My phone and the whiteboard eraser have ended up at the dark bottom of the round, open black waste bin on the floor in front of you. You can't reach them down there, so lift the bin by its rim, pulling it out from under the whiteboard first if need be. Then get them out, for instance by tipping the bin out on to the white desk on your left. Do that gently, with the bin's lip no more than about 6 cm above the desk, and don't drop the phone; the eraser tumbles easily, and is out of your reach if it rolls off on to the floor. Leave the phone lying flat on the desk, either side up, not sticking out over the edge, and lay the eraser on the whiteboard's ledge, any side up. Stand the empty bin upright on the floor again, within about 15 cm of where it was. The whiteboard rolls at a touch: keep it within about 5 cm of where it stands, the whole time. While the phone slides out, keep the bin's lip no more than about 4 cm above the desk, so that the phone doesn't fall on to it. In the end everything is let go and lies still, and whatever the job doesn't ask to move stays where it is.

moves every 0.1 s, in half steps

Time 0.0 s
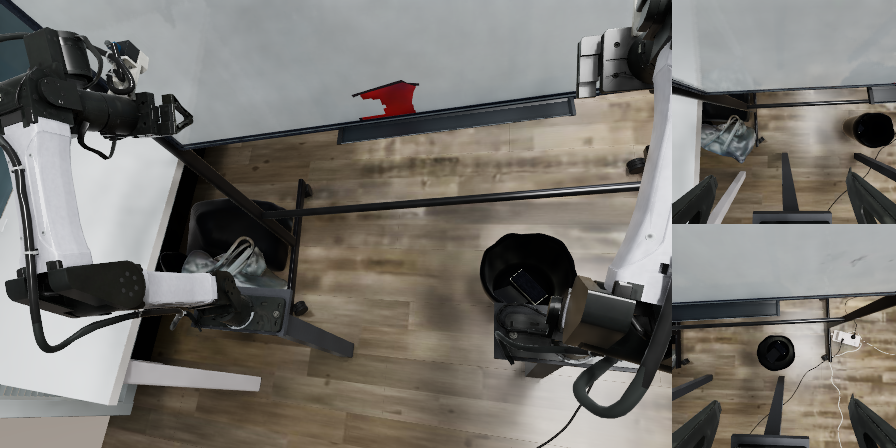C561 R553630343506588546599500487092 L380632368511588547599496485092

R502522498498500502483
R504544498496500502483
R506566497496500502491
R507568491498500502500
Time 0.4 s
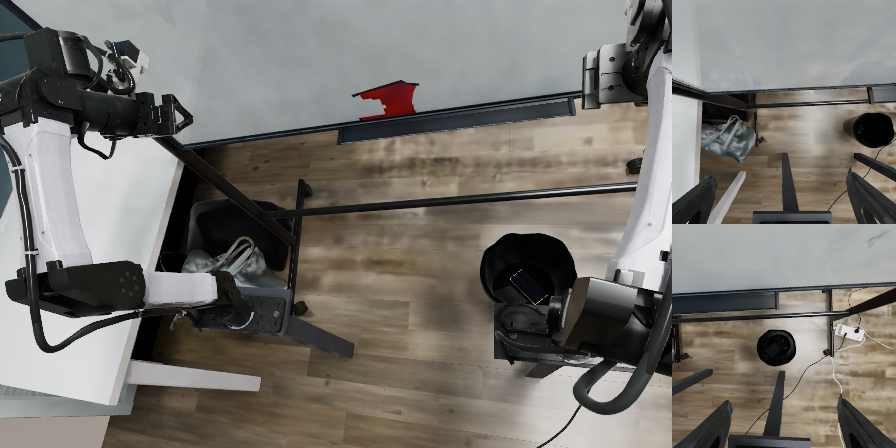C561 R554640344504591541599501487075 L380632368511588547599496485092

R505568487498500502500
R505568488500500502500
R505572490500498504500
R505572488500498504500
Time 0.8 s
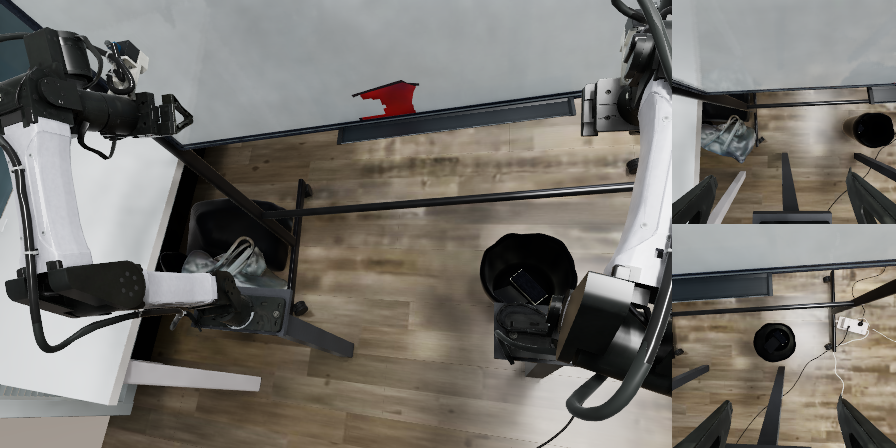C561 R555655342504593537599502486075 L380632368511588547599496485092

R503572490500498504500
R503570492500498504500
R503570494500498504500
R503572494499498506500
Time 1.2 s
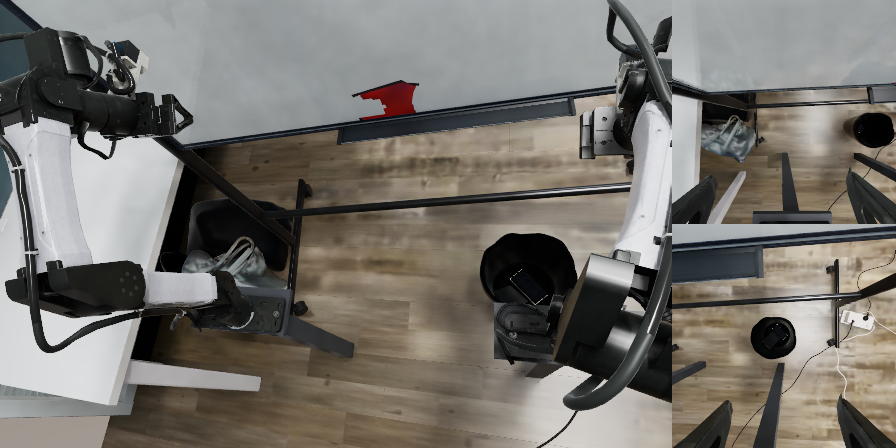C561 R556669340502594534599502487075 L380632368511588547599496485092

R503574494497498506500
R503578492497500506500
R503582494495500506500
R503586492493500507500
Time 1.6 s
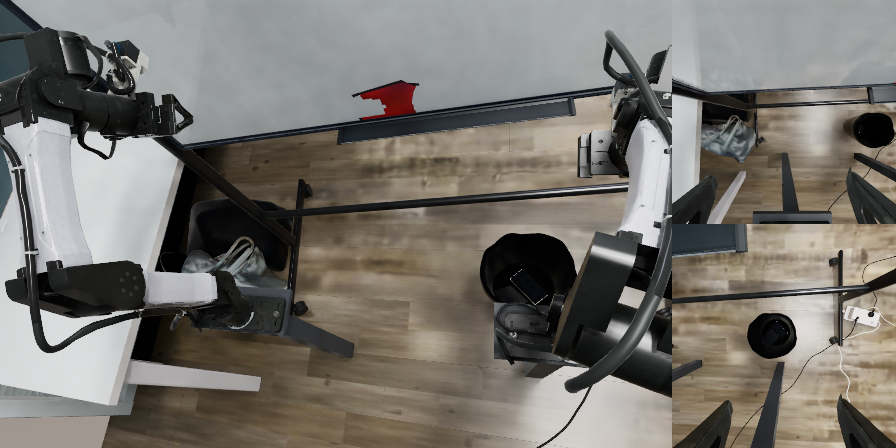C561 R557681339502595533599503486075 L380632368511588547599496485092

R503586494493498507500
R503586492493498507500
R503584492495498508500
R503584492495500508500
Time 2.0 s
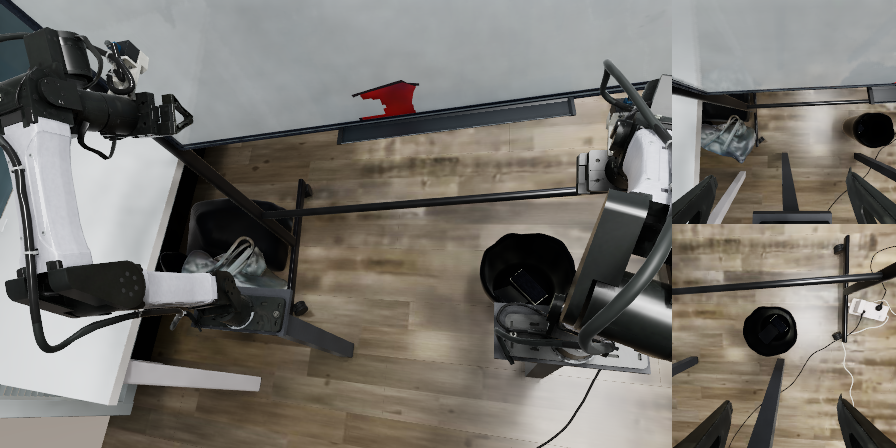C561 R558696339500596529599504486075 L380632368511588547599496485092

R501584492493500507500
R499586492493500507500
R501586492493500507500
R501586490493500505500
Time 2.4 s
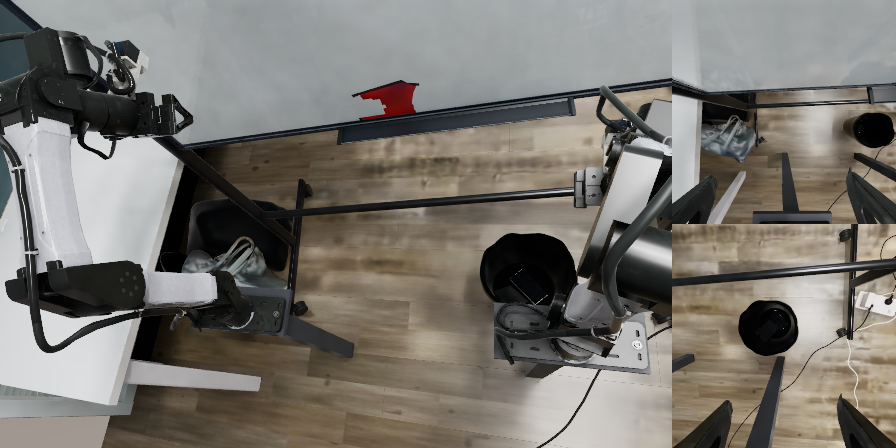C561 R559712338498597525599505486075 L380632368511588547599496485092

R501586490493500505500
R501586490491500505500
R503586490491500505500
R503586490492500503500
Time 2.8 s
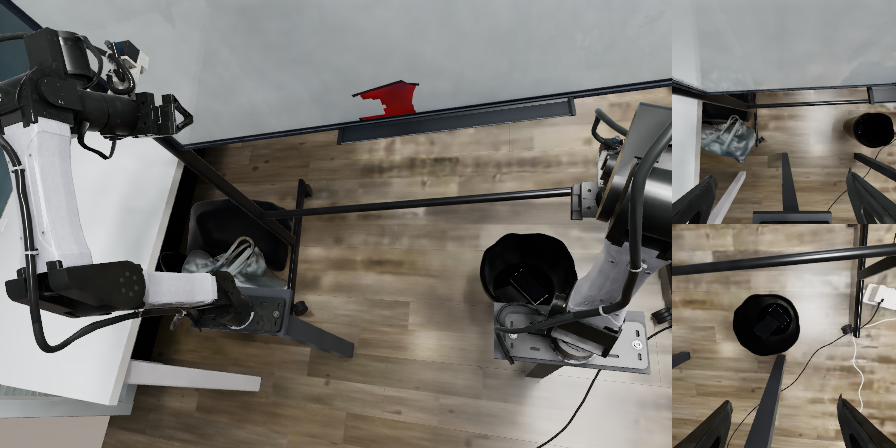C561 R560727337496598521599507486075 L380632368511588547599496485092

R503586490492500503500
R503586490490500501500
R505586490490500501500
R510584497492500499500
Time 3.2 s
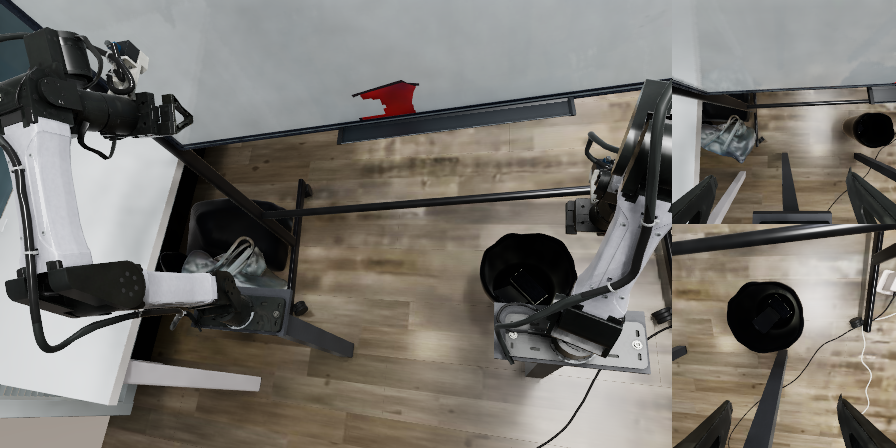C561 R558742335494599515599509486075 L380632368511588547599496485092

R515582508494500497500
R517582512
R517582512496500496500
R515584508494500495500
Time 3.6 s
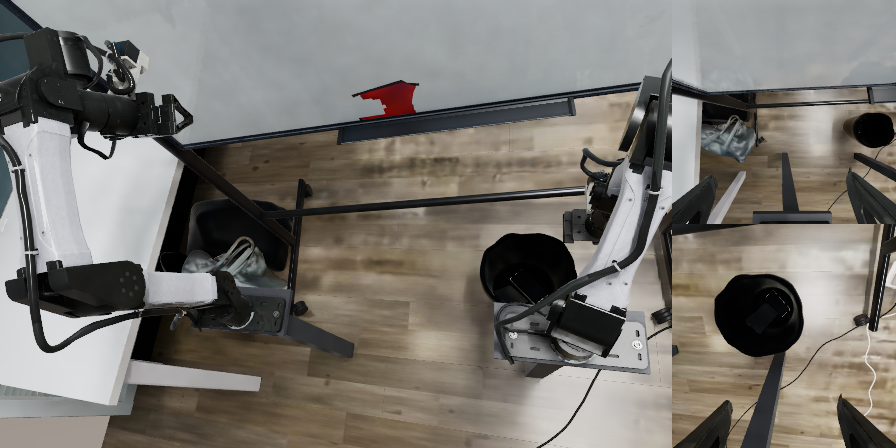C561 R559757334494599511599508486075 L380632368511588547599496485092

R515586508494500495500
R513586507495500493500
R511586507496500496500
R511586507496500496500
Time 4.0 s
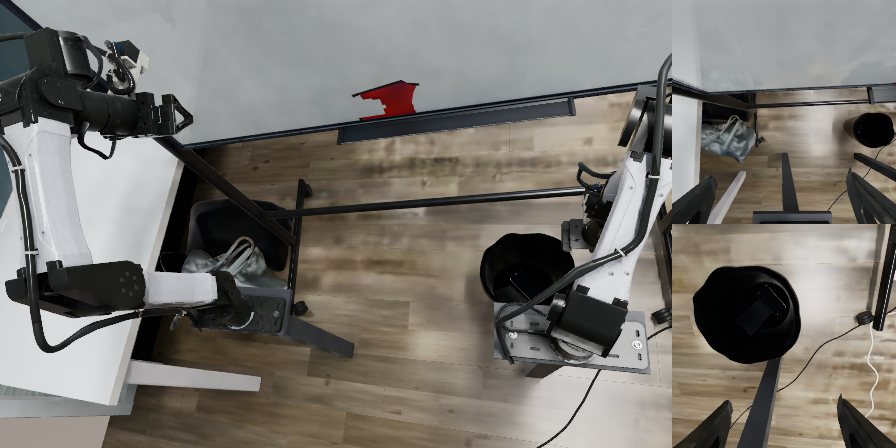C561 R560770334495600508599506485075 L380632368511588547599496485092

R511586507496500496500
R511586507495500493500
R512588505495500493500
R510588505497498494500
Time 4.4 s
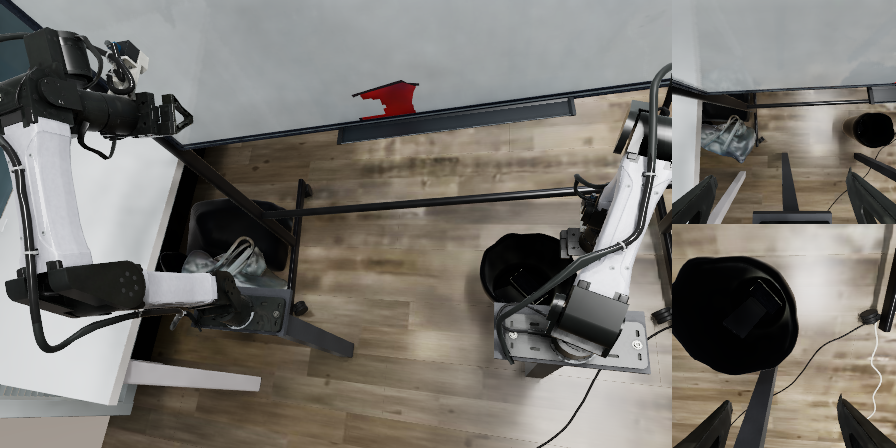C561 R561786334496600504599505485075 L380632368511588547599496485092

R507588507497498494500
R506588505497498494500
R503582506497498494500
R502558504
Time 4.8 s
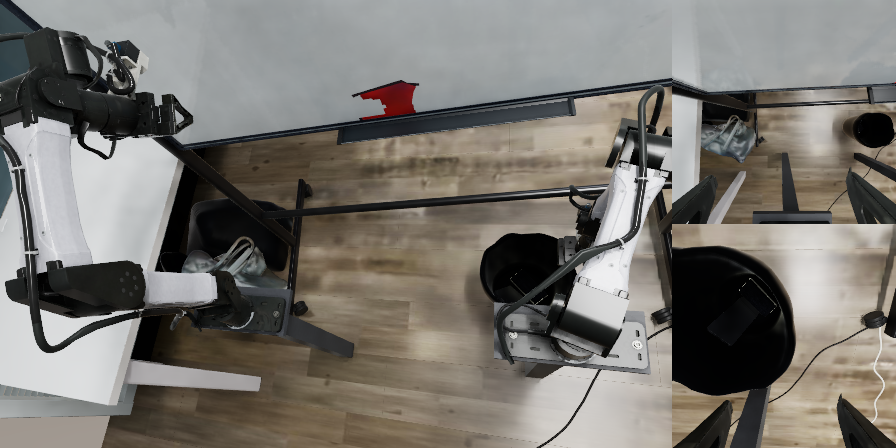C561 R562800334498600502599502486075 L380632368511588547599496485092

R502548504
R504542504498500496500
R502544502
R500538498
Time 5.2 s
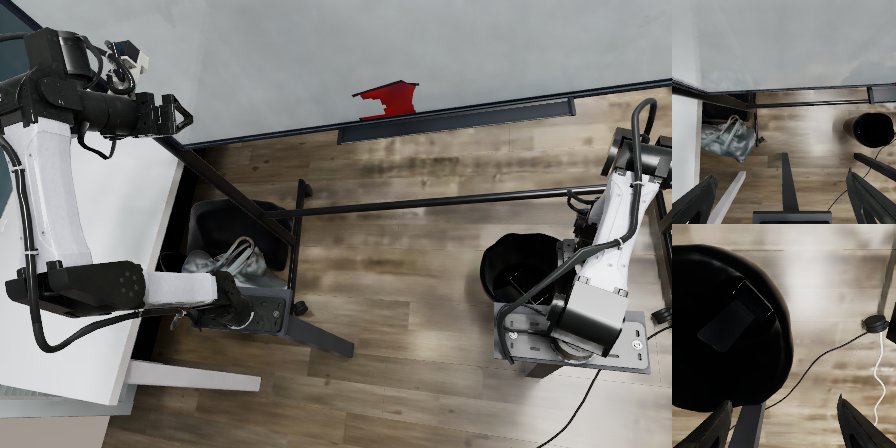C561 R563807334499600502599501486075 L380632368511588547599496485092

R498532498496500498500
R498528500
R498524500
R498524500
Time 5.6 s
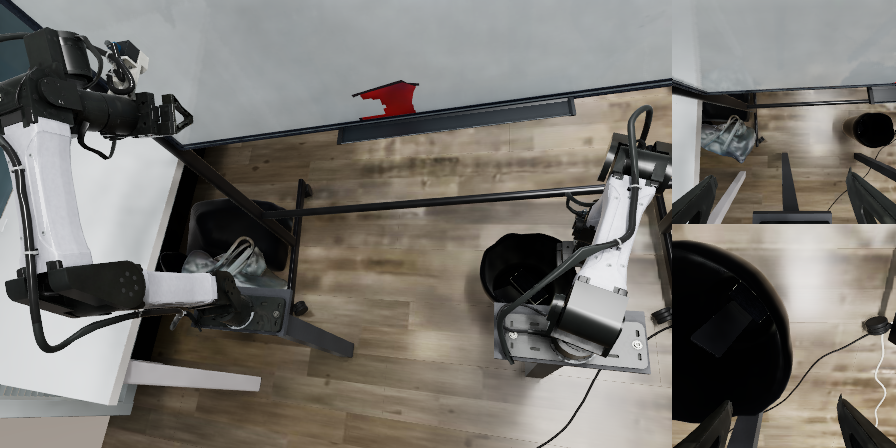C561 R563810334500600502599500486075 L380632368511588547599496485092

R498524498
R498522498496500498500
R496516498
R496510498
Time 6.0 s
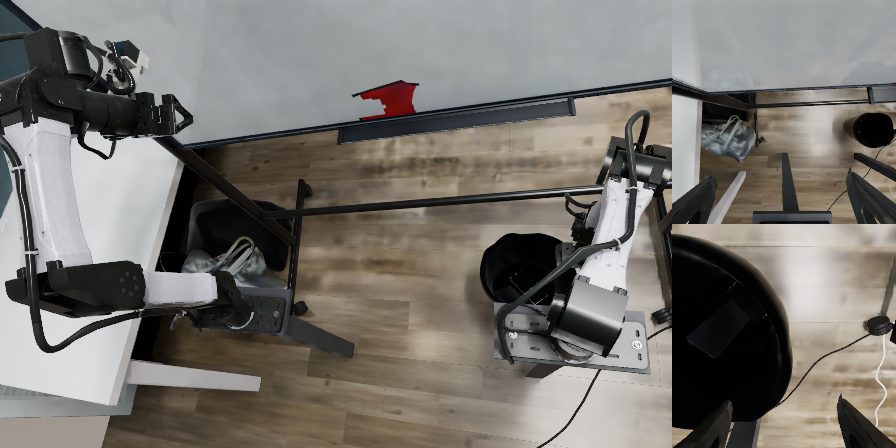C561 R563813334500600501599500487075 L380632368511588547599496485092

R498508500
R498508500
R498508500
R496506498
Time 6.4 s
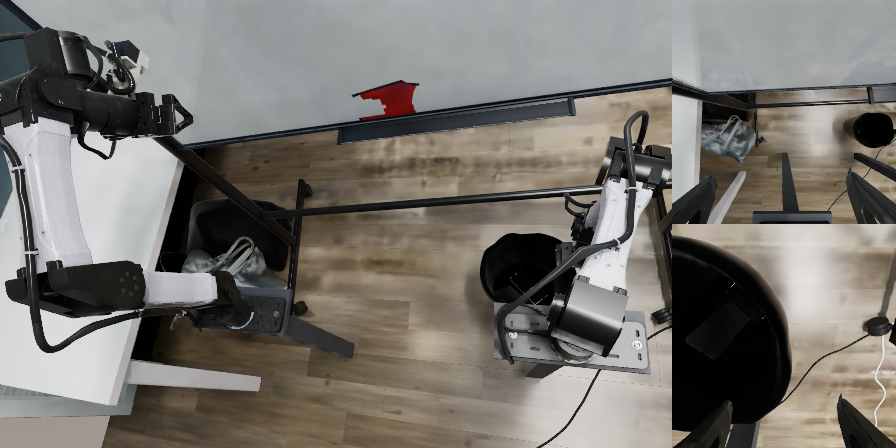C561 R563813335501600501599499487075 L380632368511588547599496485092

R496504496
R498502498
hold
hold
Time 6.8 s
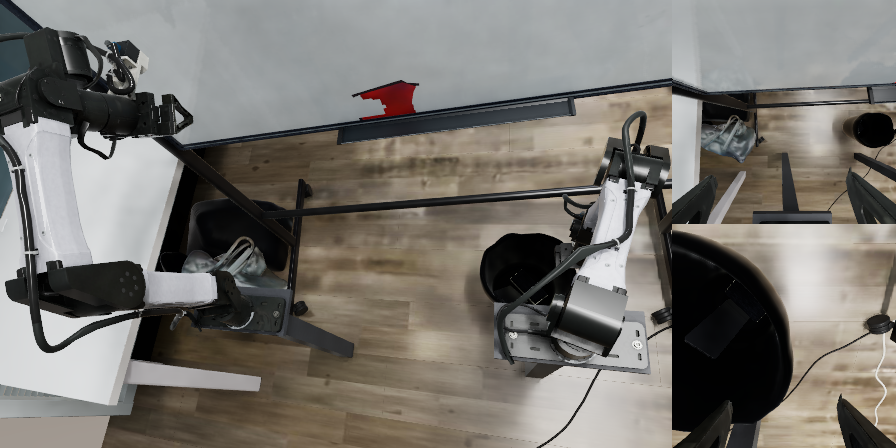C561 R563814334501600500599499486075 L380632368511588547599496485092

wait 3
R500526500
R500552498
R498544496
R497542490
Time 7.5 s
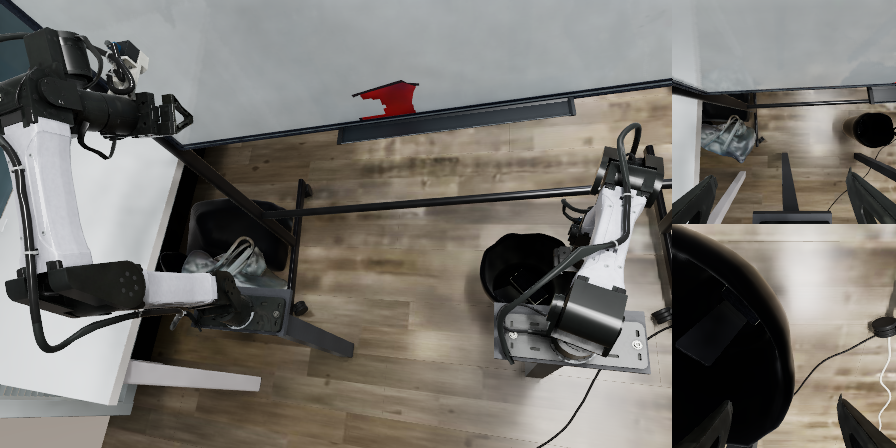C561 R562821333501600499599499486075 L380632368511588547599496485092

R502540500
R505542507
R502528500
R502522498
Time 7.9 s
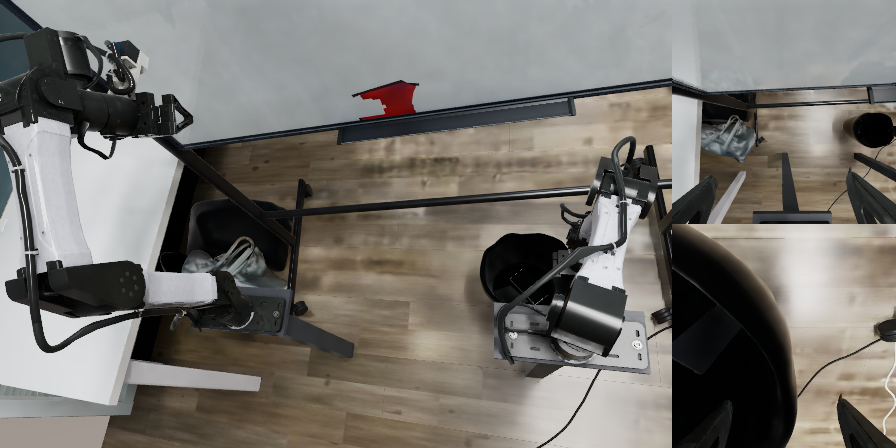C561 R562827333501600500599499486075 L380632368511588547599496485092

R504520500
R506522505
R504520500
R502518498
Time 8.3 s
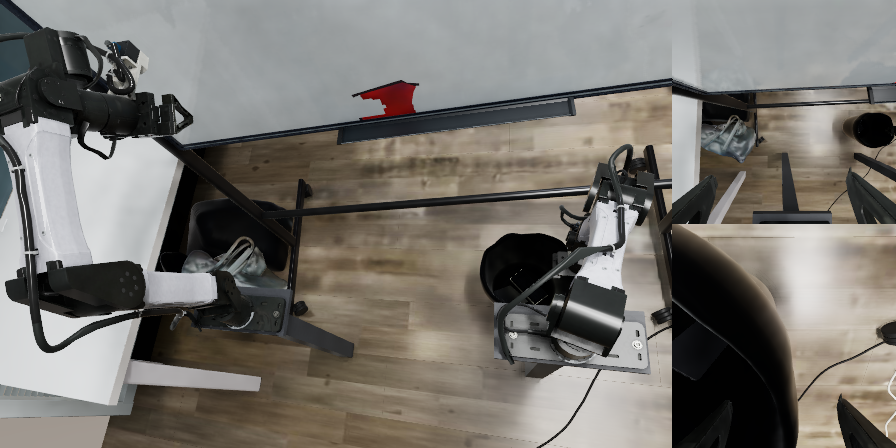C561 R563831334501600500599499486075 L380632368511588547599496485092

R502516498
R504516500
R504512502
R504506502500500500460
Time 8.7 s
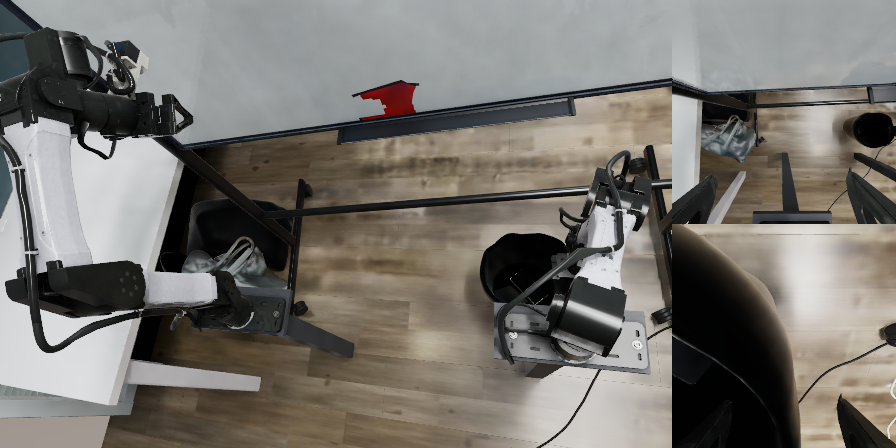C561 R562833333501600499599499486065 L380632368511588547599496485092

R504502500500500500460
R504500502502500500460
R504500502502500500464
R504500500500500500475
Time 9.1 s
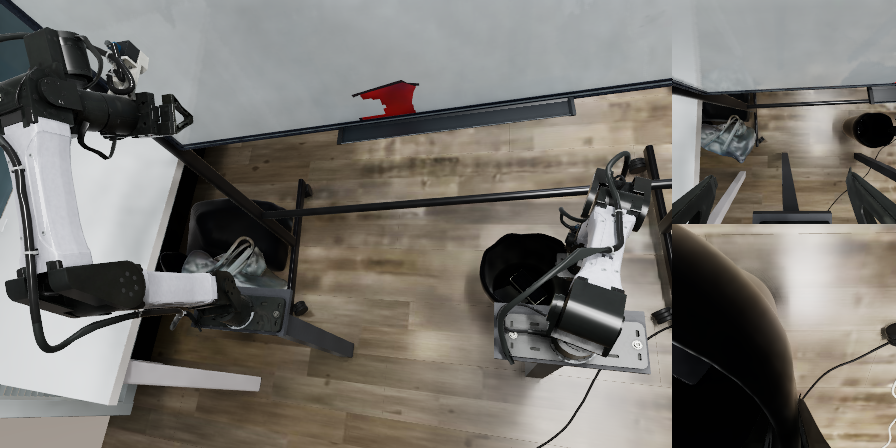C561 R562833333501600499599499486016 L380632368511588547599496485092

R504500498500500500484
R504500500500498500484
R502500500500498500484
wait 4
R494478497 L509512495498500500483
R487456495 L519526492494500501483
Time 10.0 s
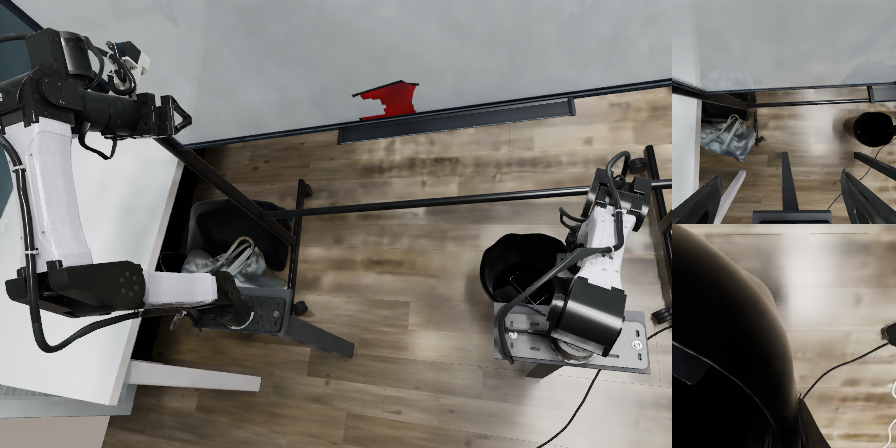C561 R562833333501600500599499486016 L381634368511589545599496484079

R481428492 L528538485492500501492
R480408502 L532538483492498501500
R478398520506502503490 L532538479494496501500
R487418547512504505490 L522524486
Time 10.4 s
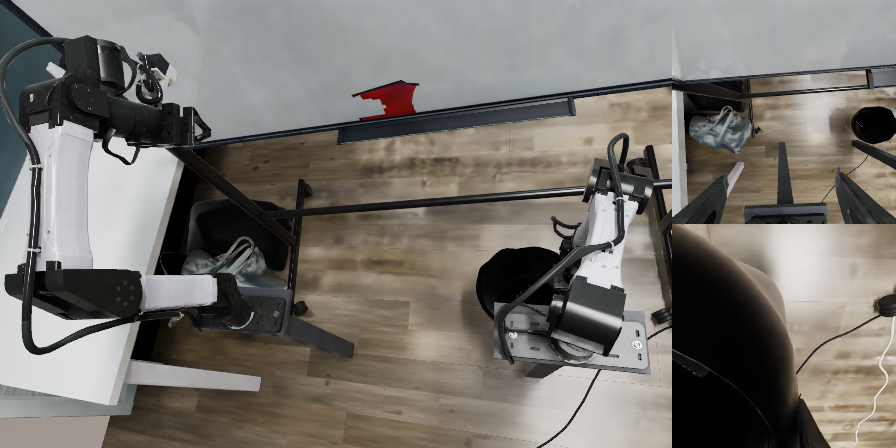C561 R558823322505600491599494489016 L387641365512592538598495482075

R482416560517506508490 L520526486496494502500
R476410560519508508490 L522530484496494502500
R465396547515508510490 L530540481494496501500
R466420539513508511490 L522528486
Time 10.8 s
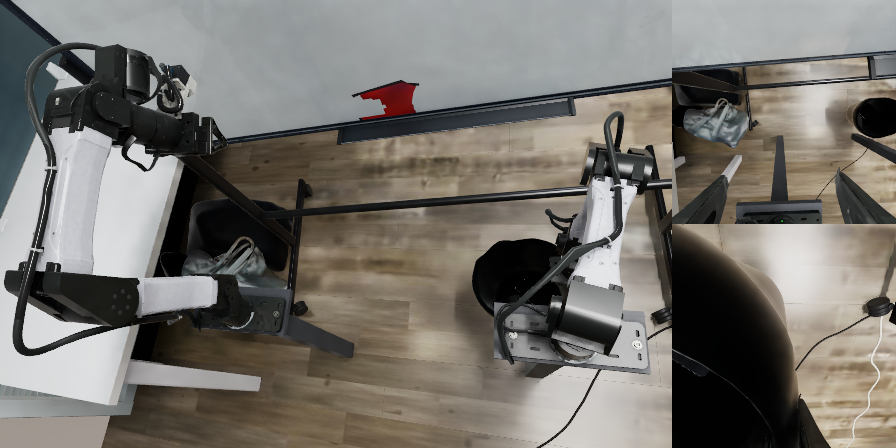C561 R557813325506600495599493489016 L391647363511593534598495482075

R461422530511508511490 L520526486496494502500
R453418525511508511490 L524530486496494502500
R447402525511508511490 L530538483494496501500
R458422532513508511490 L520528486
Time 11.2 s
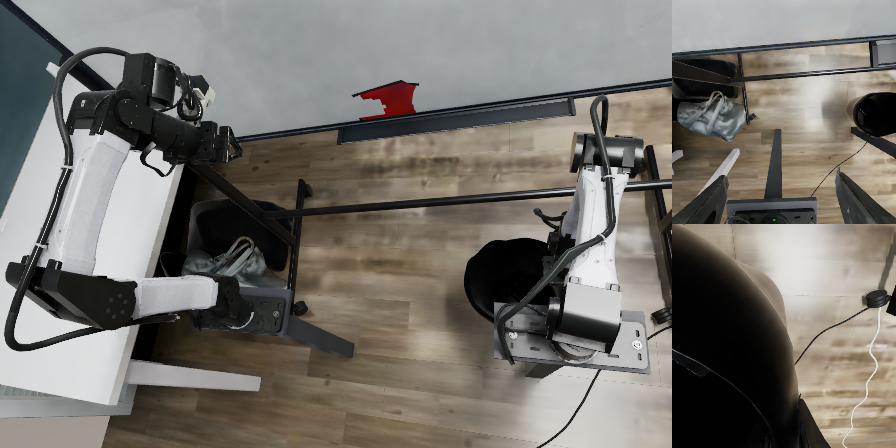C561 R551801322507600494599493490016 L396654360510595529598496482075

R458422538513510511490 L520528486498494502500
R449418541513510511490 L524532486496494502500
R437404540513508511490 L530540481494496501500
R448424537513510513490 L519528488496494502500
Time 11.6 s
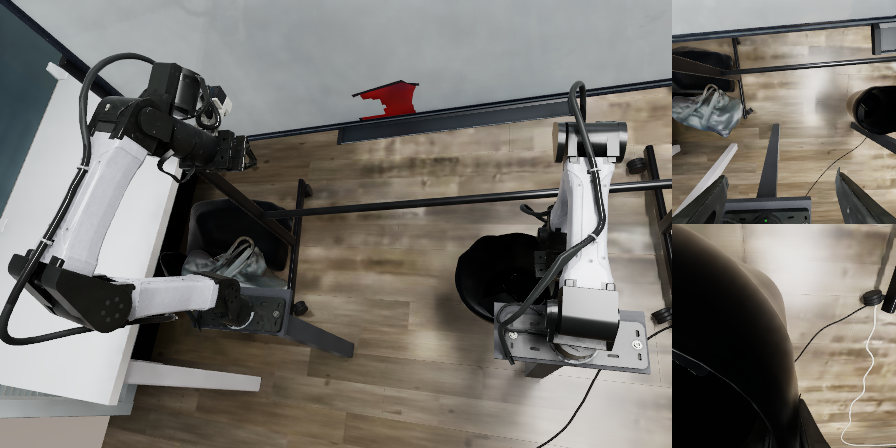C561 R546791324508600495599492491016 L400660357509596525598496482075

R446426533511512513490 L521530488496494502500
R438422532511512513490 L525536489496494502500
R426410532511510513490 L530548483492496503500
R438428532510510515490 L519536488492496503500
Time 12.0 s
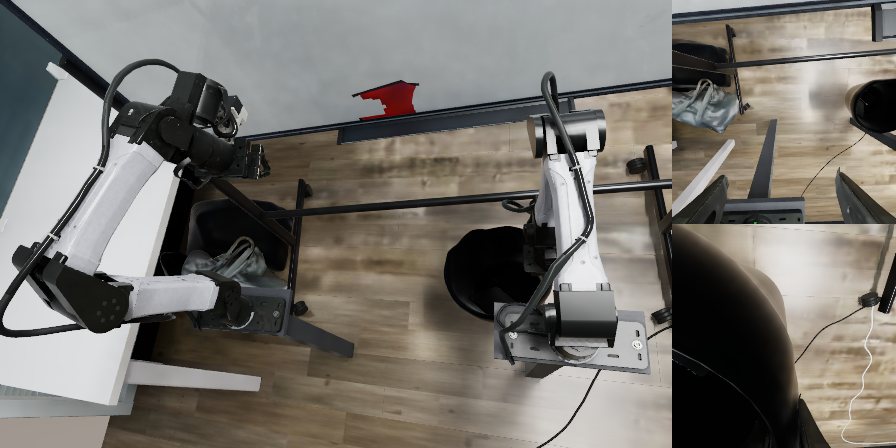C561 R540782326509600497599491492016 L404665355508597521598496482075

R439428530508512515490 L521536488492494503500
R433424527508512515490 L525540489494494501500
R421412526508510515490 L532550483492496503500
R433430527508512517490 L521538488492496503500
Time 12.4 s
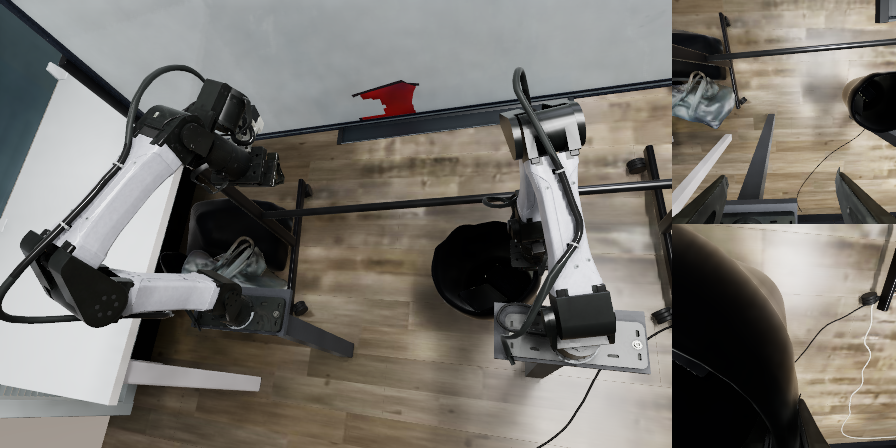C561 R533773327509600497599491492016 L409672352507598517598496482075

R433430529508514517490 L521538488492494503500
R429424529508514517490 L525540489494494501500
R418412530508510517490 L530550481490496503500
R429430529510510517490 L520538484492496503500
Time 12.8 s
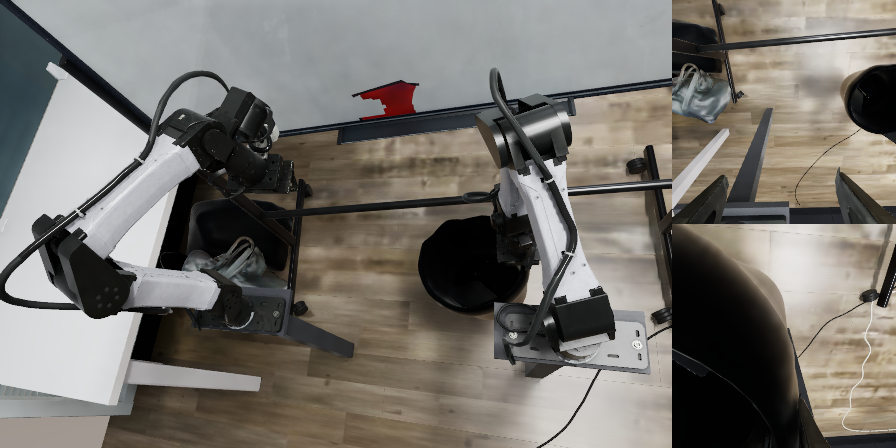C561 R527764327510599496599490492016 L413677351506599513598497483075

R428432531510512517490 L522538484492496503500
R425426524508514517490 L528540485492496501500
R415414525508512517490 L534550482490496503500
R426430530512512519490 L524538482492496501500
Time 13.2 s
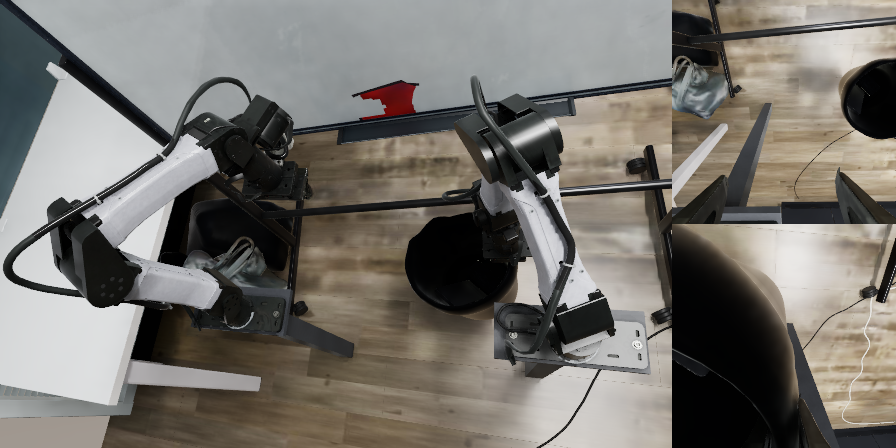C561 R519755327510599495599489492016 L417684348503600508598498483075

R424430534512512519490 L524538480492496501500
R423424528508512519490 L528540481490496501500
R410412529508510517490 L535550478488496501500
R420430536512510519490 L524540480490496501500
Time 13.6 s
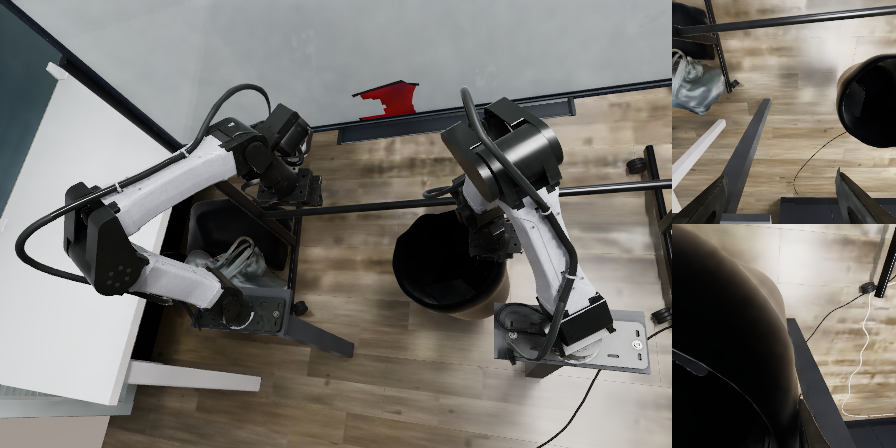C561 R513746327512599493599488492016 L421690346501600505599500483075

R415428545516512522490 L524538478490496501500
R411418547514512522490 L530542479490496499500
R401404546514510522490 L535552474488496501500
R413422541514510522490 L525540476488496501500
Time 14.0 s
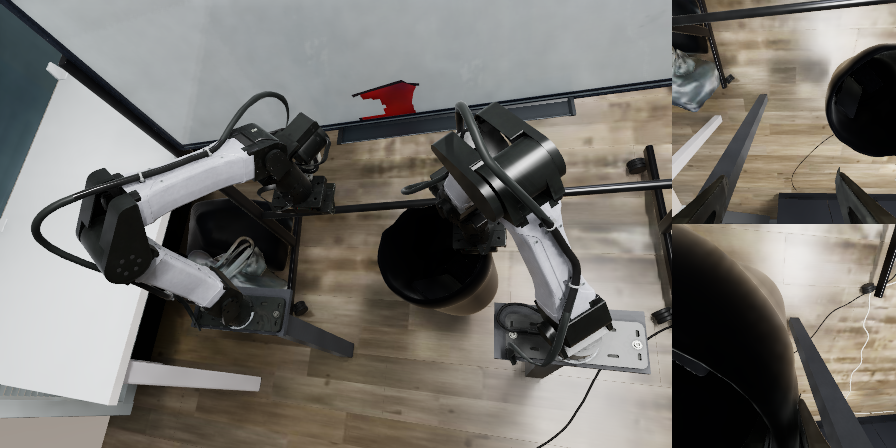C561 R505738329512599494599488492016 L426697344500600501599500483075

R411422541514512524490 L514522481492496499500
R409414539512512521490 L507508491
R404406534512510521490 L505506492
R410418537514508524490 L503504492
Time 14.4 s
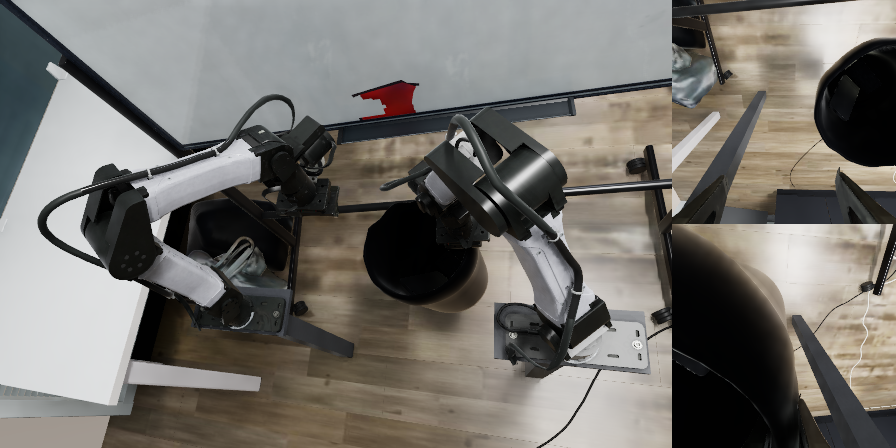C561 R498731330513599494599486492016 L426698343500600499599500484075

R413420539515510526490 L503504492
R420422536513512526490 L503504492
R424424530512510523490 L502502496
R427428528512508523490
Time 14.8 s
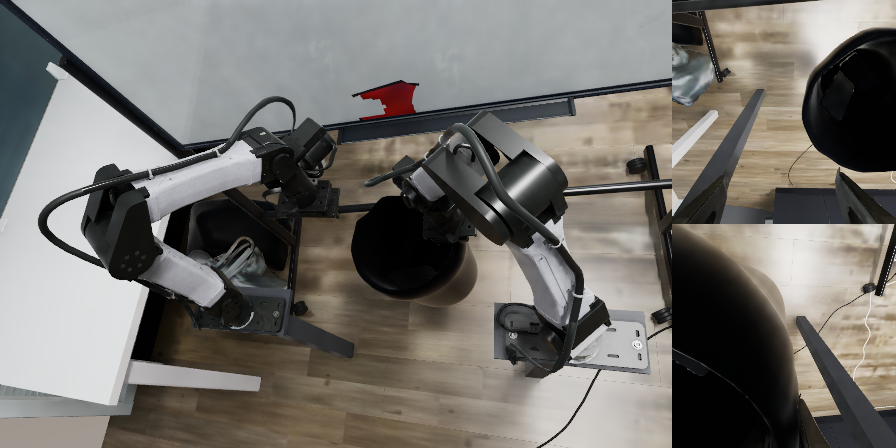C561 R493726331513599495599486490016 L427699342501600498599499485075

R431432529511508525490
R433434529511508525490
R435436529511508525490
R435436527511508525490
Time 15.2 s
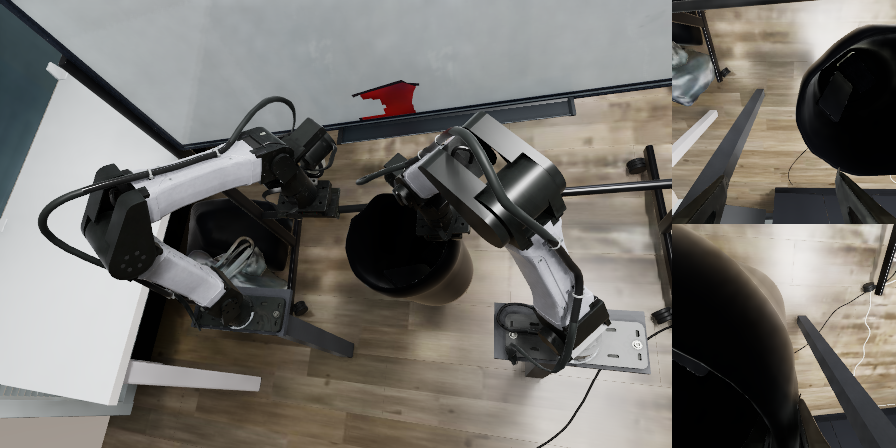C561 R491723332513599495599486490016 L427699342501600498599499485075

R435436525511508525490
R435434525511508525490
R439438524511508525490
R443442524511506525490
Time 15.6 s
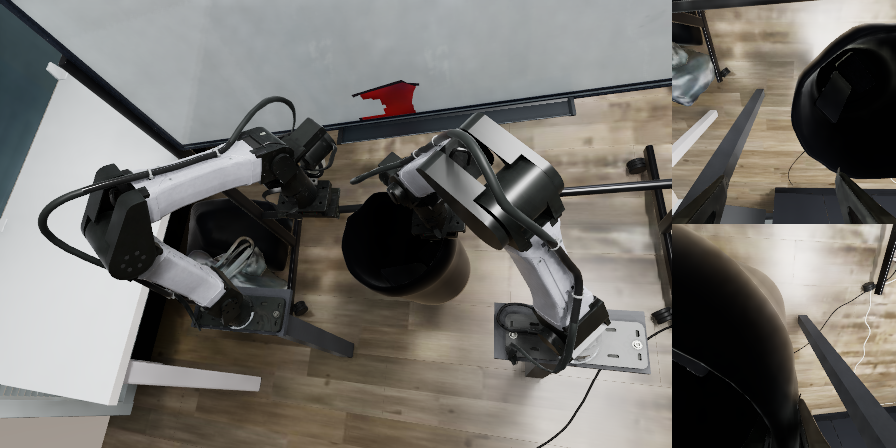C561 R489722332514599495598486490016 L427699342501600498599499485075

R445444524511506525490
R447446523511506525490
R447446523511506525490
R447446523511506525490
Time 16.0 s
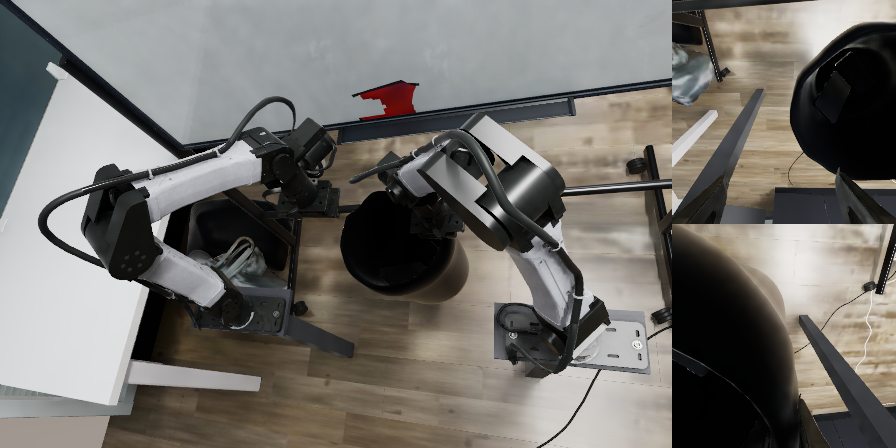C561 R489721332513599495598486489016 L427699342501600498599499485075

R452450521510506523490
R462462518508504519490
R479478510505504513490
R494494501
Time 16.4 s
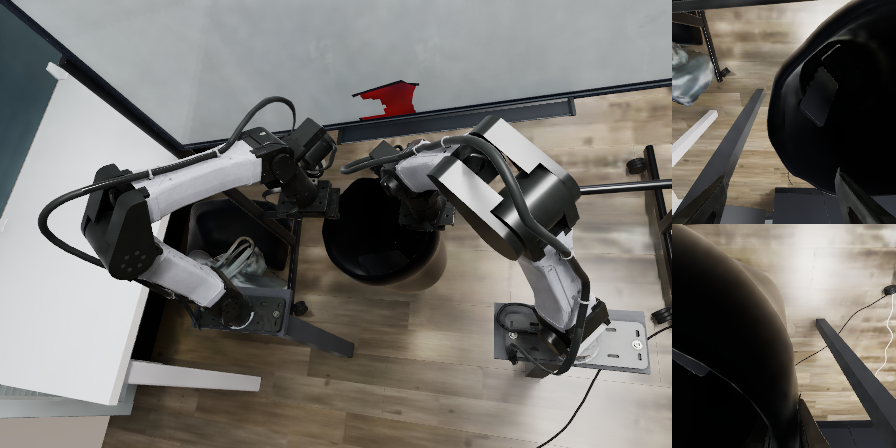C561 R482714335503600499599497486016 L427699342501600498599499485075

R502504498
R504506498
R504506498
R504506498 L500530500498500496500
R504504498 L500560502497500490500
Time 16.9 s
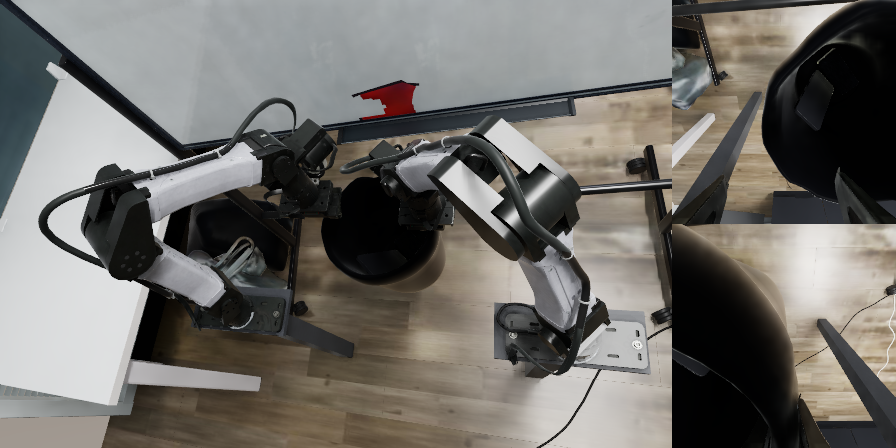C561 R482714335502600499599498486016 L428700343503600500599497485075

R506504497 L494552495495500493500
R506506497 L489554491490502495500
R506504497 L494552497495502491500
R506504497 L492556497493502491500
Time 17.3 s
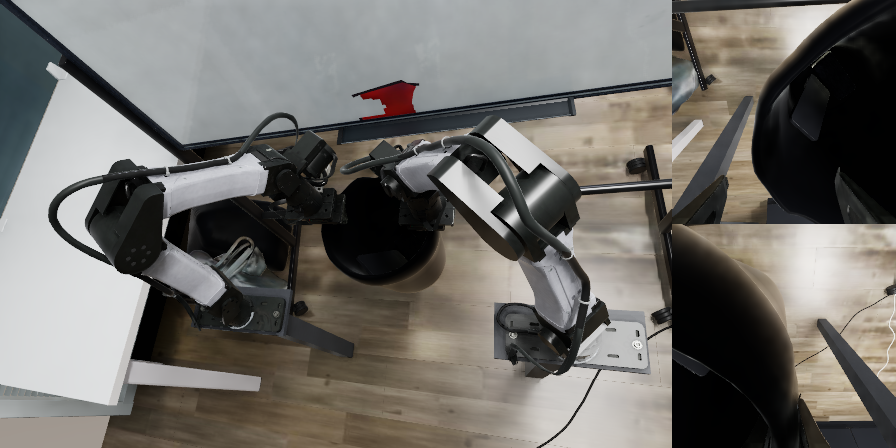C561 R482714335502600499599498486016 L428709343509600500598491485075

R504504496 L489540493492502497500
R504502498 L493534493492502497500
L496530498494502495500
L494532497494502495500
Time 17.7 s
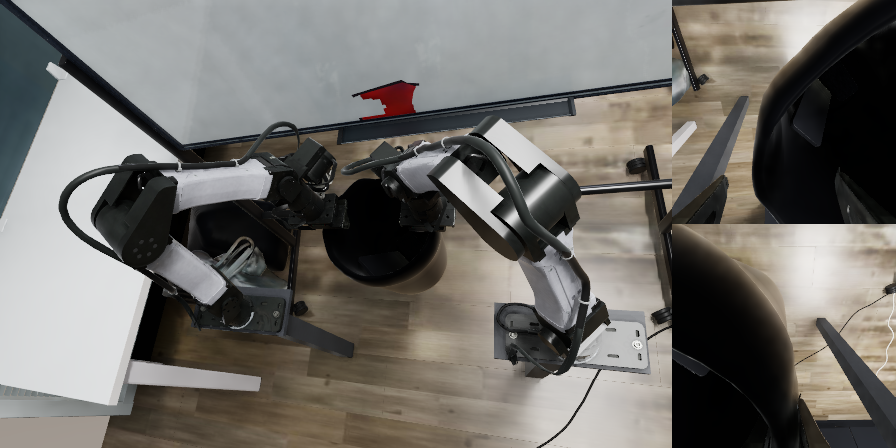C561 R483715335503600499599497486016 L428715343513599499598487485075

L492530495494502497500
L494526497494502497500
L494524497
L494522497
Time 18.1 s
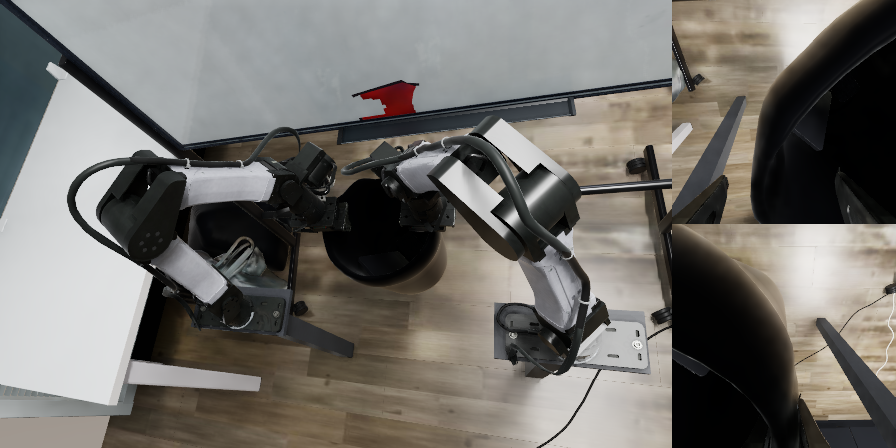C561 R483715335503600499599497486016 L428719342514599498598485485075

L494522497496500498500
L494518499
L492512497496500500460
L494508497496502500460
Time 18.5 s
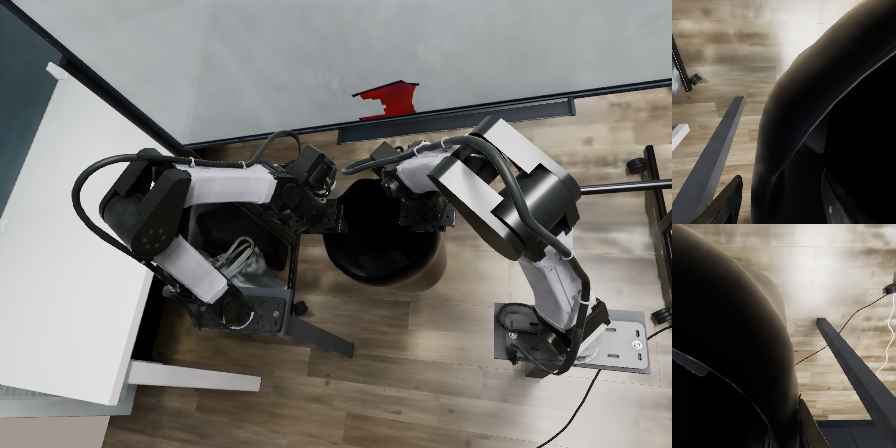C561 R483715335503600499599497486016 L428721342515599498598484485045

L494506499496502500460
L496506500496502500464
L504502500496502498476
R496498504 L508498501498500496485
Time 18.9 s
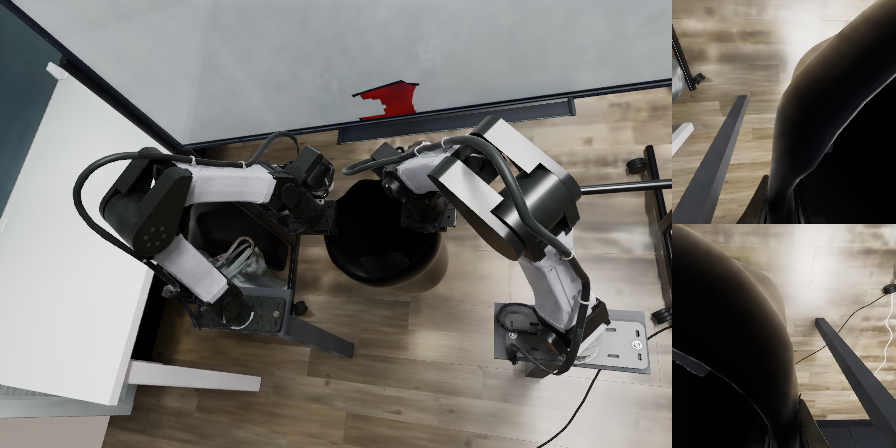C561 R483715335503600499599497486016 L426722342514599497598486484016

R496498504 L508498501498498496485
R496498504 L510498501498498498485
R496498504 L508498501
R496498504 L508498503
R496498504 L506498503
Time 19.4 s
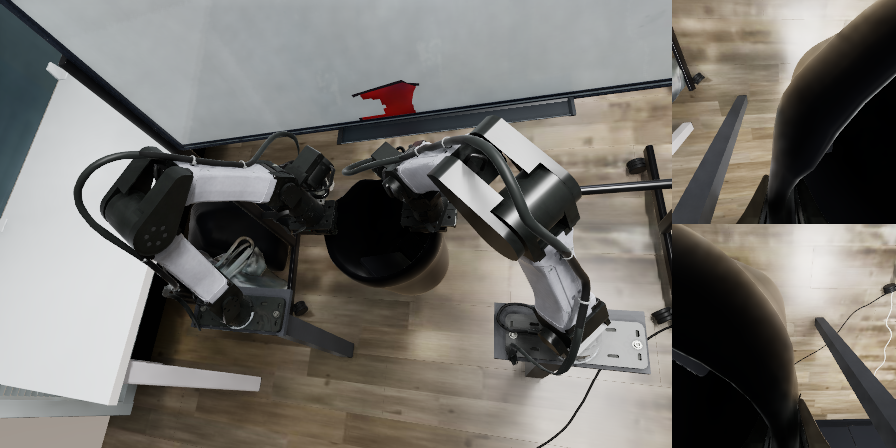C561 R483715335503600498599496486016 L426722342514599497598485484016

R496498504 L506498503
R496498504 L506498503
R494498503 L506498503
R494498503 L504498502
R494498503 L504496502
R494498503502498502540 L504496500
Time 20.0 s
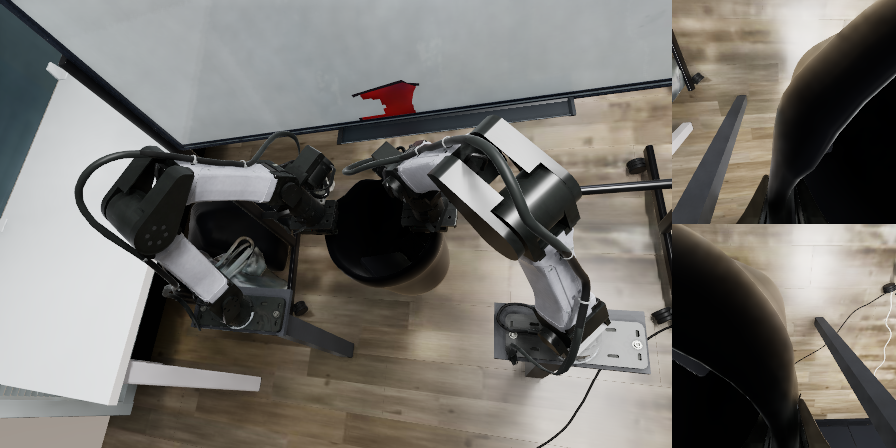C561 R483715335503600498599497486022 L426722342514599496598485484016

R494498503502498502540 L504496502
R498500502500500500540 L502496504
R515512490497500492518 L505490509
R520518486495500489511 L517488508503504490490
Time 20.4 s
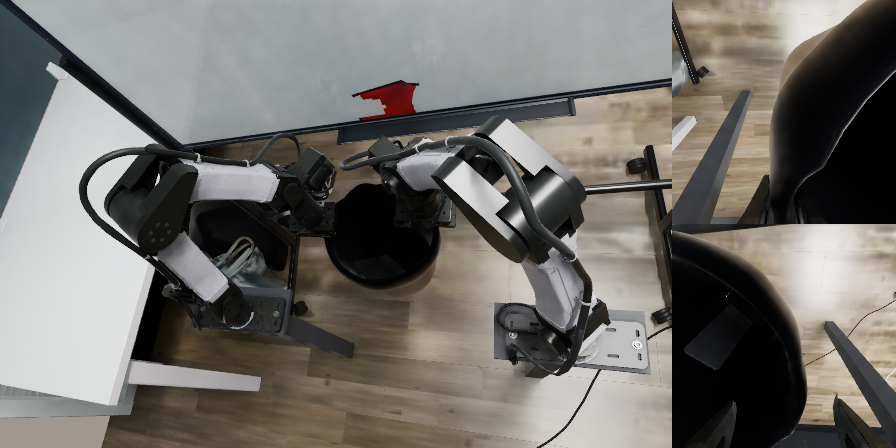C561 R480713337498600501599503486069 L424723341511599495599489487015

R520518486495500489500 L517488508503504490490
R518518486495500489500 L515488506503504490490
R517516488495500491500 L512488505503504492490
R515516490497500492500 L508488505503504494490
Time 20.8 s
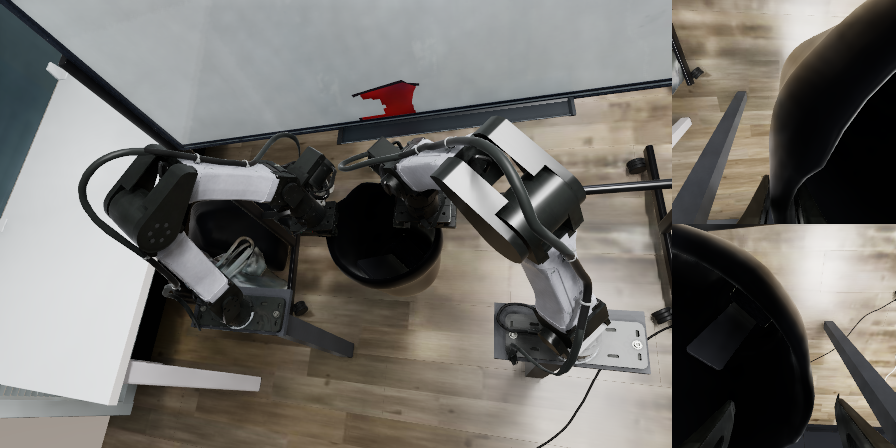C561 R480713337498600501599502486072 L426722341514599495598486487015

R515490490497500492500 L506492505
R515464492497500494500 L504494504
R506432501 L491492505502500504490
R490404519510500505500 L481488508503498510490
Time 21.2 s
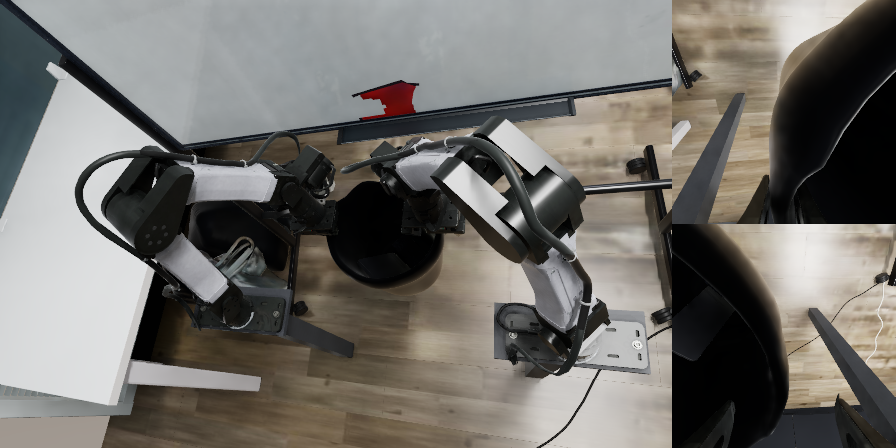C561 R485710331507599492599492487072 L426721341515599495598485485015

R478402534515500512500 L479488510503498512490
R478406534517500512500 L460482516506498523490
R485414525513500509500 L439474522507496531490
R488434521511500509500 L421464528510496541490
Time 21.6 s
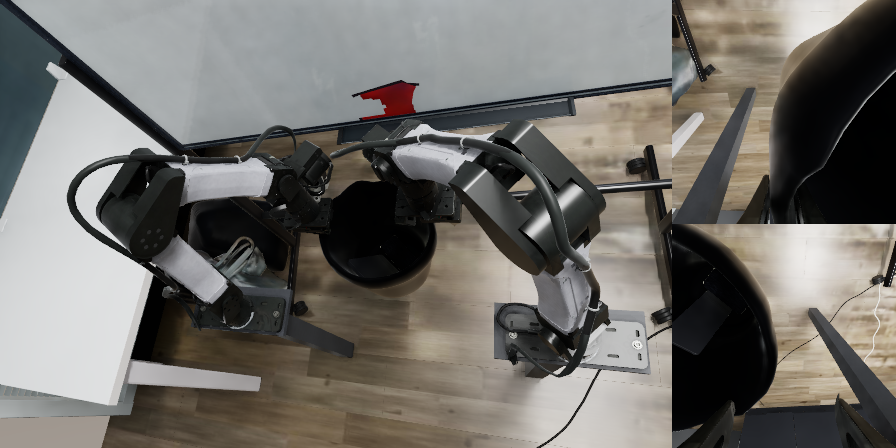C561 R484699333505600494599494486072 L421717342506600493599493486015

R485450525513500509500 L410458535511496545490
R488466521511500509500 L426468534514498540490
R490470519509500507500 L426466536514498540490
R490470519509500507500 L418460534511498543490
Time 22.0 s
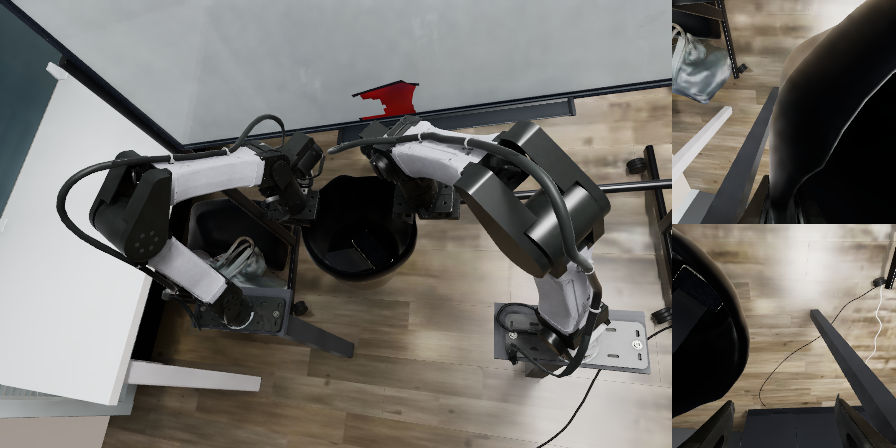C561 R484698333505600495599495486072 L412711345490599496599509487015

R490470519509500507500 L422462530510500539490
R492474515509500507500 L416460531512502541490
R495482510506500505500 L408452530511502545490
R497492506 L408448530511504545490
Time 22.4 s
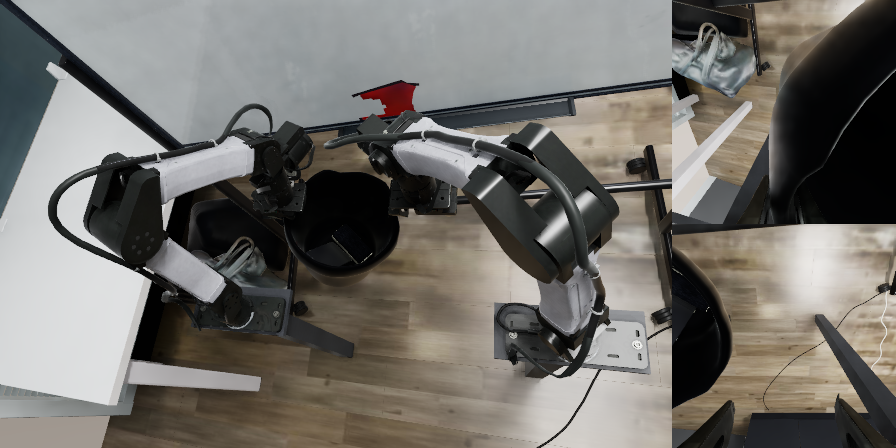C561 R482694335501600499599499486072 L404705348479598496597521488015

L408440532511506545490
L408434534511508543490
L406428532511508543490
L406422530512510539490
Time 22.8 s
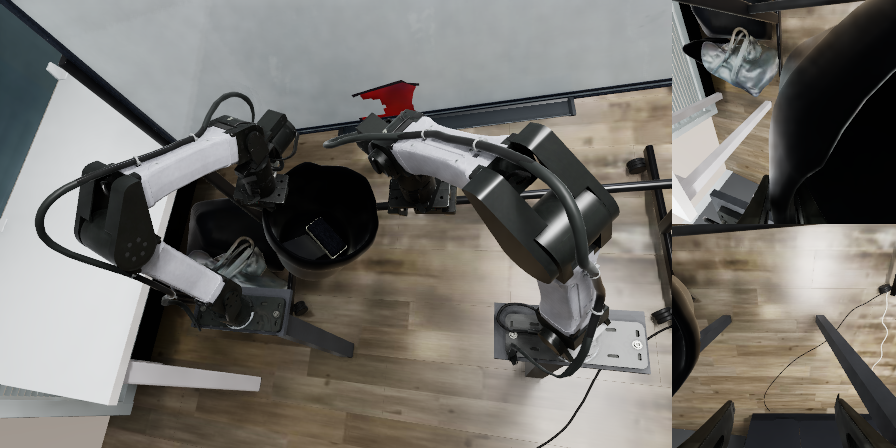C561 R482694335501600499599499486072 L395696351469595499594531488015

L408418528510512537490
L410414529510512535490
L427438524509512533490
L429436523507512531490
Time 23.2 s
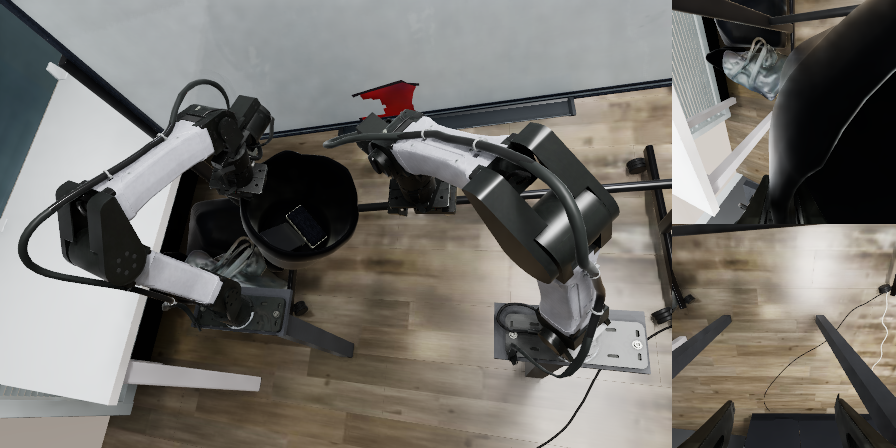C561 R482694335501600499599499486072 L388685354466594503593534486015

L427428520505512529490
L421412520505512529490
L434432519507510529490
L435432521507510527490
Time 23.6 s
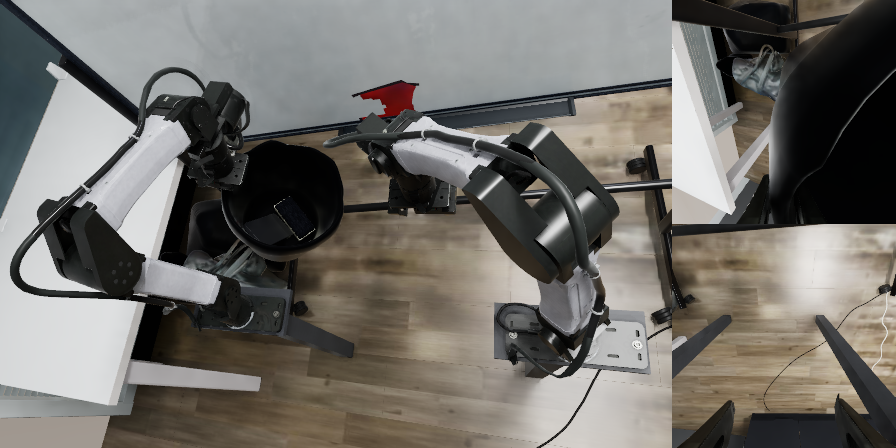C561 R482694335501600499599499487072 L383675356467594506592534483015

L430426517505510527490
L424412514503510524490
L436432511503508524490
L438432512505510525490
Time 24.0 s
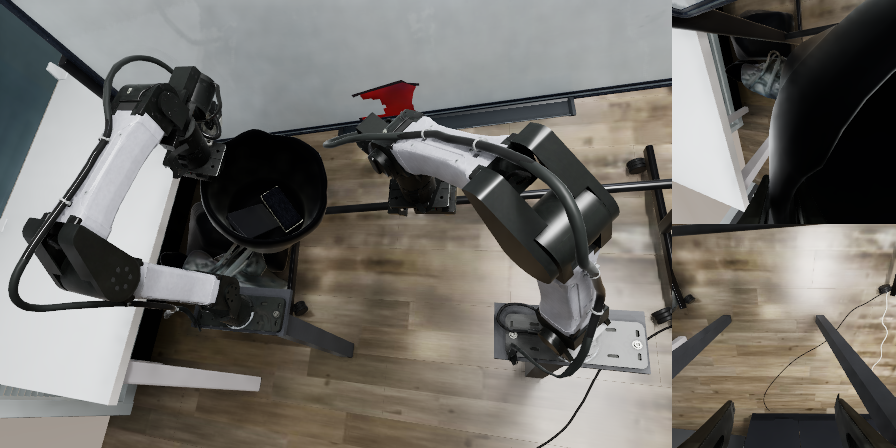C561 R482694335501600499599499487072 L378665357468594510592534479015

L435428507504510523490
L427414504506512523490
L437432503504510523490
L438434499505512525490
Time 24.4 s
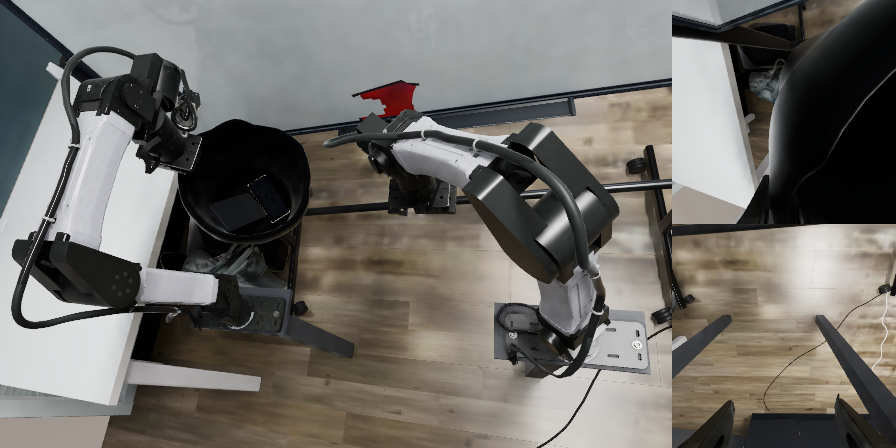C561 R482694335501600499599499487072 L373655358469594514591534476015

L434434497503512524490
L425422490503512524490
L417414487505514529490
L415416485507516533490
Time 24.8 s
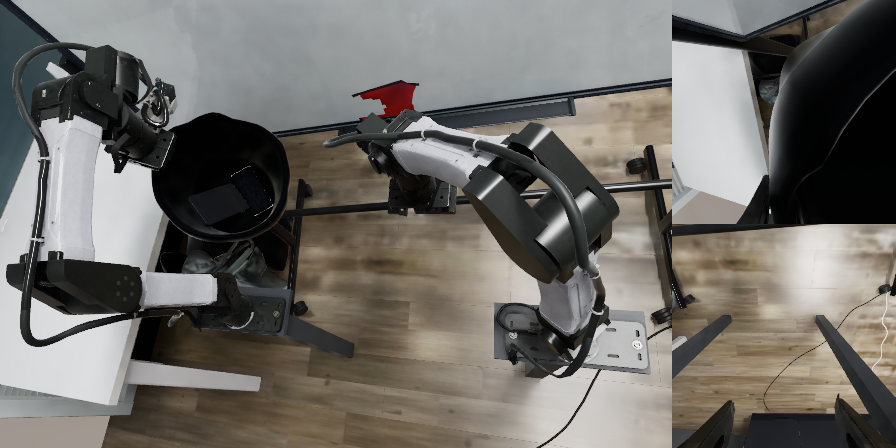C561 R482694335501600499599499487072 L366643357469592523588537470015

L417420483505516533490
L416424479500516536490
L414426479496516536490
L414428479496514538490
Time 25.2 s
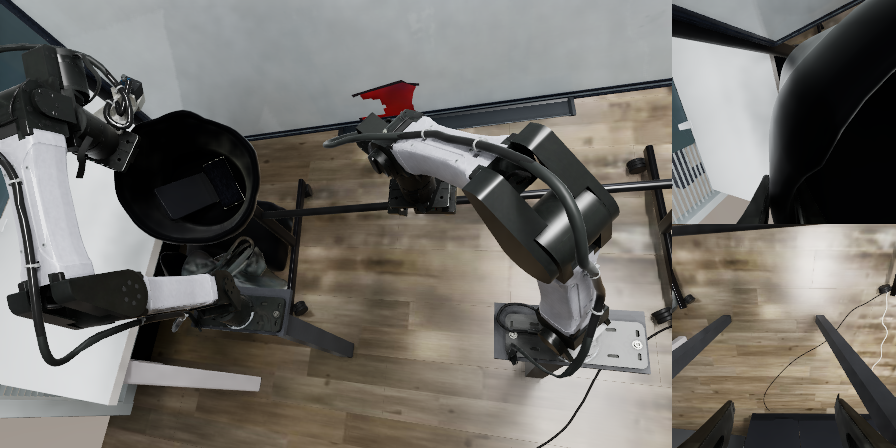C561 R482694335501600499599499487072 L357633355466589530583544465015

L412430481494512538490
L411430483492512535490
L409430484490512535490
L404442496488512535490
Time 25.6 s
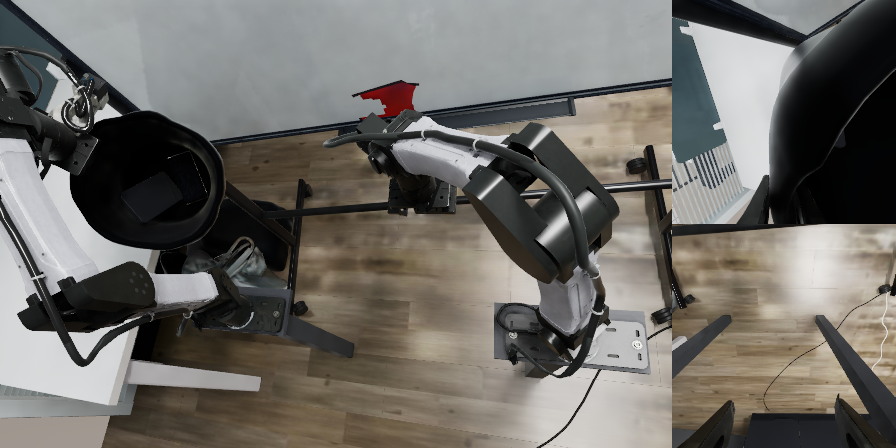C561 R482694335501600499599499487072 L347621352459583538574554461015

L399456507484512533490
L398466513485512531490
L395476521489514529490
L396480531495516528490
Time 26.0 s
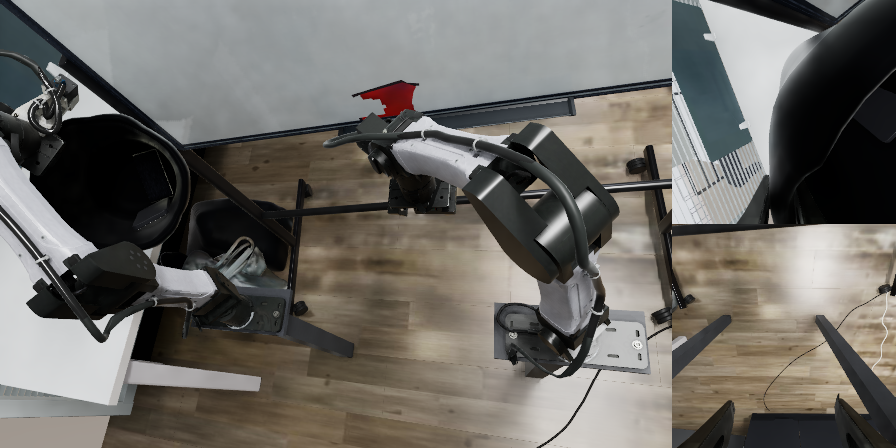C561 R482694335501600499599499487072 L332613354453577542563563455015

L398484531497514526490
L398498531497514524490
L400510536498514522490
L403518538500514518490
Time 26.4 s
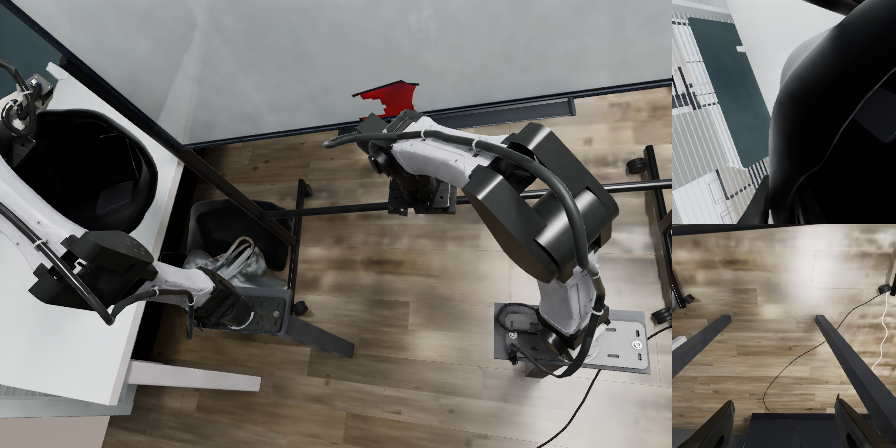C561 R482694335501600499599499487072 L319609359449569551551573454015

L405536542499514514490
L407546542499512510490
L411546545501512510490
L411542545505512511490
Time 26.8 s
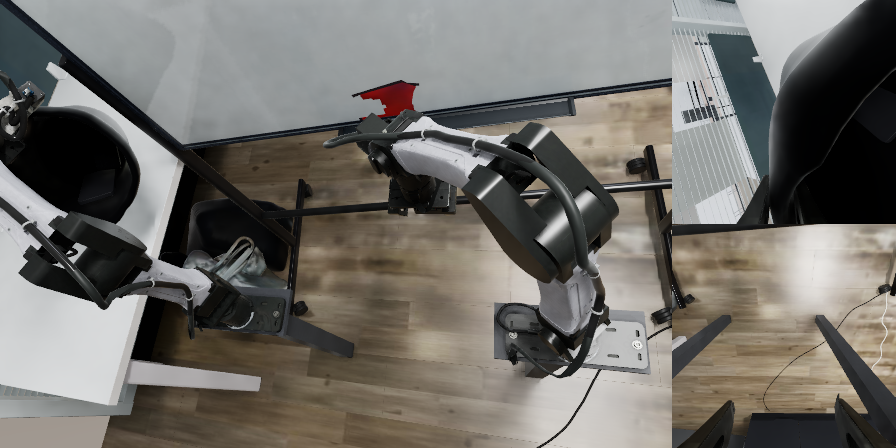C561 R482694335501600499599499487072 L305612367449561561539579454015

L413542545509512511490
L415542543509512509490
L417544543509512509490
L417546545511512507490
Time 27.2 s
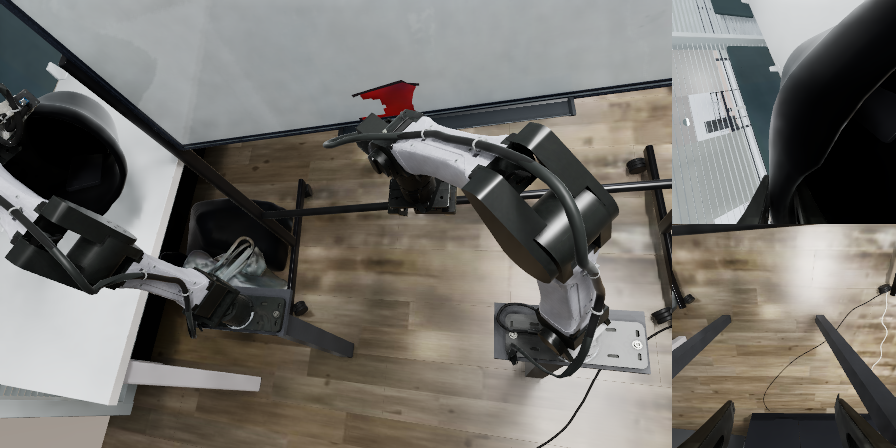C561 R482694335501600499599499487072 L293616375452552571529585457015

L421546546511512507490
L421546546513512507490
L423546546515512508490
L425544544515512506490
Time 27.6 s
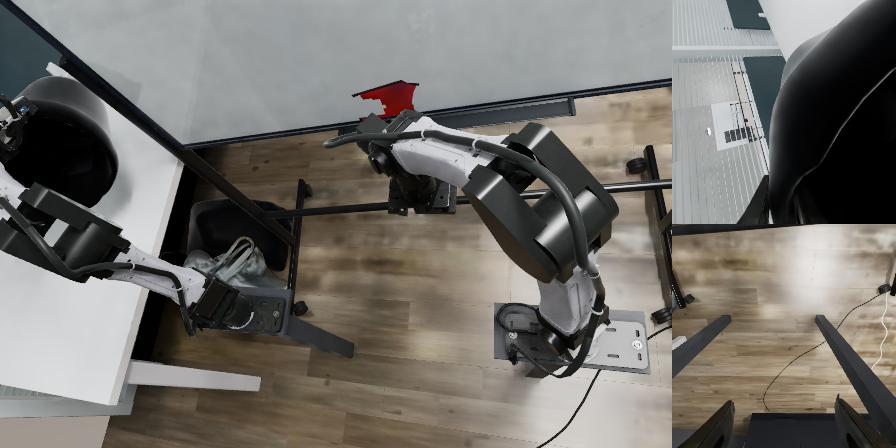C561 R482694335501600499599499487072 L282621384456542579520591463015

L425546544515512506490
L425546544516512504490
L425542544517512506490
L425536542519510506490
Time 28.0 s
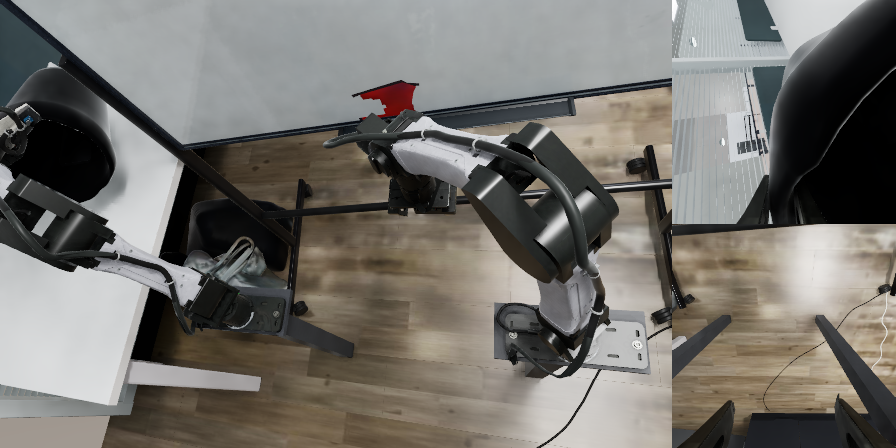C561 R482694335501600499599499487072 L272629392462534586514594469015

L423526544521510506490
L427512541523510507490
L425500542527510507490
L429492541529510509490
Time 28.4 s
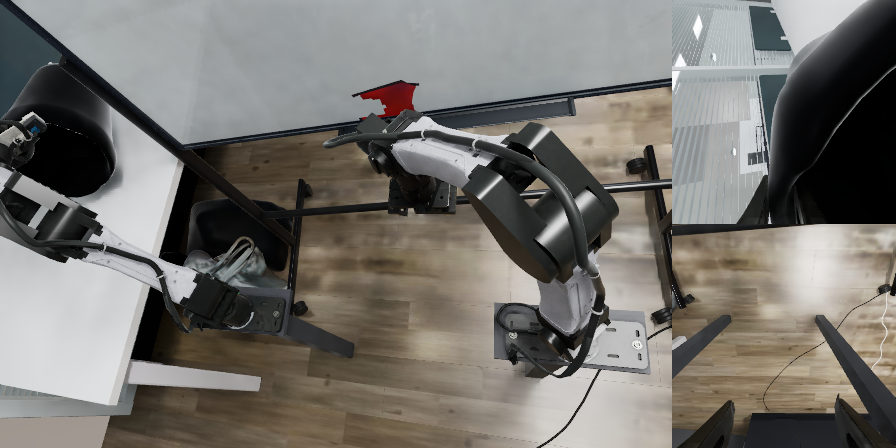C561 R482694335501600499599499487072 L261637401469524592509597478015

L434488537527508507490
L449484525522504504490
L454486517518502502490
L454484513518500502490
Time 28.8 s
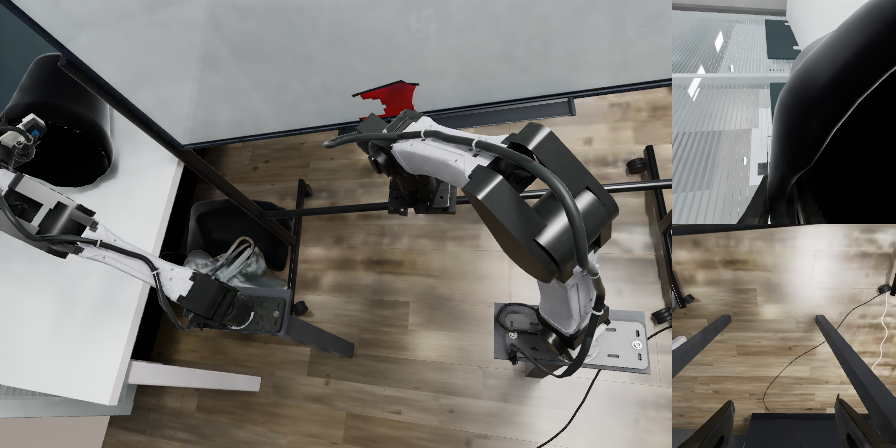C561 R482694335501600499599499487072 L256640406475516595506599485015

L453482511520498504490
L455482507518496504490
L457482504514494501490
L458482500514492501490
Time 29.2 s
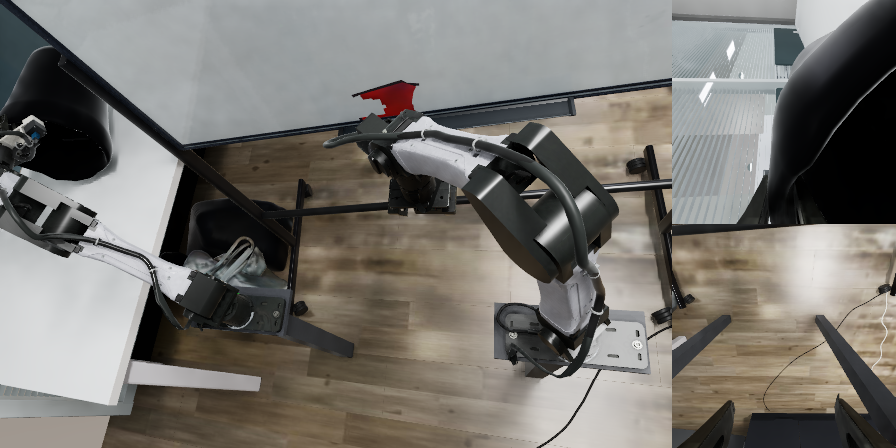C561 R482694335501600499599499487072 L253642409480509598504600491015

L460480500514490503490
L458480500514490503490
L456480499512490501490
L460478498512488501490
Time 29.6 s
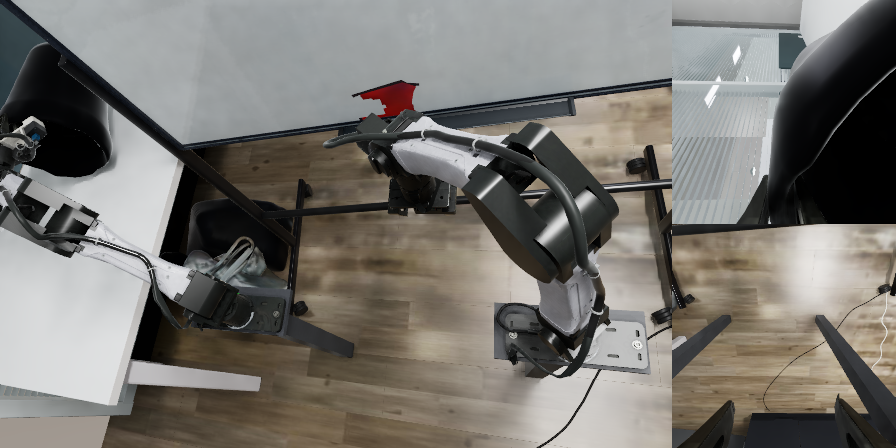C561 R482694335501600499599499487072 L251643411483506598504600494015

L465478492510486501490
L467476490510486503490
L467474490508484503490
L465474490508484503490
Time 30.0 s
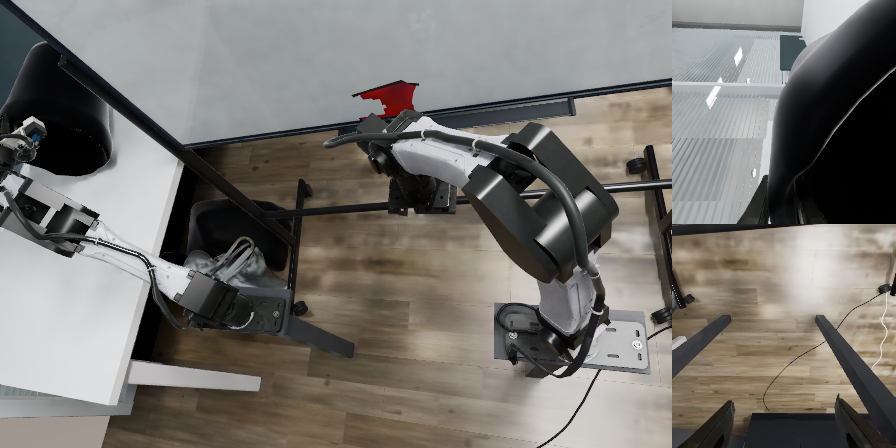C561 R482694335501600499599499487072 L251643411484505599504600495015

L465474490508484503490
L467478488508484503490
L473486491504486500490
L479494494502488498490
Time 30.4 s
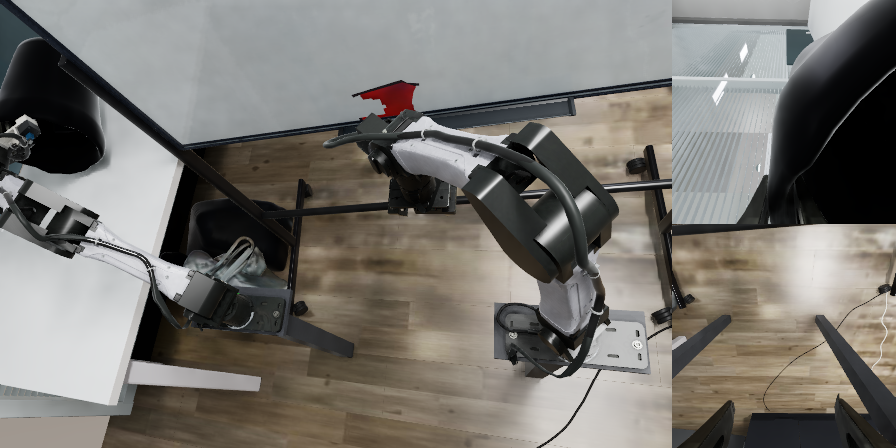C561 R482694335501600499599499487072 L248639411481502598502600498015

L486500497500492498490
L494506501
L498506502
L502504502
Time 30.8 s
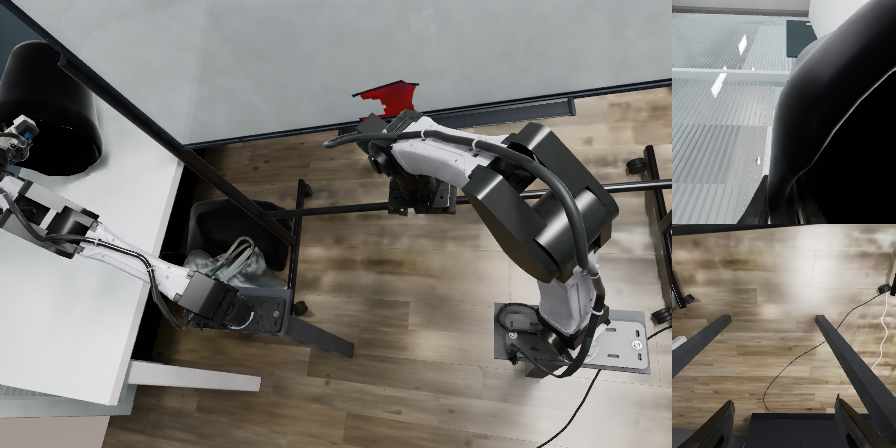C561 R482694335501600499599499487072 L246640410477502597503600498015

L504498502
L504494502
L504494502
L504494502
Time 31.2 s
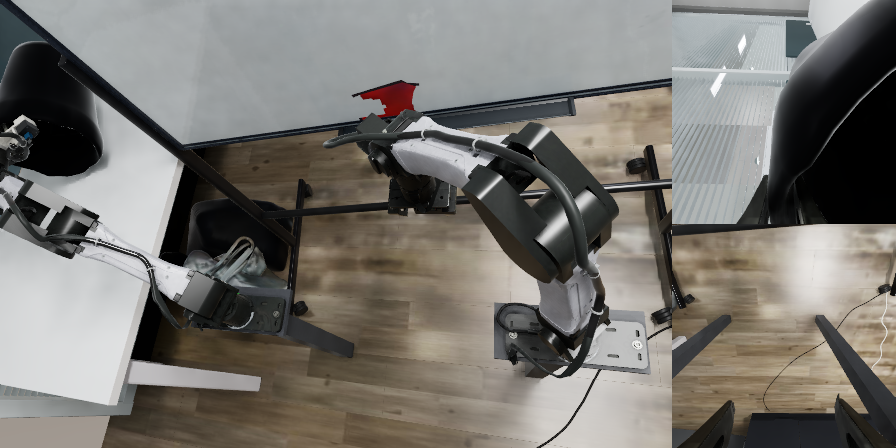C561 R482694335501600499599499487072 L246640410477503597504600498015

L504498500
L504498502
L504500500
L507510489506500503490
L509522475512500503490
L510536465514500499490
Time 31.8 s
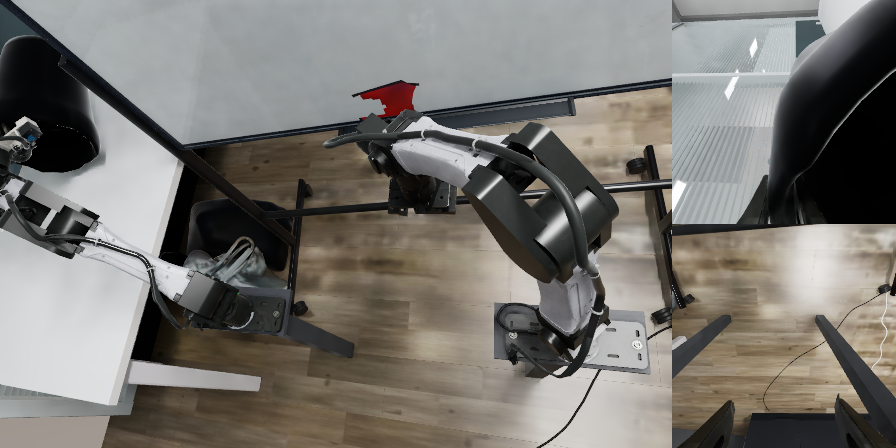C561 R482694335501600499599499487072 L247639409477494597496600505015

L508546459509500491490
L508536461507500489490
L508518467509498493490
L505506472509496495490
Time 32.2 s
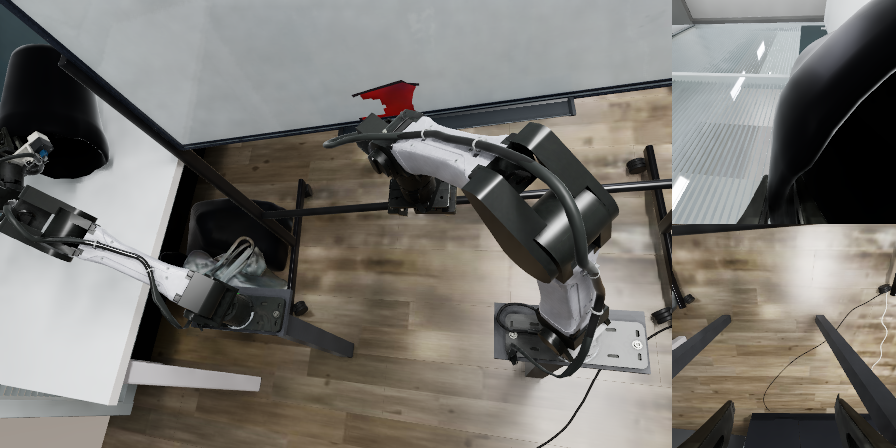C561 R482694335501600499599499487072 L248645405480490597497599510015

L503504474507496495490
L501508476505494492490
L499508474505494492490
L497506474505492494490
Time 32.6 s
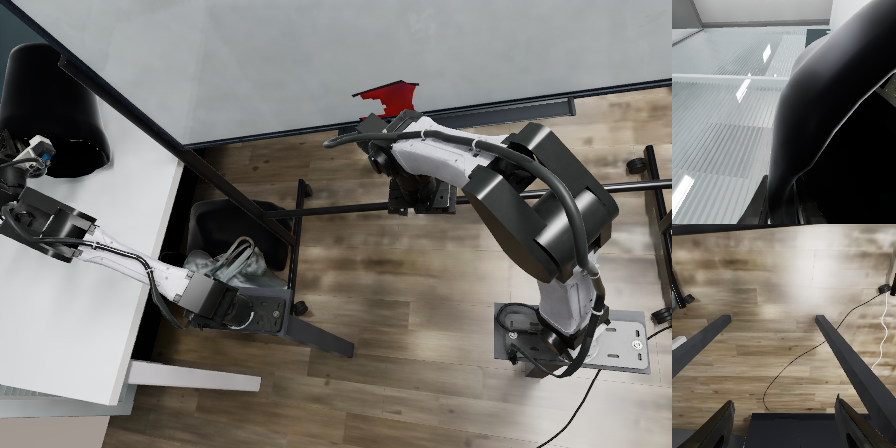C561 R482694335501600499599499487072 L250646403481487597497599513015

L495502471507492495490
L493502471507490495490
L493504471507490493490
L491508473507490491490
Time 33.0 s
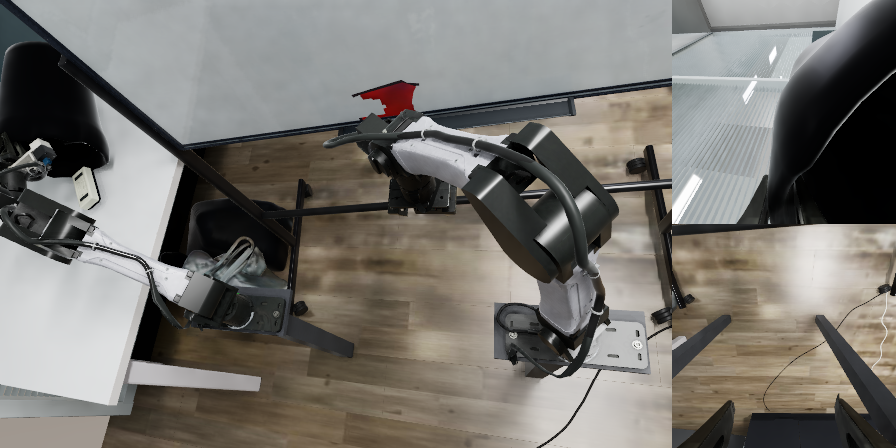C561 R482694335501600499599499487072 L251645401482482597495598517015

L491510473507490491490
L491510475507490491490
L488516477505488490490
L484520480505488488490
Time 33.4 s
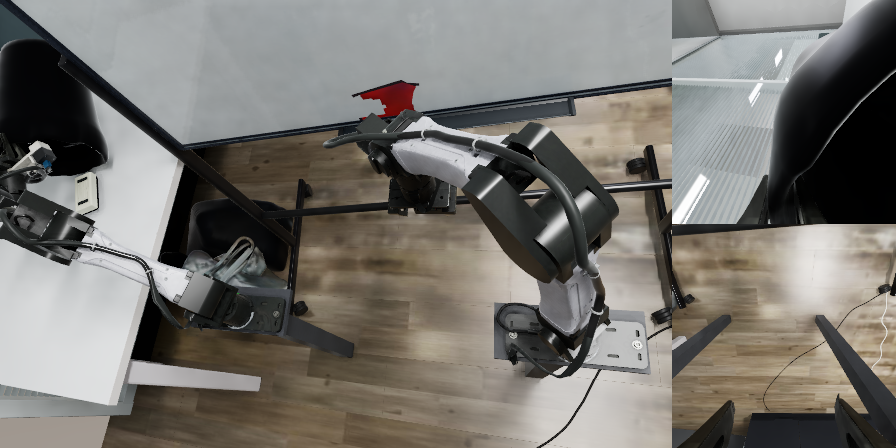C561 R482694335501600499599499487072 L252643399484479596494598520015

L482522484507488489490
L479522488507486489490
L475528493507486487490
L470536499508486485490
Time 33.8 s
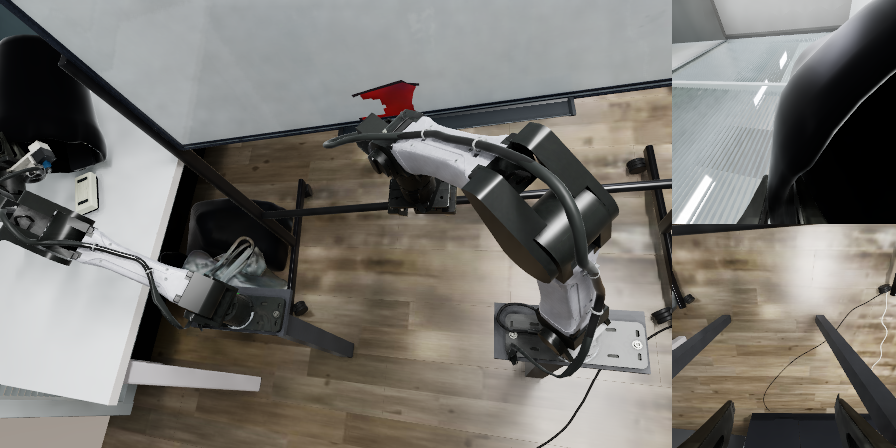C561 R482694335501600499599499487072 L253642399486476596492597523015

L470536503508484485490
L467532507509484487490
L465520506511484489490
L467514511511484491490
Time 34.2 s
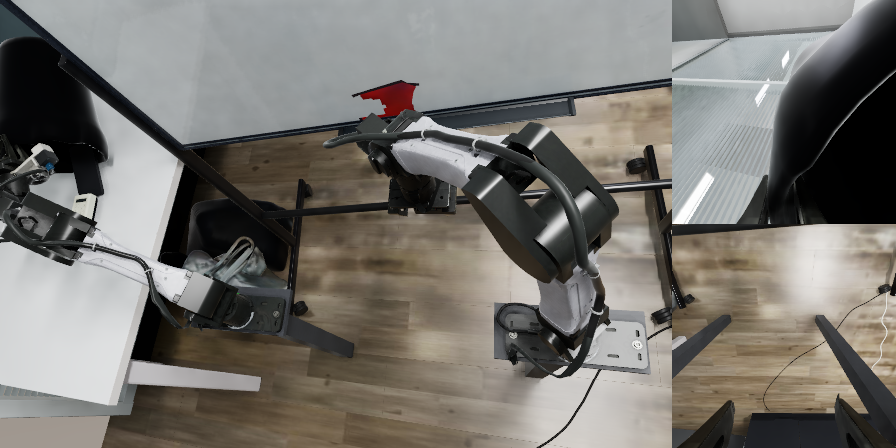C561 R482694335501600499599499487072 L252644399485474596492597525015

L468520515511484489490
L472526517511484487490
L472532517511484487490
L470534513510486485490
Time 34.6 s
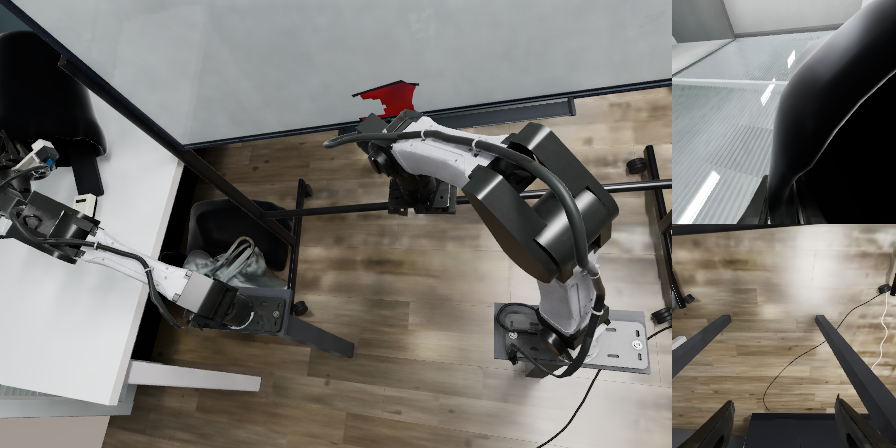C561 R482694335501600499599499487072 L251643401485471594491595528015

L469530511509486487490
L469528505511484487490
L472526503511484487490
L472526499512484485490
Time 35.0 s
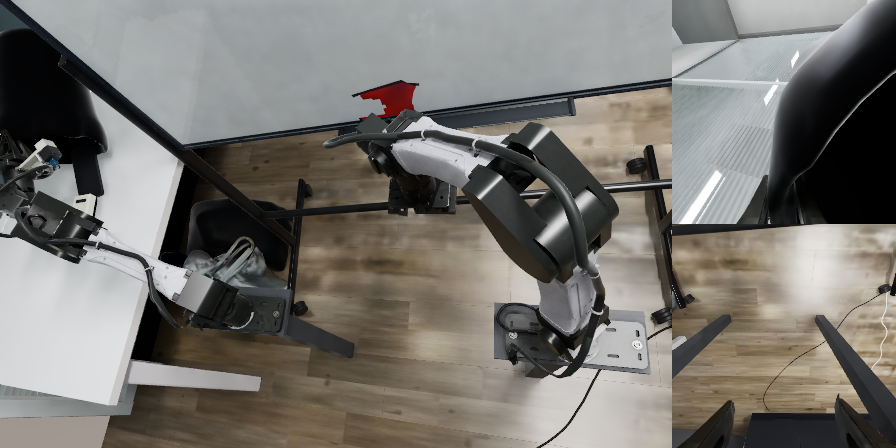C561 R482694335501600499599499487072 L251644403486468594490595531015

L472526497512484485490
L472526495512484485490
L470526497510484485490
L470524499508484485490
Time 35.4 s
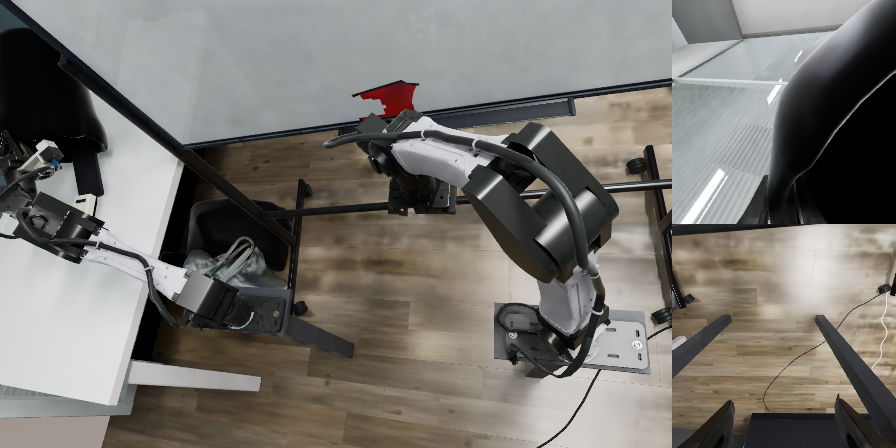C561 R482694335501600499599499487072 L251644403486466593490594533015

L470524499508484485490
L470522499508484485490
L472522497505486487490
L476516495505488490490
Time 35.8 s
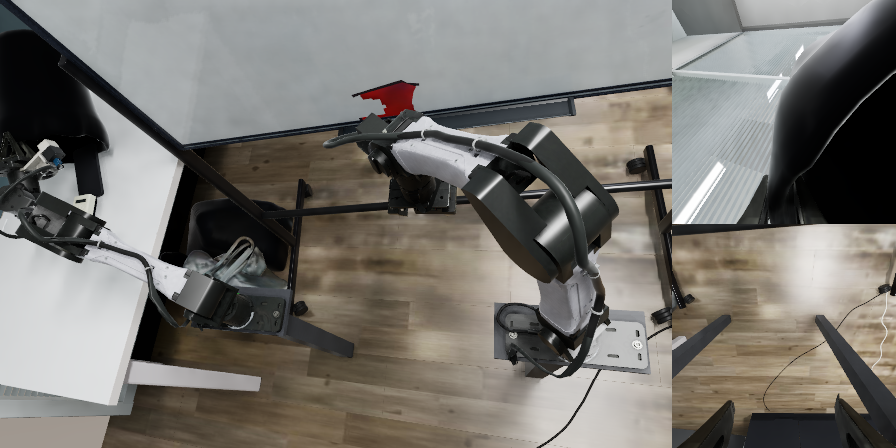C561 R482694335501600499599499487072 L249646403482465592492594534015

L481508494503490492490
L487502495503492494490
L494502495
hold
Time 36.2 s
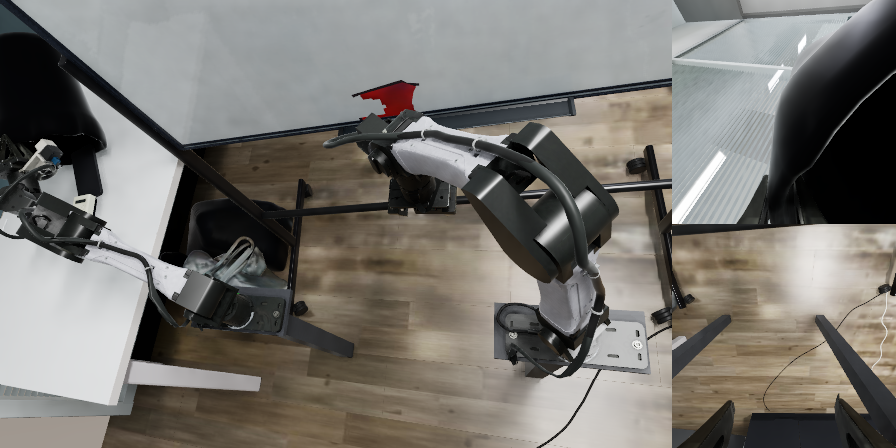C561 R482694335501600499599499487072 L247647402477464590493593536015

L504504500
L506504501
L506500501
L506498501
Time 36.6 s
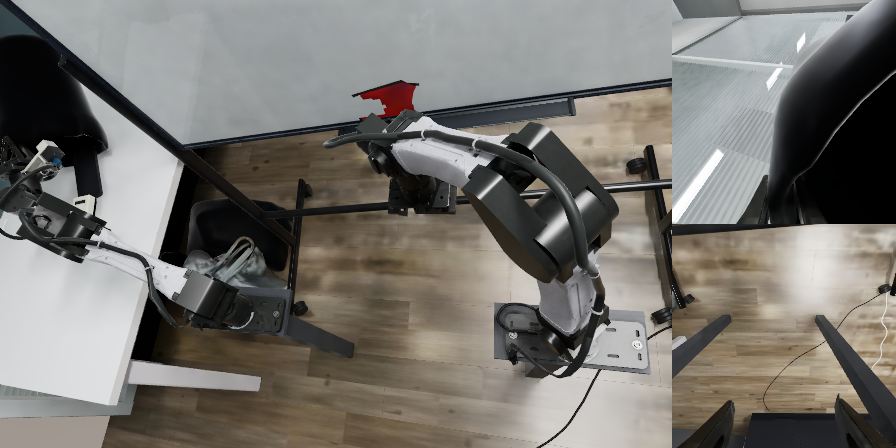C561 R482694335501600499599499487072 L247648402476464590494593535015

L506494501
L506492501
L506492501
L506492501
L504492500
L503496508
L501498514
L497502524
L497504532
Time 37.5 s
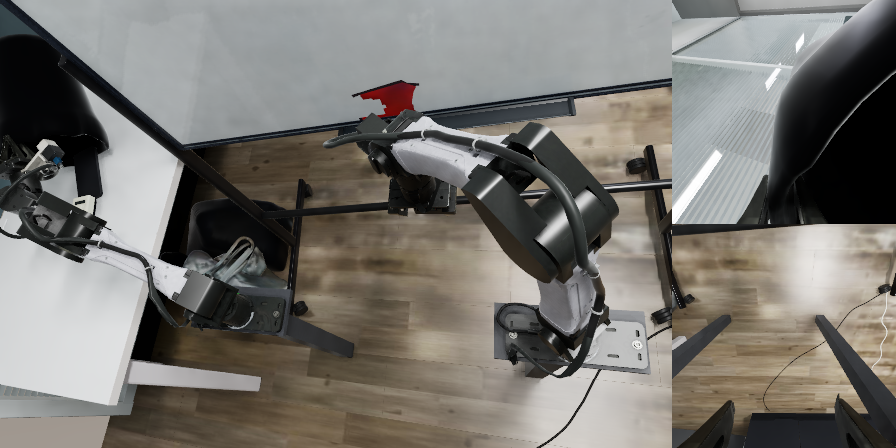C561 R482694335501600499599499487072 L247648404476465591495594535015

L494504538
L490510539
L487516527
L484514520
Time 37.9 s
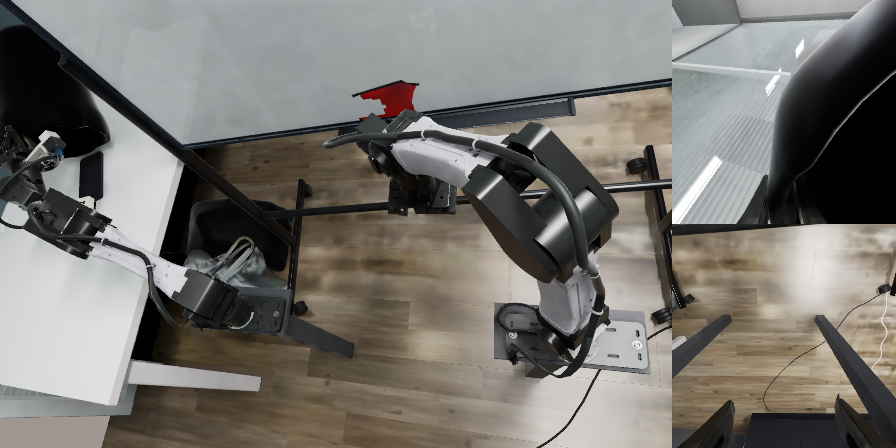C561 R482694335501600499599499487072 L248647409479465591494594535015

L480516518
L478518520
L482522516
L486524519
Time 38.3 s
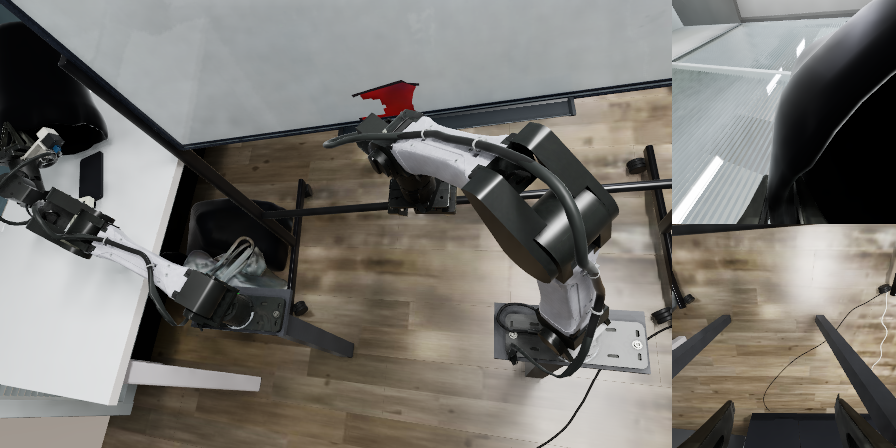C561 R482694335501600499599499487072 L246646411479464591493593535015

L486524521
L484522522
L486520521
L487520513
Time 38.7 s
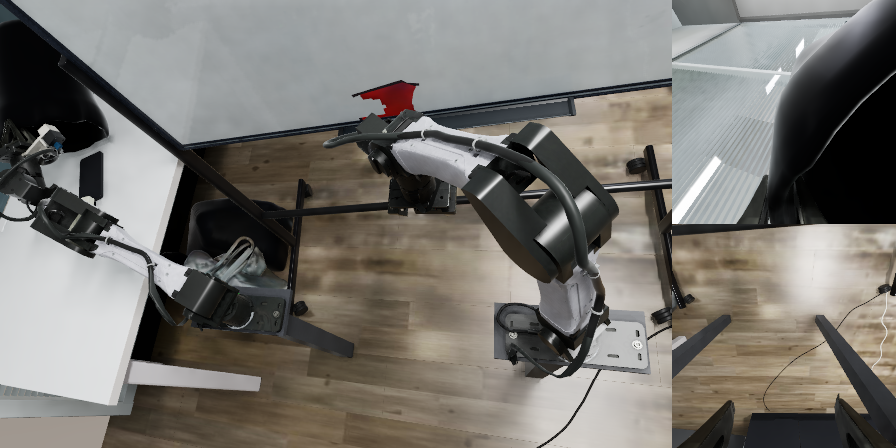C561 R482694335501600499599499487072 L246647413479465591494594535015

L489520509
L487520505
L487520505
L487520505
L487520505
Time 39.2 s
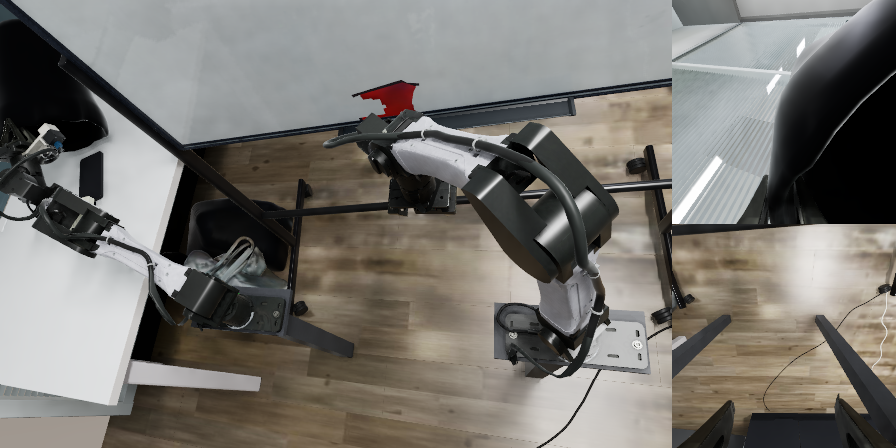C561 R482694335501600499599499487072 L245647414478464591493593535015

L489520505
L494514503
L500506502
L502506502
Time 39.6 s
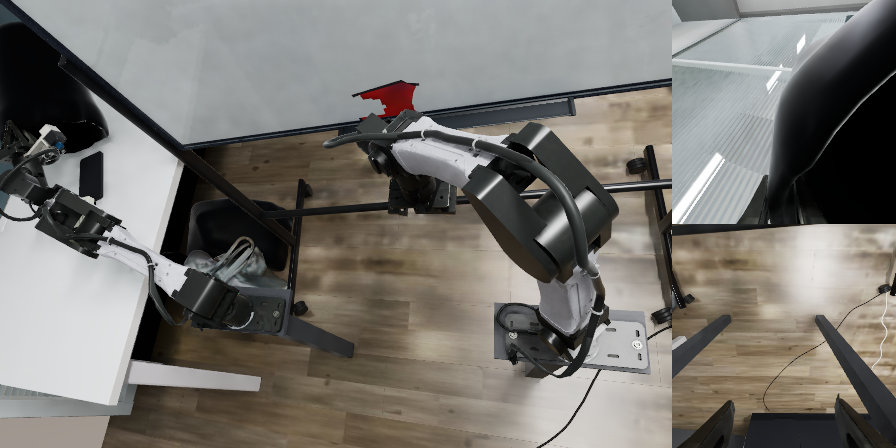C561 R482694335501600499599499487072 L244649414477464590493593535015

L502506502
L502506502
L511486493496498500490
L522468484494494499490
L546440463486488497490
L570410445480486496490
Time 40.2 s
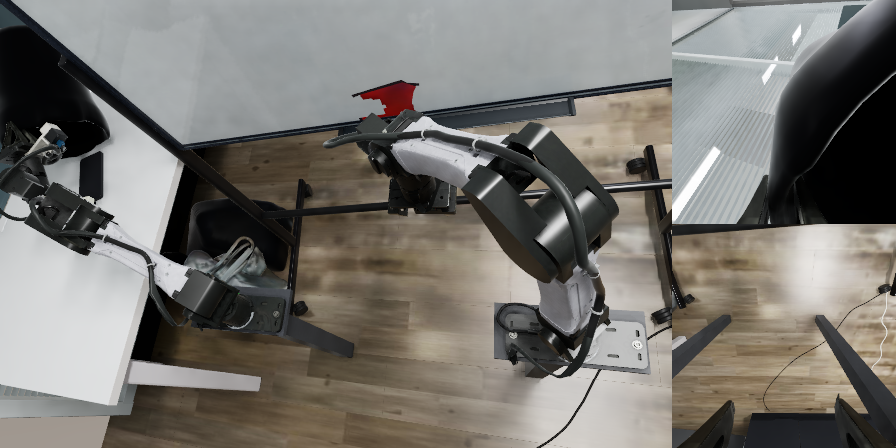C561 R482694335501600499599499487072 L246648412471467590494594532015

L586390431476482497490
L593376423476480501490
L568390443485486508490
L566392447489488513490
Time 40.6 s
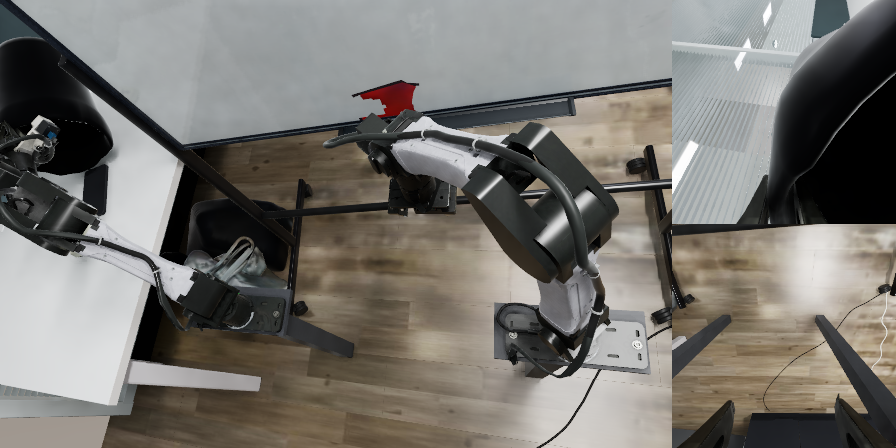C561 R482694335501600499599499487072 L257638403459486590501599515015

L568406447487488509490
L574424444484488502490
L582418444483490504490
L589410443483492504490
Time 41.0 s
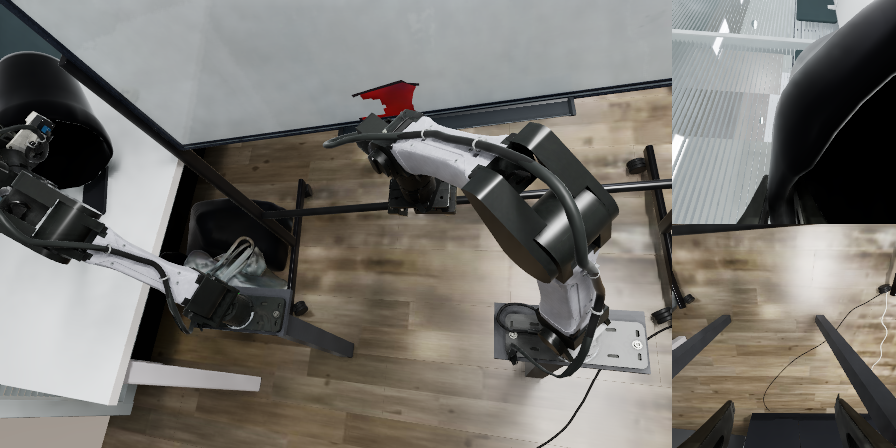C561 R482694335501600499599499487072 L264634395450502586507600501015

L586412447485494506490
L588412447485494506490
L588422445484494502490
L582438450486496501490
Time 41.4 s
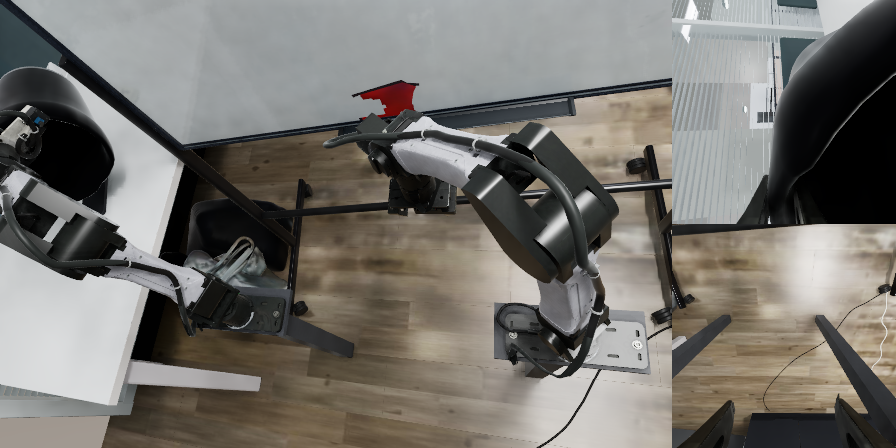C561 R482694335501600499599499487072 L273626386443517580513599489015

L584440451486496499490
L588444451484494496490
L581446456486496497490
L579430458490496499490
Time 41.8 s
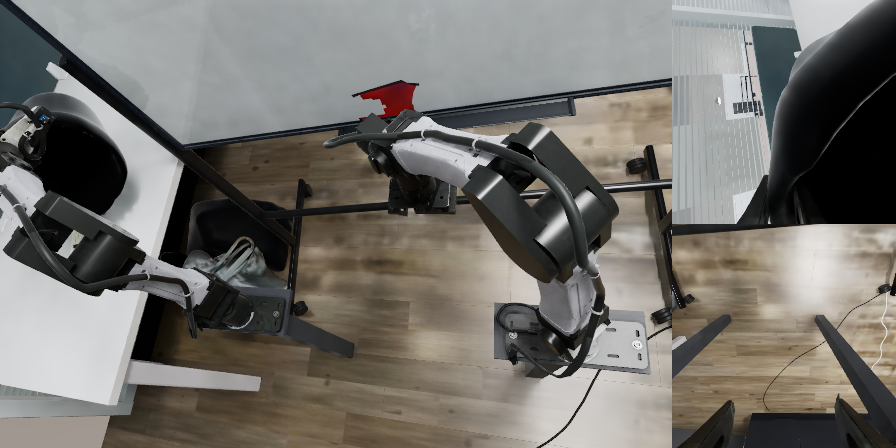C561 R482694335501600499599499487072 L284626377439535571524594474015

L581420456492494499490
L577416460496496502490
L578412462498494502490
L581418460496492496490
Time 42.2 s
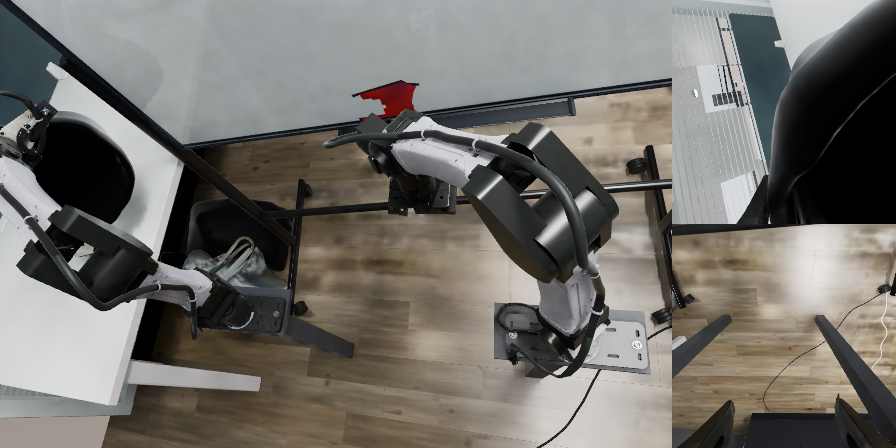C561 R482694335501600499599499487072 L293622371437546563531589466015

L574434464499494494490
L574442466499492492490
L576448464497488488490
L570458469499490488490
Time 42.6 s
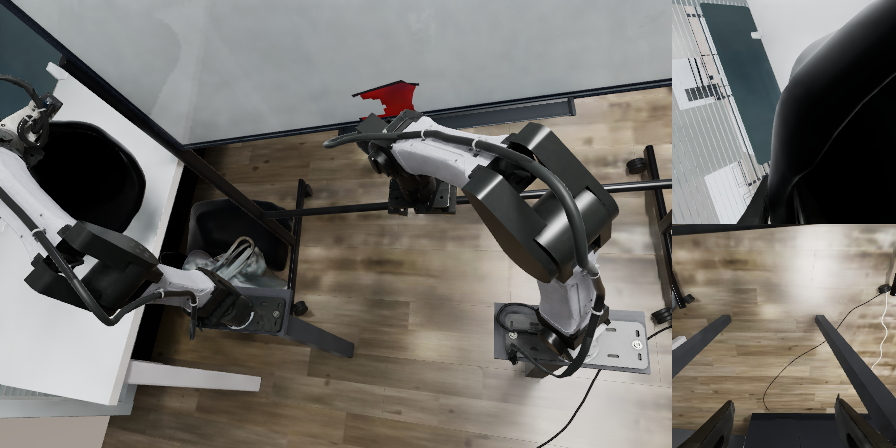C561 R482694335501600499599499487072 L305618364438559552540581457015

L572462469501486486490
L576468470500482484490
L569476473502484484490
L567490477502480482490
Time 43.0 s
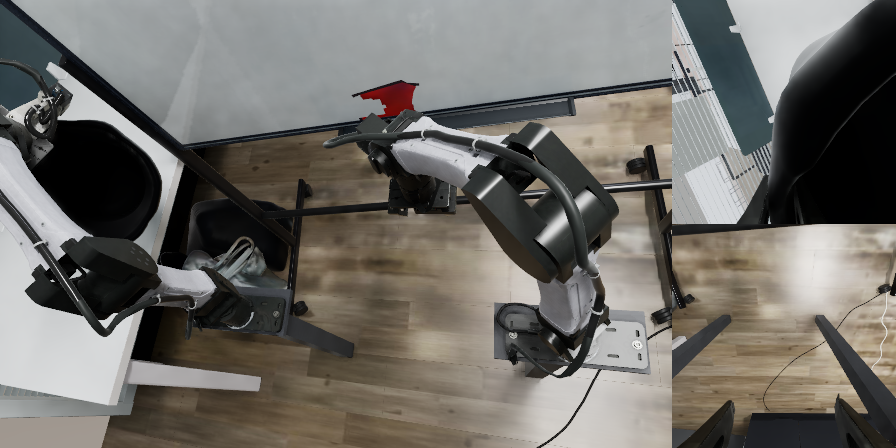C561 R482694335501600499599499487072 L318615359440568541550573453015

L569500477500478480490
L567508479500478478490
L562524488501476476490
L561536494501474476490
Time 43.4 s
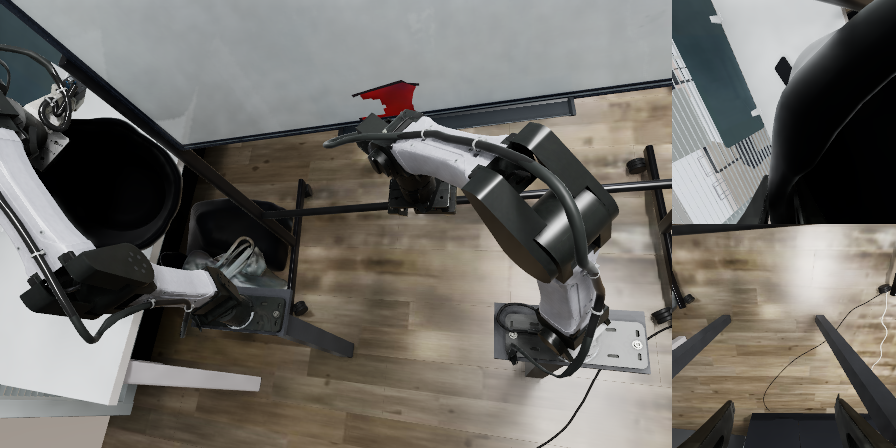C561 R482694335501600499599499487072 L330616355443575533560566454015

L563546495499474474490
L562556499501474476490
L560564504504472478490
L560576504502472478490
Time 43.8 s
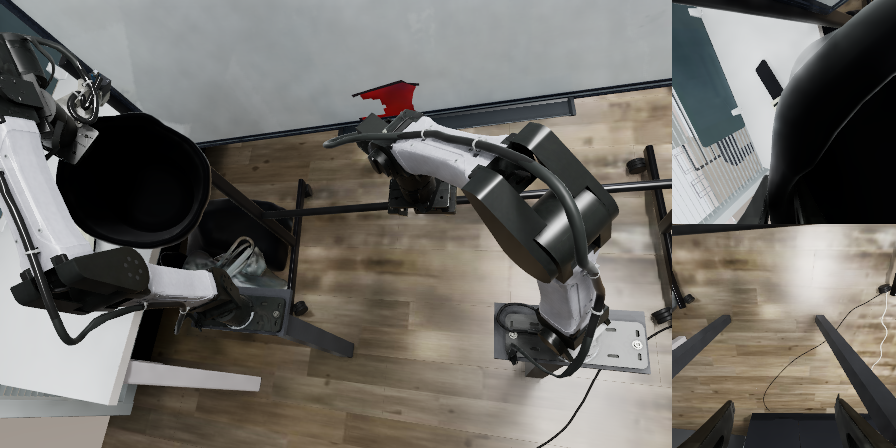C561 R482694335501600499599499487072 L341622356446580528568560458015

L543568494500476480490
L541568490498476482490
L547572493498476482490
L559586494496476479490
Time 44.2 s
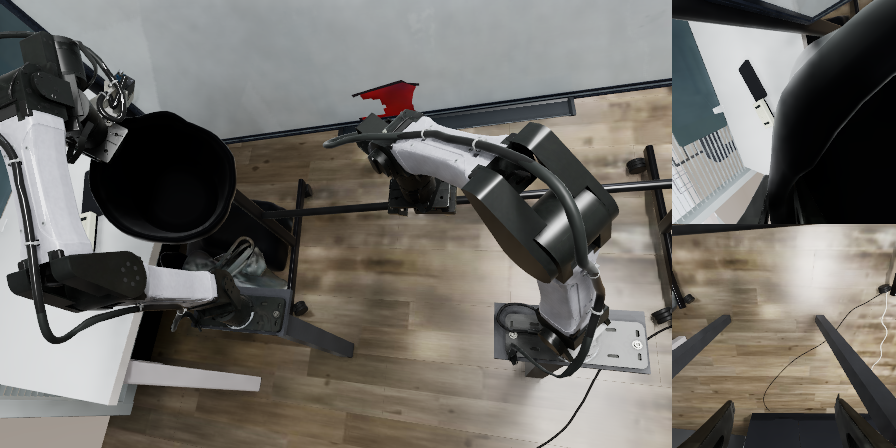C561 R482694335501600499599499487072 L349631358449583524575556464015

L543570491498478482490
L541570490496476481490
L545576493496476483490
L557592496492476481490
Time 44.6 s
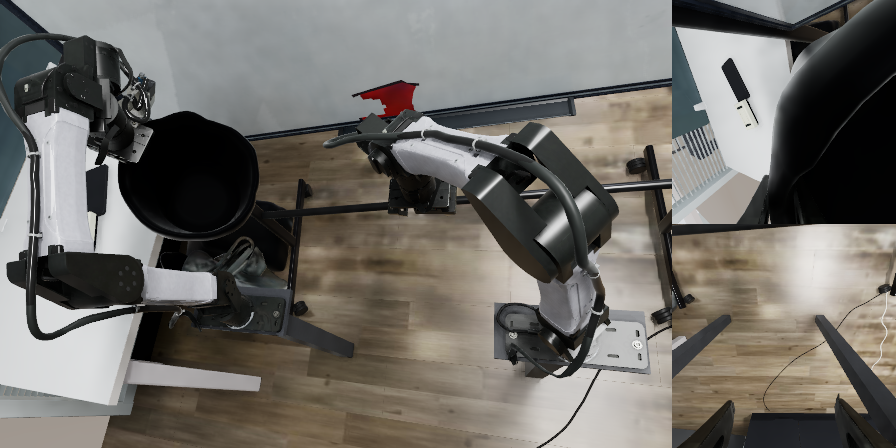C561 R482694335501600499599499487072 L356639359452585521580553470015

L543578494492478483490
L539582492492478485490
L543588489491478487490
L552600485489478489490
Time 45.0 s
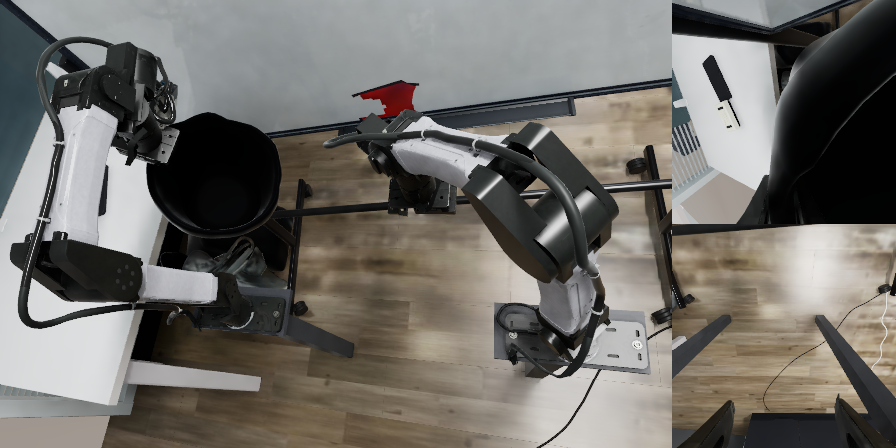C561 R482694335501600499599499487072 L362648361454587517583550476015

L538582482489482491490
L535584478489482493490
L535588474489482493490
L541600470487482495490
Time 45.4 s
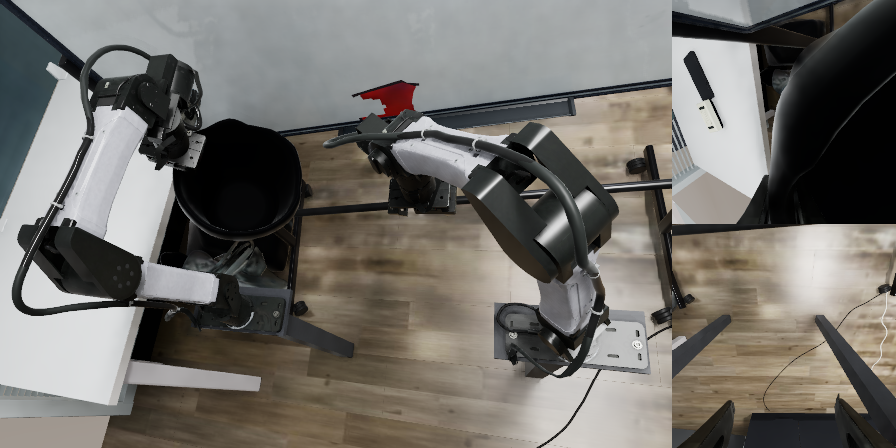C561 R482694335501600499599499487072 L369658361454587515585548480015

L530582467487484495490
L530584465487484495490
L532586463488484495490
L540600462486486497490
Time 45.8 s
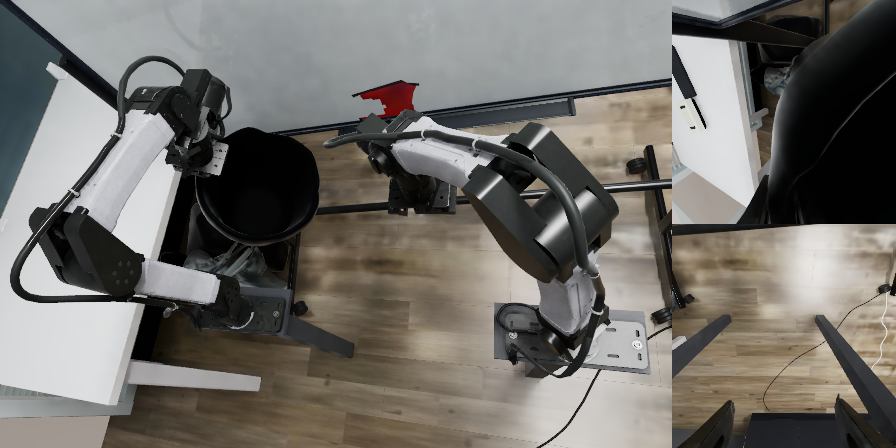C561 R482694335501600499599499487072 L375669361454588513586548483015

L529582459484486496490
L529582455485486494490
L533584455487486493490
L541598454485486492490
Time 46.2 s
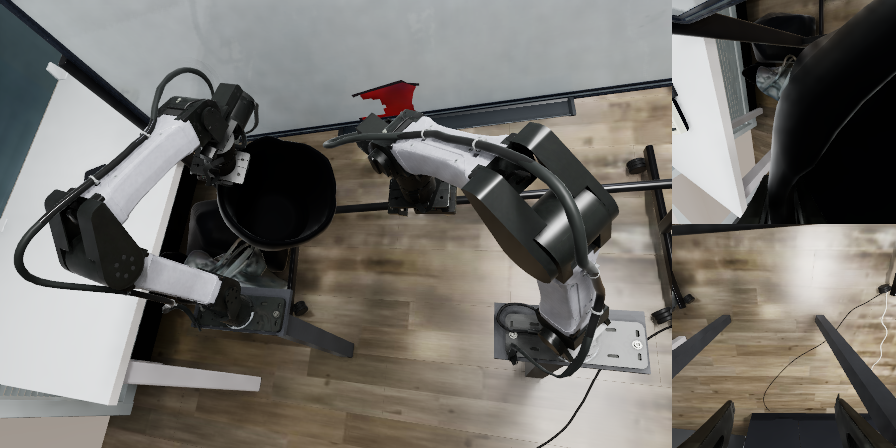C561 R482694335501600499599499487072 L379677360454588513586548484015

L527580451483486494490
L530580447481486490490
L536580447483486488490
L546592447484486484490
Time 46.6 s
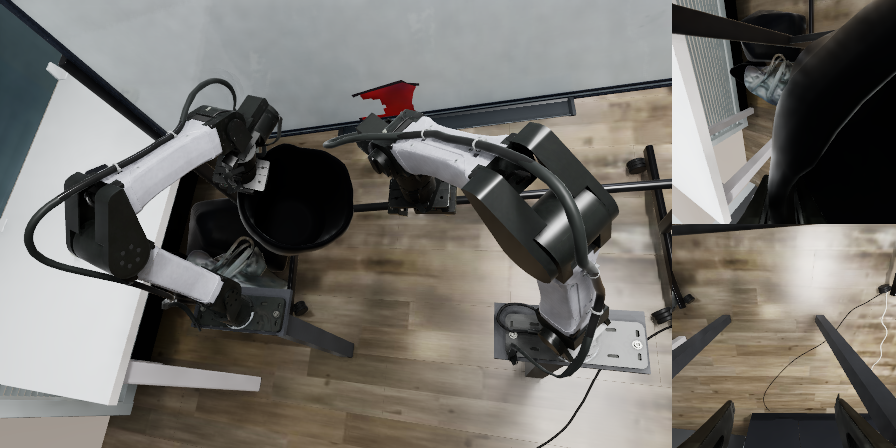C561 R482694335501600499599499487072 L386687359456589512588545486015

L532576443479486488490
L535574437478488484490
L541576438478488478490
L553584435479490474490
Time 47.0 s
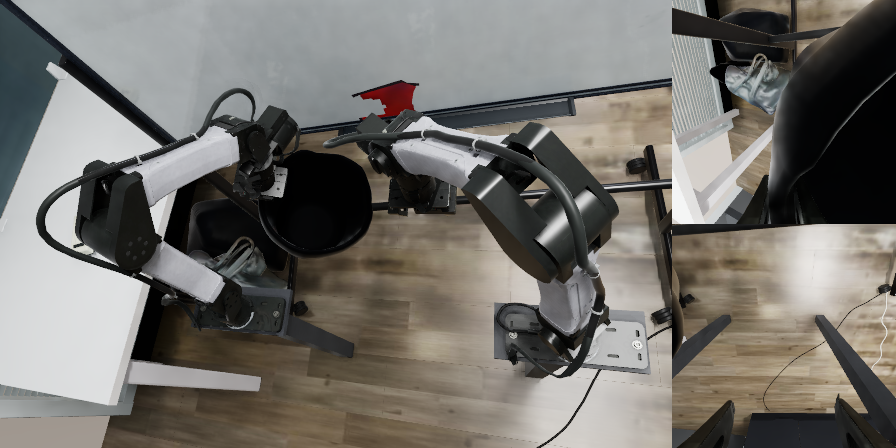C561 R482694335501600499599499487072 L395697358464593511592537487015

L560584430475490469490
L560584424474492465490
L554574425471492467490
L556570424472494463490
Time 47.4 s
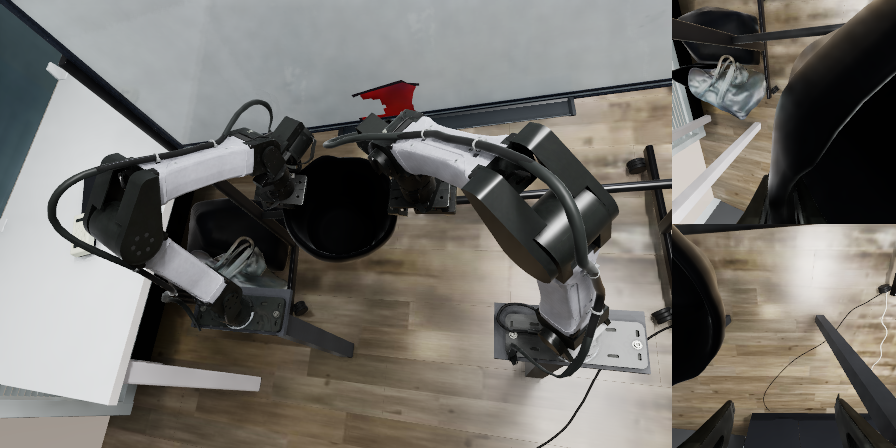C561 R482694335501600499599499487072 L406706356478597511596523486015

L563572420470496461490
L552562423470496465490
L551558421468496464490
L544554422469496467490
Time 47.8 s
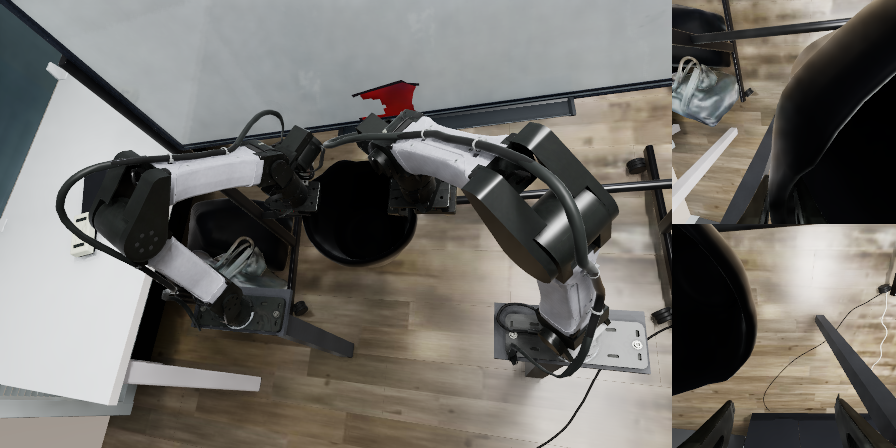C561 R482694335501600499599499487072 L415713353493599510598508484015

L542550426469496469490
L536544427469498471490
L526538430468498477490
L522534430470498479490
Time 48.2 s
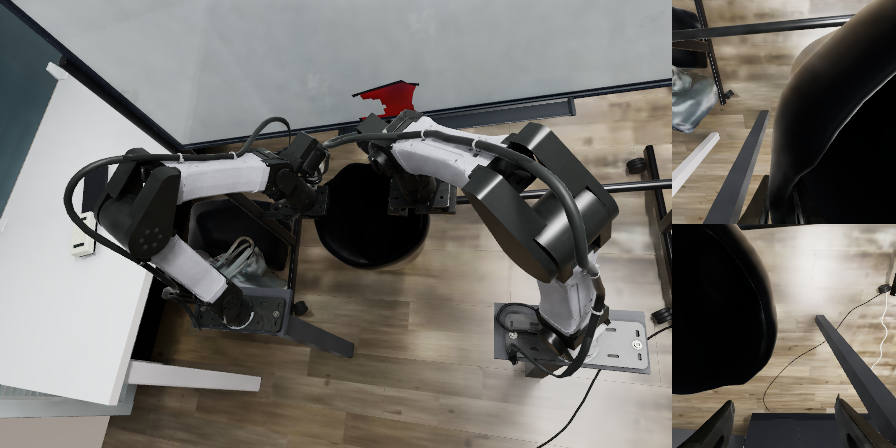C561 R482694335501600499599499487072 L421717352503600509599499483015

L519532432472498479490
L519530434472498479490
L519528434470498481490
L517528433470498481490
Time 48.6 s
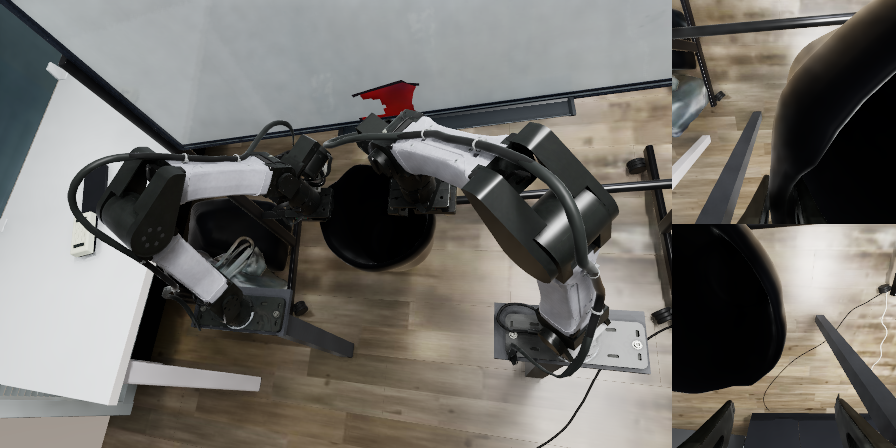C561 R482694335501600499599499487072 L423718351507599508598494483015

L519528434470498481490
L515524435472498481490
L511522437471498485490
L505518436471498487490
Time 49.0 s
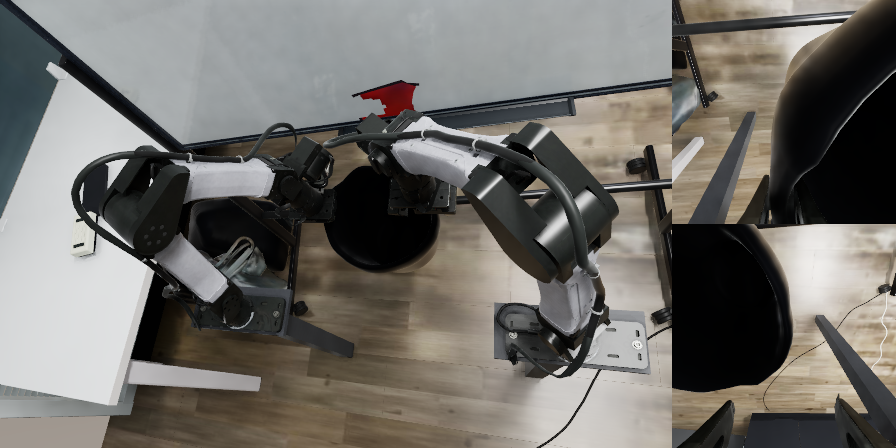C561 R482694335501600499599499487072 L425720350511599507598491483015

L503518438473498487490
L502516440473498487490
L502516440473498487490
L507512449475500487490
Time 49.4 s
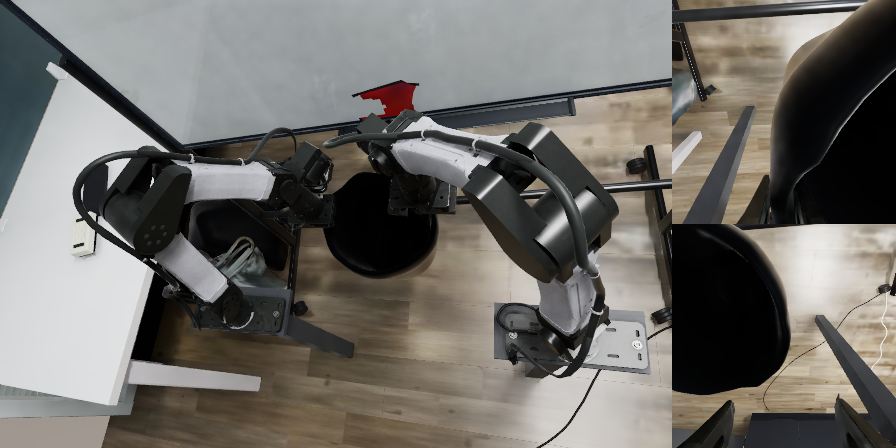C561 R482694335501600499599499487072 L424721347511599503598490484015

L512506461481500488490
L515502473485500488490
L512500481489500491490
L509500487493502493490
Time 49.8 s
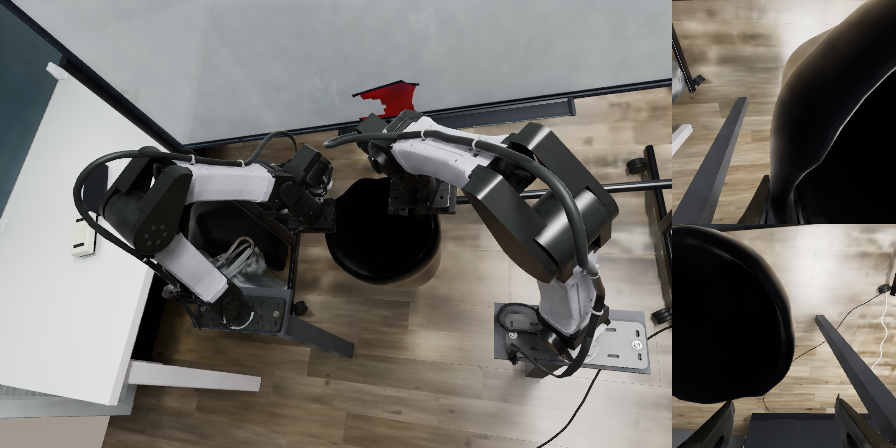C561 R482694335501600499599499487072 L425722343515599498598485486015

L505500492494502495490
L500500496
hold
hold
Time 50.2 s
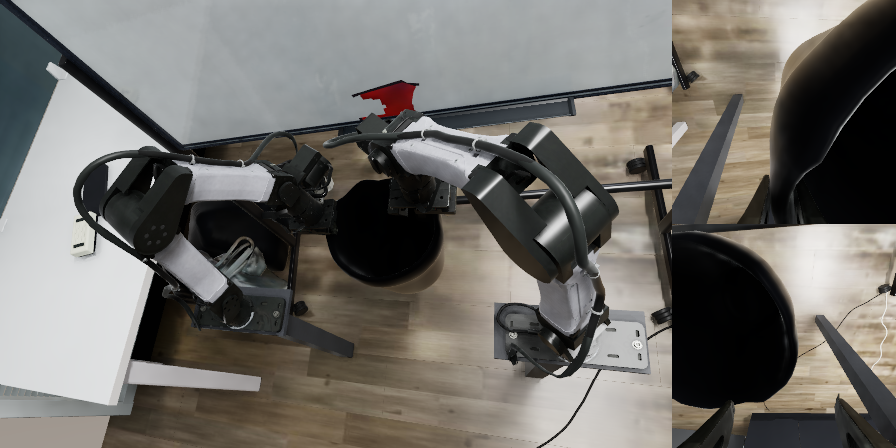C561 R482694335501600499599499487072 L426722342517598495597483486015

hold
hold
R502530500
R502560502502498502500
R506564497
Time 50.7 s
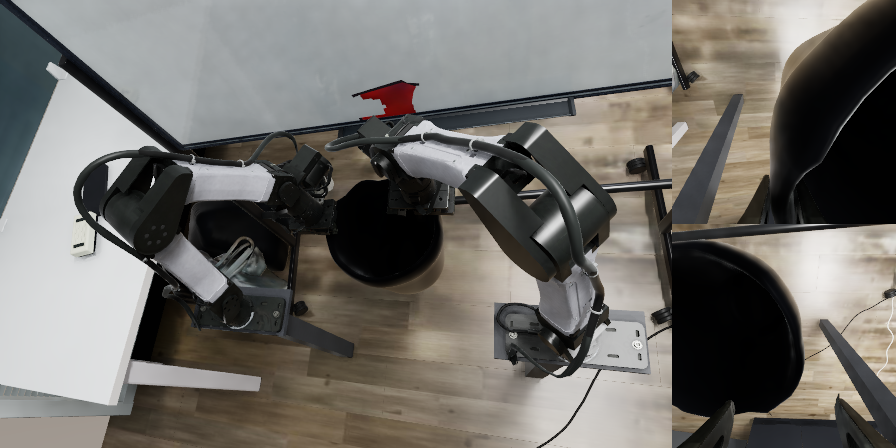C561 R481697337499600502599501487072 L426722342517598495597483485015

R515572490494498497500
R511568495
R513568495496498500500
R515548492494498499500
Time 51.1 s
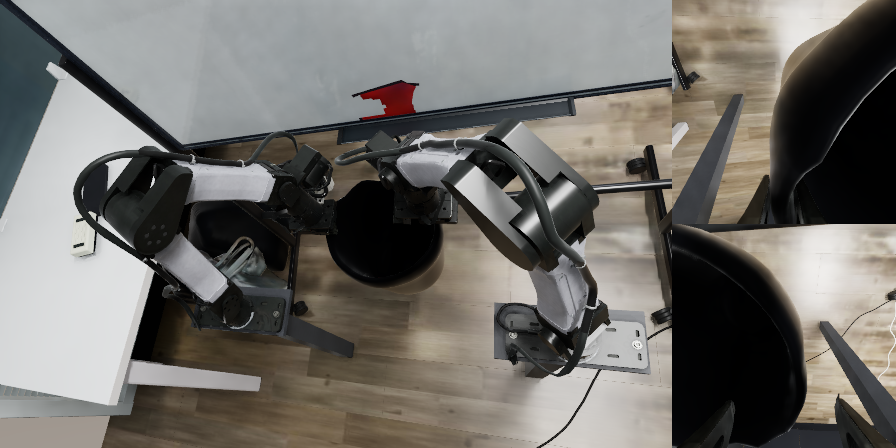C561 R482708336500600501599500488072 L426722342517598495597483485015

R513540491
R509536495
R511540495
R513538491
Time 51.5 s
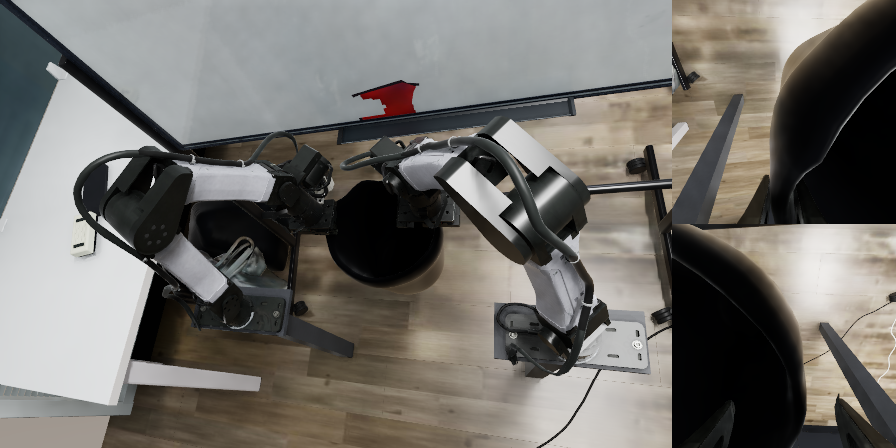C561 R482713337500600501599501489072 L426722342517599495597483485015

R511532493
R511530493
R509528495496500502500
R511528493
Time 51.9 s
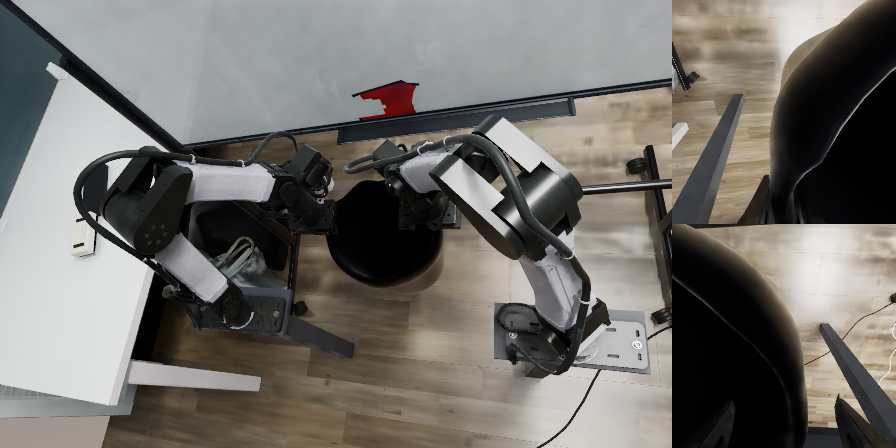C561 R482716337499600501599501489072 L426722342517599495597483485015

R511526493
R509520491496500502460
R509516491496500500460
R509512493496500500460
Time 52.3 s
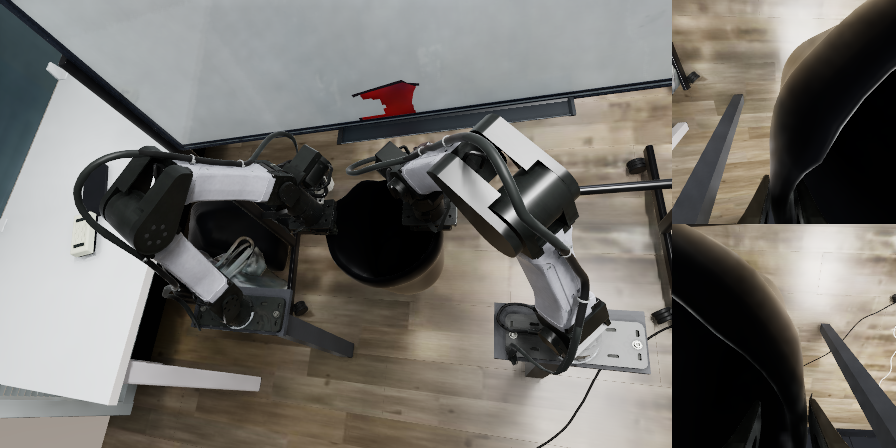C561 R483718337499600501599501489027 L426722342516599495597483485015

R509510493496500500467
R505508494498500502478
R499506494498500504485 L506500501
R501506494498500504485 L504500500
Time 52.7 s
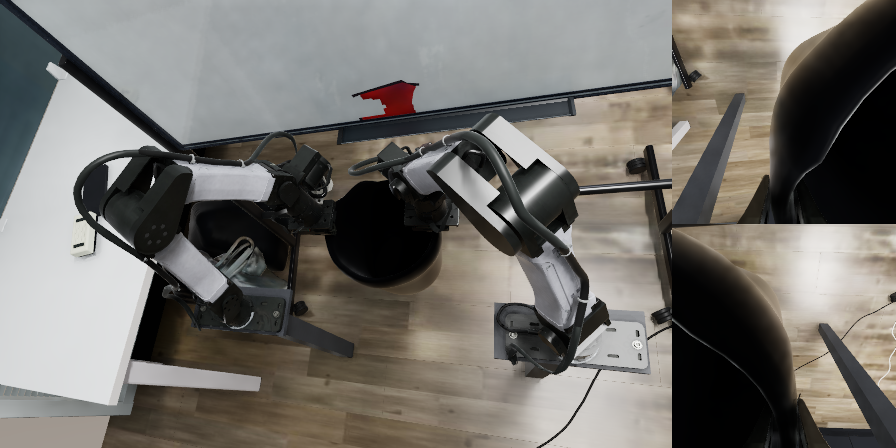C561 R483718337500600501599500489016 L425722342516599495598484485015

R501504494498500502485 L504500500
R501502494 L504500502
R501502494 L504498502
R500502496
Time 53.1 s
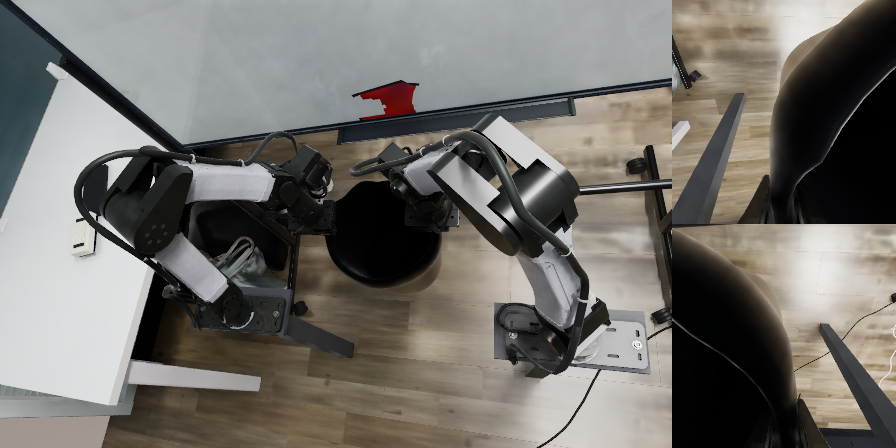C561 R484719337499600501599501489016 L425722342516599495598484485015

R500502496 L504498502
R500500496
R500500496
R500500496
R500500496
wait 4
L502498502502498500540
L502498502502498500540
R496498502 L496500500500500502540
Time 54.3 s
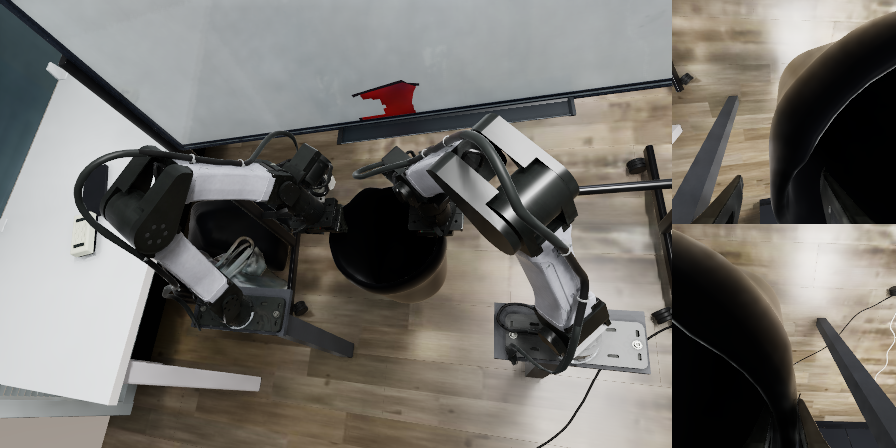C561 R485720333501600497599499489016 L428721343520598495597480486057

R486490517506500503490 L486502497501500508515
R484486522508502505490 L486502499501500508507
R484488522508502505490 L486502499501500508500
R484488522508502505490 L488502501503500506500
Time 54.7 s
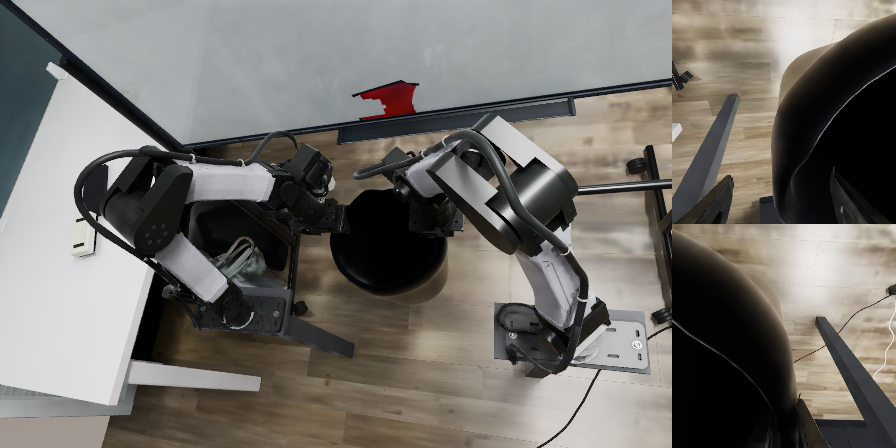C561 R485720334501600497599499490016 L427721342519598495597480486068

R486488521508500505490 L492502503
R490508515506500503490 L490486501502500504514
R495528510 L488472497500500504514
R516550498501500492490 L481448504502500500507
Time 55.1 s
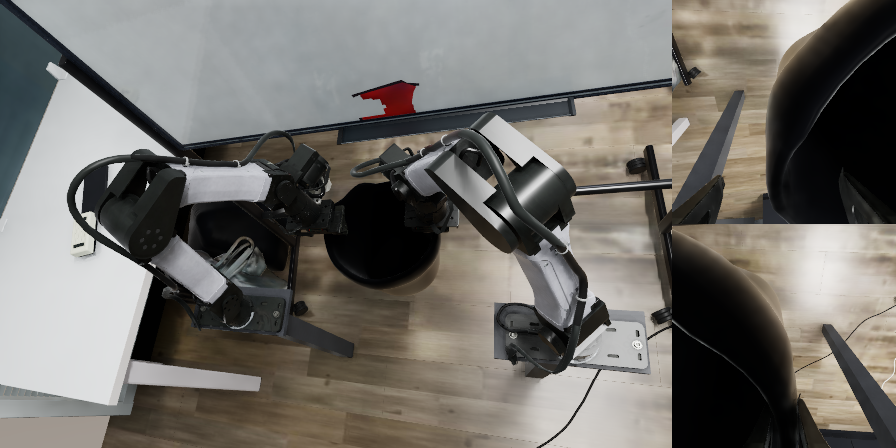C561 R482721337497600501599503490016 L425719341516599494598484486081

R538566484496500483490 L476430516
R547556479494500481490 L482444520504502496500
R563562473494500479490 L467458523506502497500
R573568474496500481490 L448468517504500500500
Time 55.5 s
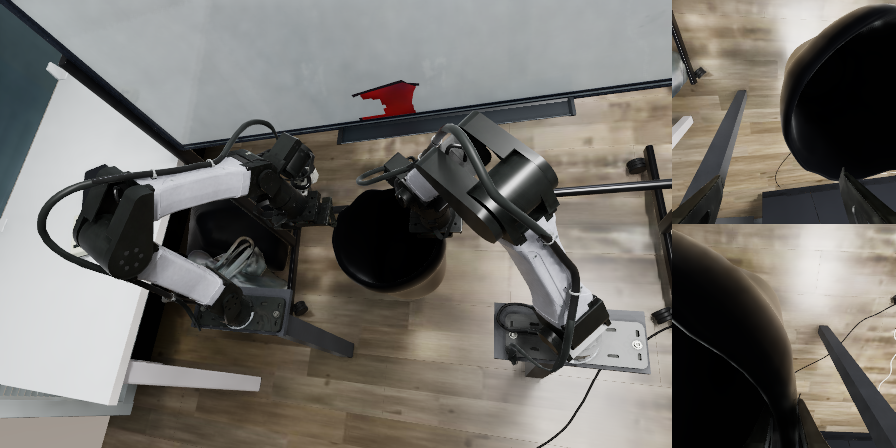C561 R485729337500600501599500490016 L420709342516599495598483488082

R581576474496500483490 L434466515502500502500
R590578467494498483490 L426476514504500502500
R593580462492498485490 L418486513502502504500
R589576461491496487490 L417492509502502504500
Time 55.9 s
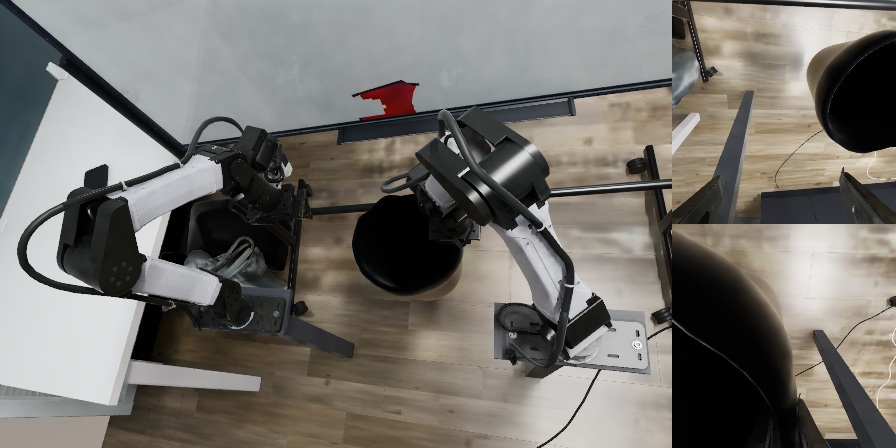C561 R494740336502600502599498488016 L408704346516599498599484493082

R585576459491496487490 L411498503499504506500
R585574457491494487490 L411500501499506506500
R583574455491494489490 L408500498499506506500
R569550455491494489490 L438504493498508504500
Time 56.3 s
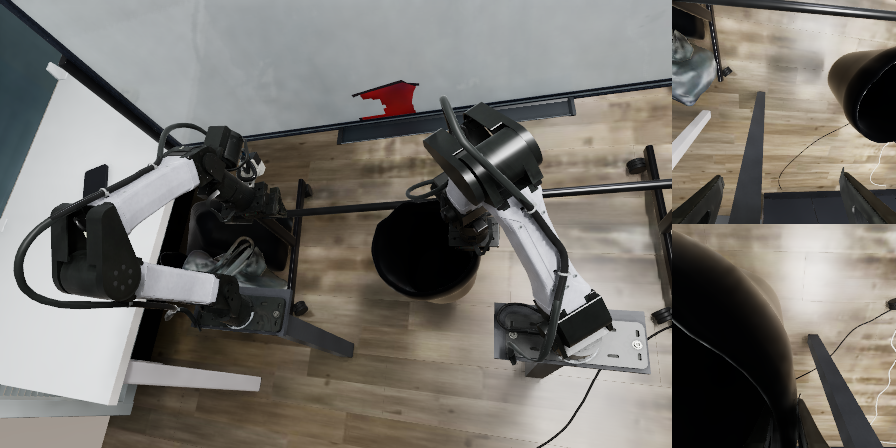C561 R503751335503600502599498488016 L394702348513599500599487496082

R567550453489496489490 L441502492498508504500
R569556455491494491490 L432500493498506504500
R575568454491496491490 L416494497498504504500
R566550447487496491490 L442496500500506504500
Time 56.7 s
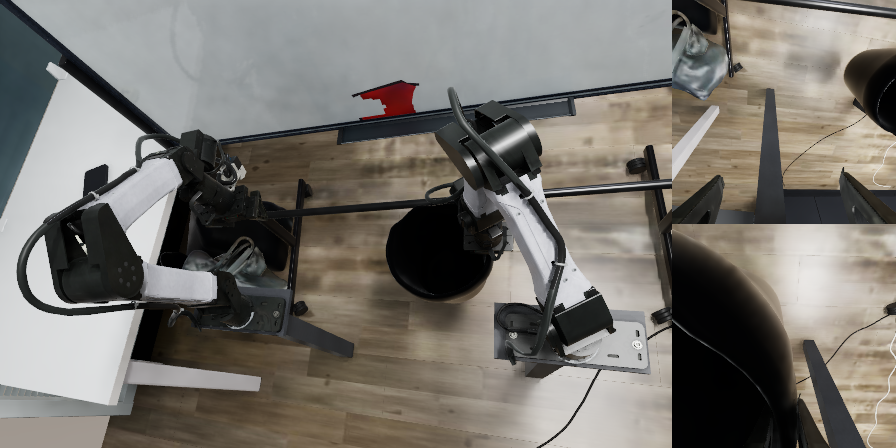C561 R510760335503600504599497488016 L383701347511599498599489499082

R565550439485496488490 L441492508502508502500
R564554442489494491490 L432488513504506502500
R572564447491496493490 L416484515504502502500
R562546444487498493490 L443490510502506502500
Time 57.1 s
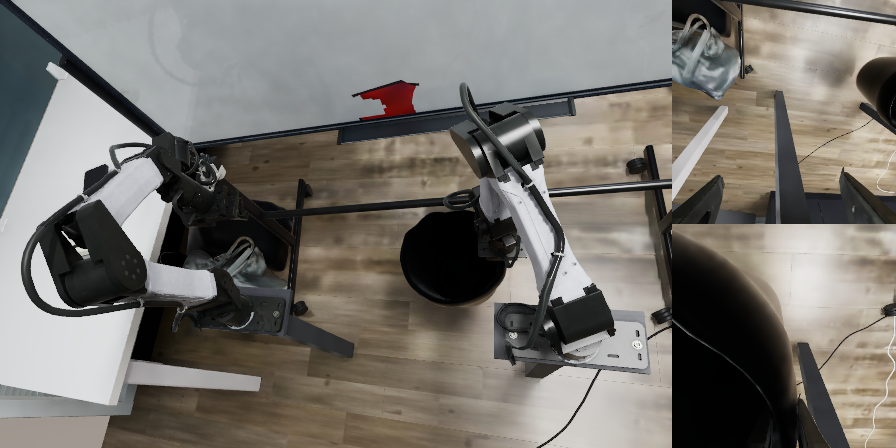C561 R517768333504600504599497488016 L372699348509600501600491501082

R561546440485496492490 L441492508500508502500
R558552448489494493490 L433494505498506502500
R563564452490496495490 L417492509500502502500
R549544451488496495490 L441496508
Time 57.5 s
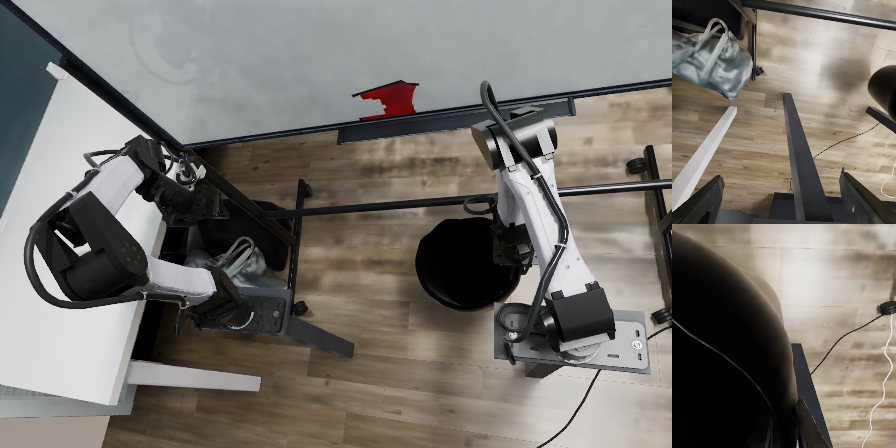C561 R525777331505600503599496488016 L361696349507600502600493503082

R550544449487494495490 L441496506498506500500
R552550449488492497490 L433494505498506500500
R560564450490496497490 L415492509500502502500
R544544446488496497490 L441496506
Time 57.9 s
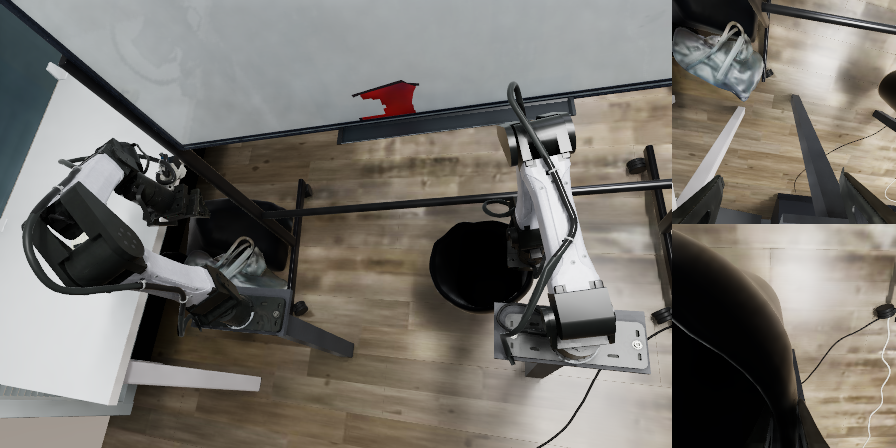C561 R533786331506600504599495487016 L350694350505600503600495505082

R540544444486494497490 L441498504
R542550450488494499490 L433498505500504500500
R552564447486496499490 L413494507
R538542446486496501490 L439498506
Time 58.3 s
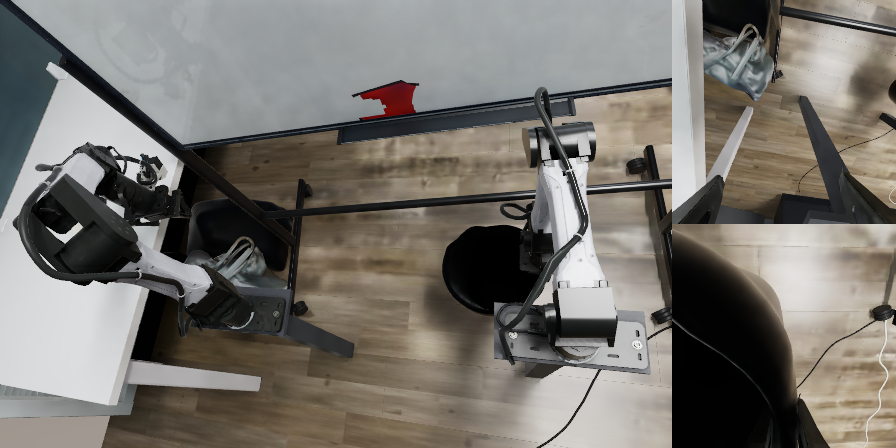C561 R540794331507600504599494487016 L339692351503600504600497506082

R533542451486494501490 L439500506500504500500
R534548459488494501490 L433500505500502498500
R541564454486496501490 L413496505500500500500
R526544444484496502490 L437500503
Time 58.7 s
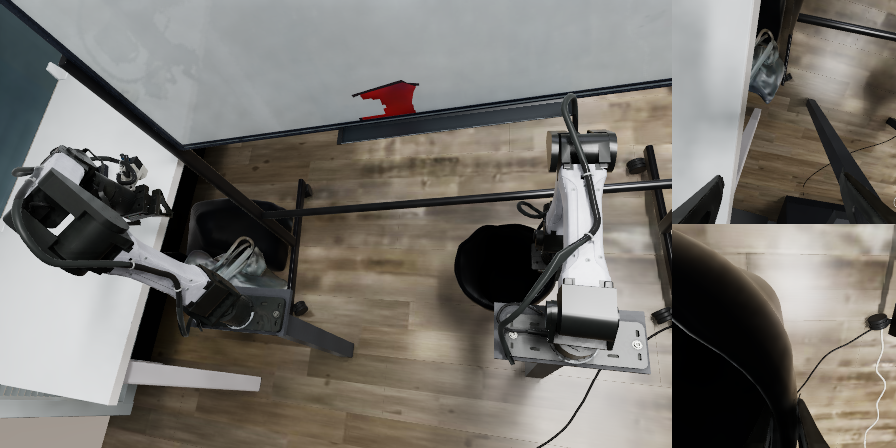C561 R547802334508599506599493487016 L327690352501600505600498508082

R524544448484496502490 L439502504500502498500
R525550454484496502490 L431502503500502498500
R533566451481498504490 L413500505502500498500
R520546448483498504490 L439506504
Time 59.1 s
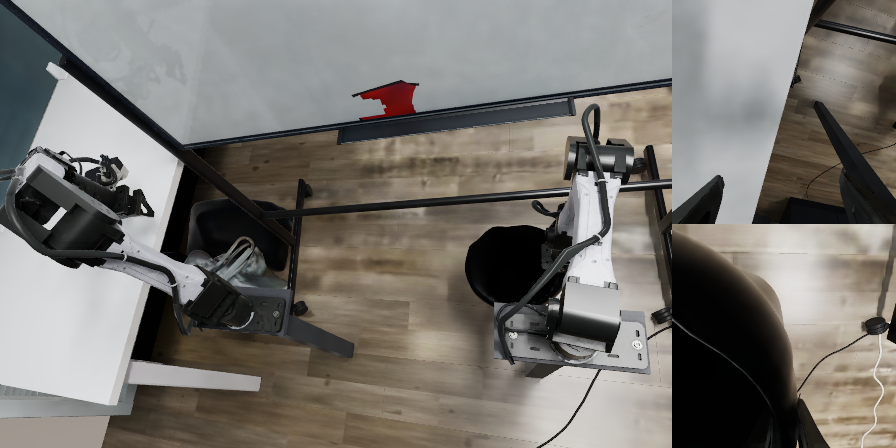C561 R554810335508600504599492487016 L316688353499600505599500510082

R519544456485498506490 L441506504502502498500
R518552462487496509490 L433506505502502498500
R526566467487498511490 L413504505502498498500
R511548457487498511490 L438510501
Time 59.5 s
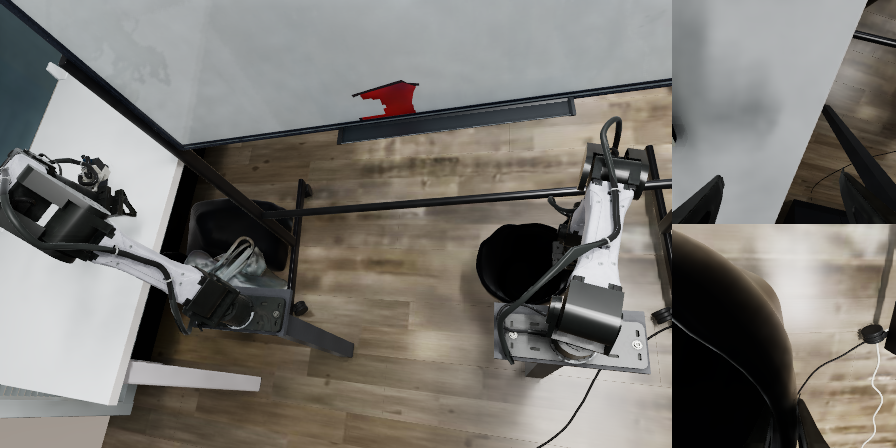C561 R562818338508600504599492486016 L305686354497600506599502512082

R499538454488496517490 L439512504502500496500
R491536455490496523490 L433512505504502496500
R493542455491498529490 L413512507506500499500
R483532454491498523490 L439516502504500496500
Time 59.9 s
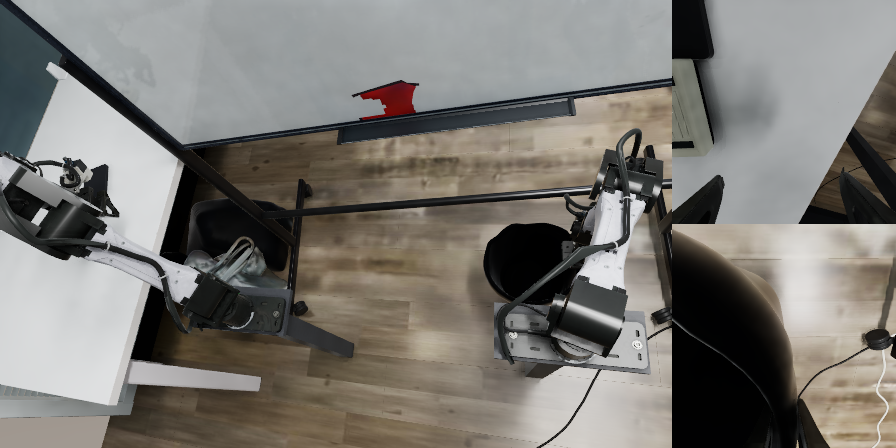C561 R566823339503600504599497485016 L295685354496600507599503514082

R473530455492496519490 L441520504505500494500
R465532454490496517490 L433522507505500492500
R463538450490498517490 L419524509509500495500
R464532446488498515490 L439528504507500495500
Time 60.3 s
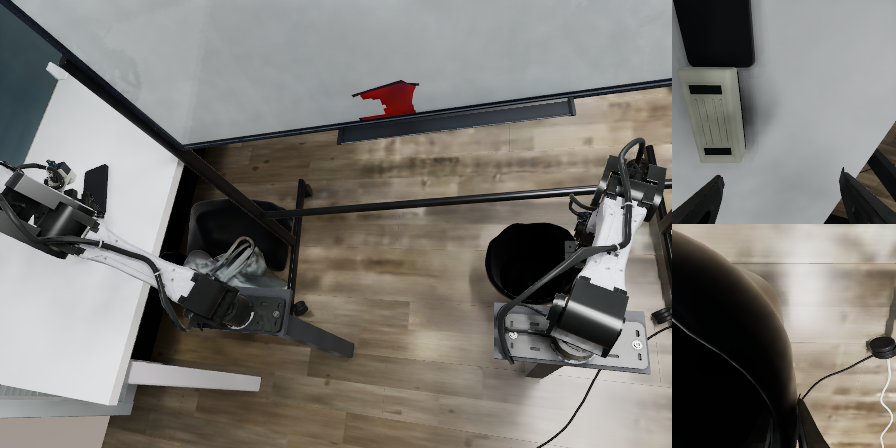C561 R567827340501600505599500487016 L282685355494600508599504516082

R464526444488500515490 L451528503507502495500
R466520446489500513490 L457528506507502493500
R467520448491500513490 L457530506507502495500
R467518450489500513490 L464534502507500493500
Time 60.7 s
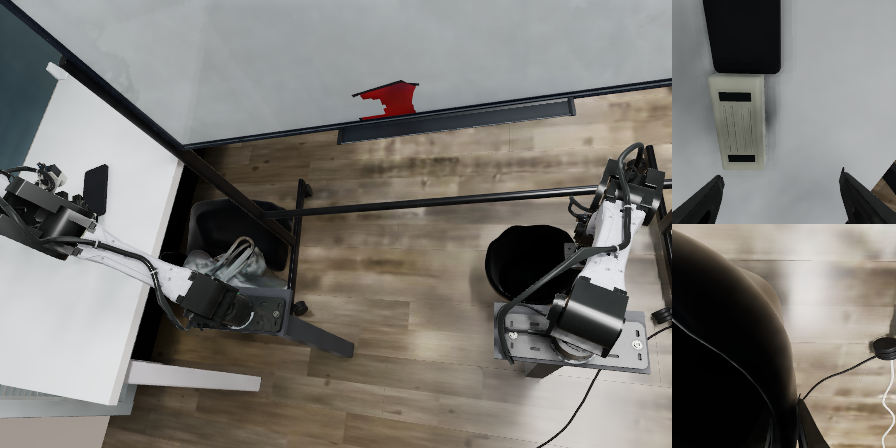C561 R567829340500600505599501487016 L275686355494599509598504517082

R465520448489500513490 L470534501505500492500
R464520446489500513490 L474530503507502493500
R462520442489500513490 L477530504507502493500
R462522442489502511490 L480530502505502492500
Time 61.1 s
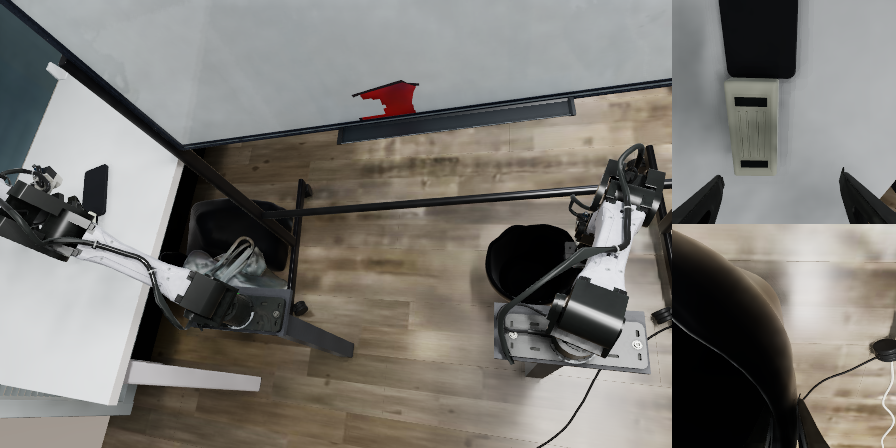C561 R567829340499600504599501488016 L272686356494599510598504518082

R462522440489502511490 L480532502505502492500
R462524440489502511490 L480534502505502492500
R460522437489502511490 L486532501505502492500
R461522435487502513490 L492532499505502492500
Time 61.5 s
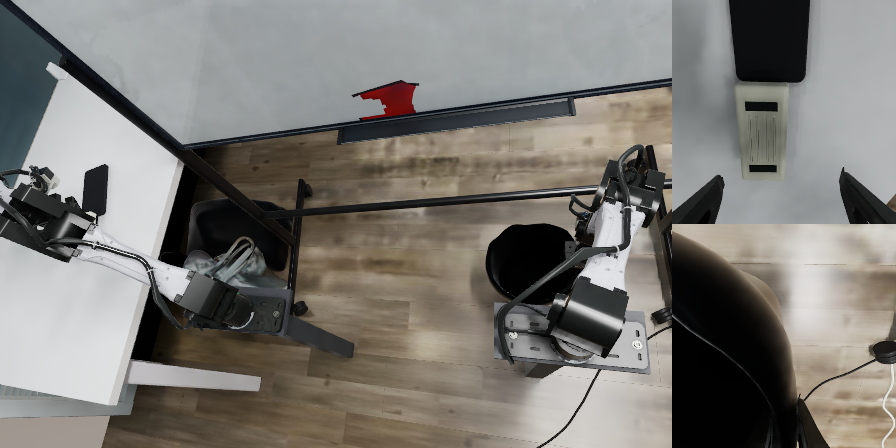C561 R568829341499600505599502488016 L269687356494599511598504518082

R459522433487502513490 L496528500505502492500
R461520435487502511490 L496528500505502492500
R461520435487500511490 L496528500505502492500
R464516442487500509490 L496528500503502492500
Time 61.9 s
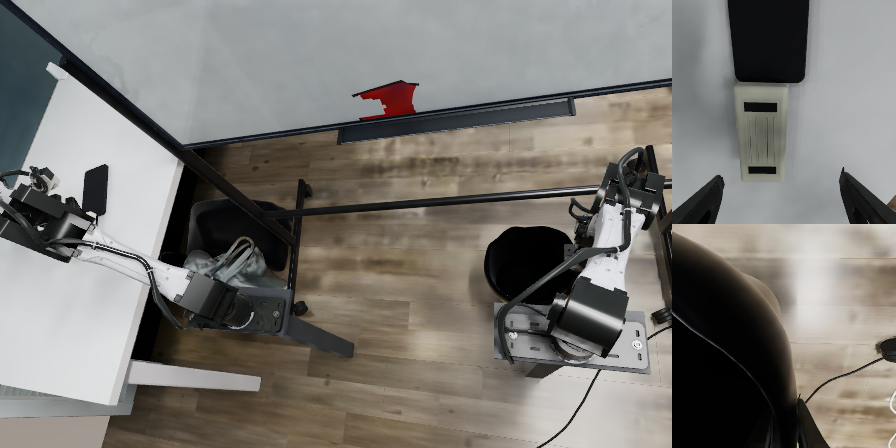C561 R566831339497600505599504487016 L269688356495599512598503518082

R471512451489500507490 L496526500503502494500
R476510459491500505490 L500516500
R478510461491500505490 L502506502
R482508466492500503490 L502502500
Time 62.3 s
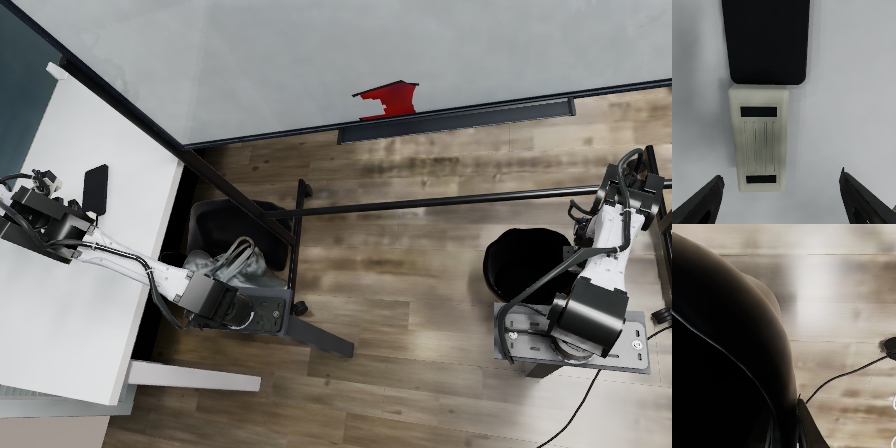C561 R565831338496600505599505487016 L269690356497599513599501517082

R485506470492498503490
R485506470492498503490
R487506472494498503490 L502504498
R487506472494500503490
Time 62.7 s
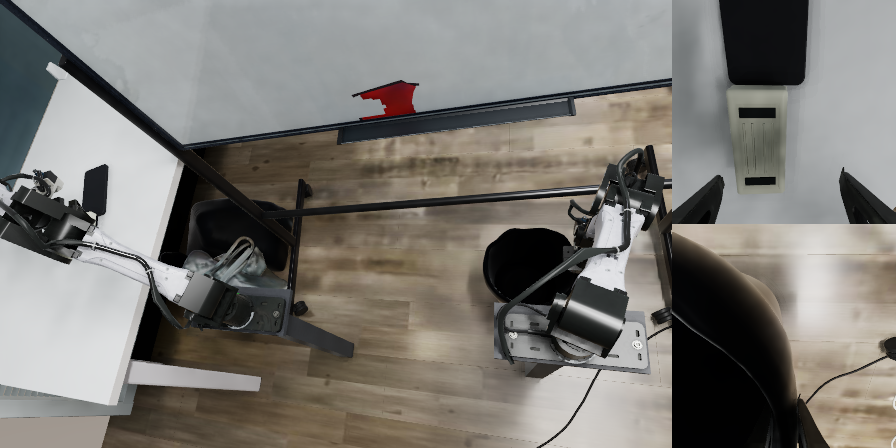C561 R565831338496600505599505487015 L269691356497599513599501517082

R485506470492500503490
R485506470492500503490
R487506472494500503490
R487506472494498503490 L498496500
R485506472492498503490 L498496500
R485506470492500503490 L498496500
R487506472494500501490 L498496500
R485506470494500503490 L498496500
R485506470492498503490 L498496500
R485506470492498503490 L498496500
R487506470492500503490 L498496500
R492504483494500503505 L481510494508500503500
R499500494494500503500 L465524488516502504500
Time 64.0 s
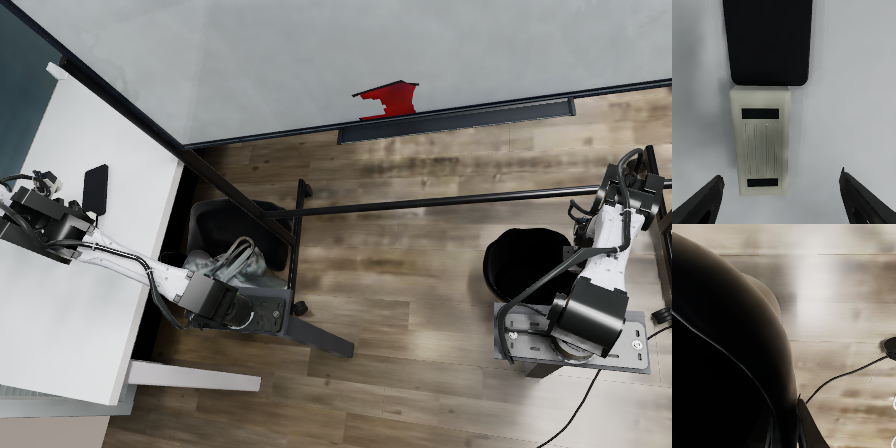C561 R565831338496600504599505487016 L267691356495599515598503517082

R497502492492498503540 L463546490518504502500
R493502487492498501540 L480570496515506496500
R506500501498498496537 L497586512509508491500
R524490525503500492516 L508596521503508488500
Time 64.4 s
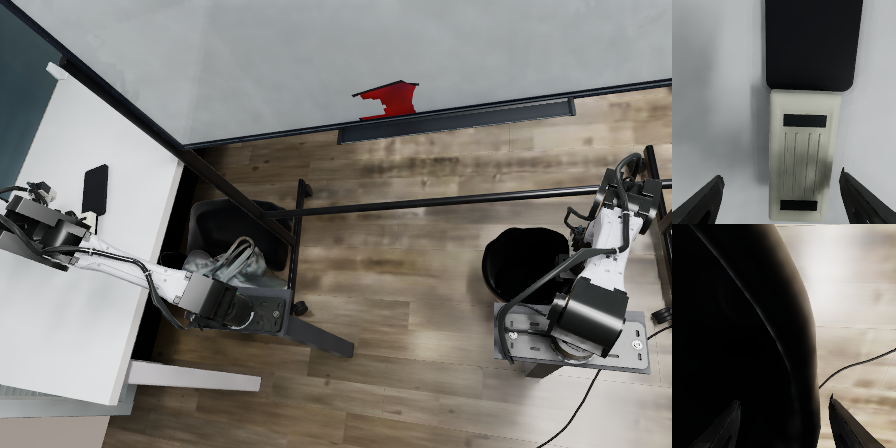C561 R561833332490600498599510486062 L260696354490597522598506518082

R529470529503500490507 L514576518501506488495
R531452527503498490500 L517552512499504490495
R537422532505498490500 L515530508501504492490
R549402547509498487500 L511522509501504494490
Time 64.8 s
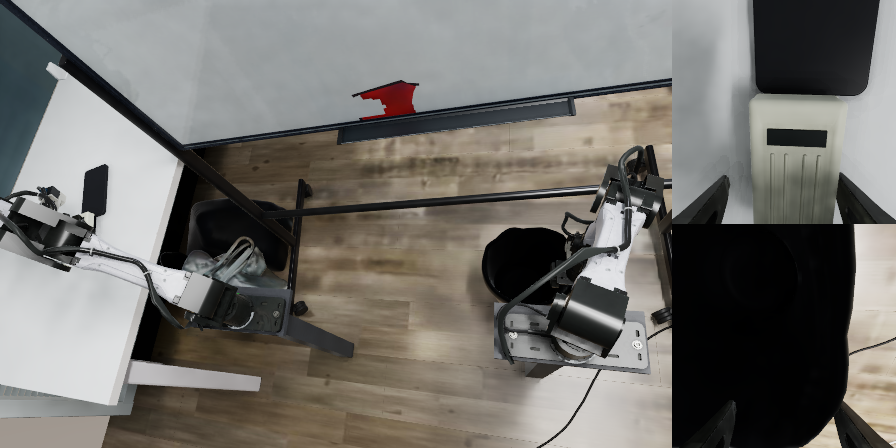C561 R557828326487599493598512486070 L260703355493597522598503518071

R559406565514500485500 L513522509501504494490
R561404565514500483500 L511522509501504494490
R555406550512500485500 L511520507500504496490
R548408537507498487500 L509518507500502496490
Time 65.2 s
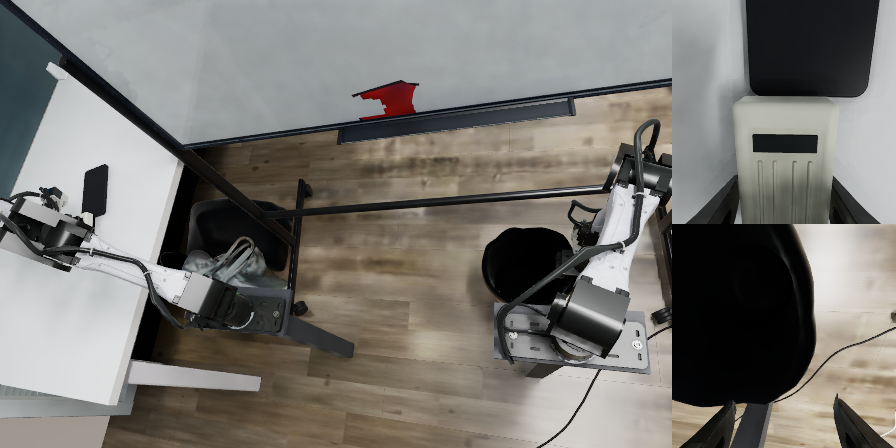C561 R560816329489599497598511486070 L260704355494597522599502517058

R548426539507498487500 L508510505500502498490
R550436543509498487500 L504502504500502498490
R550442543510498485500 L504502504500502498490
R548444541510500485500 L504502504500500500495
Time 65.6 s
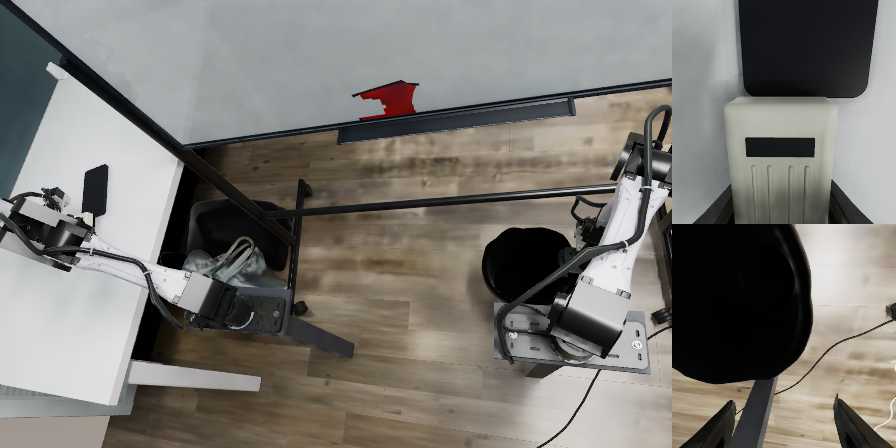C561 R560807328488599496598511486070 L261705355495597522599501516052

R548448543510500485500 L504502504500500500495
R548454543510500485500 L504502502500500498495
R548458543510500485500 L504502502500500498505
R548458543510498485500
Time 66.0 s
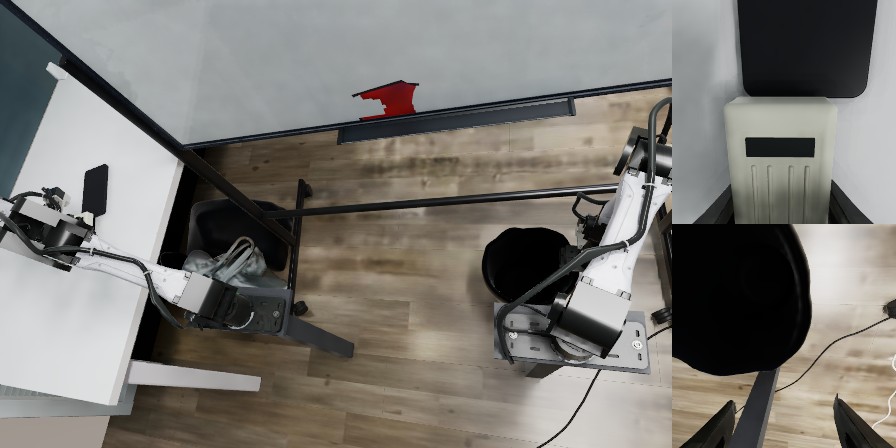C561 R560804328488599496598511486070 L261705355495597522599501516052

R548458543510498485500
R550458543510498485500
R550464543510500485500
R548470543510500485500
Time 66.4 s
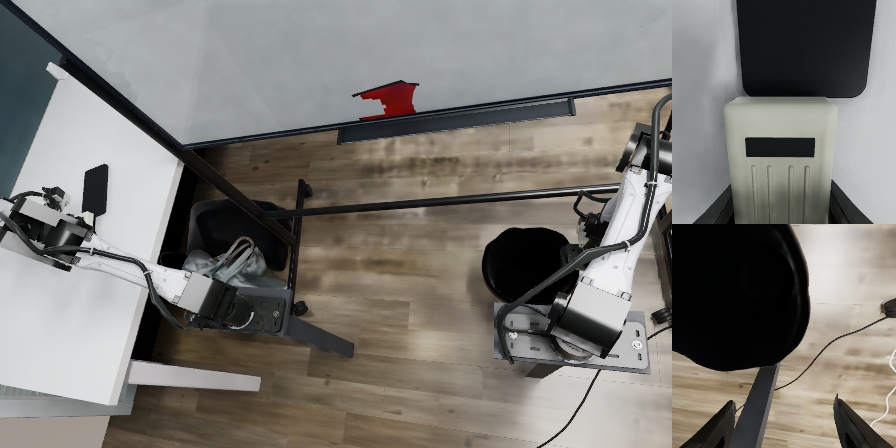C561 R561801328488599496598511486070 L261705355495597522599501516052

R546474541510500485500
R546476541509500487500
R546476541509500487500
R546476543510498485500
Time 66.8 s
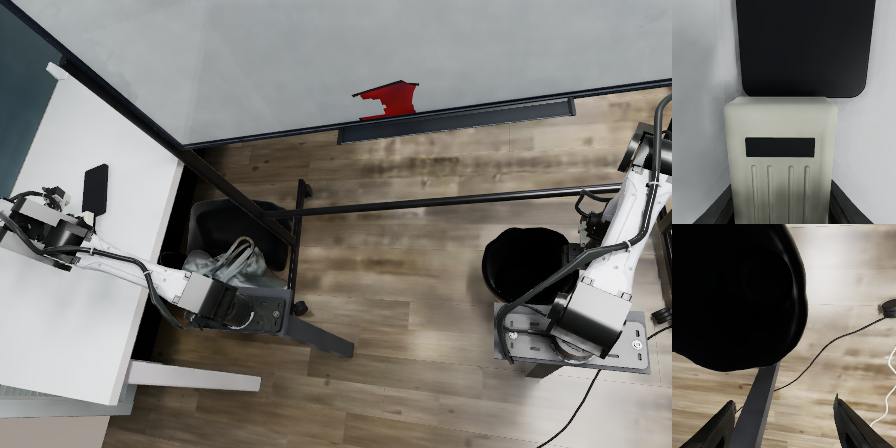C561 R562800329489599498598511486070 L261705356496597523599501516052

R538478536507498487500
R526486523503498490500
R513496505
R503502494
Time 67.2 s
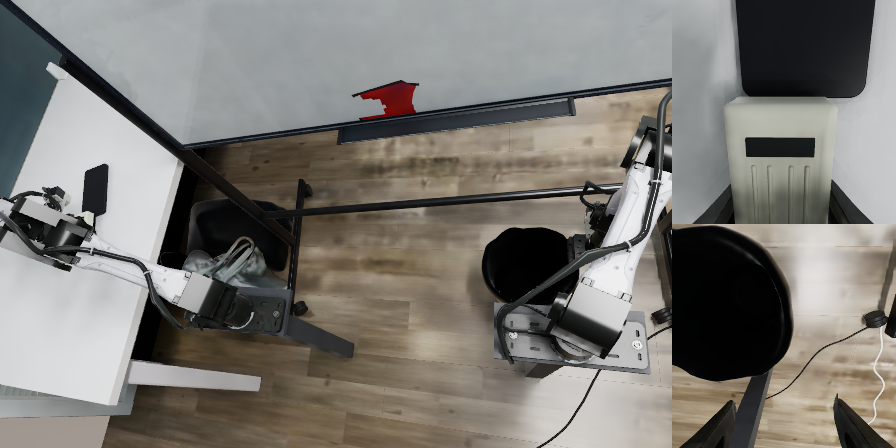C561 R566797333493600501599507487070 L261705356496597523599501516052

R499502494
R496502496
R496502496
R496502496
R496502496
R496502498
R496502498
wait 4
L500478496
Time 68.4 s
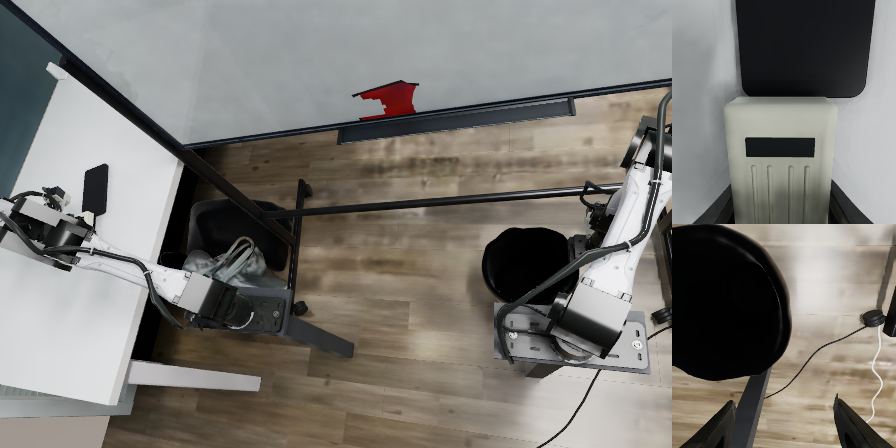C561 R566798333494600500599506487070 L261705356496597523599501516052

L503454492
L531432495502510502500
L554414502503518506500
L574408504503524508500
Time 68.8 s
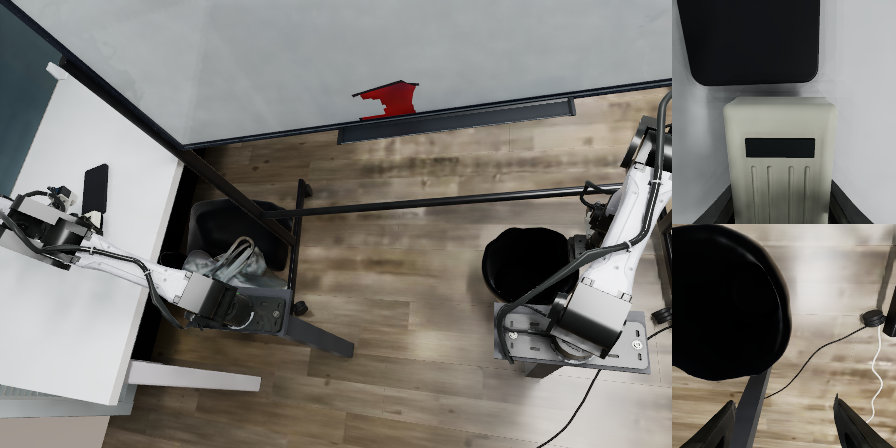C561 R566798333494600500599506487070 L268704354504598521599493514052

L575400510507526513500
L569402509508526515500
L568414505508526517500
L570424503508526515500
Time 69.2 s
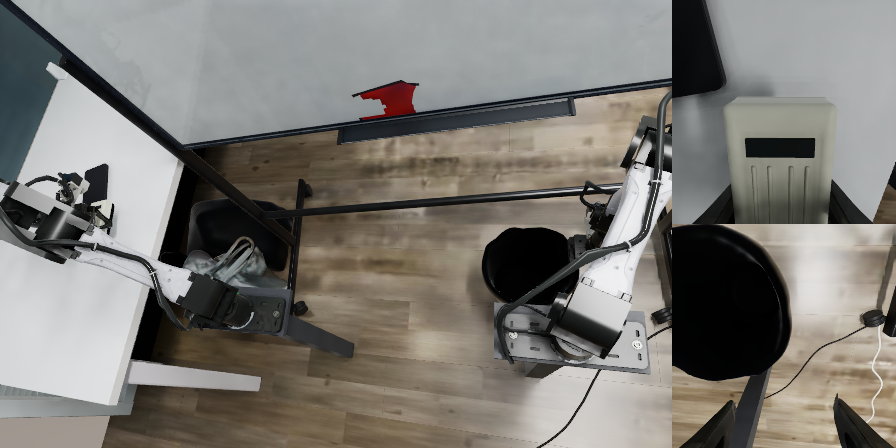C561 R566798333494600500599506487070 L285696357509597522600491498052

L574430502508526515500
L574432504508526515500
L574434504508526517500
L574438504508526517500
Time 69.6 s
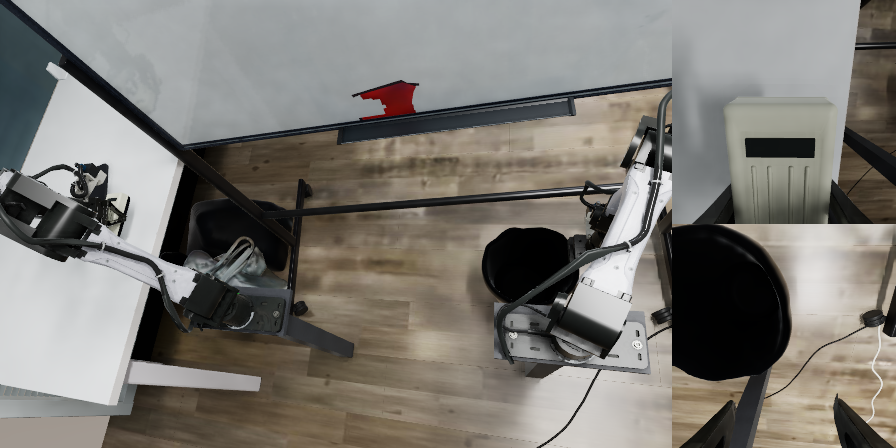C561 R566798333494600500599506487070 L297693358512597522599491487052

L576442504508526515500
L576446502510526515500
L576450504510526515500
L578452502510526515500
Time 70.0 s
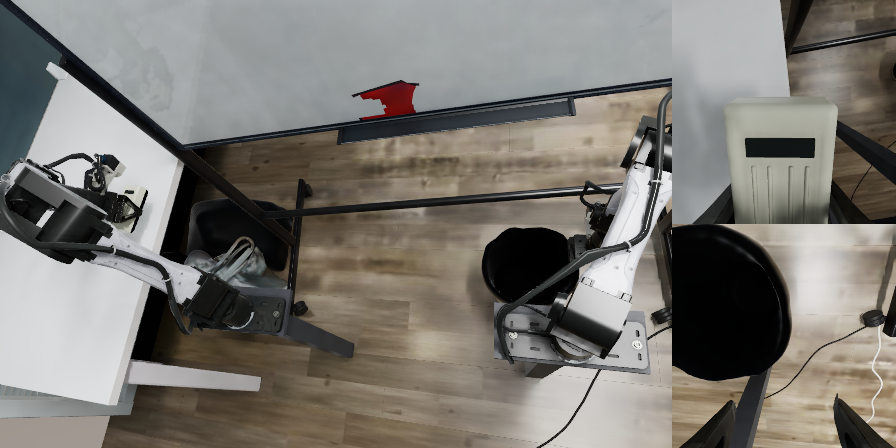C561 R566798333494600500599506487070 L312689359514597522596492473052

L578454504510526515500
L576456502510524515500
L576458502512524515500
L578460502512524515500
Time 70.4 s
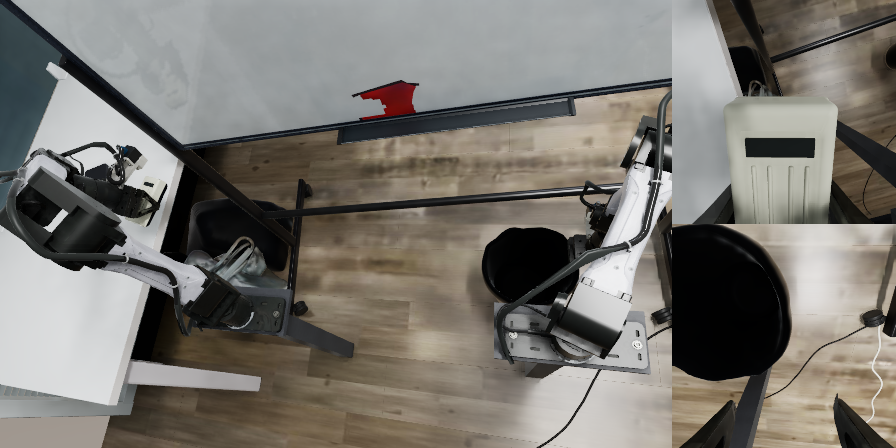C561 R566798333494600500599506487070 L328686360516596522590495458052

L578462502512524515500
L578464502513524513500
L576468502513524513500
L576470502513522513500
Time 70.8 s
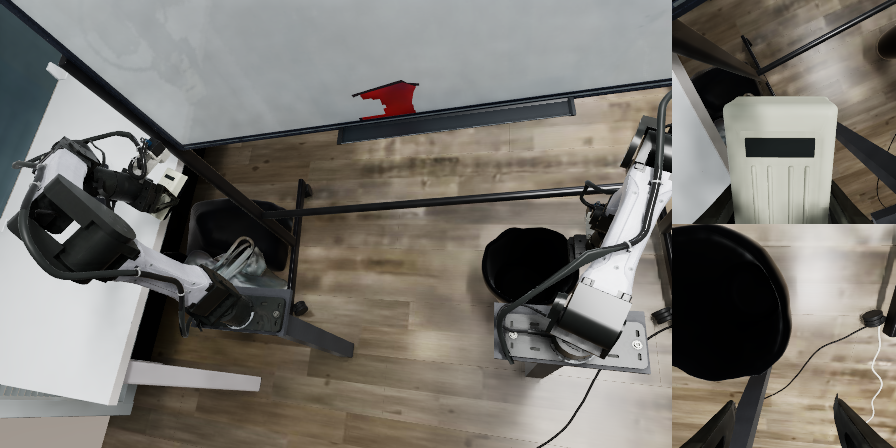C561 R566798333494600500599506487070 L343684361517596522583498445052

L576470502513522513500
L576472502513522513500
L574472502513520511500
L574476500513518511500
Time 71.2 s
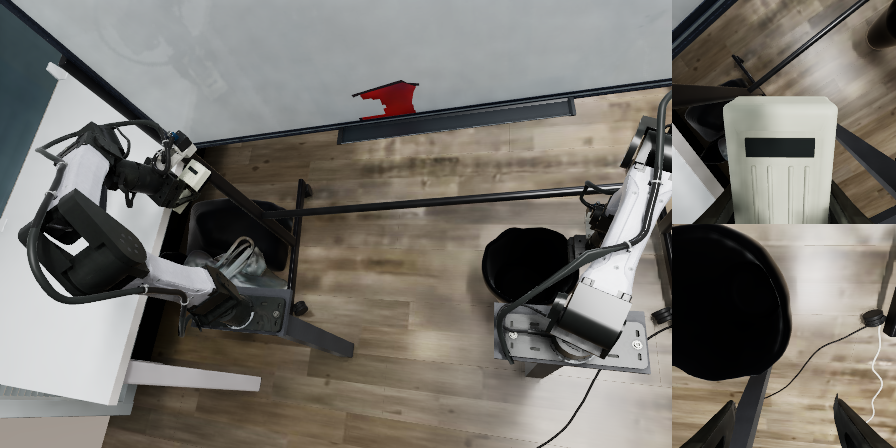C561 R566798333494600500599506487070 L357682362519596522573502431052

L572476500513516511500
L570478499513514511500
L568478499513514513500
L568480499513514513500
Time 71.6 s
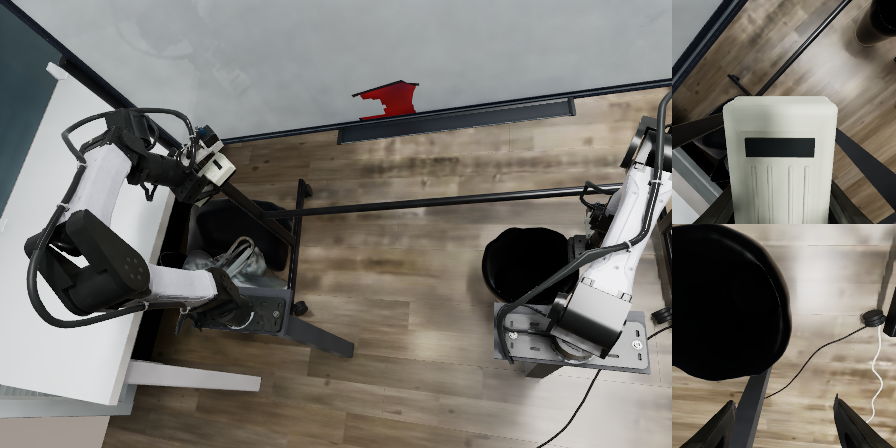C561 R566798333494600500599506487070 L371681363521595523563505422052

L566480499513512513500
L564480499513512511500
L564480501513512511500
L562480503515510512500
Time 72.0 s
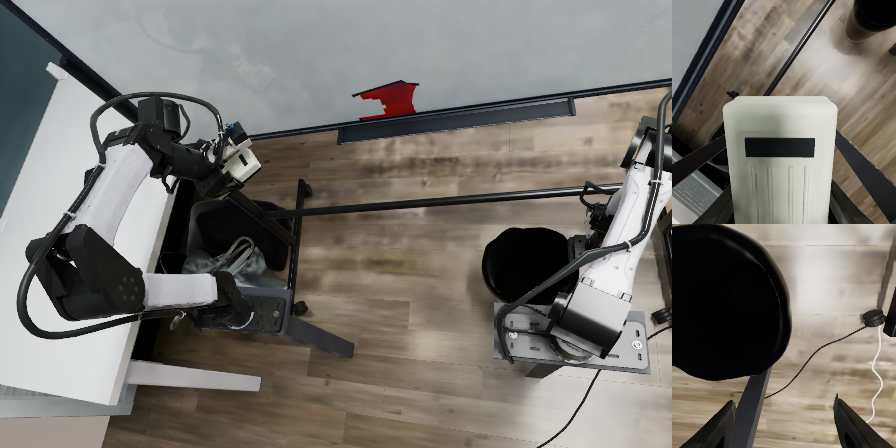C561 R566798333494600500599506487070 L387680364522595522549509413052

L562482505517510512500
L562480505517510510500
L560480504517510510500
L560480506519510510500
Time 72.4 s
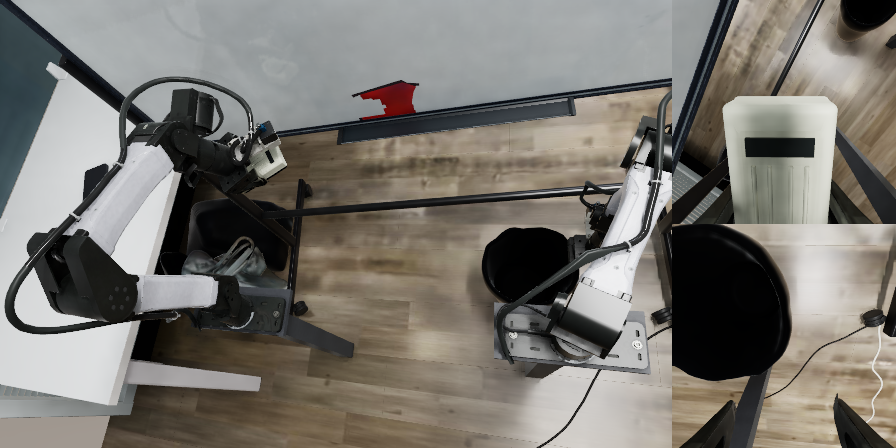C561 R566798333494600500599506487070 L402679364522595523536514408052

L561480513519510510500
L561480516519510508500
L562478523519508508500
L565468529523508507500
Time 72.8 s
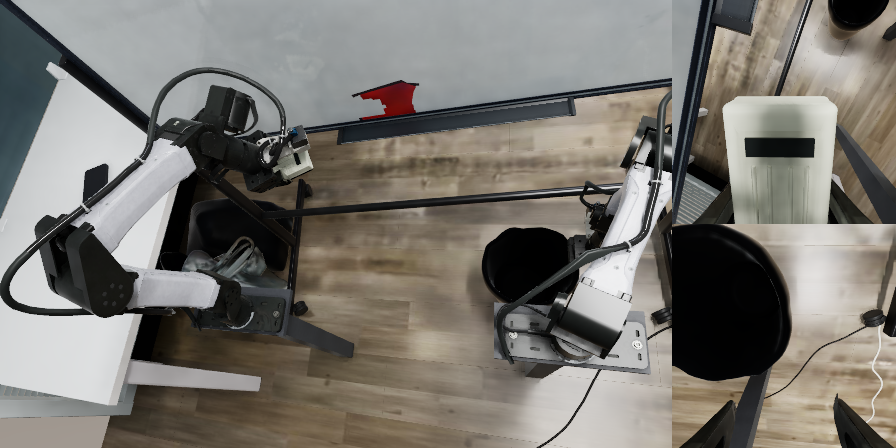C561 R566798333494600500599506487070 L415681363522595522523517404052

L569466531524508505500
L569468533524508505500
L569468535524508505500
L570468538526510505500
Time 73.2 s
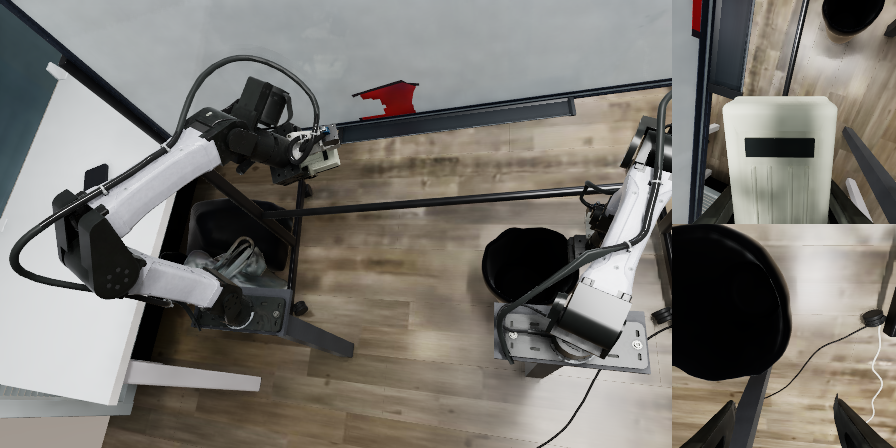C561 R566798333494600500599506487070 L429681365522594524511522403052

L543466533522502502500
L542466537522502500500
L552466540524504501500
L572470544524508501500
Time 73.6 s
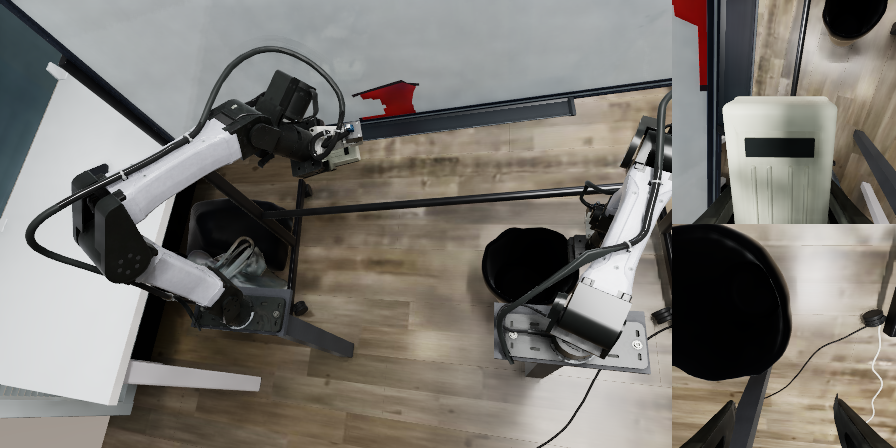C561 R566798333494600500599506487070 L438682367523594526505526404052

L547470535520504500500
L544470541520502498500
L553468546522504498500
L567470549524506499500
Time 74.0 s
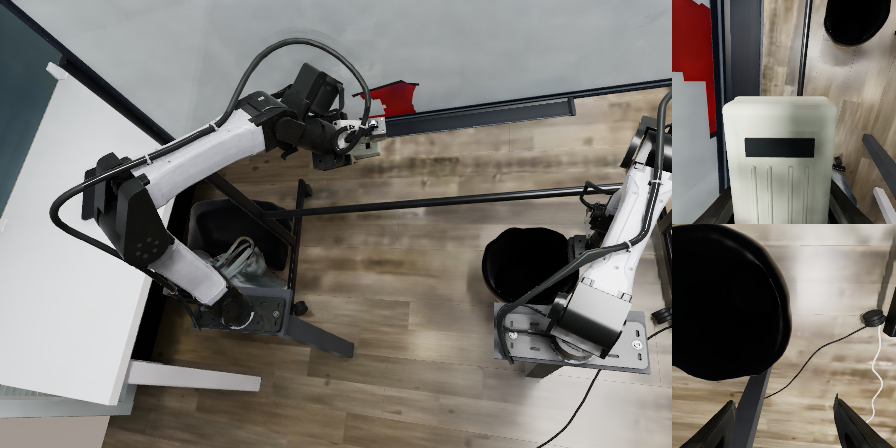C561 R566798333494600500599506487070 L450684370524593528497529404052

L550472540520504498500
L538472540520502498500
L534468542520502498500
L534466542520502498500
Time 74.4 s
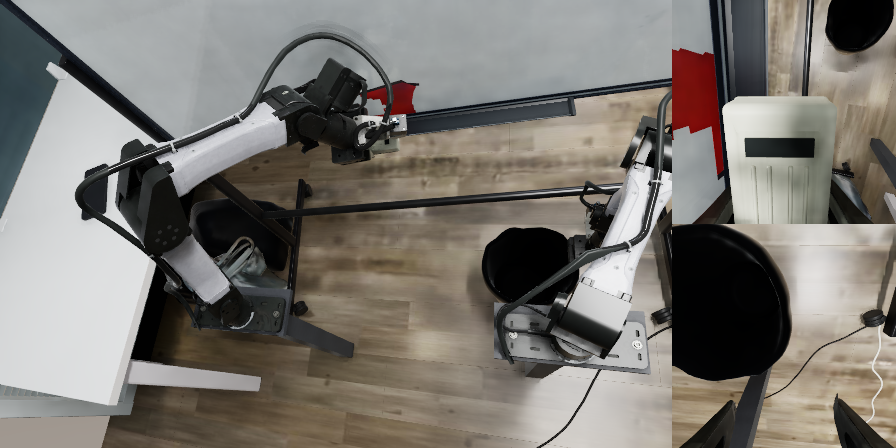C561 R566798333494600500599506487070 L458686373524593528493531405052

L528468535518502498500
L522464535518500498500
L518464534518500498500
L517462534519498496500
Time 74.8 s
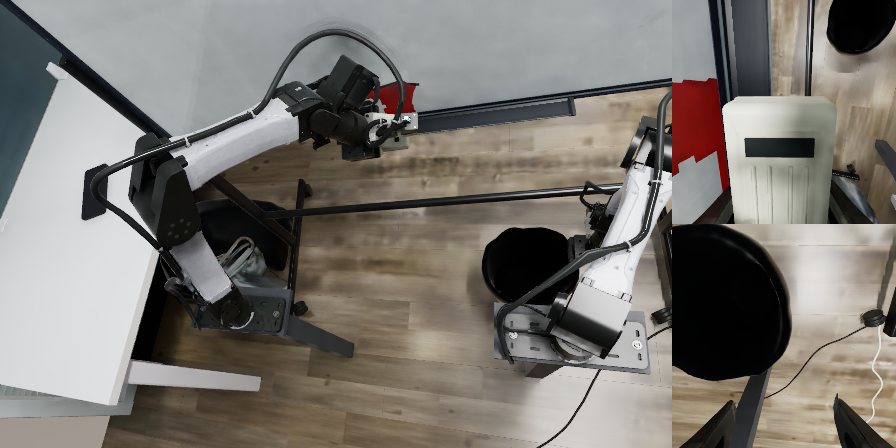C561 R566798333494600500599506487070 L462687375525593529491532406052

L513464532519498496500
L513464532519498496500
L515462532518500498500
L511462529516498498500
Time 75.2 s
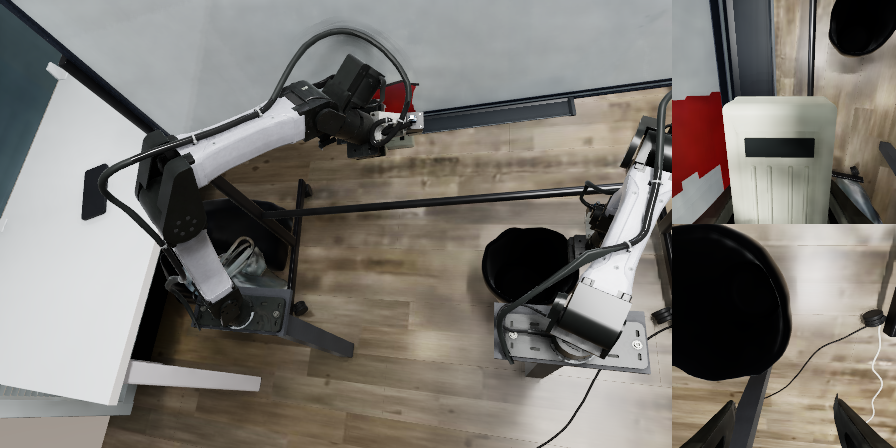C561 R566798333494600500599506487070 L464688376525592530490533406052

L505460529516498498500
L499460526516496498500
L497460524516496498500
L495460524514496498500
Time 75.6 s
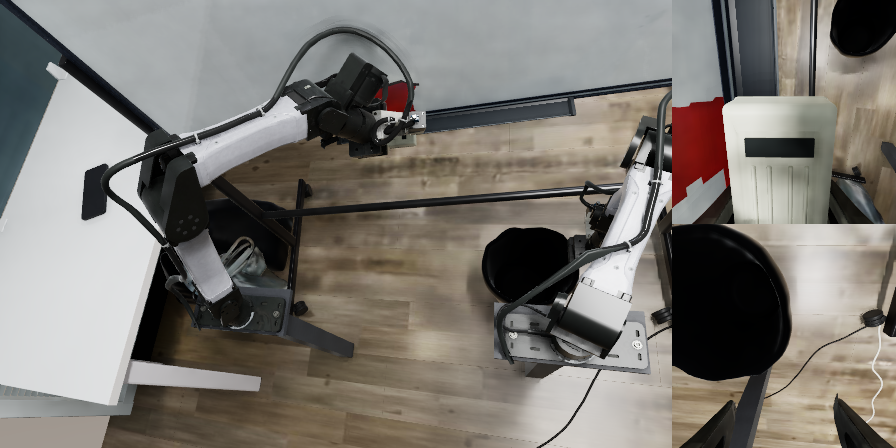C561 R566798333494600500599506487070 L465687376525592531489534407052

L495460524514496498500
L498464522513496495500
L496470516510498497500
L497474510506498497500
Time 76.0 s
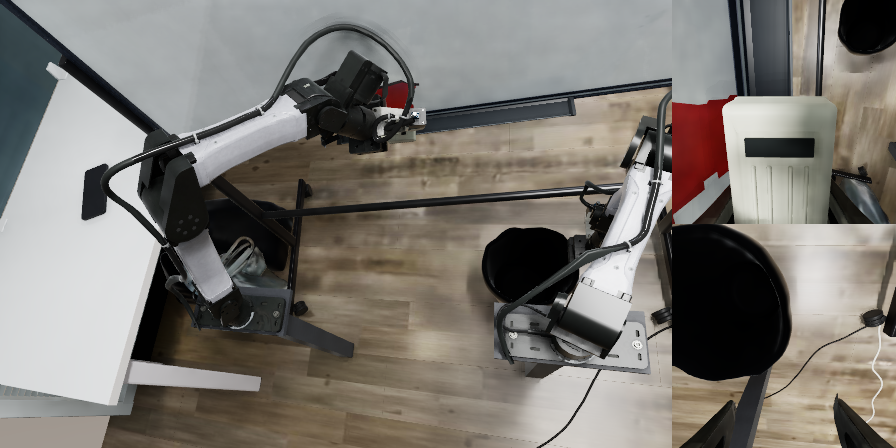C561 R566798333494600500599506487070 L465686378524591534490537408052

L497476506506498497500
L500478504505500494500
L500484502
hold
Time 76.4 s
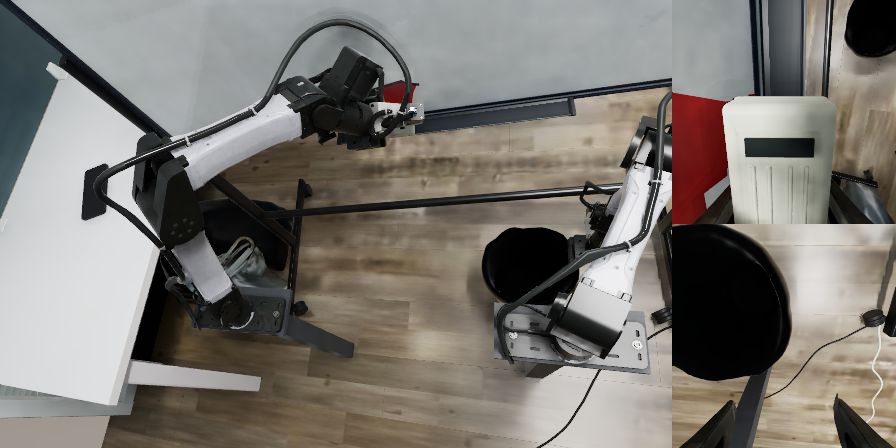C561 R566798333494600500599506487070 L466682379526589537491541409052

L498506498
L498508498
L498508498
L498508498
L498508498
L498508498
L498508498
L496508498
L496508498
L496508498
L498506498
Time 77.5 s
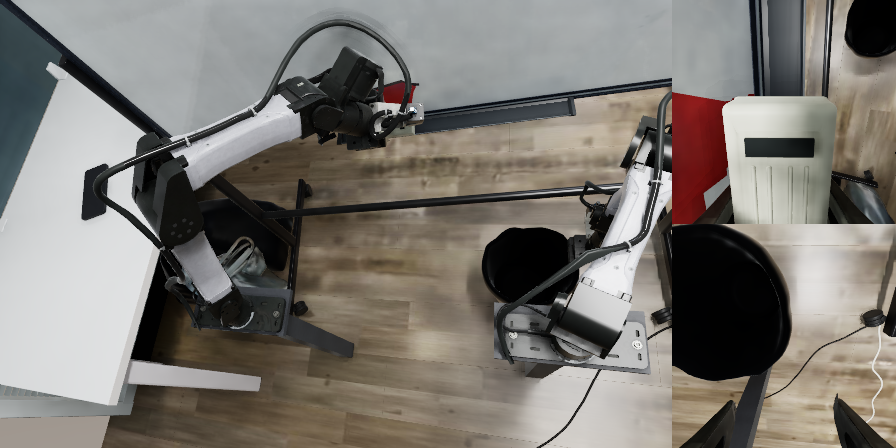C561 R566798333494600500599506487070 L466682379526589537490541409052

L498504498
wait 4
L501508510
L502512518
L504516523
L506520521
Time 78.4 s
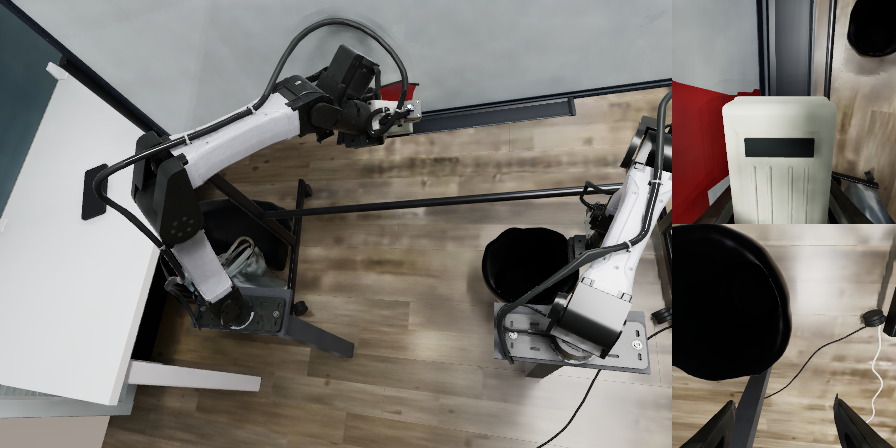C561 R566798333494600500599506487070 L465683381526589537491541409052

L508520519
L510518519
L512516519
L514518520
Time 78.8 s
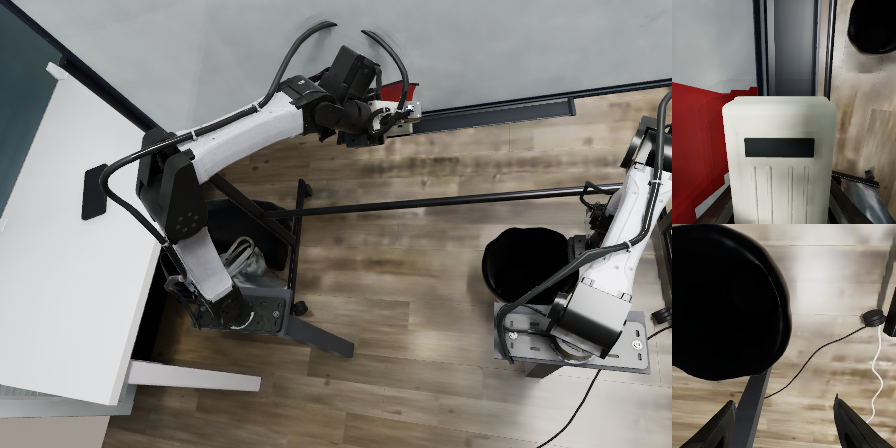C561 R566798333494600500599506487070 L464686383526589537491540409052

L512514515
L511510511
L511506511
L509504513
L509504513
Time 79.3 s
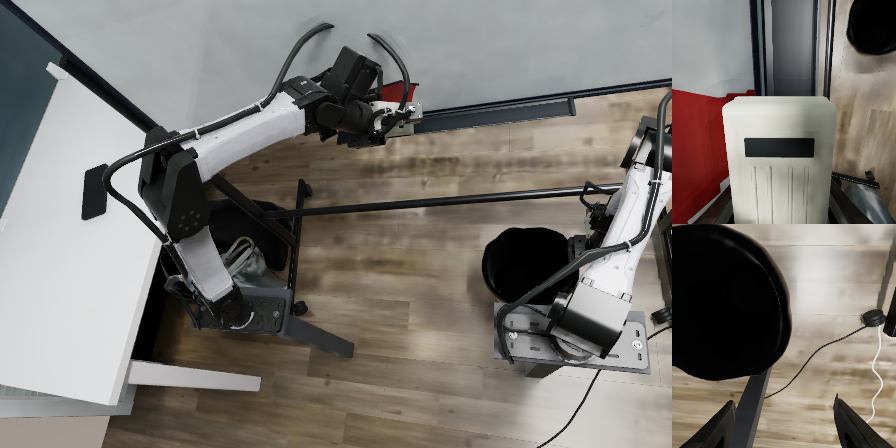C561 R566798333494600500599506487070 L465687383526590536490539409052

L509504513
L509502513
L505498511
L503496510
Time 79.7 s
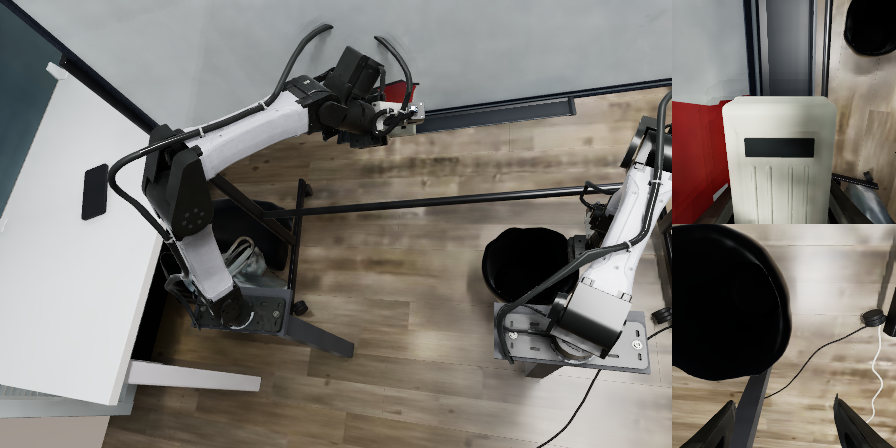C561 R566798333494600500599506487070 L466688383526590535490538408052

L503496508
L501496508
L500498504502498500514
L498500500
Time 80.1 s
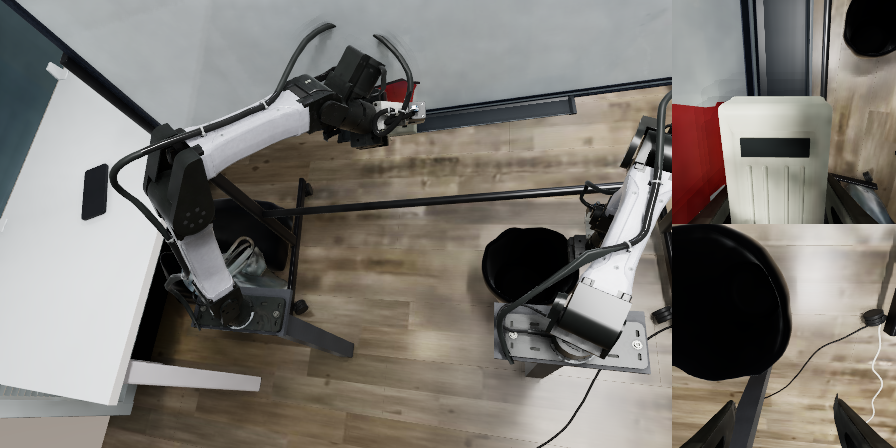C561 R566798333494600500599506487070 L466688383527590534490538408056

L498502500
L496500502504498500493
L492502497
L491502493500498504504
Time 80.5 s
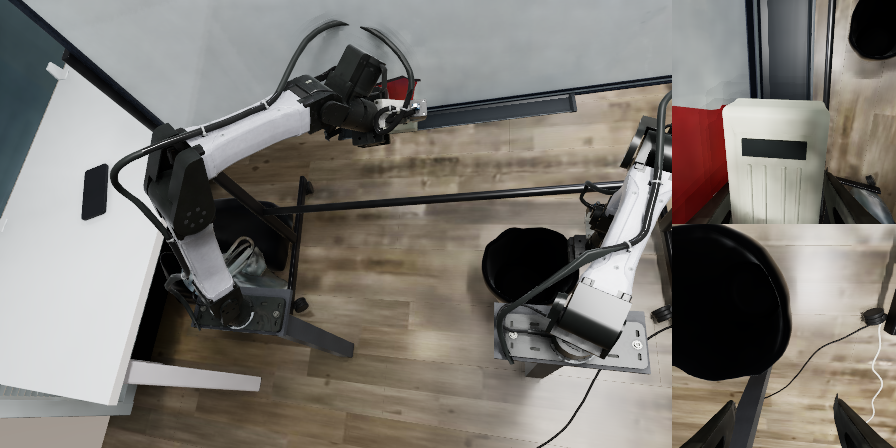C561 R566798333494600500599506487070 L467688384528589536490540409059

L487498487498498504505
L485492486
L482478482
L478466478
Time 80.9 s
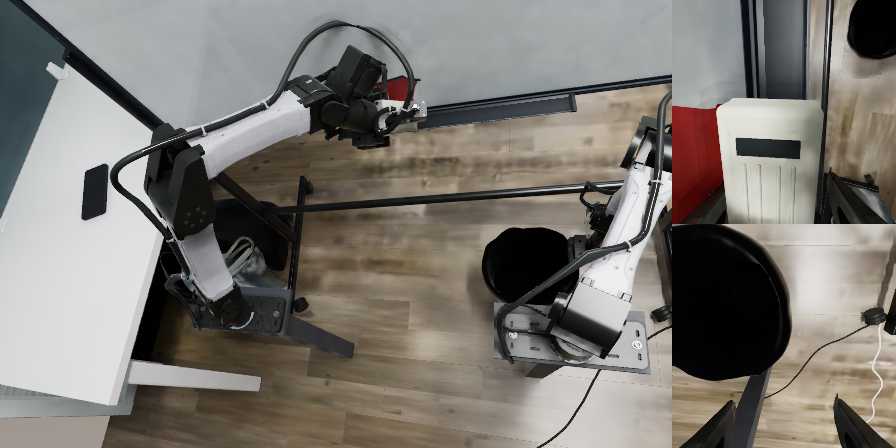C561 R566798333494600500599506487070 L466688384527589536490540409063

L473448469
L474430461
L475406453
L475390447
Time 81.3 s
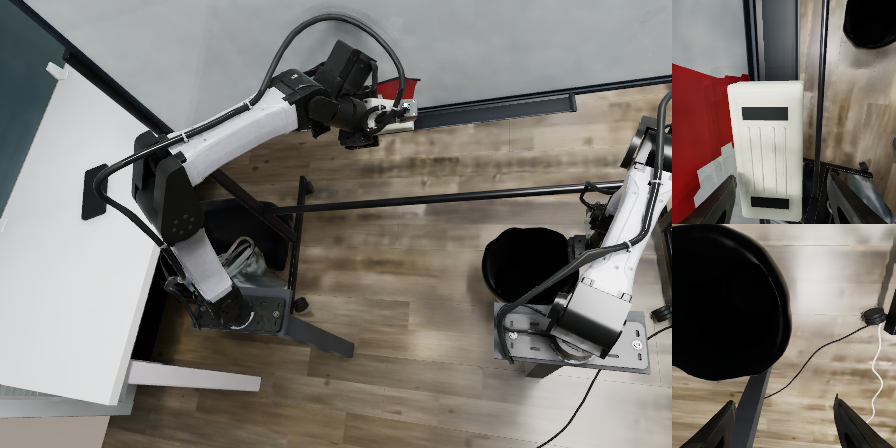C561 R566798333494600500599506487070 L461680380523591535489538408063

L476386445503500494500
L478392445503500492500
L487428454501500494500
L496460463
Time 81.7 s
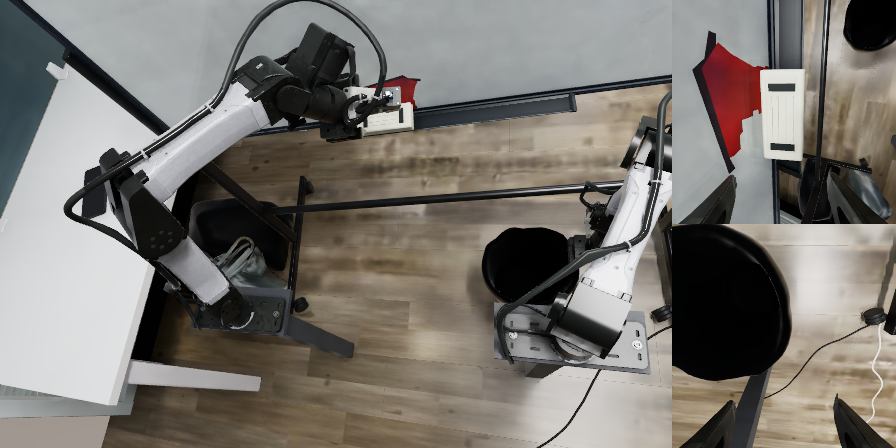C561 R566798333494600500599506487070 L458666377525589538490541409063

L497484472
L497492470
L497490472
L497490472
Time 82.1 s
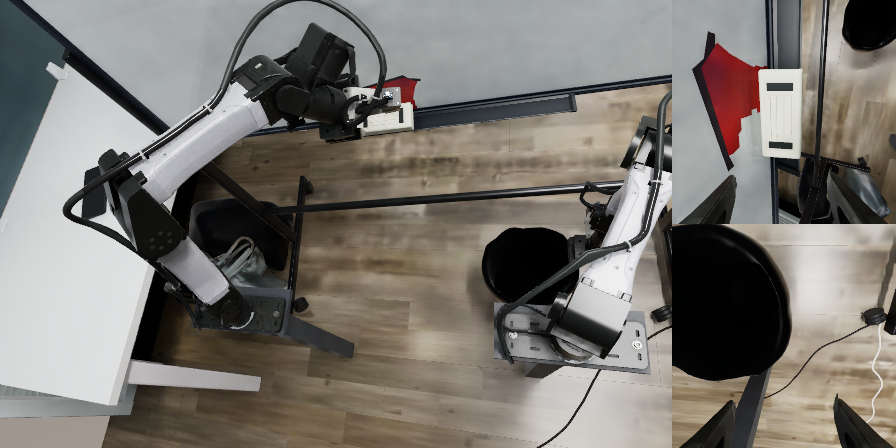C561 R566798333494600500599506487070 L458665375524590537490540409063

L498488478
L498490484
L497500490
L497508494
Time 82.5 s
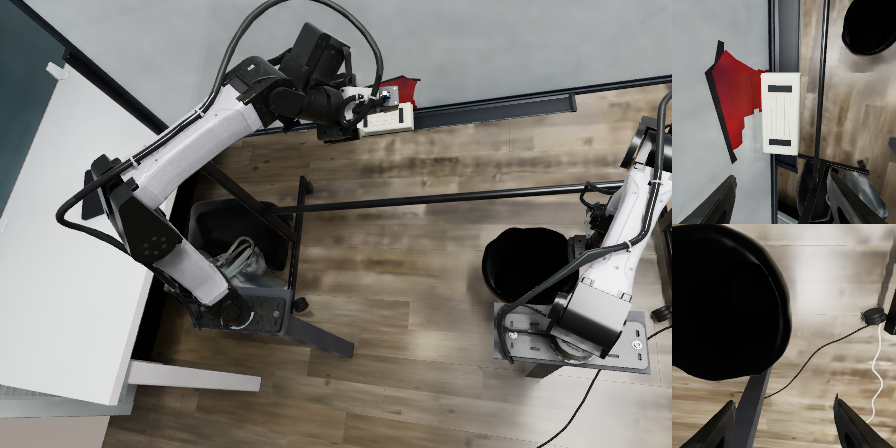C561 R566798333494600500599506487070 L458662374526589538491541409063

L496512496
L496512496
L498510498
L498508498
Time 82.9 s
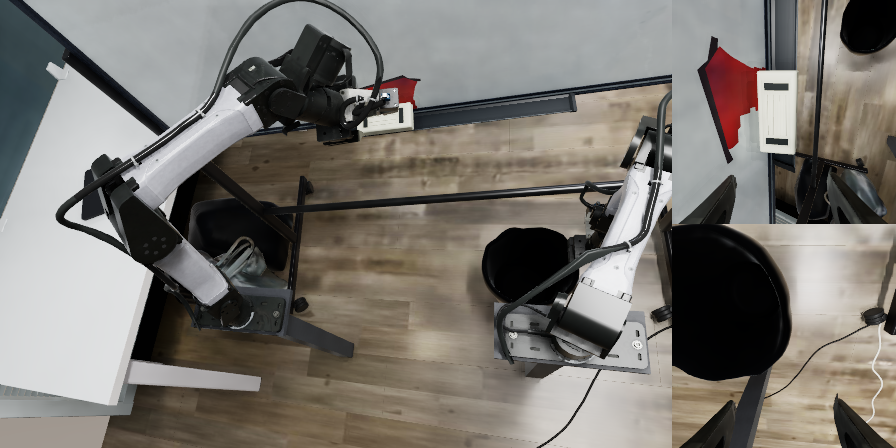C561 R566798333494600500599506487070 L458663373526589537491540409063

L500506498
L500504500
hold
hold
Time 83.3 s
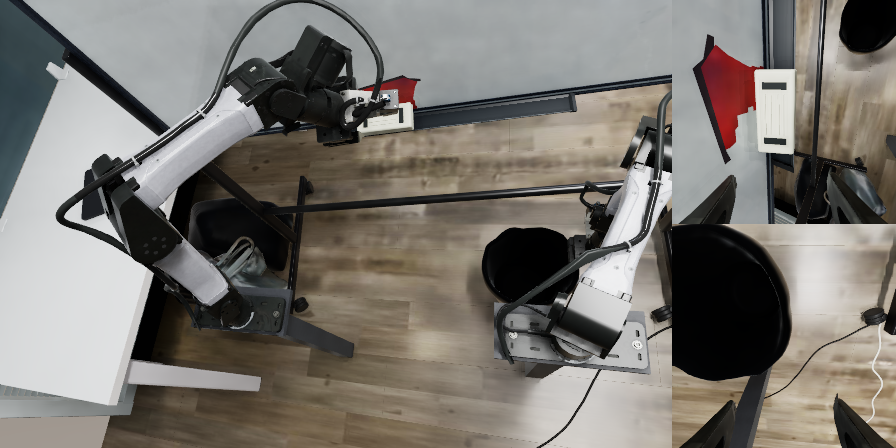C561 R566798333494600500599506487070 L458664373525590537491540409063

hold
hold
hold
hold
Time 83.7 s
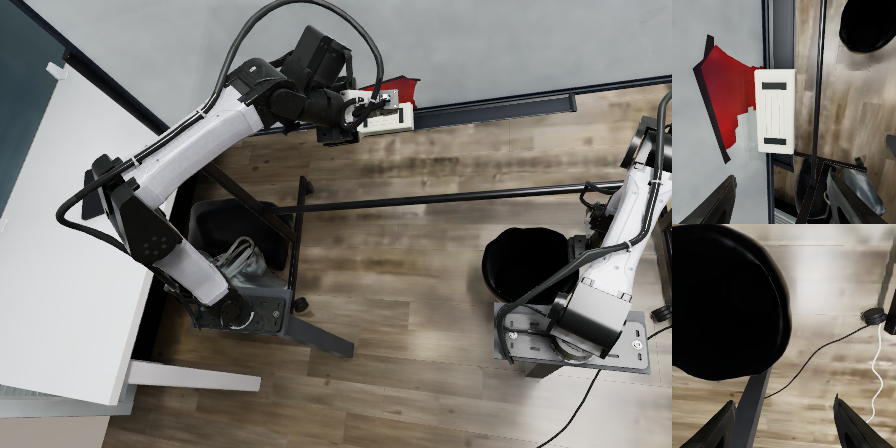C561 R566798333494600500599506487070 L458664373525590537491540409063

hold
hold
hold
hold
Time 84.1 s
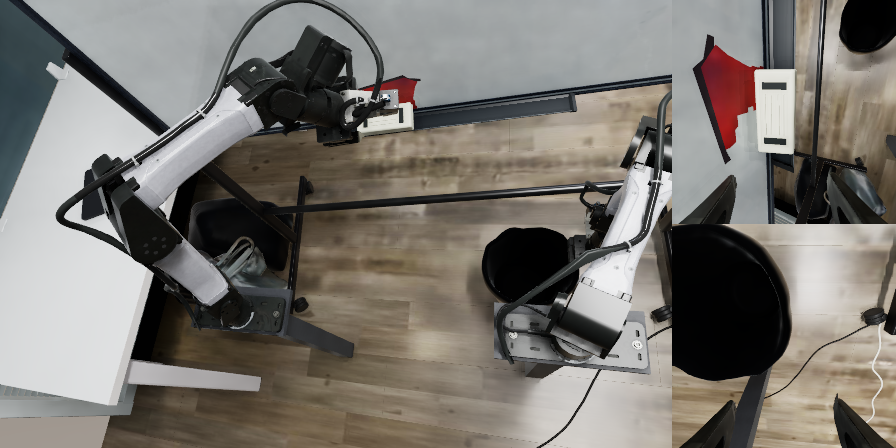C561 R566798333494600500599506487070 L458664373525590537491540409063

hold
hold
hold
hold
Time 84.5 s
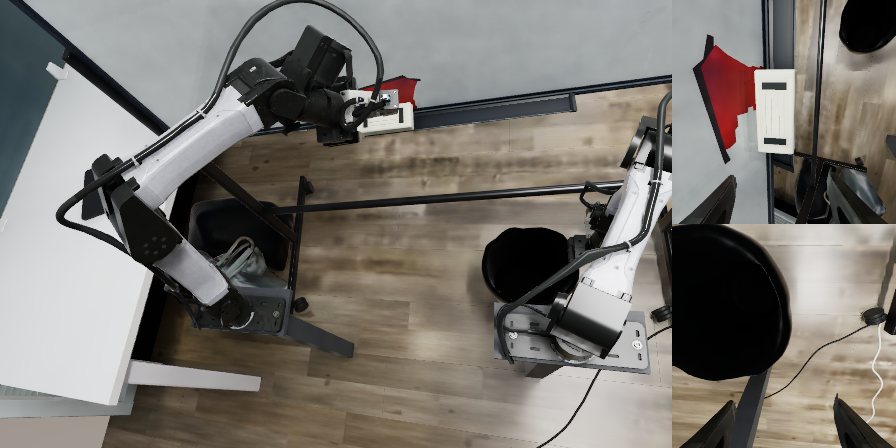C561 R566798333494600500599506487070 L458664373525590537491540409063

done
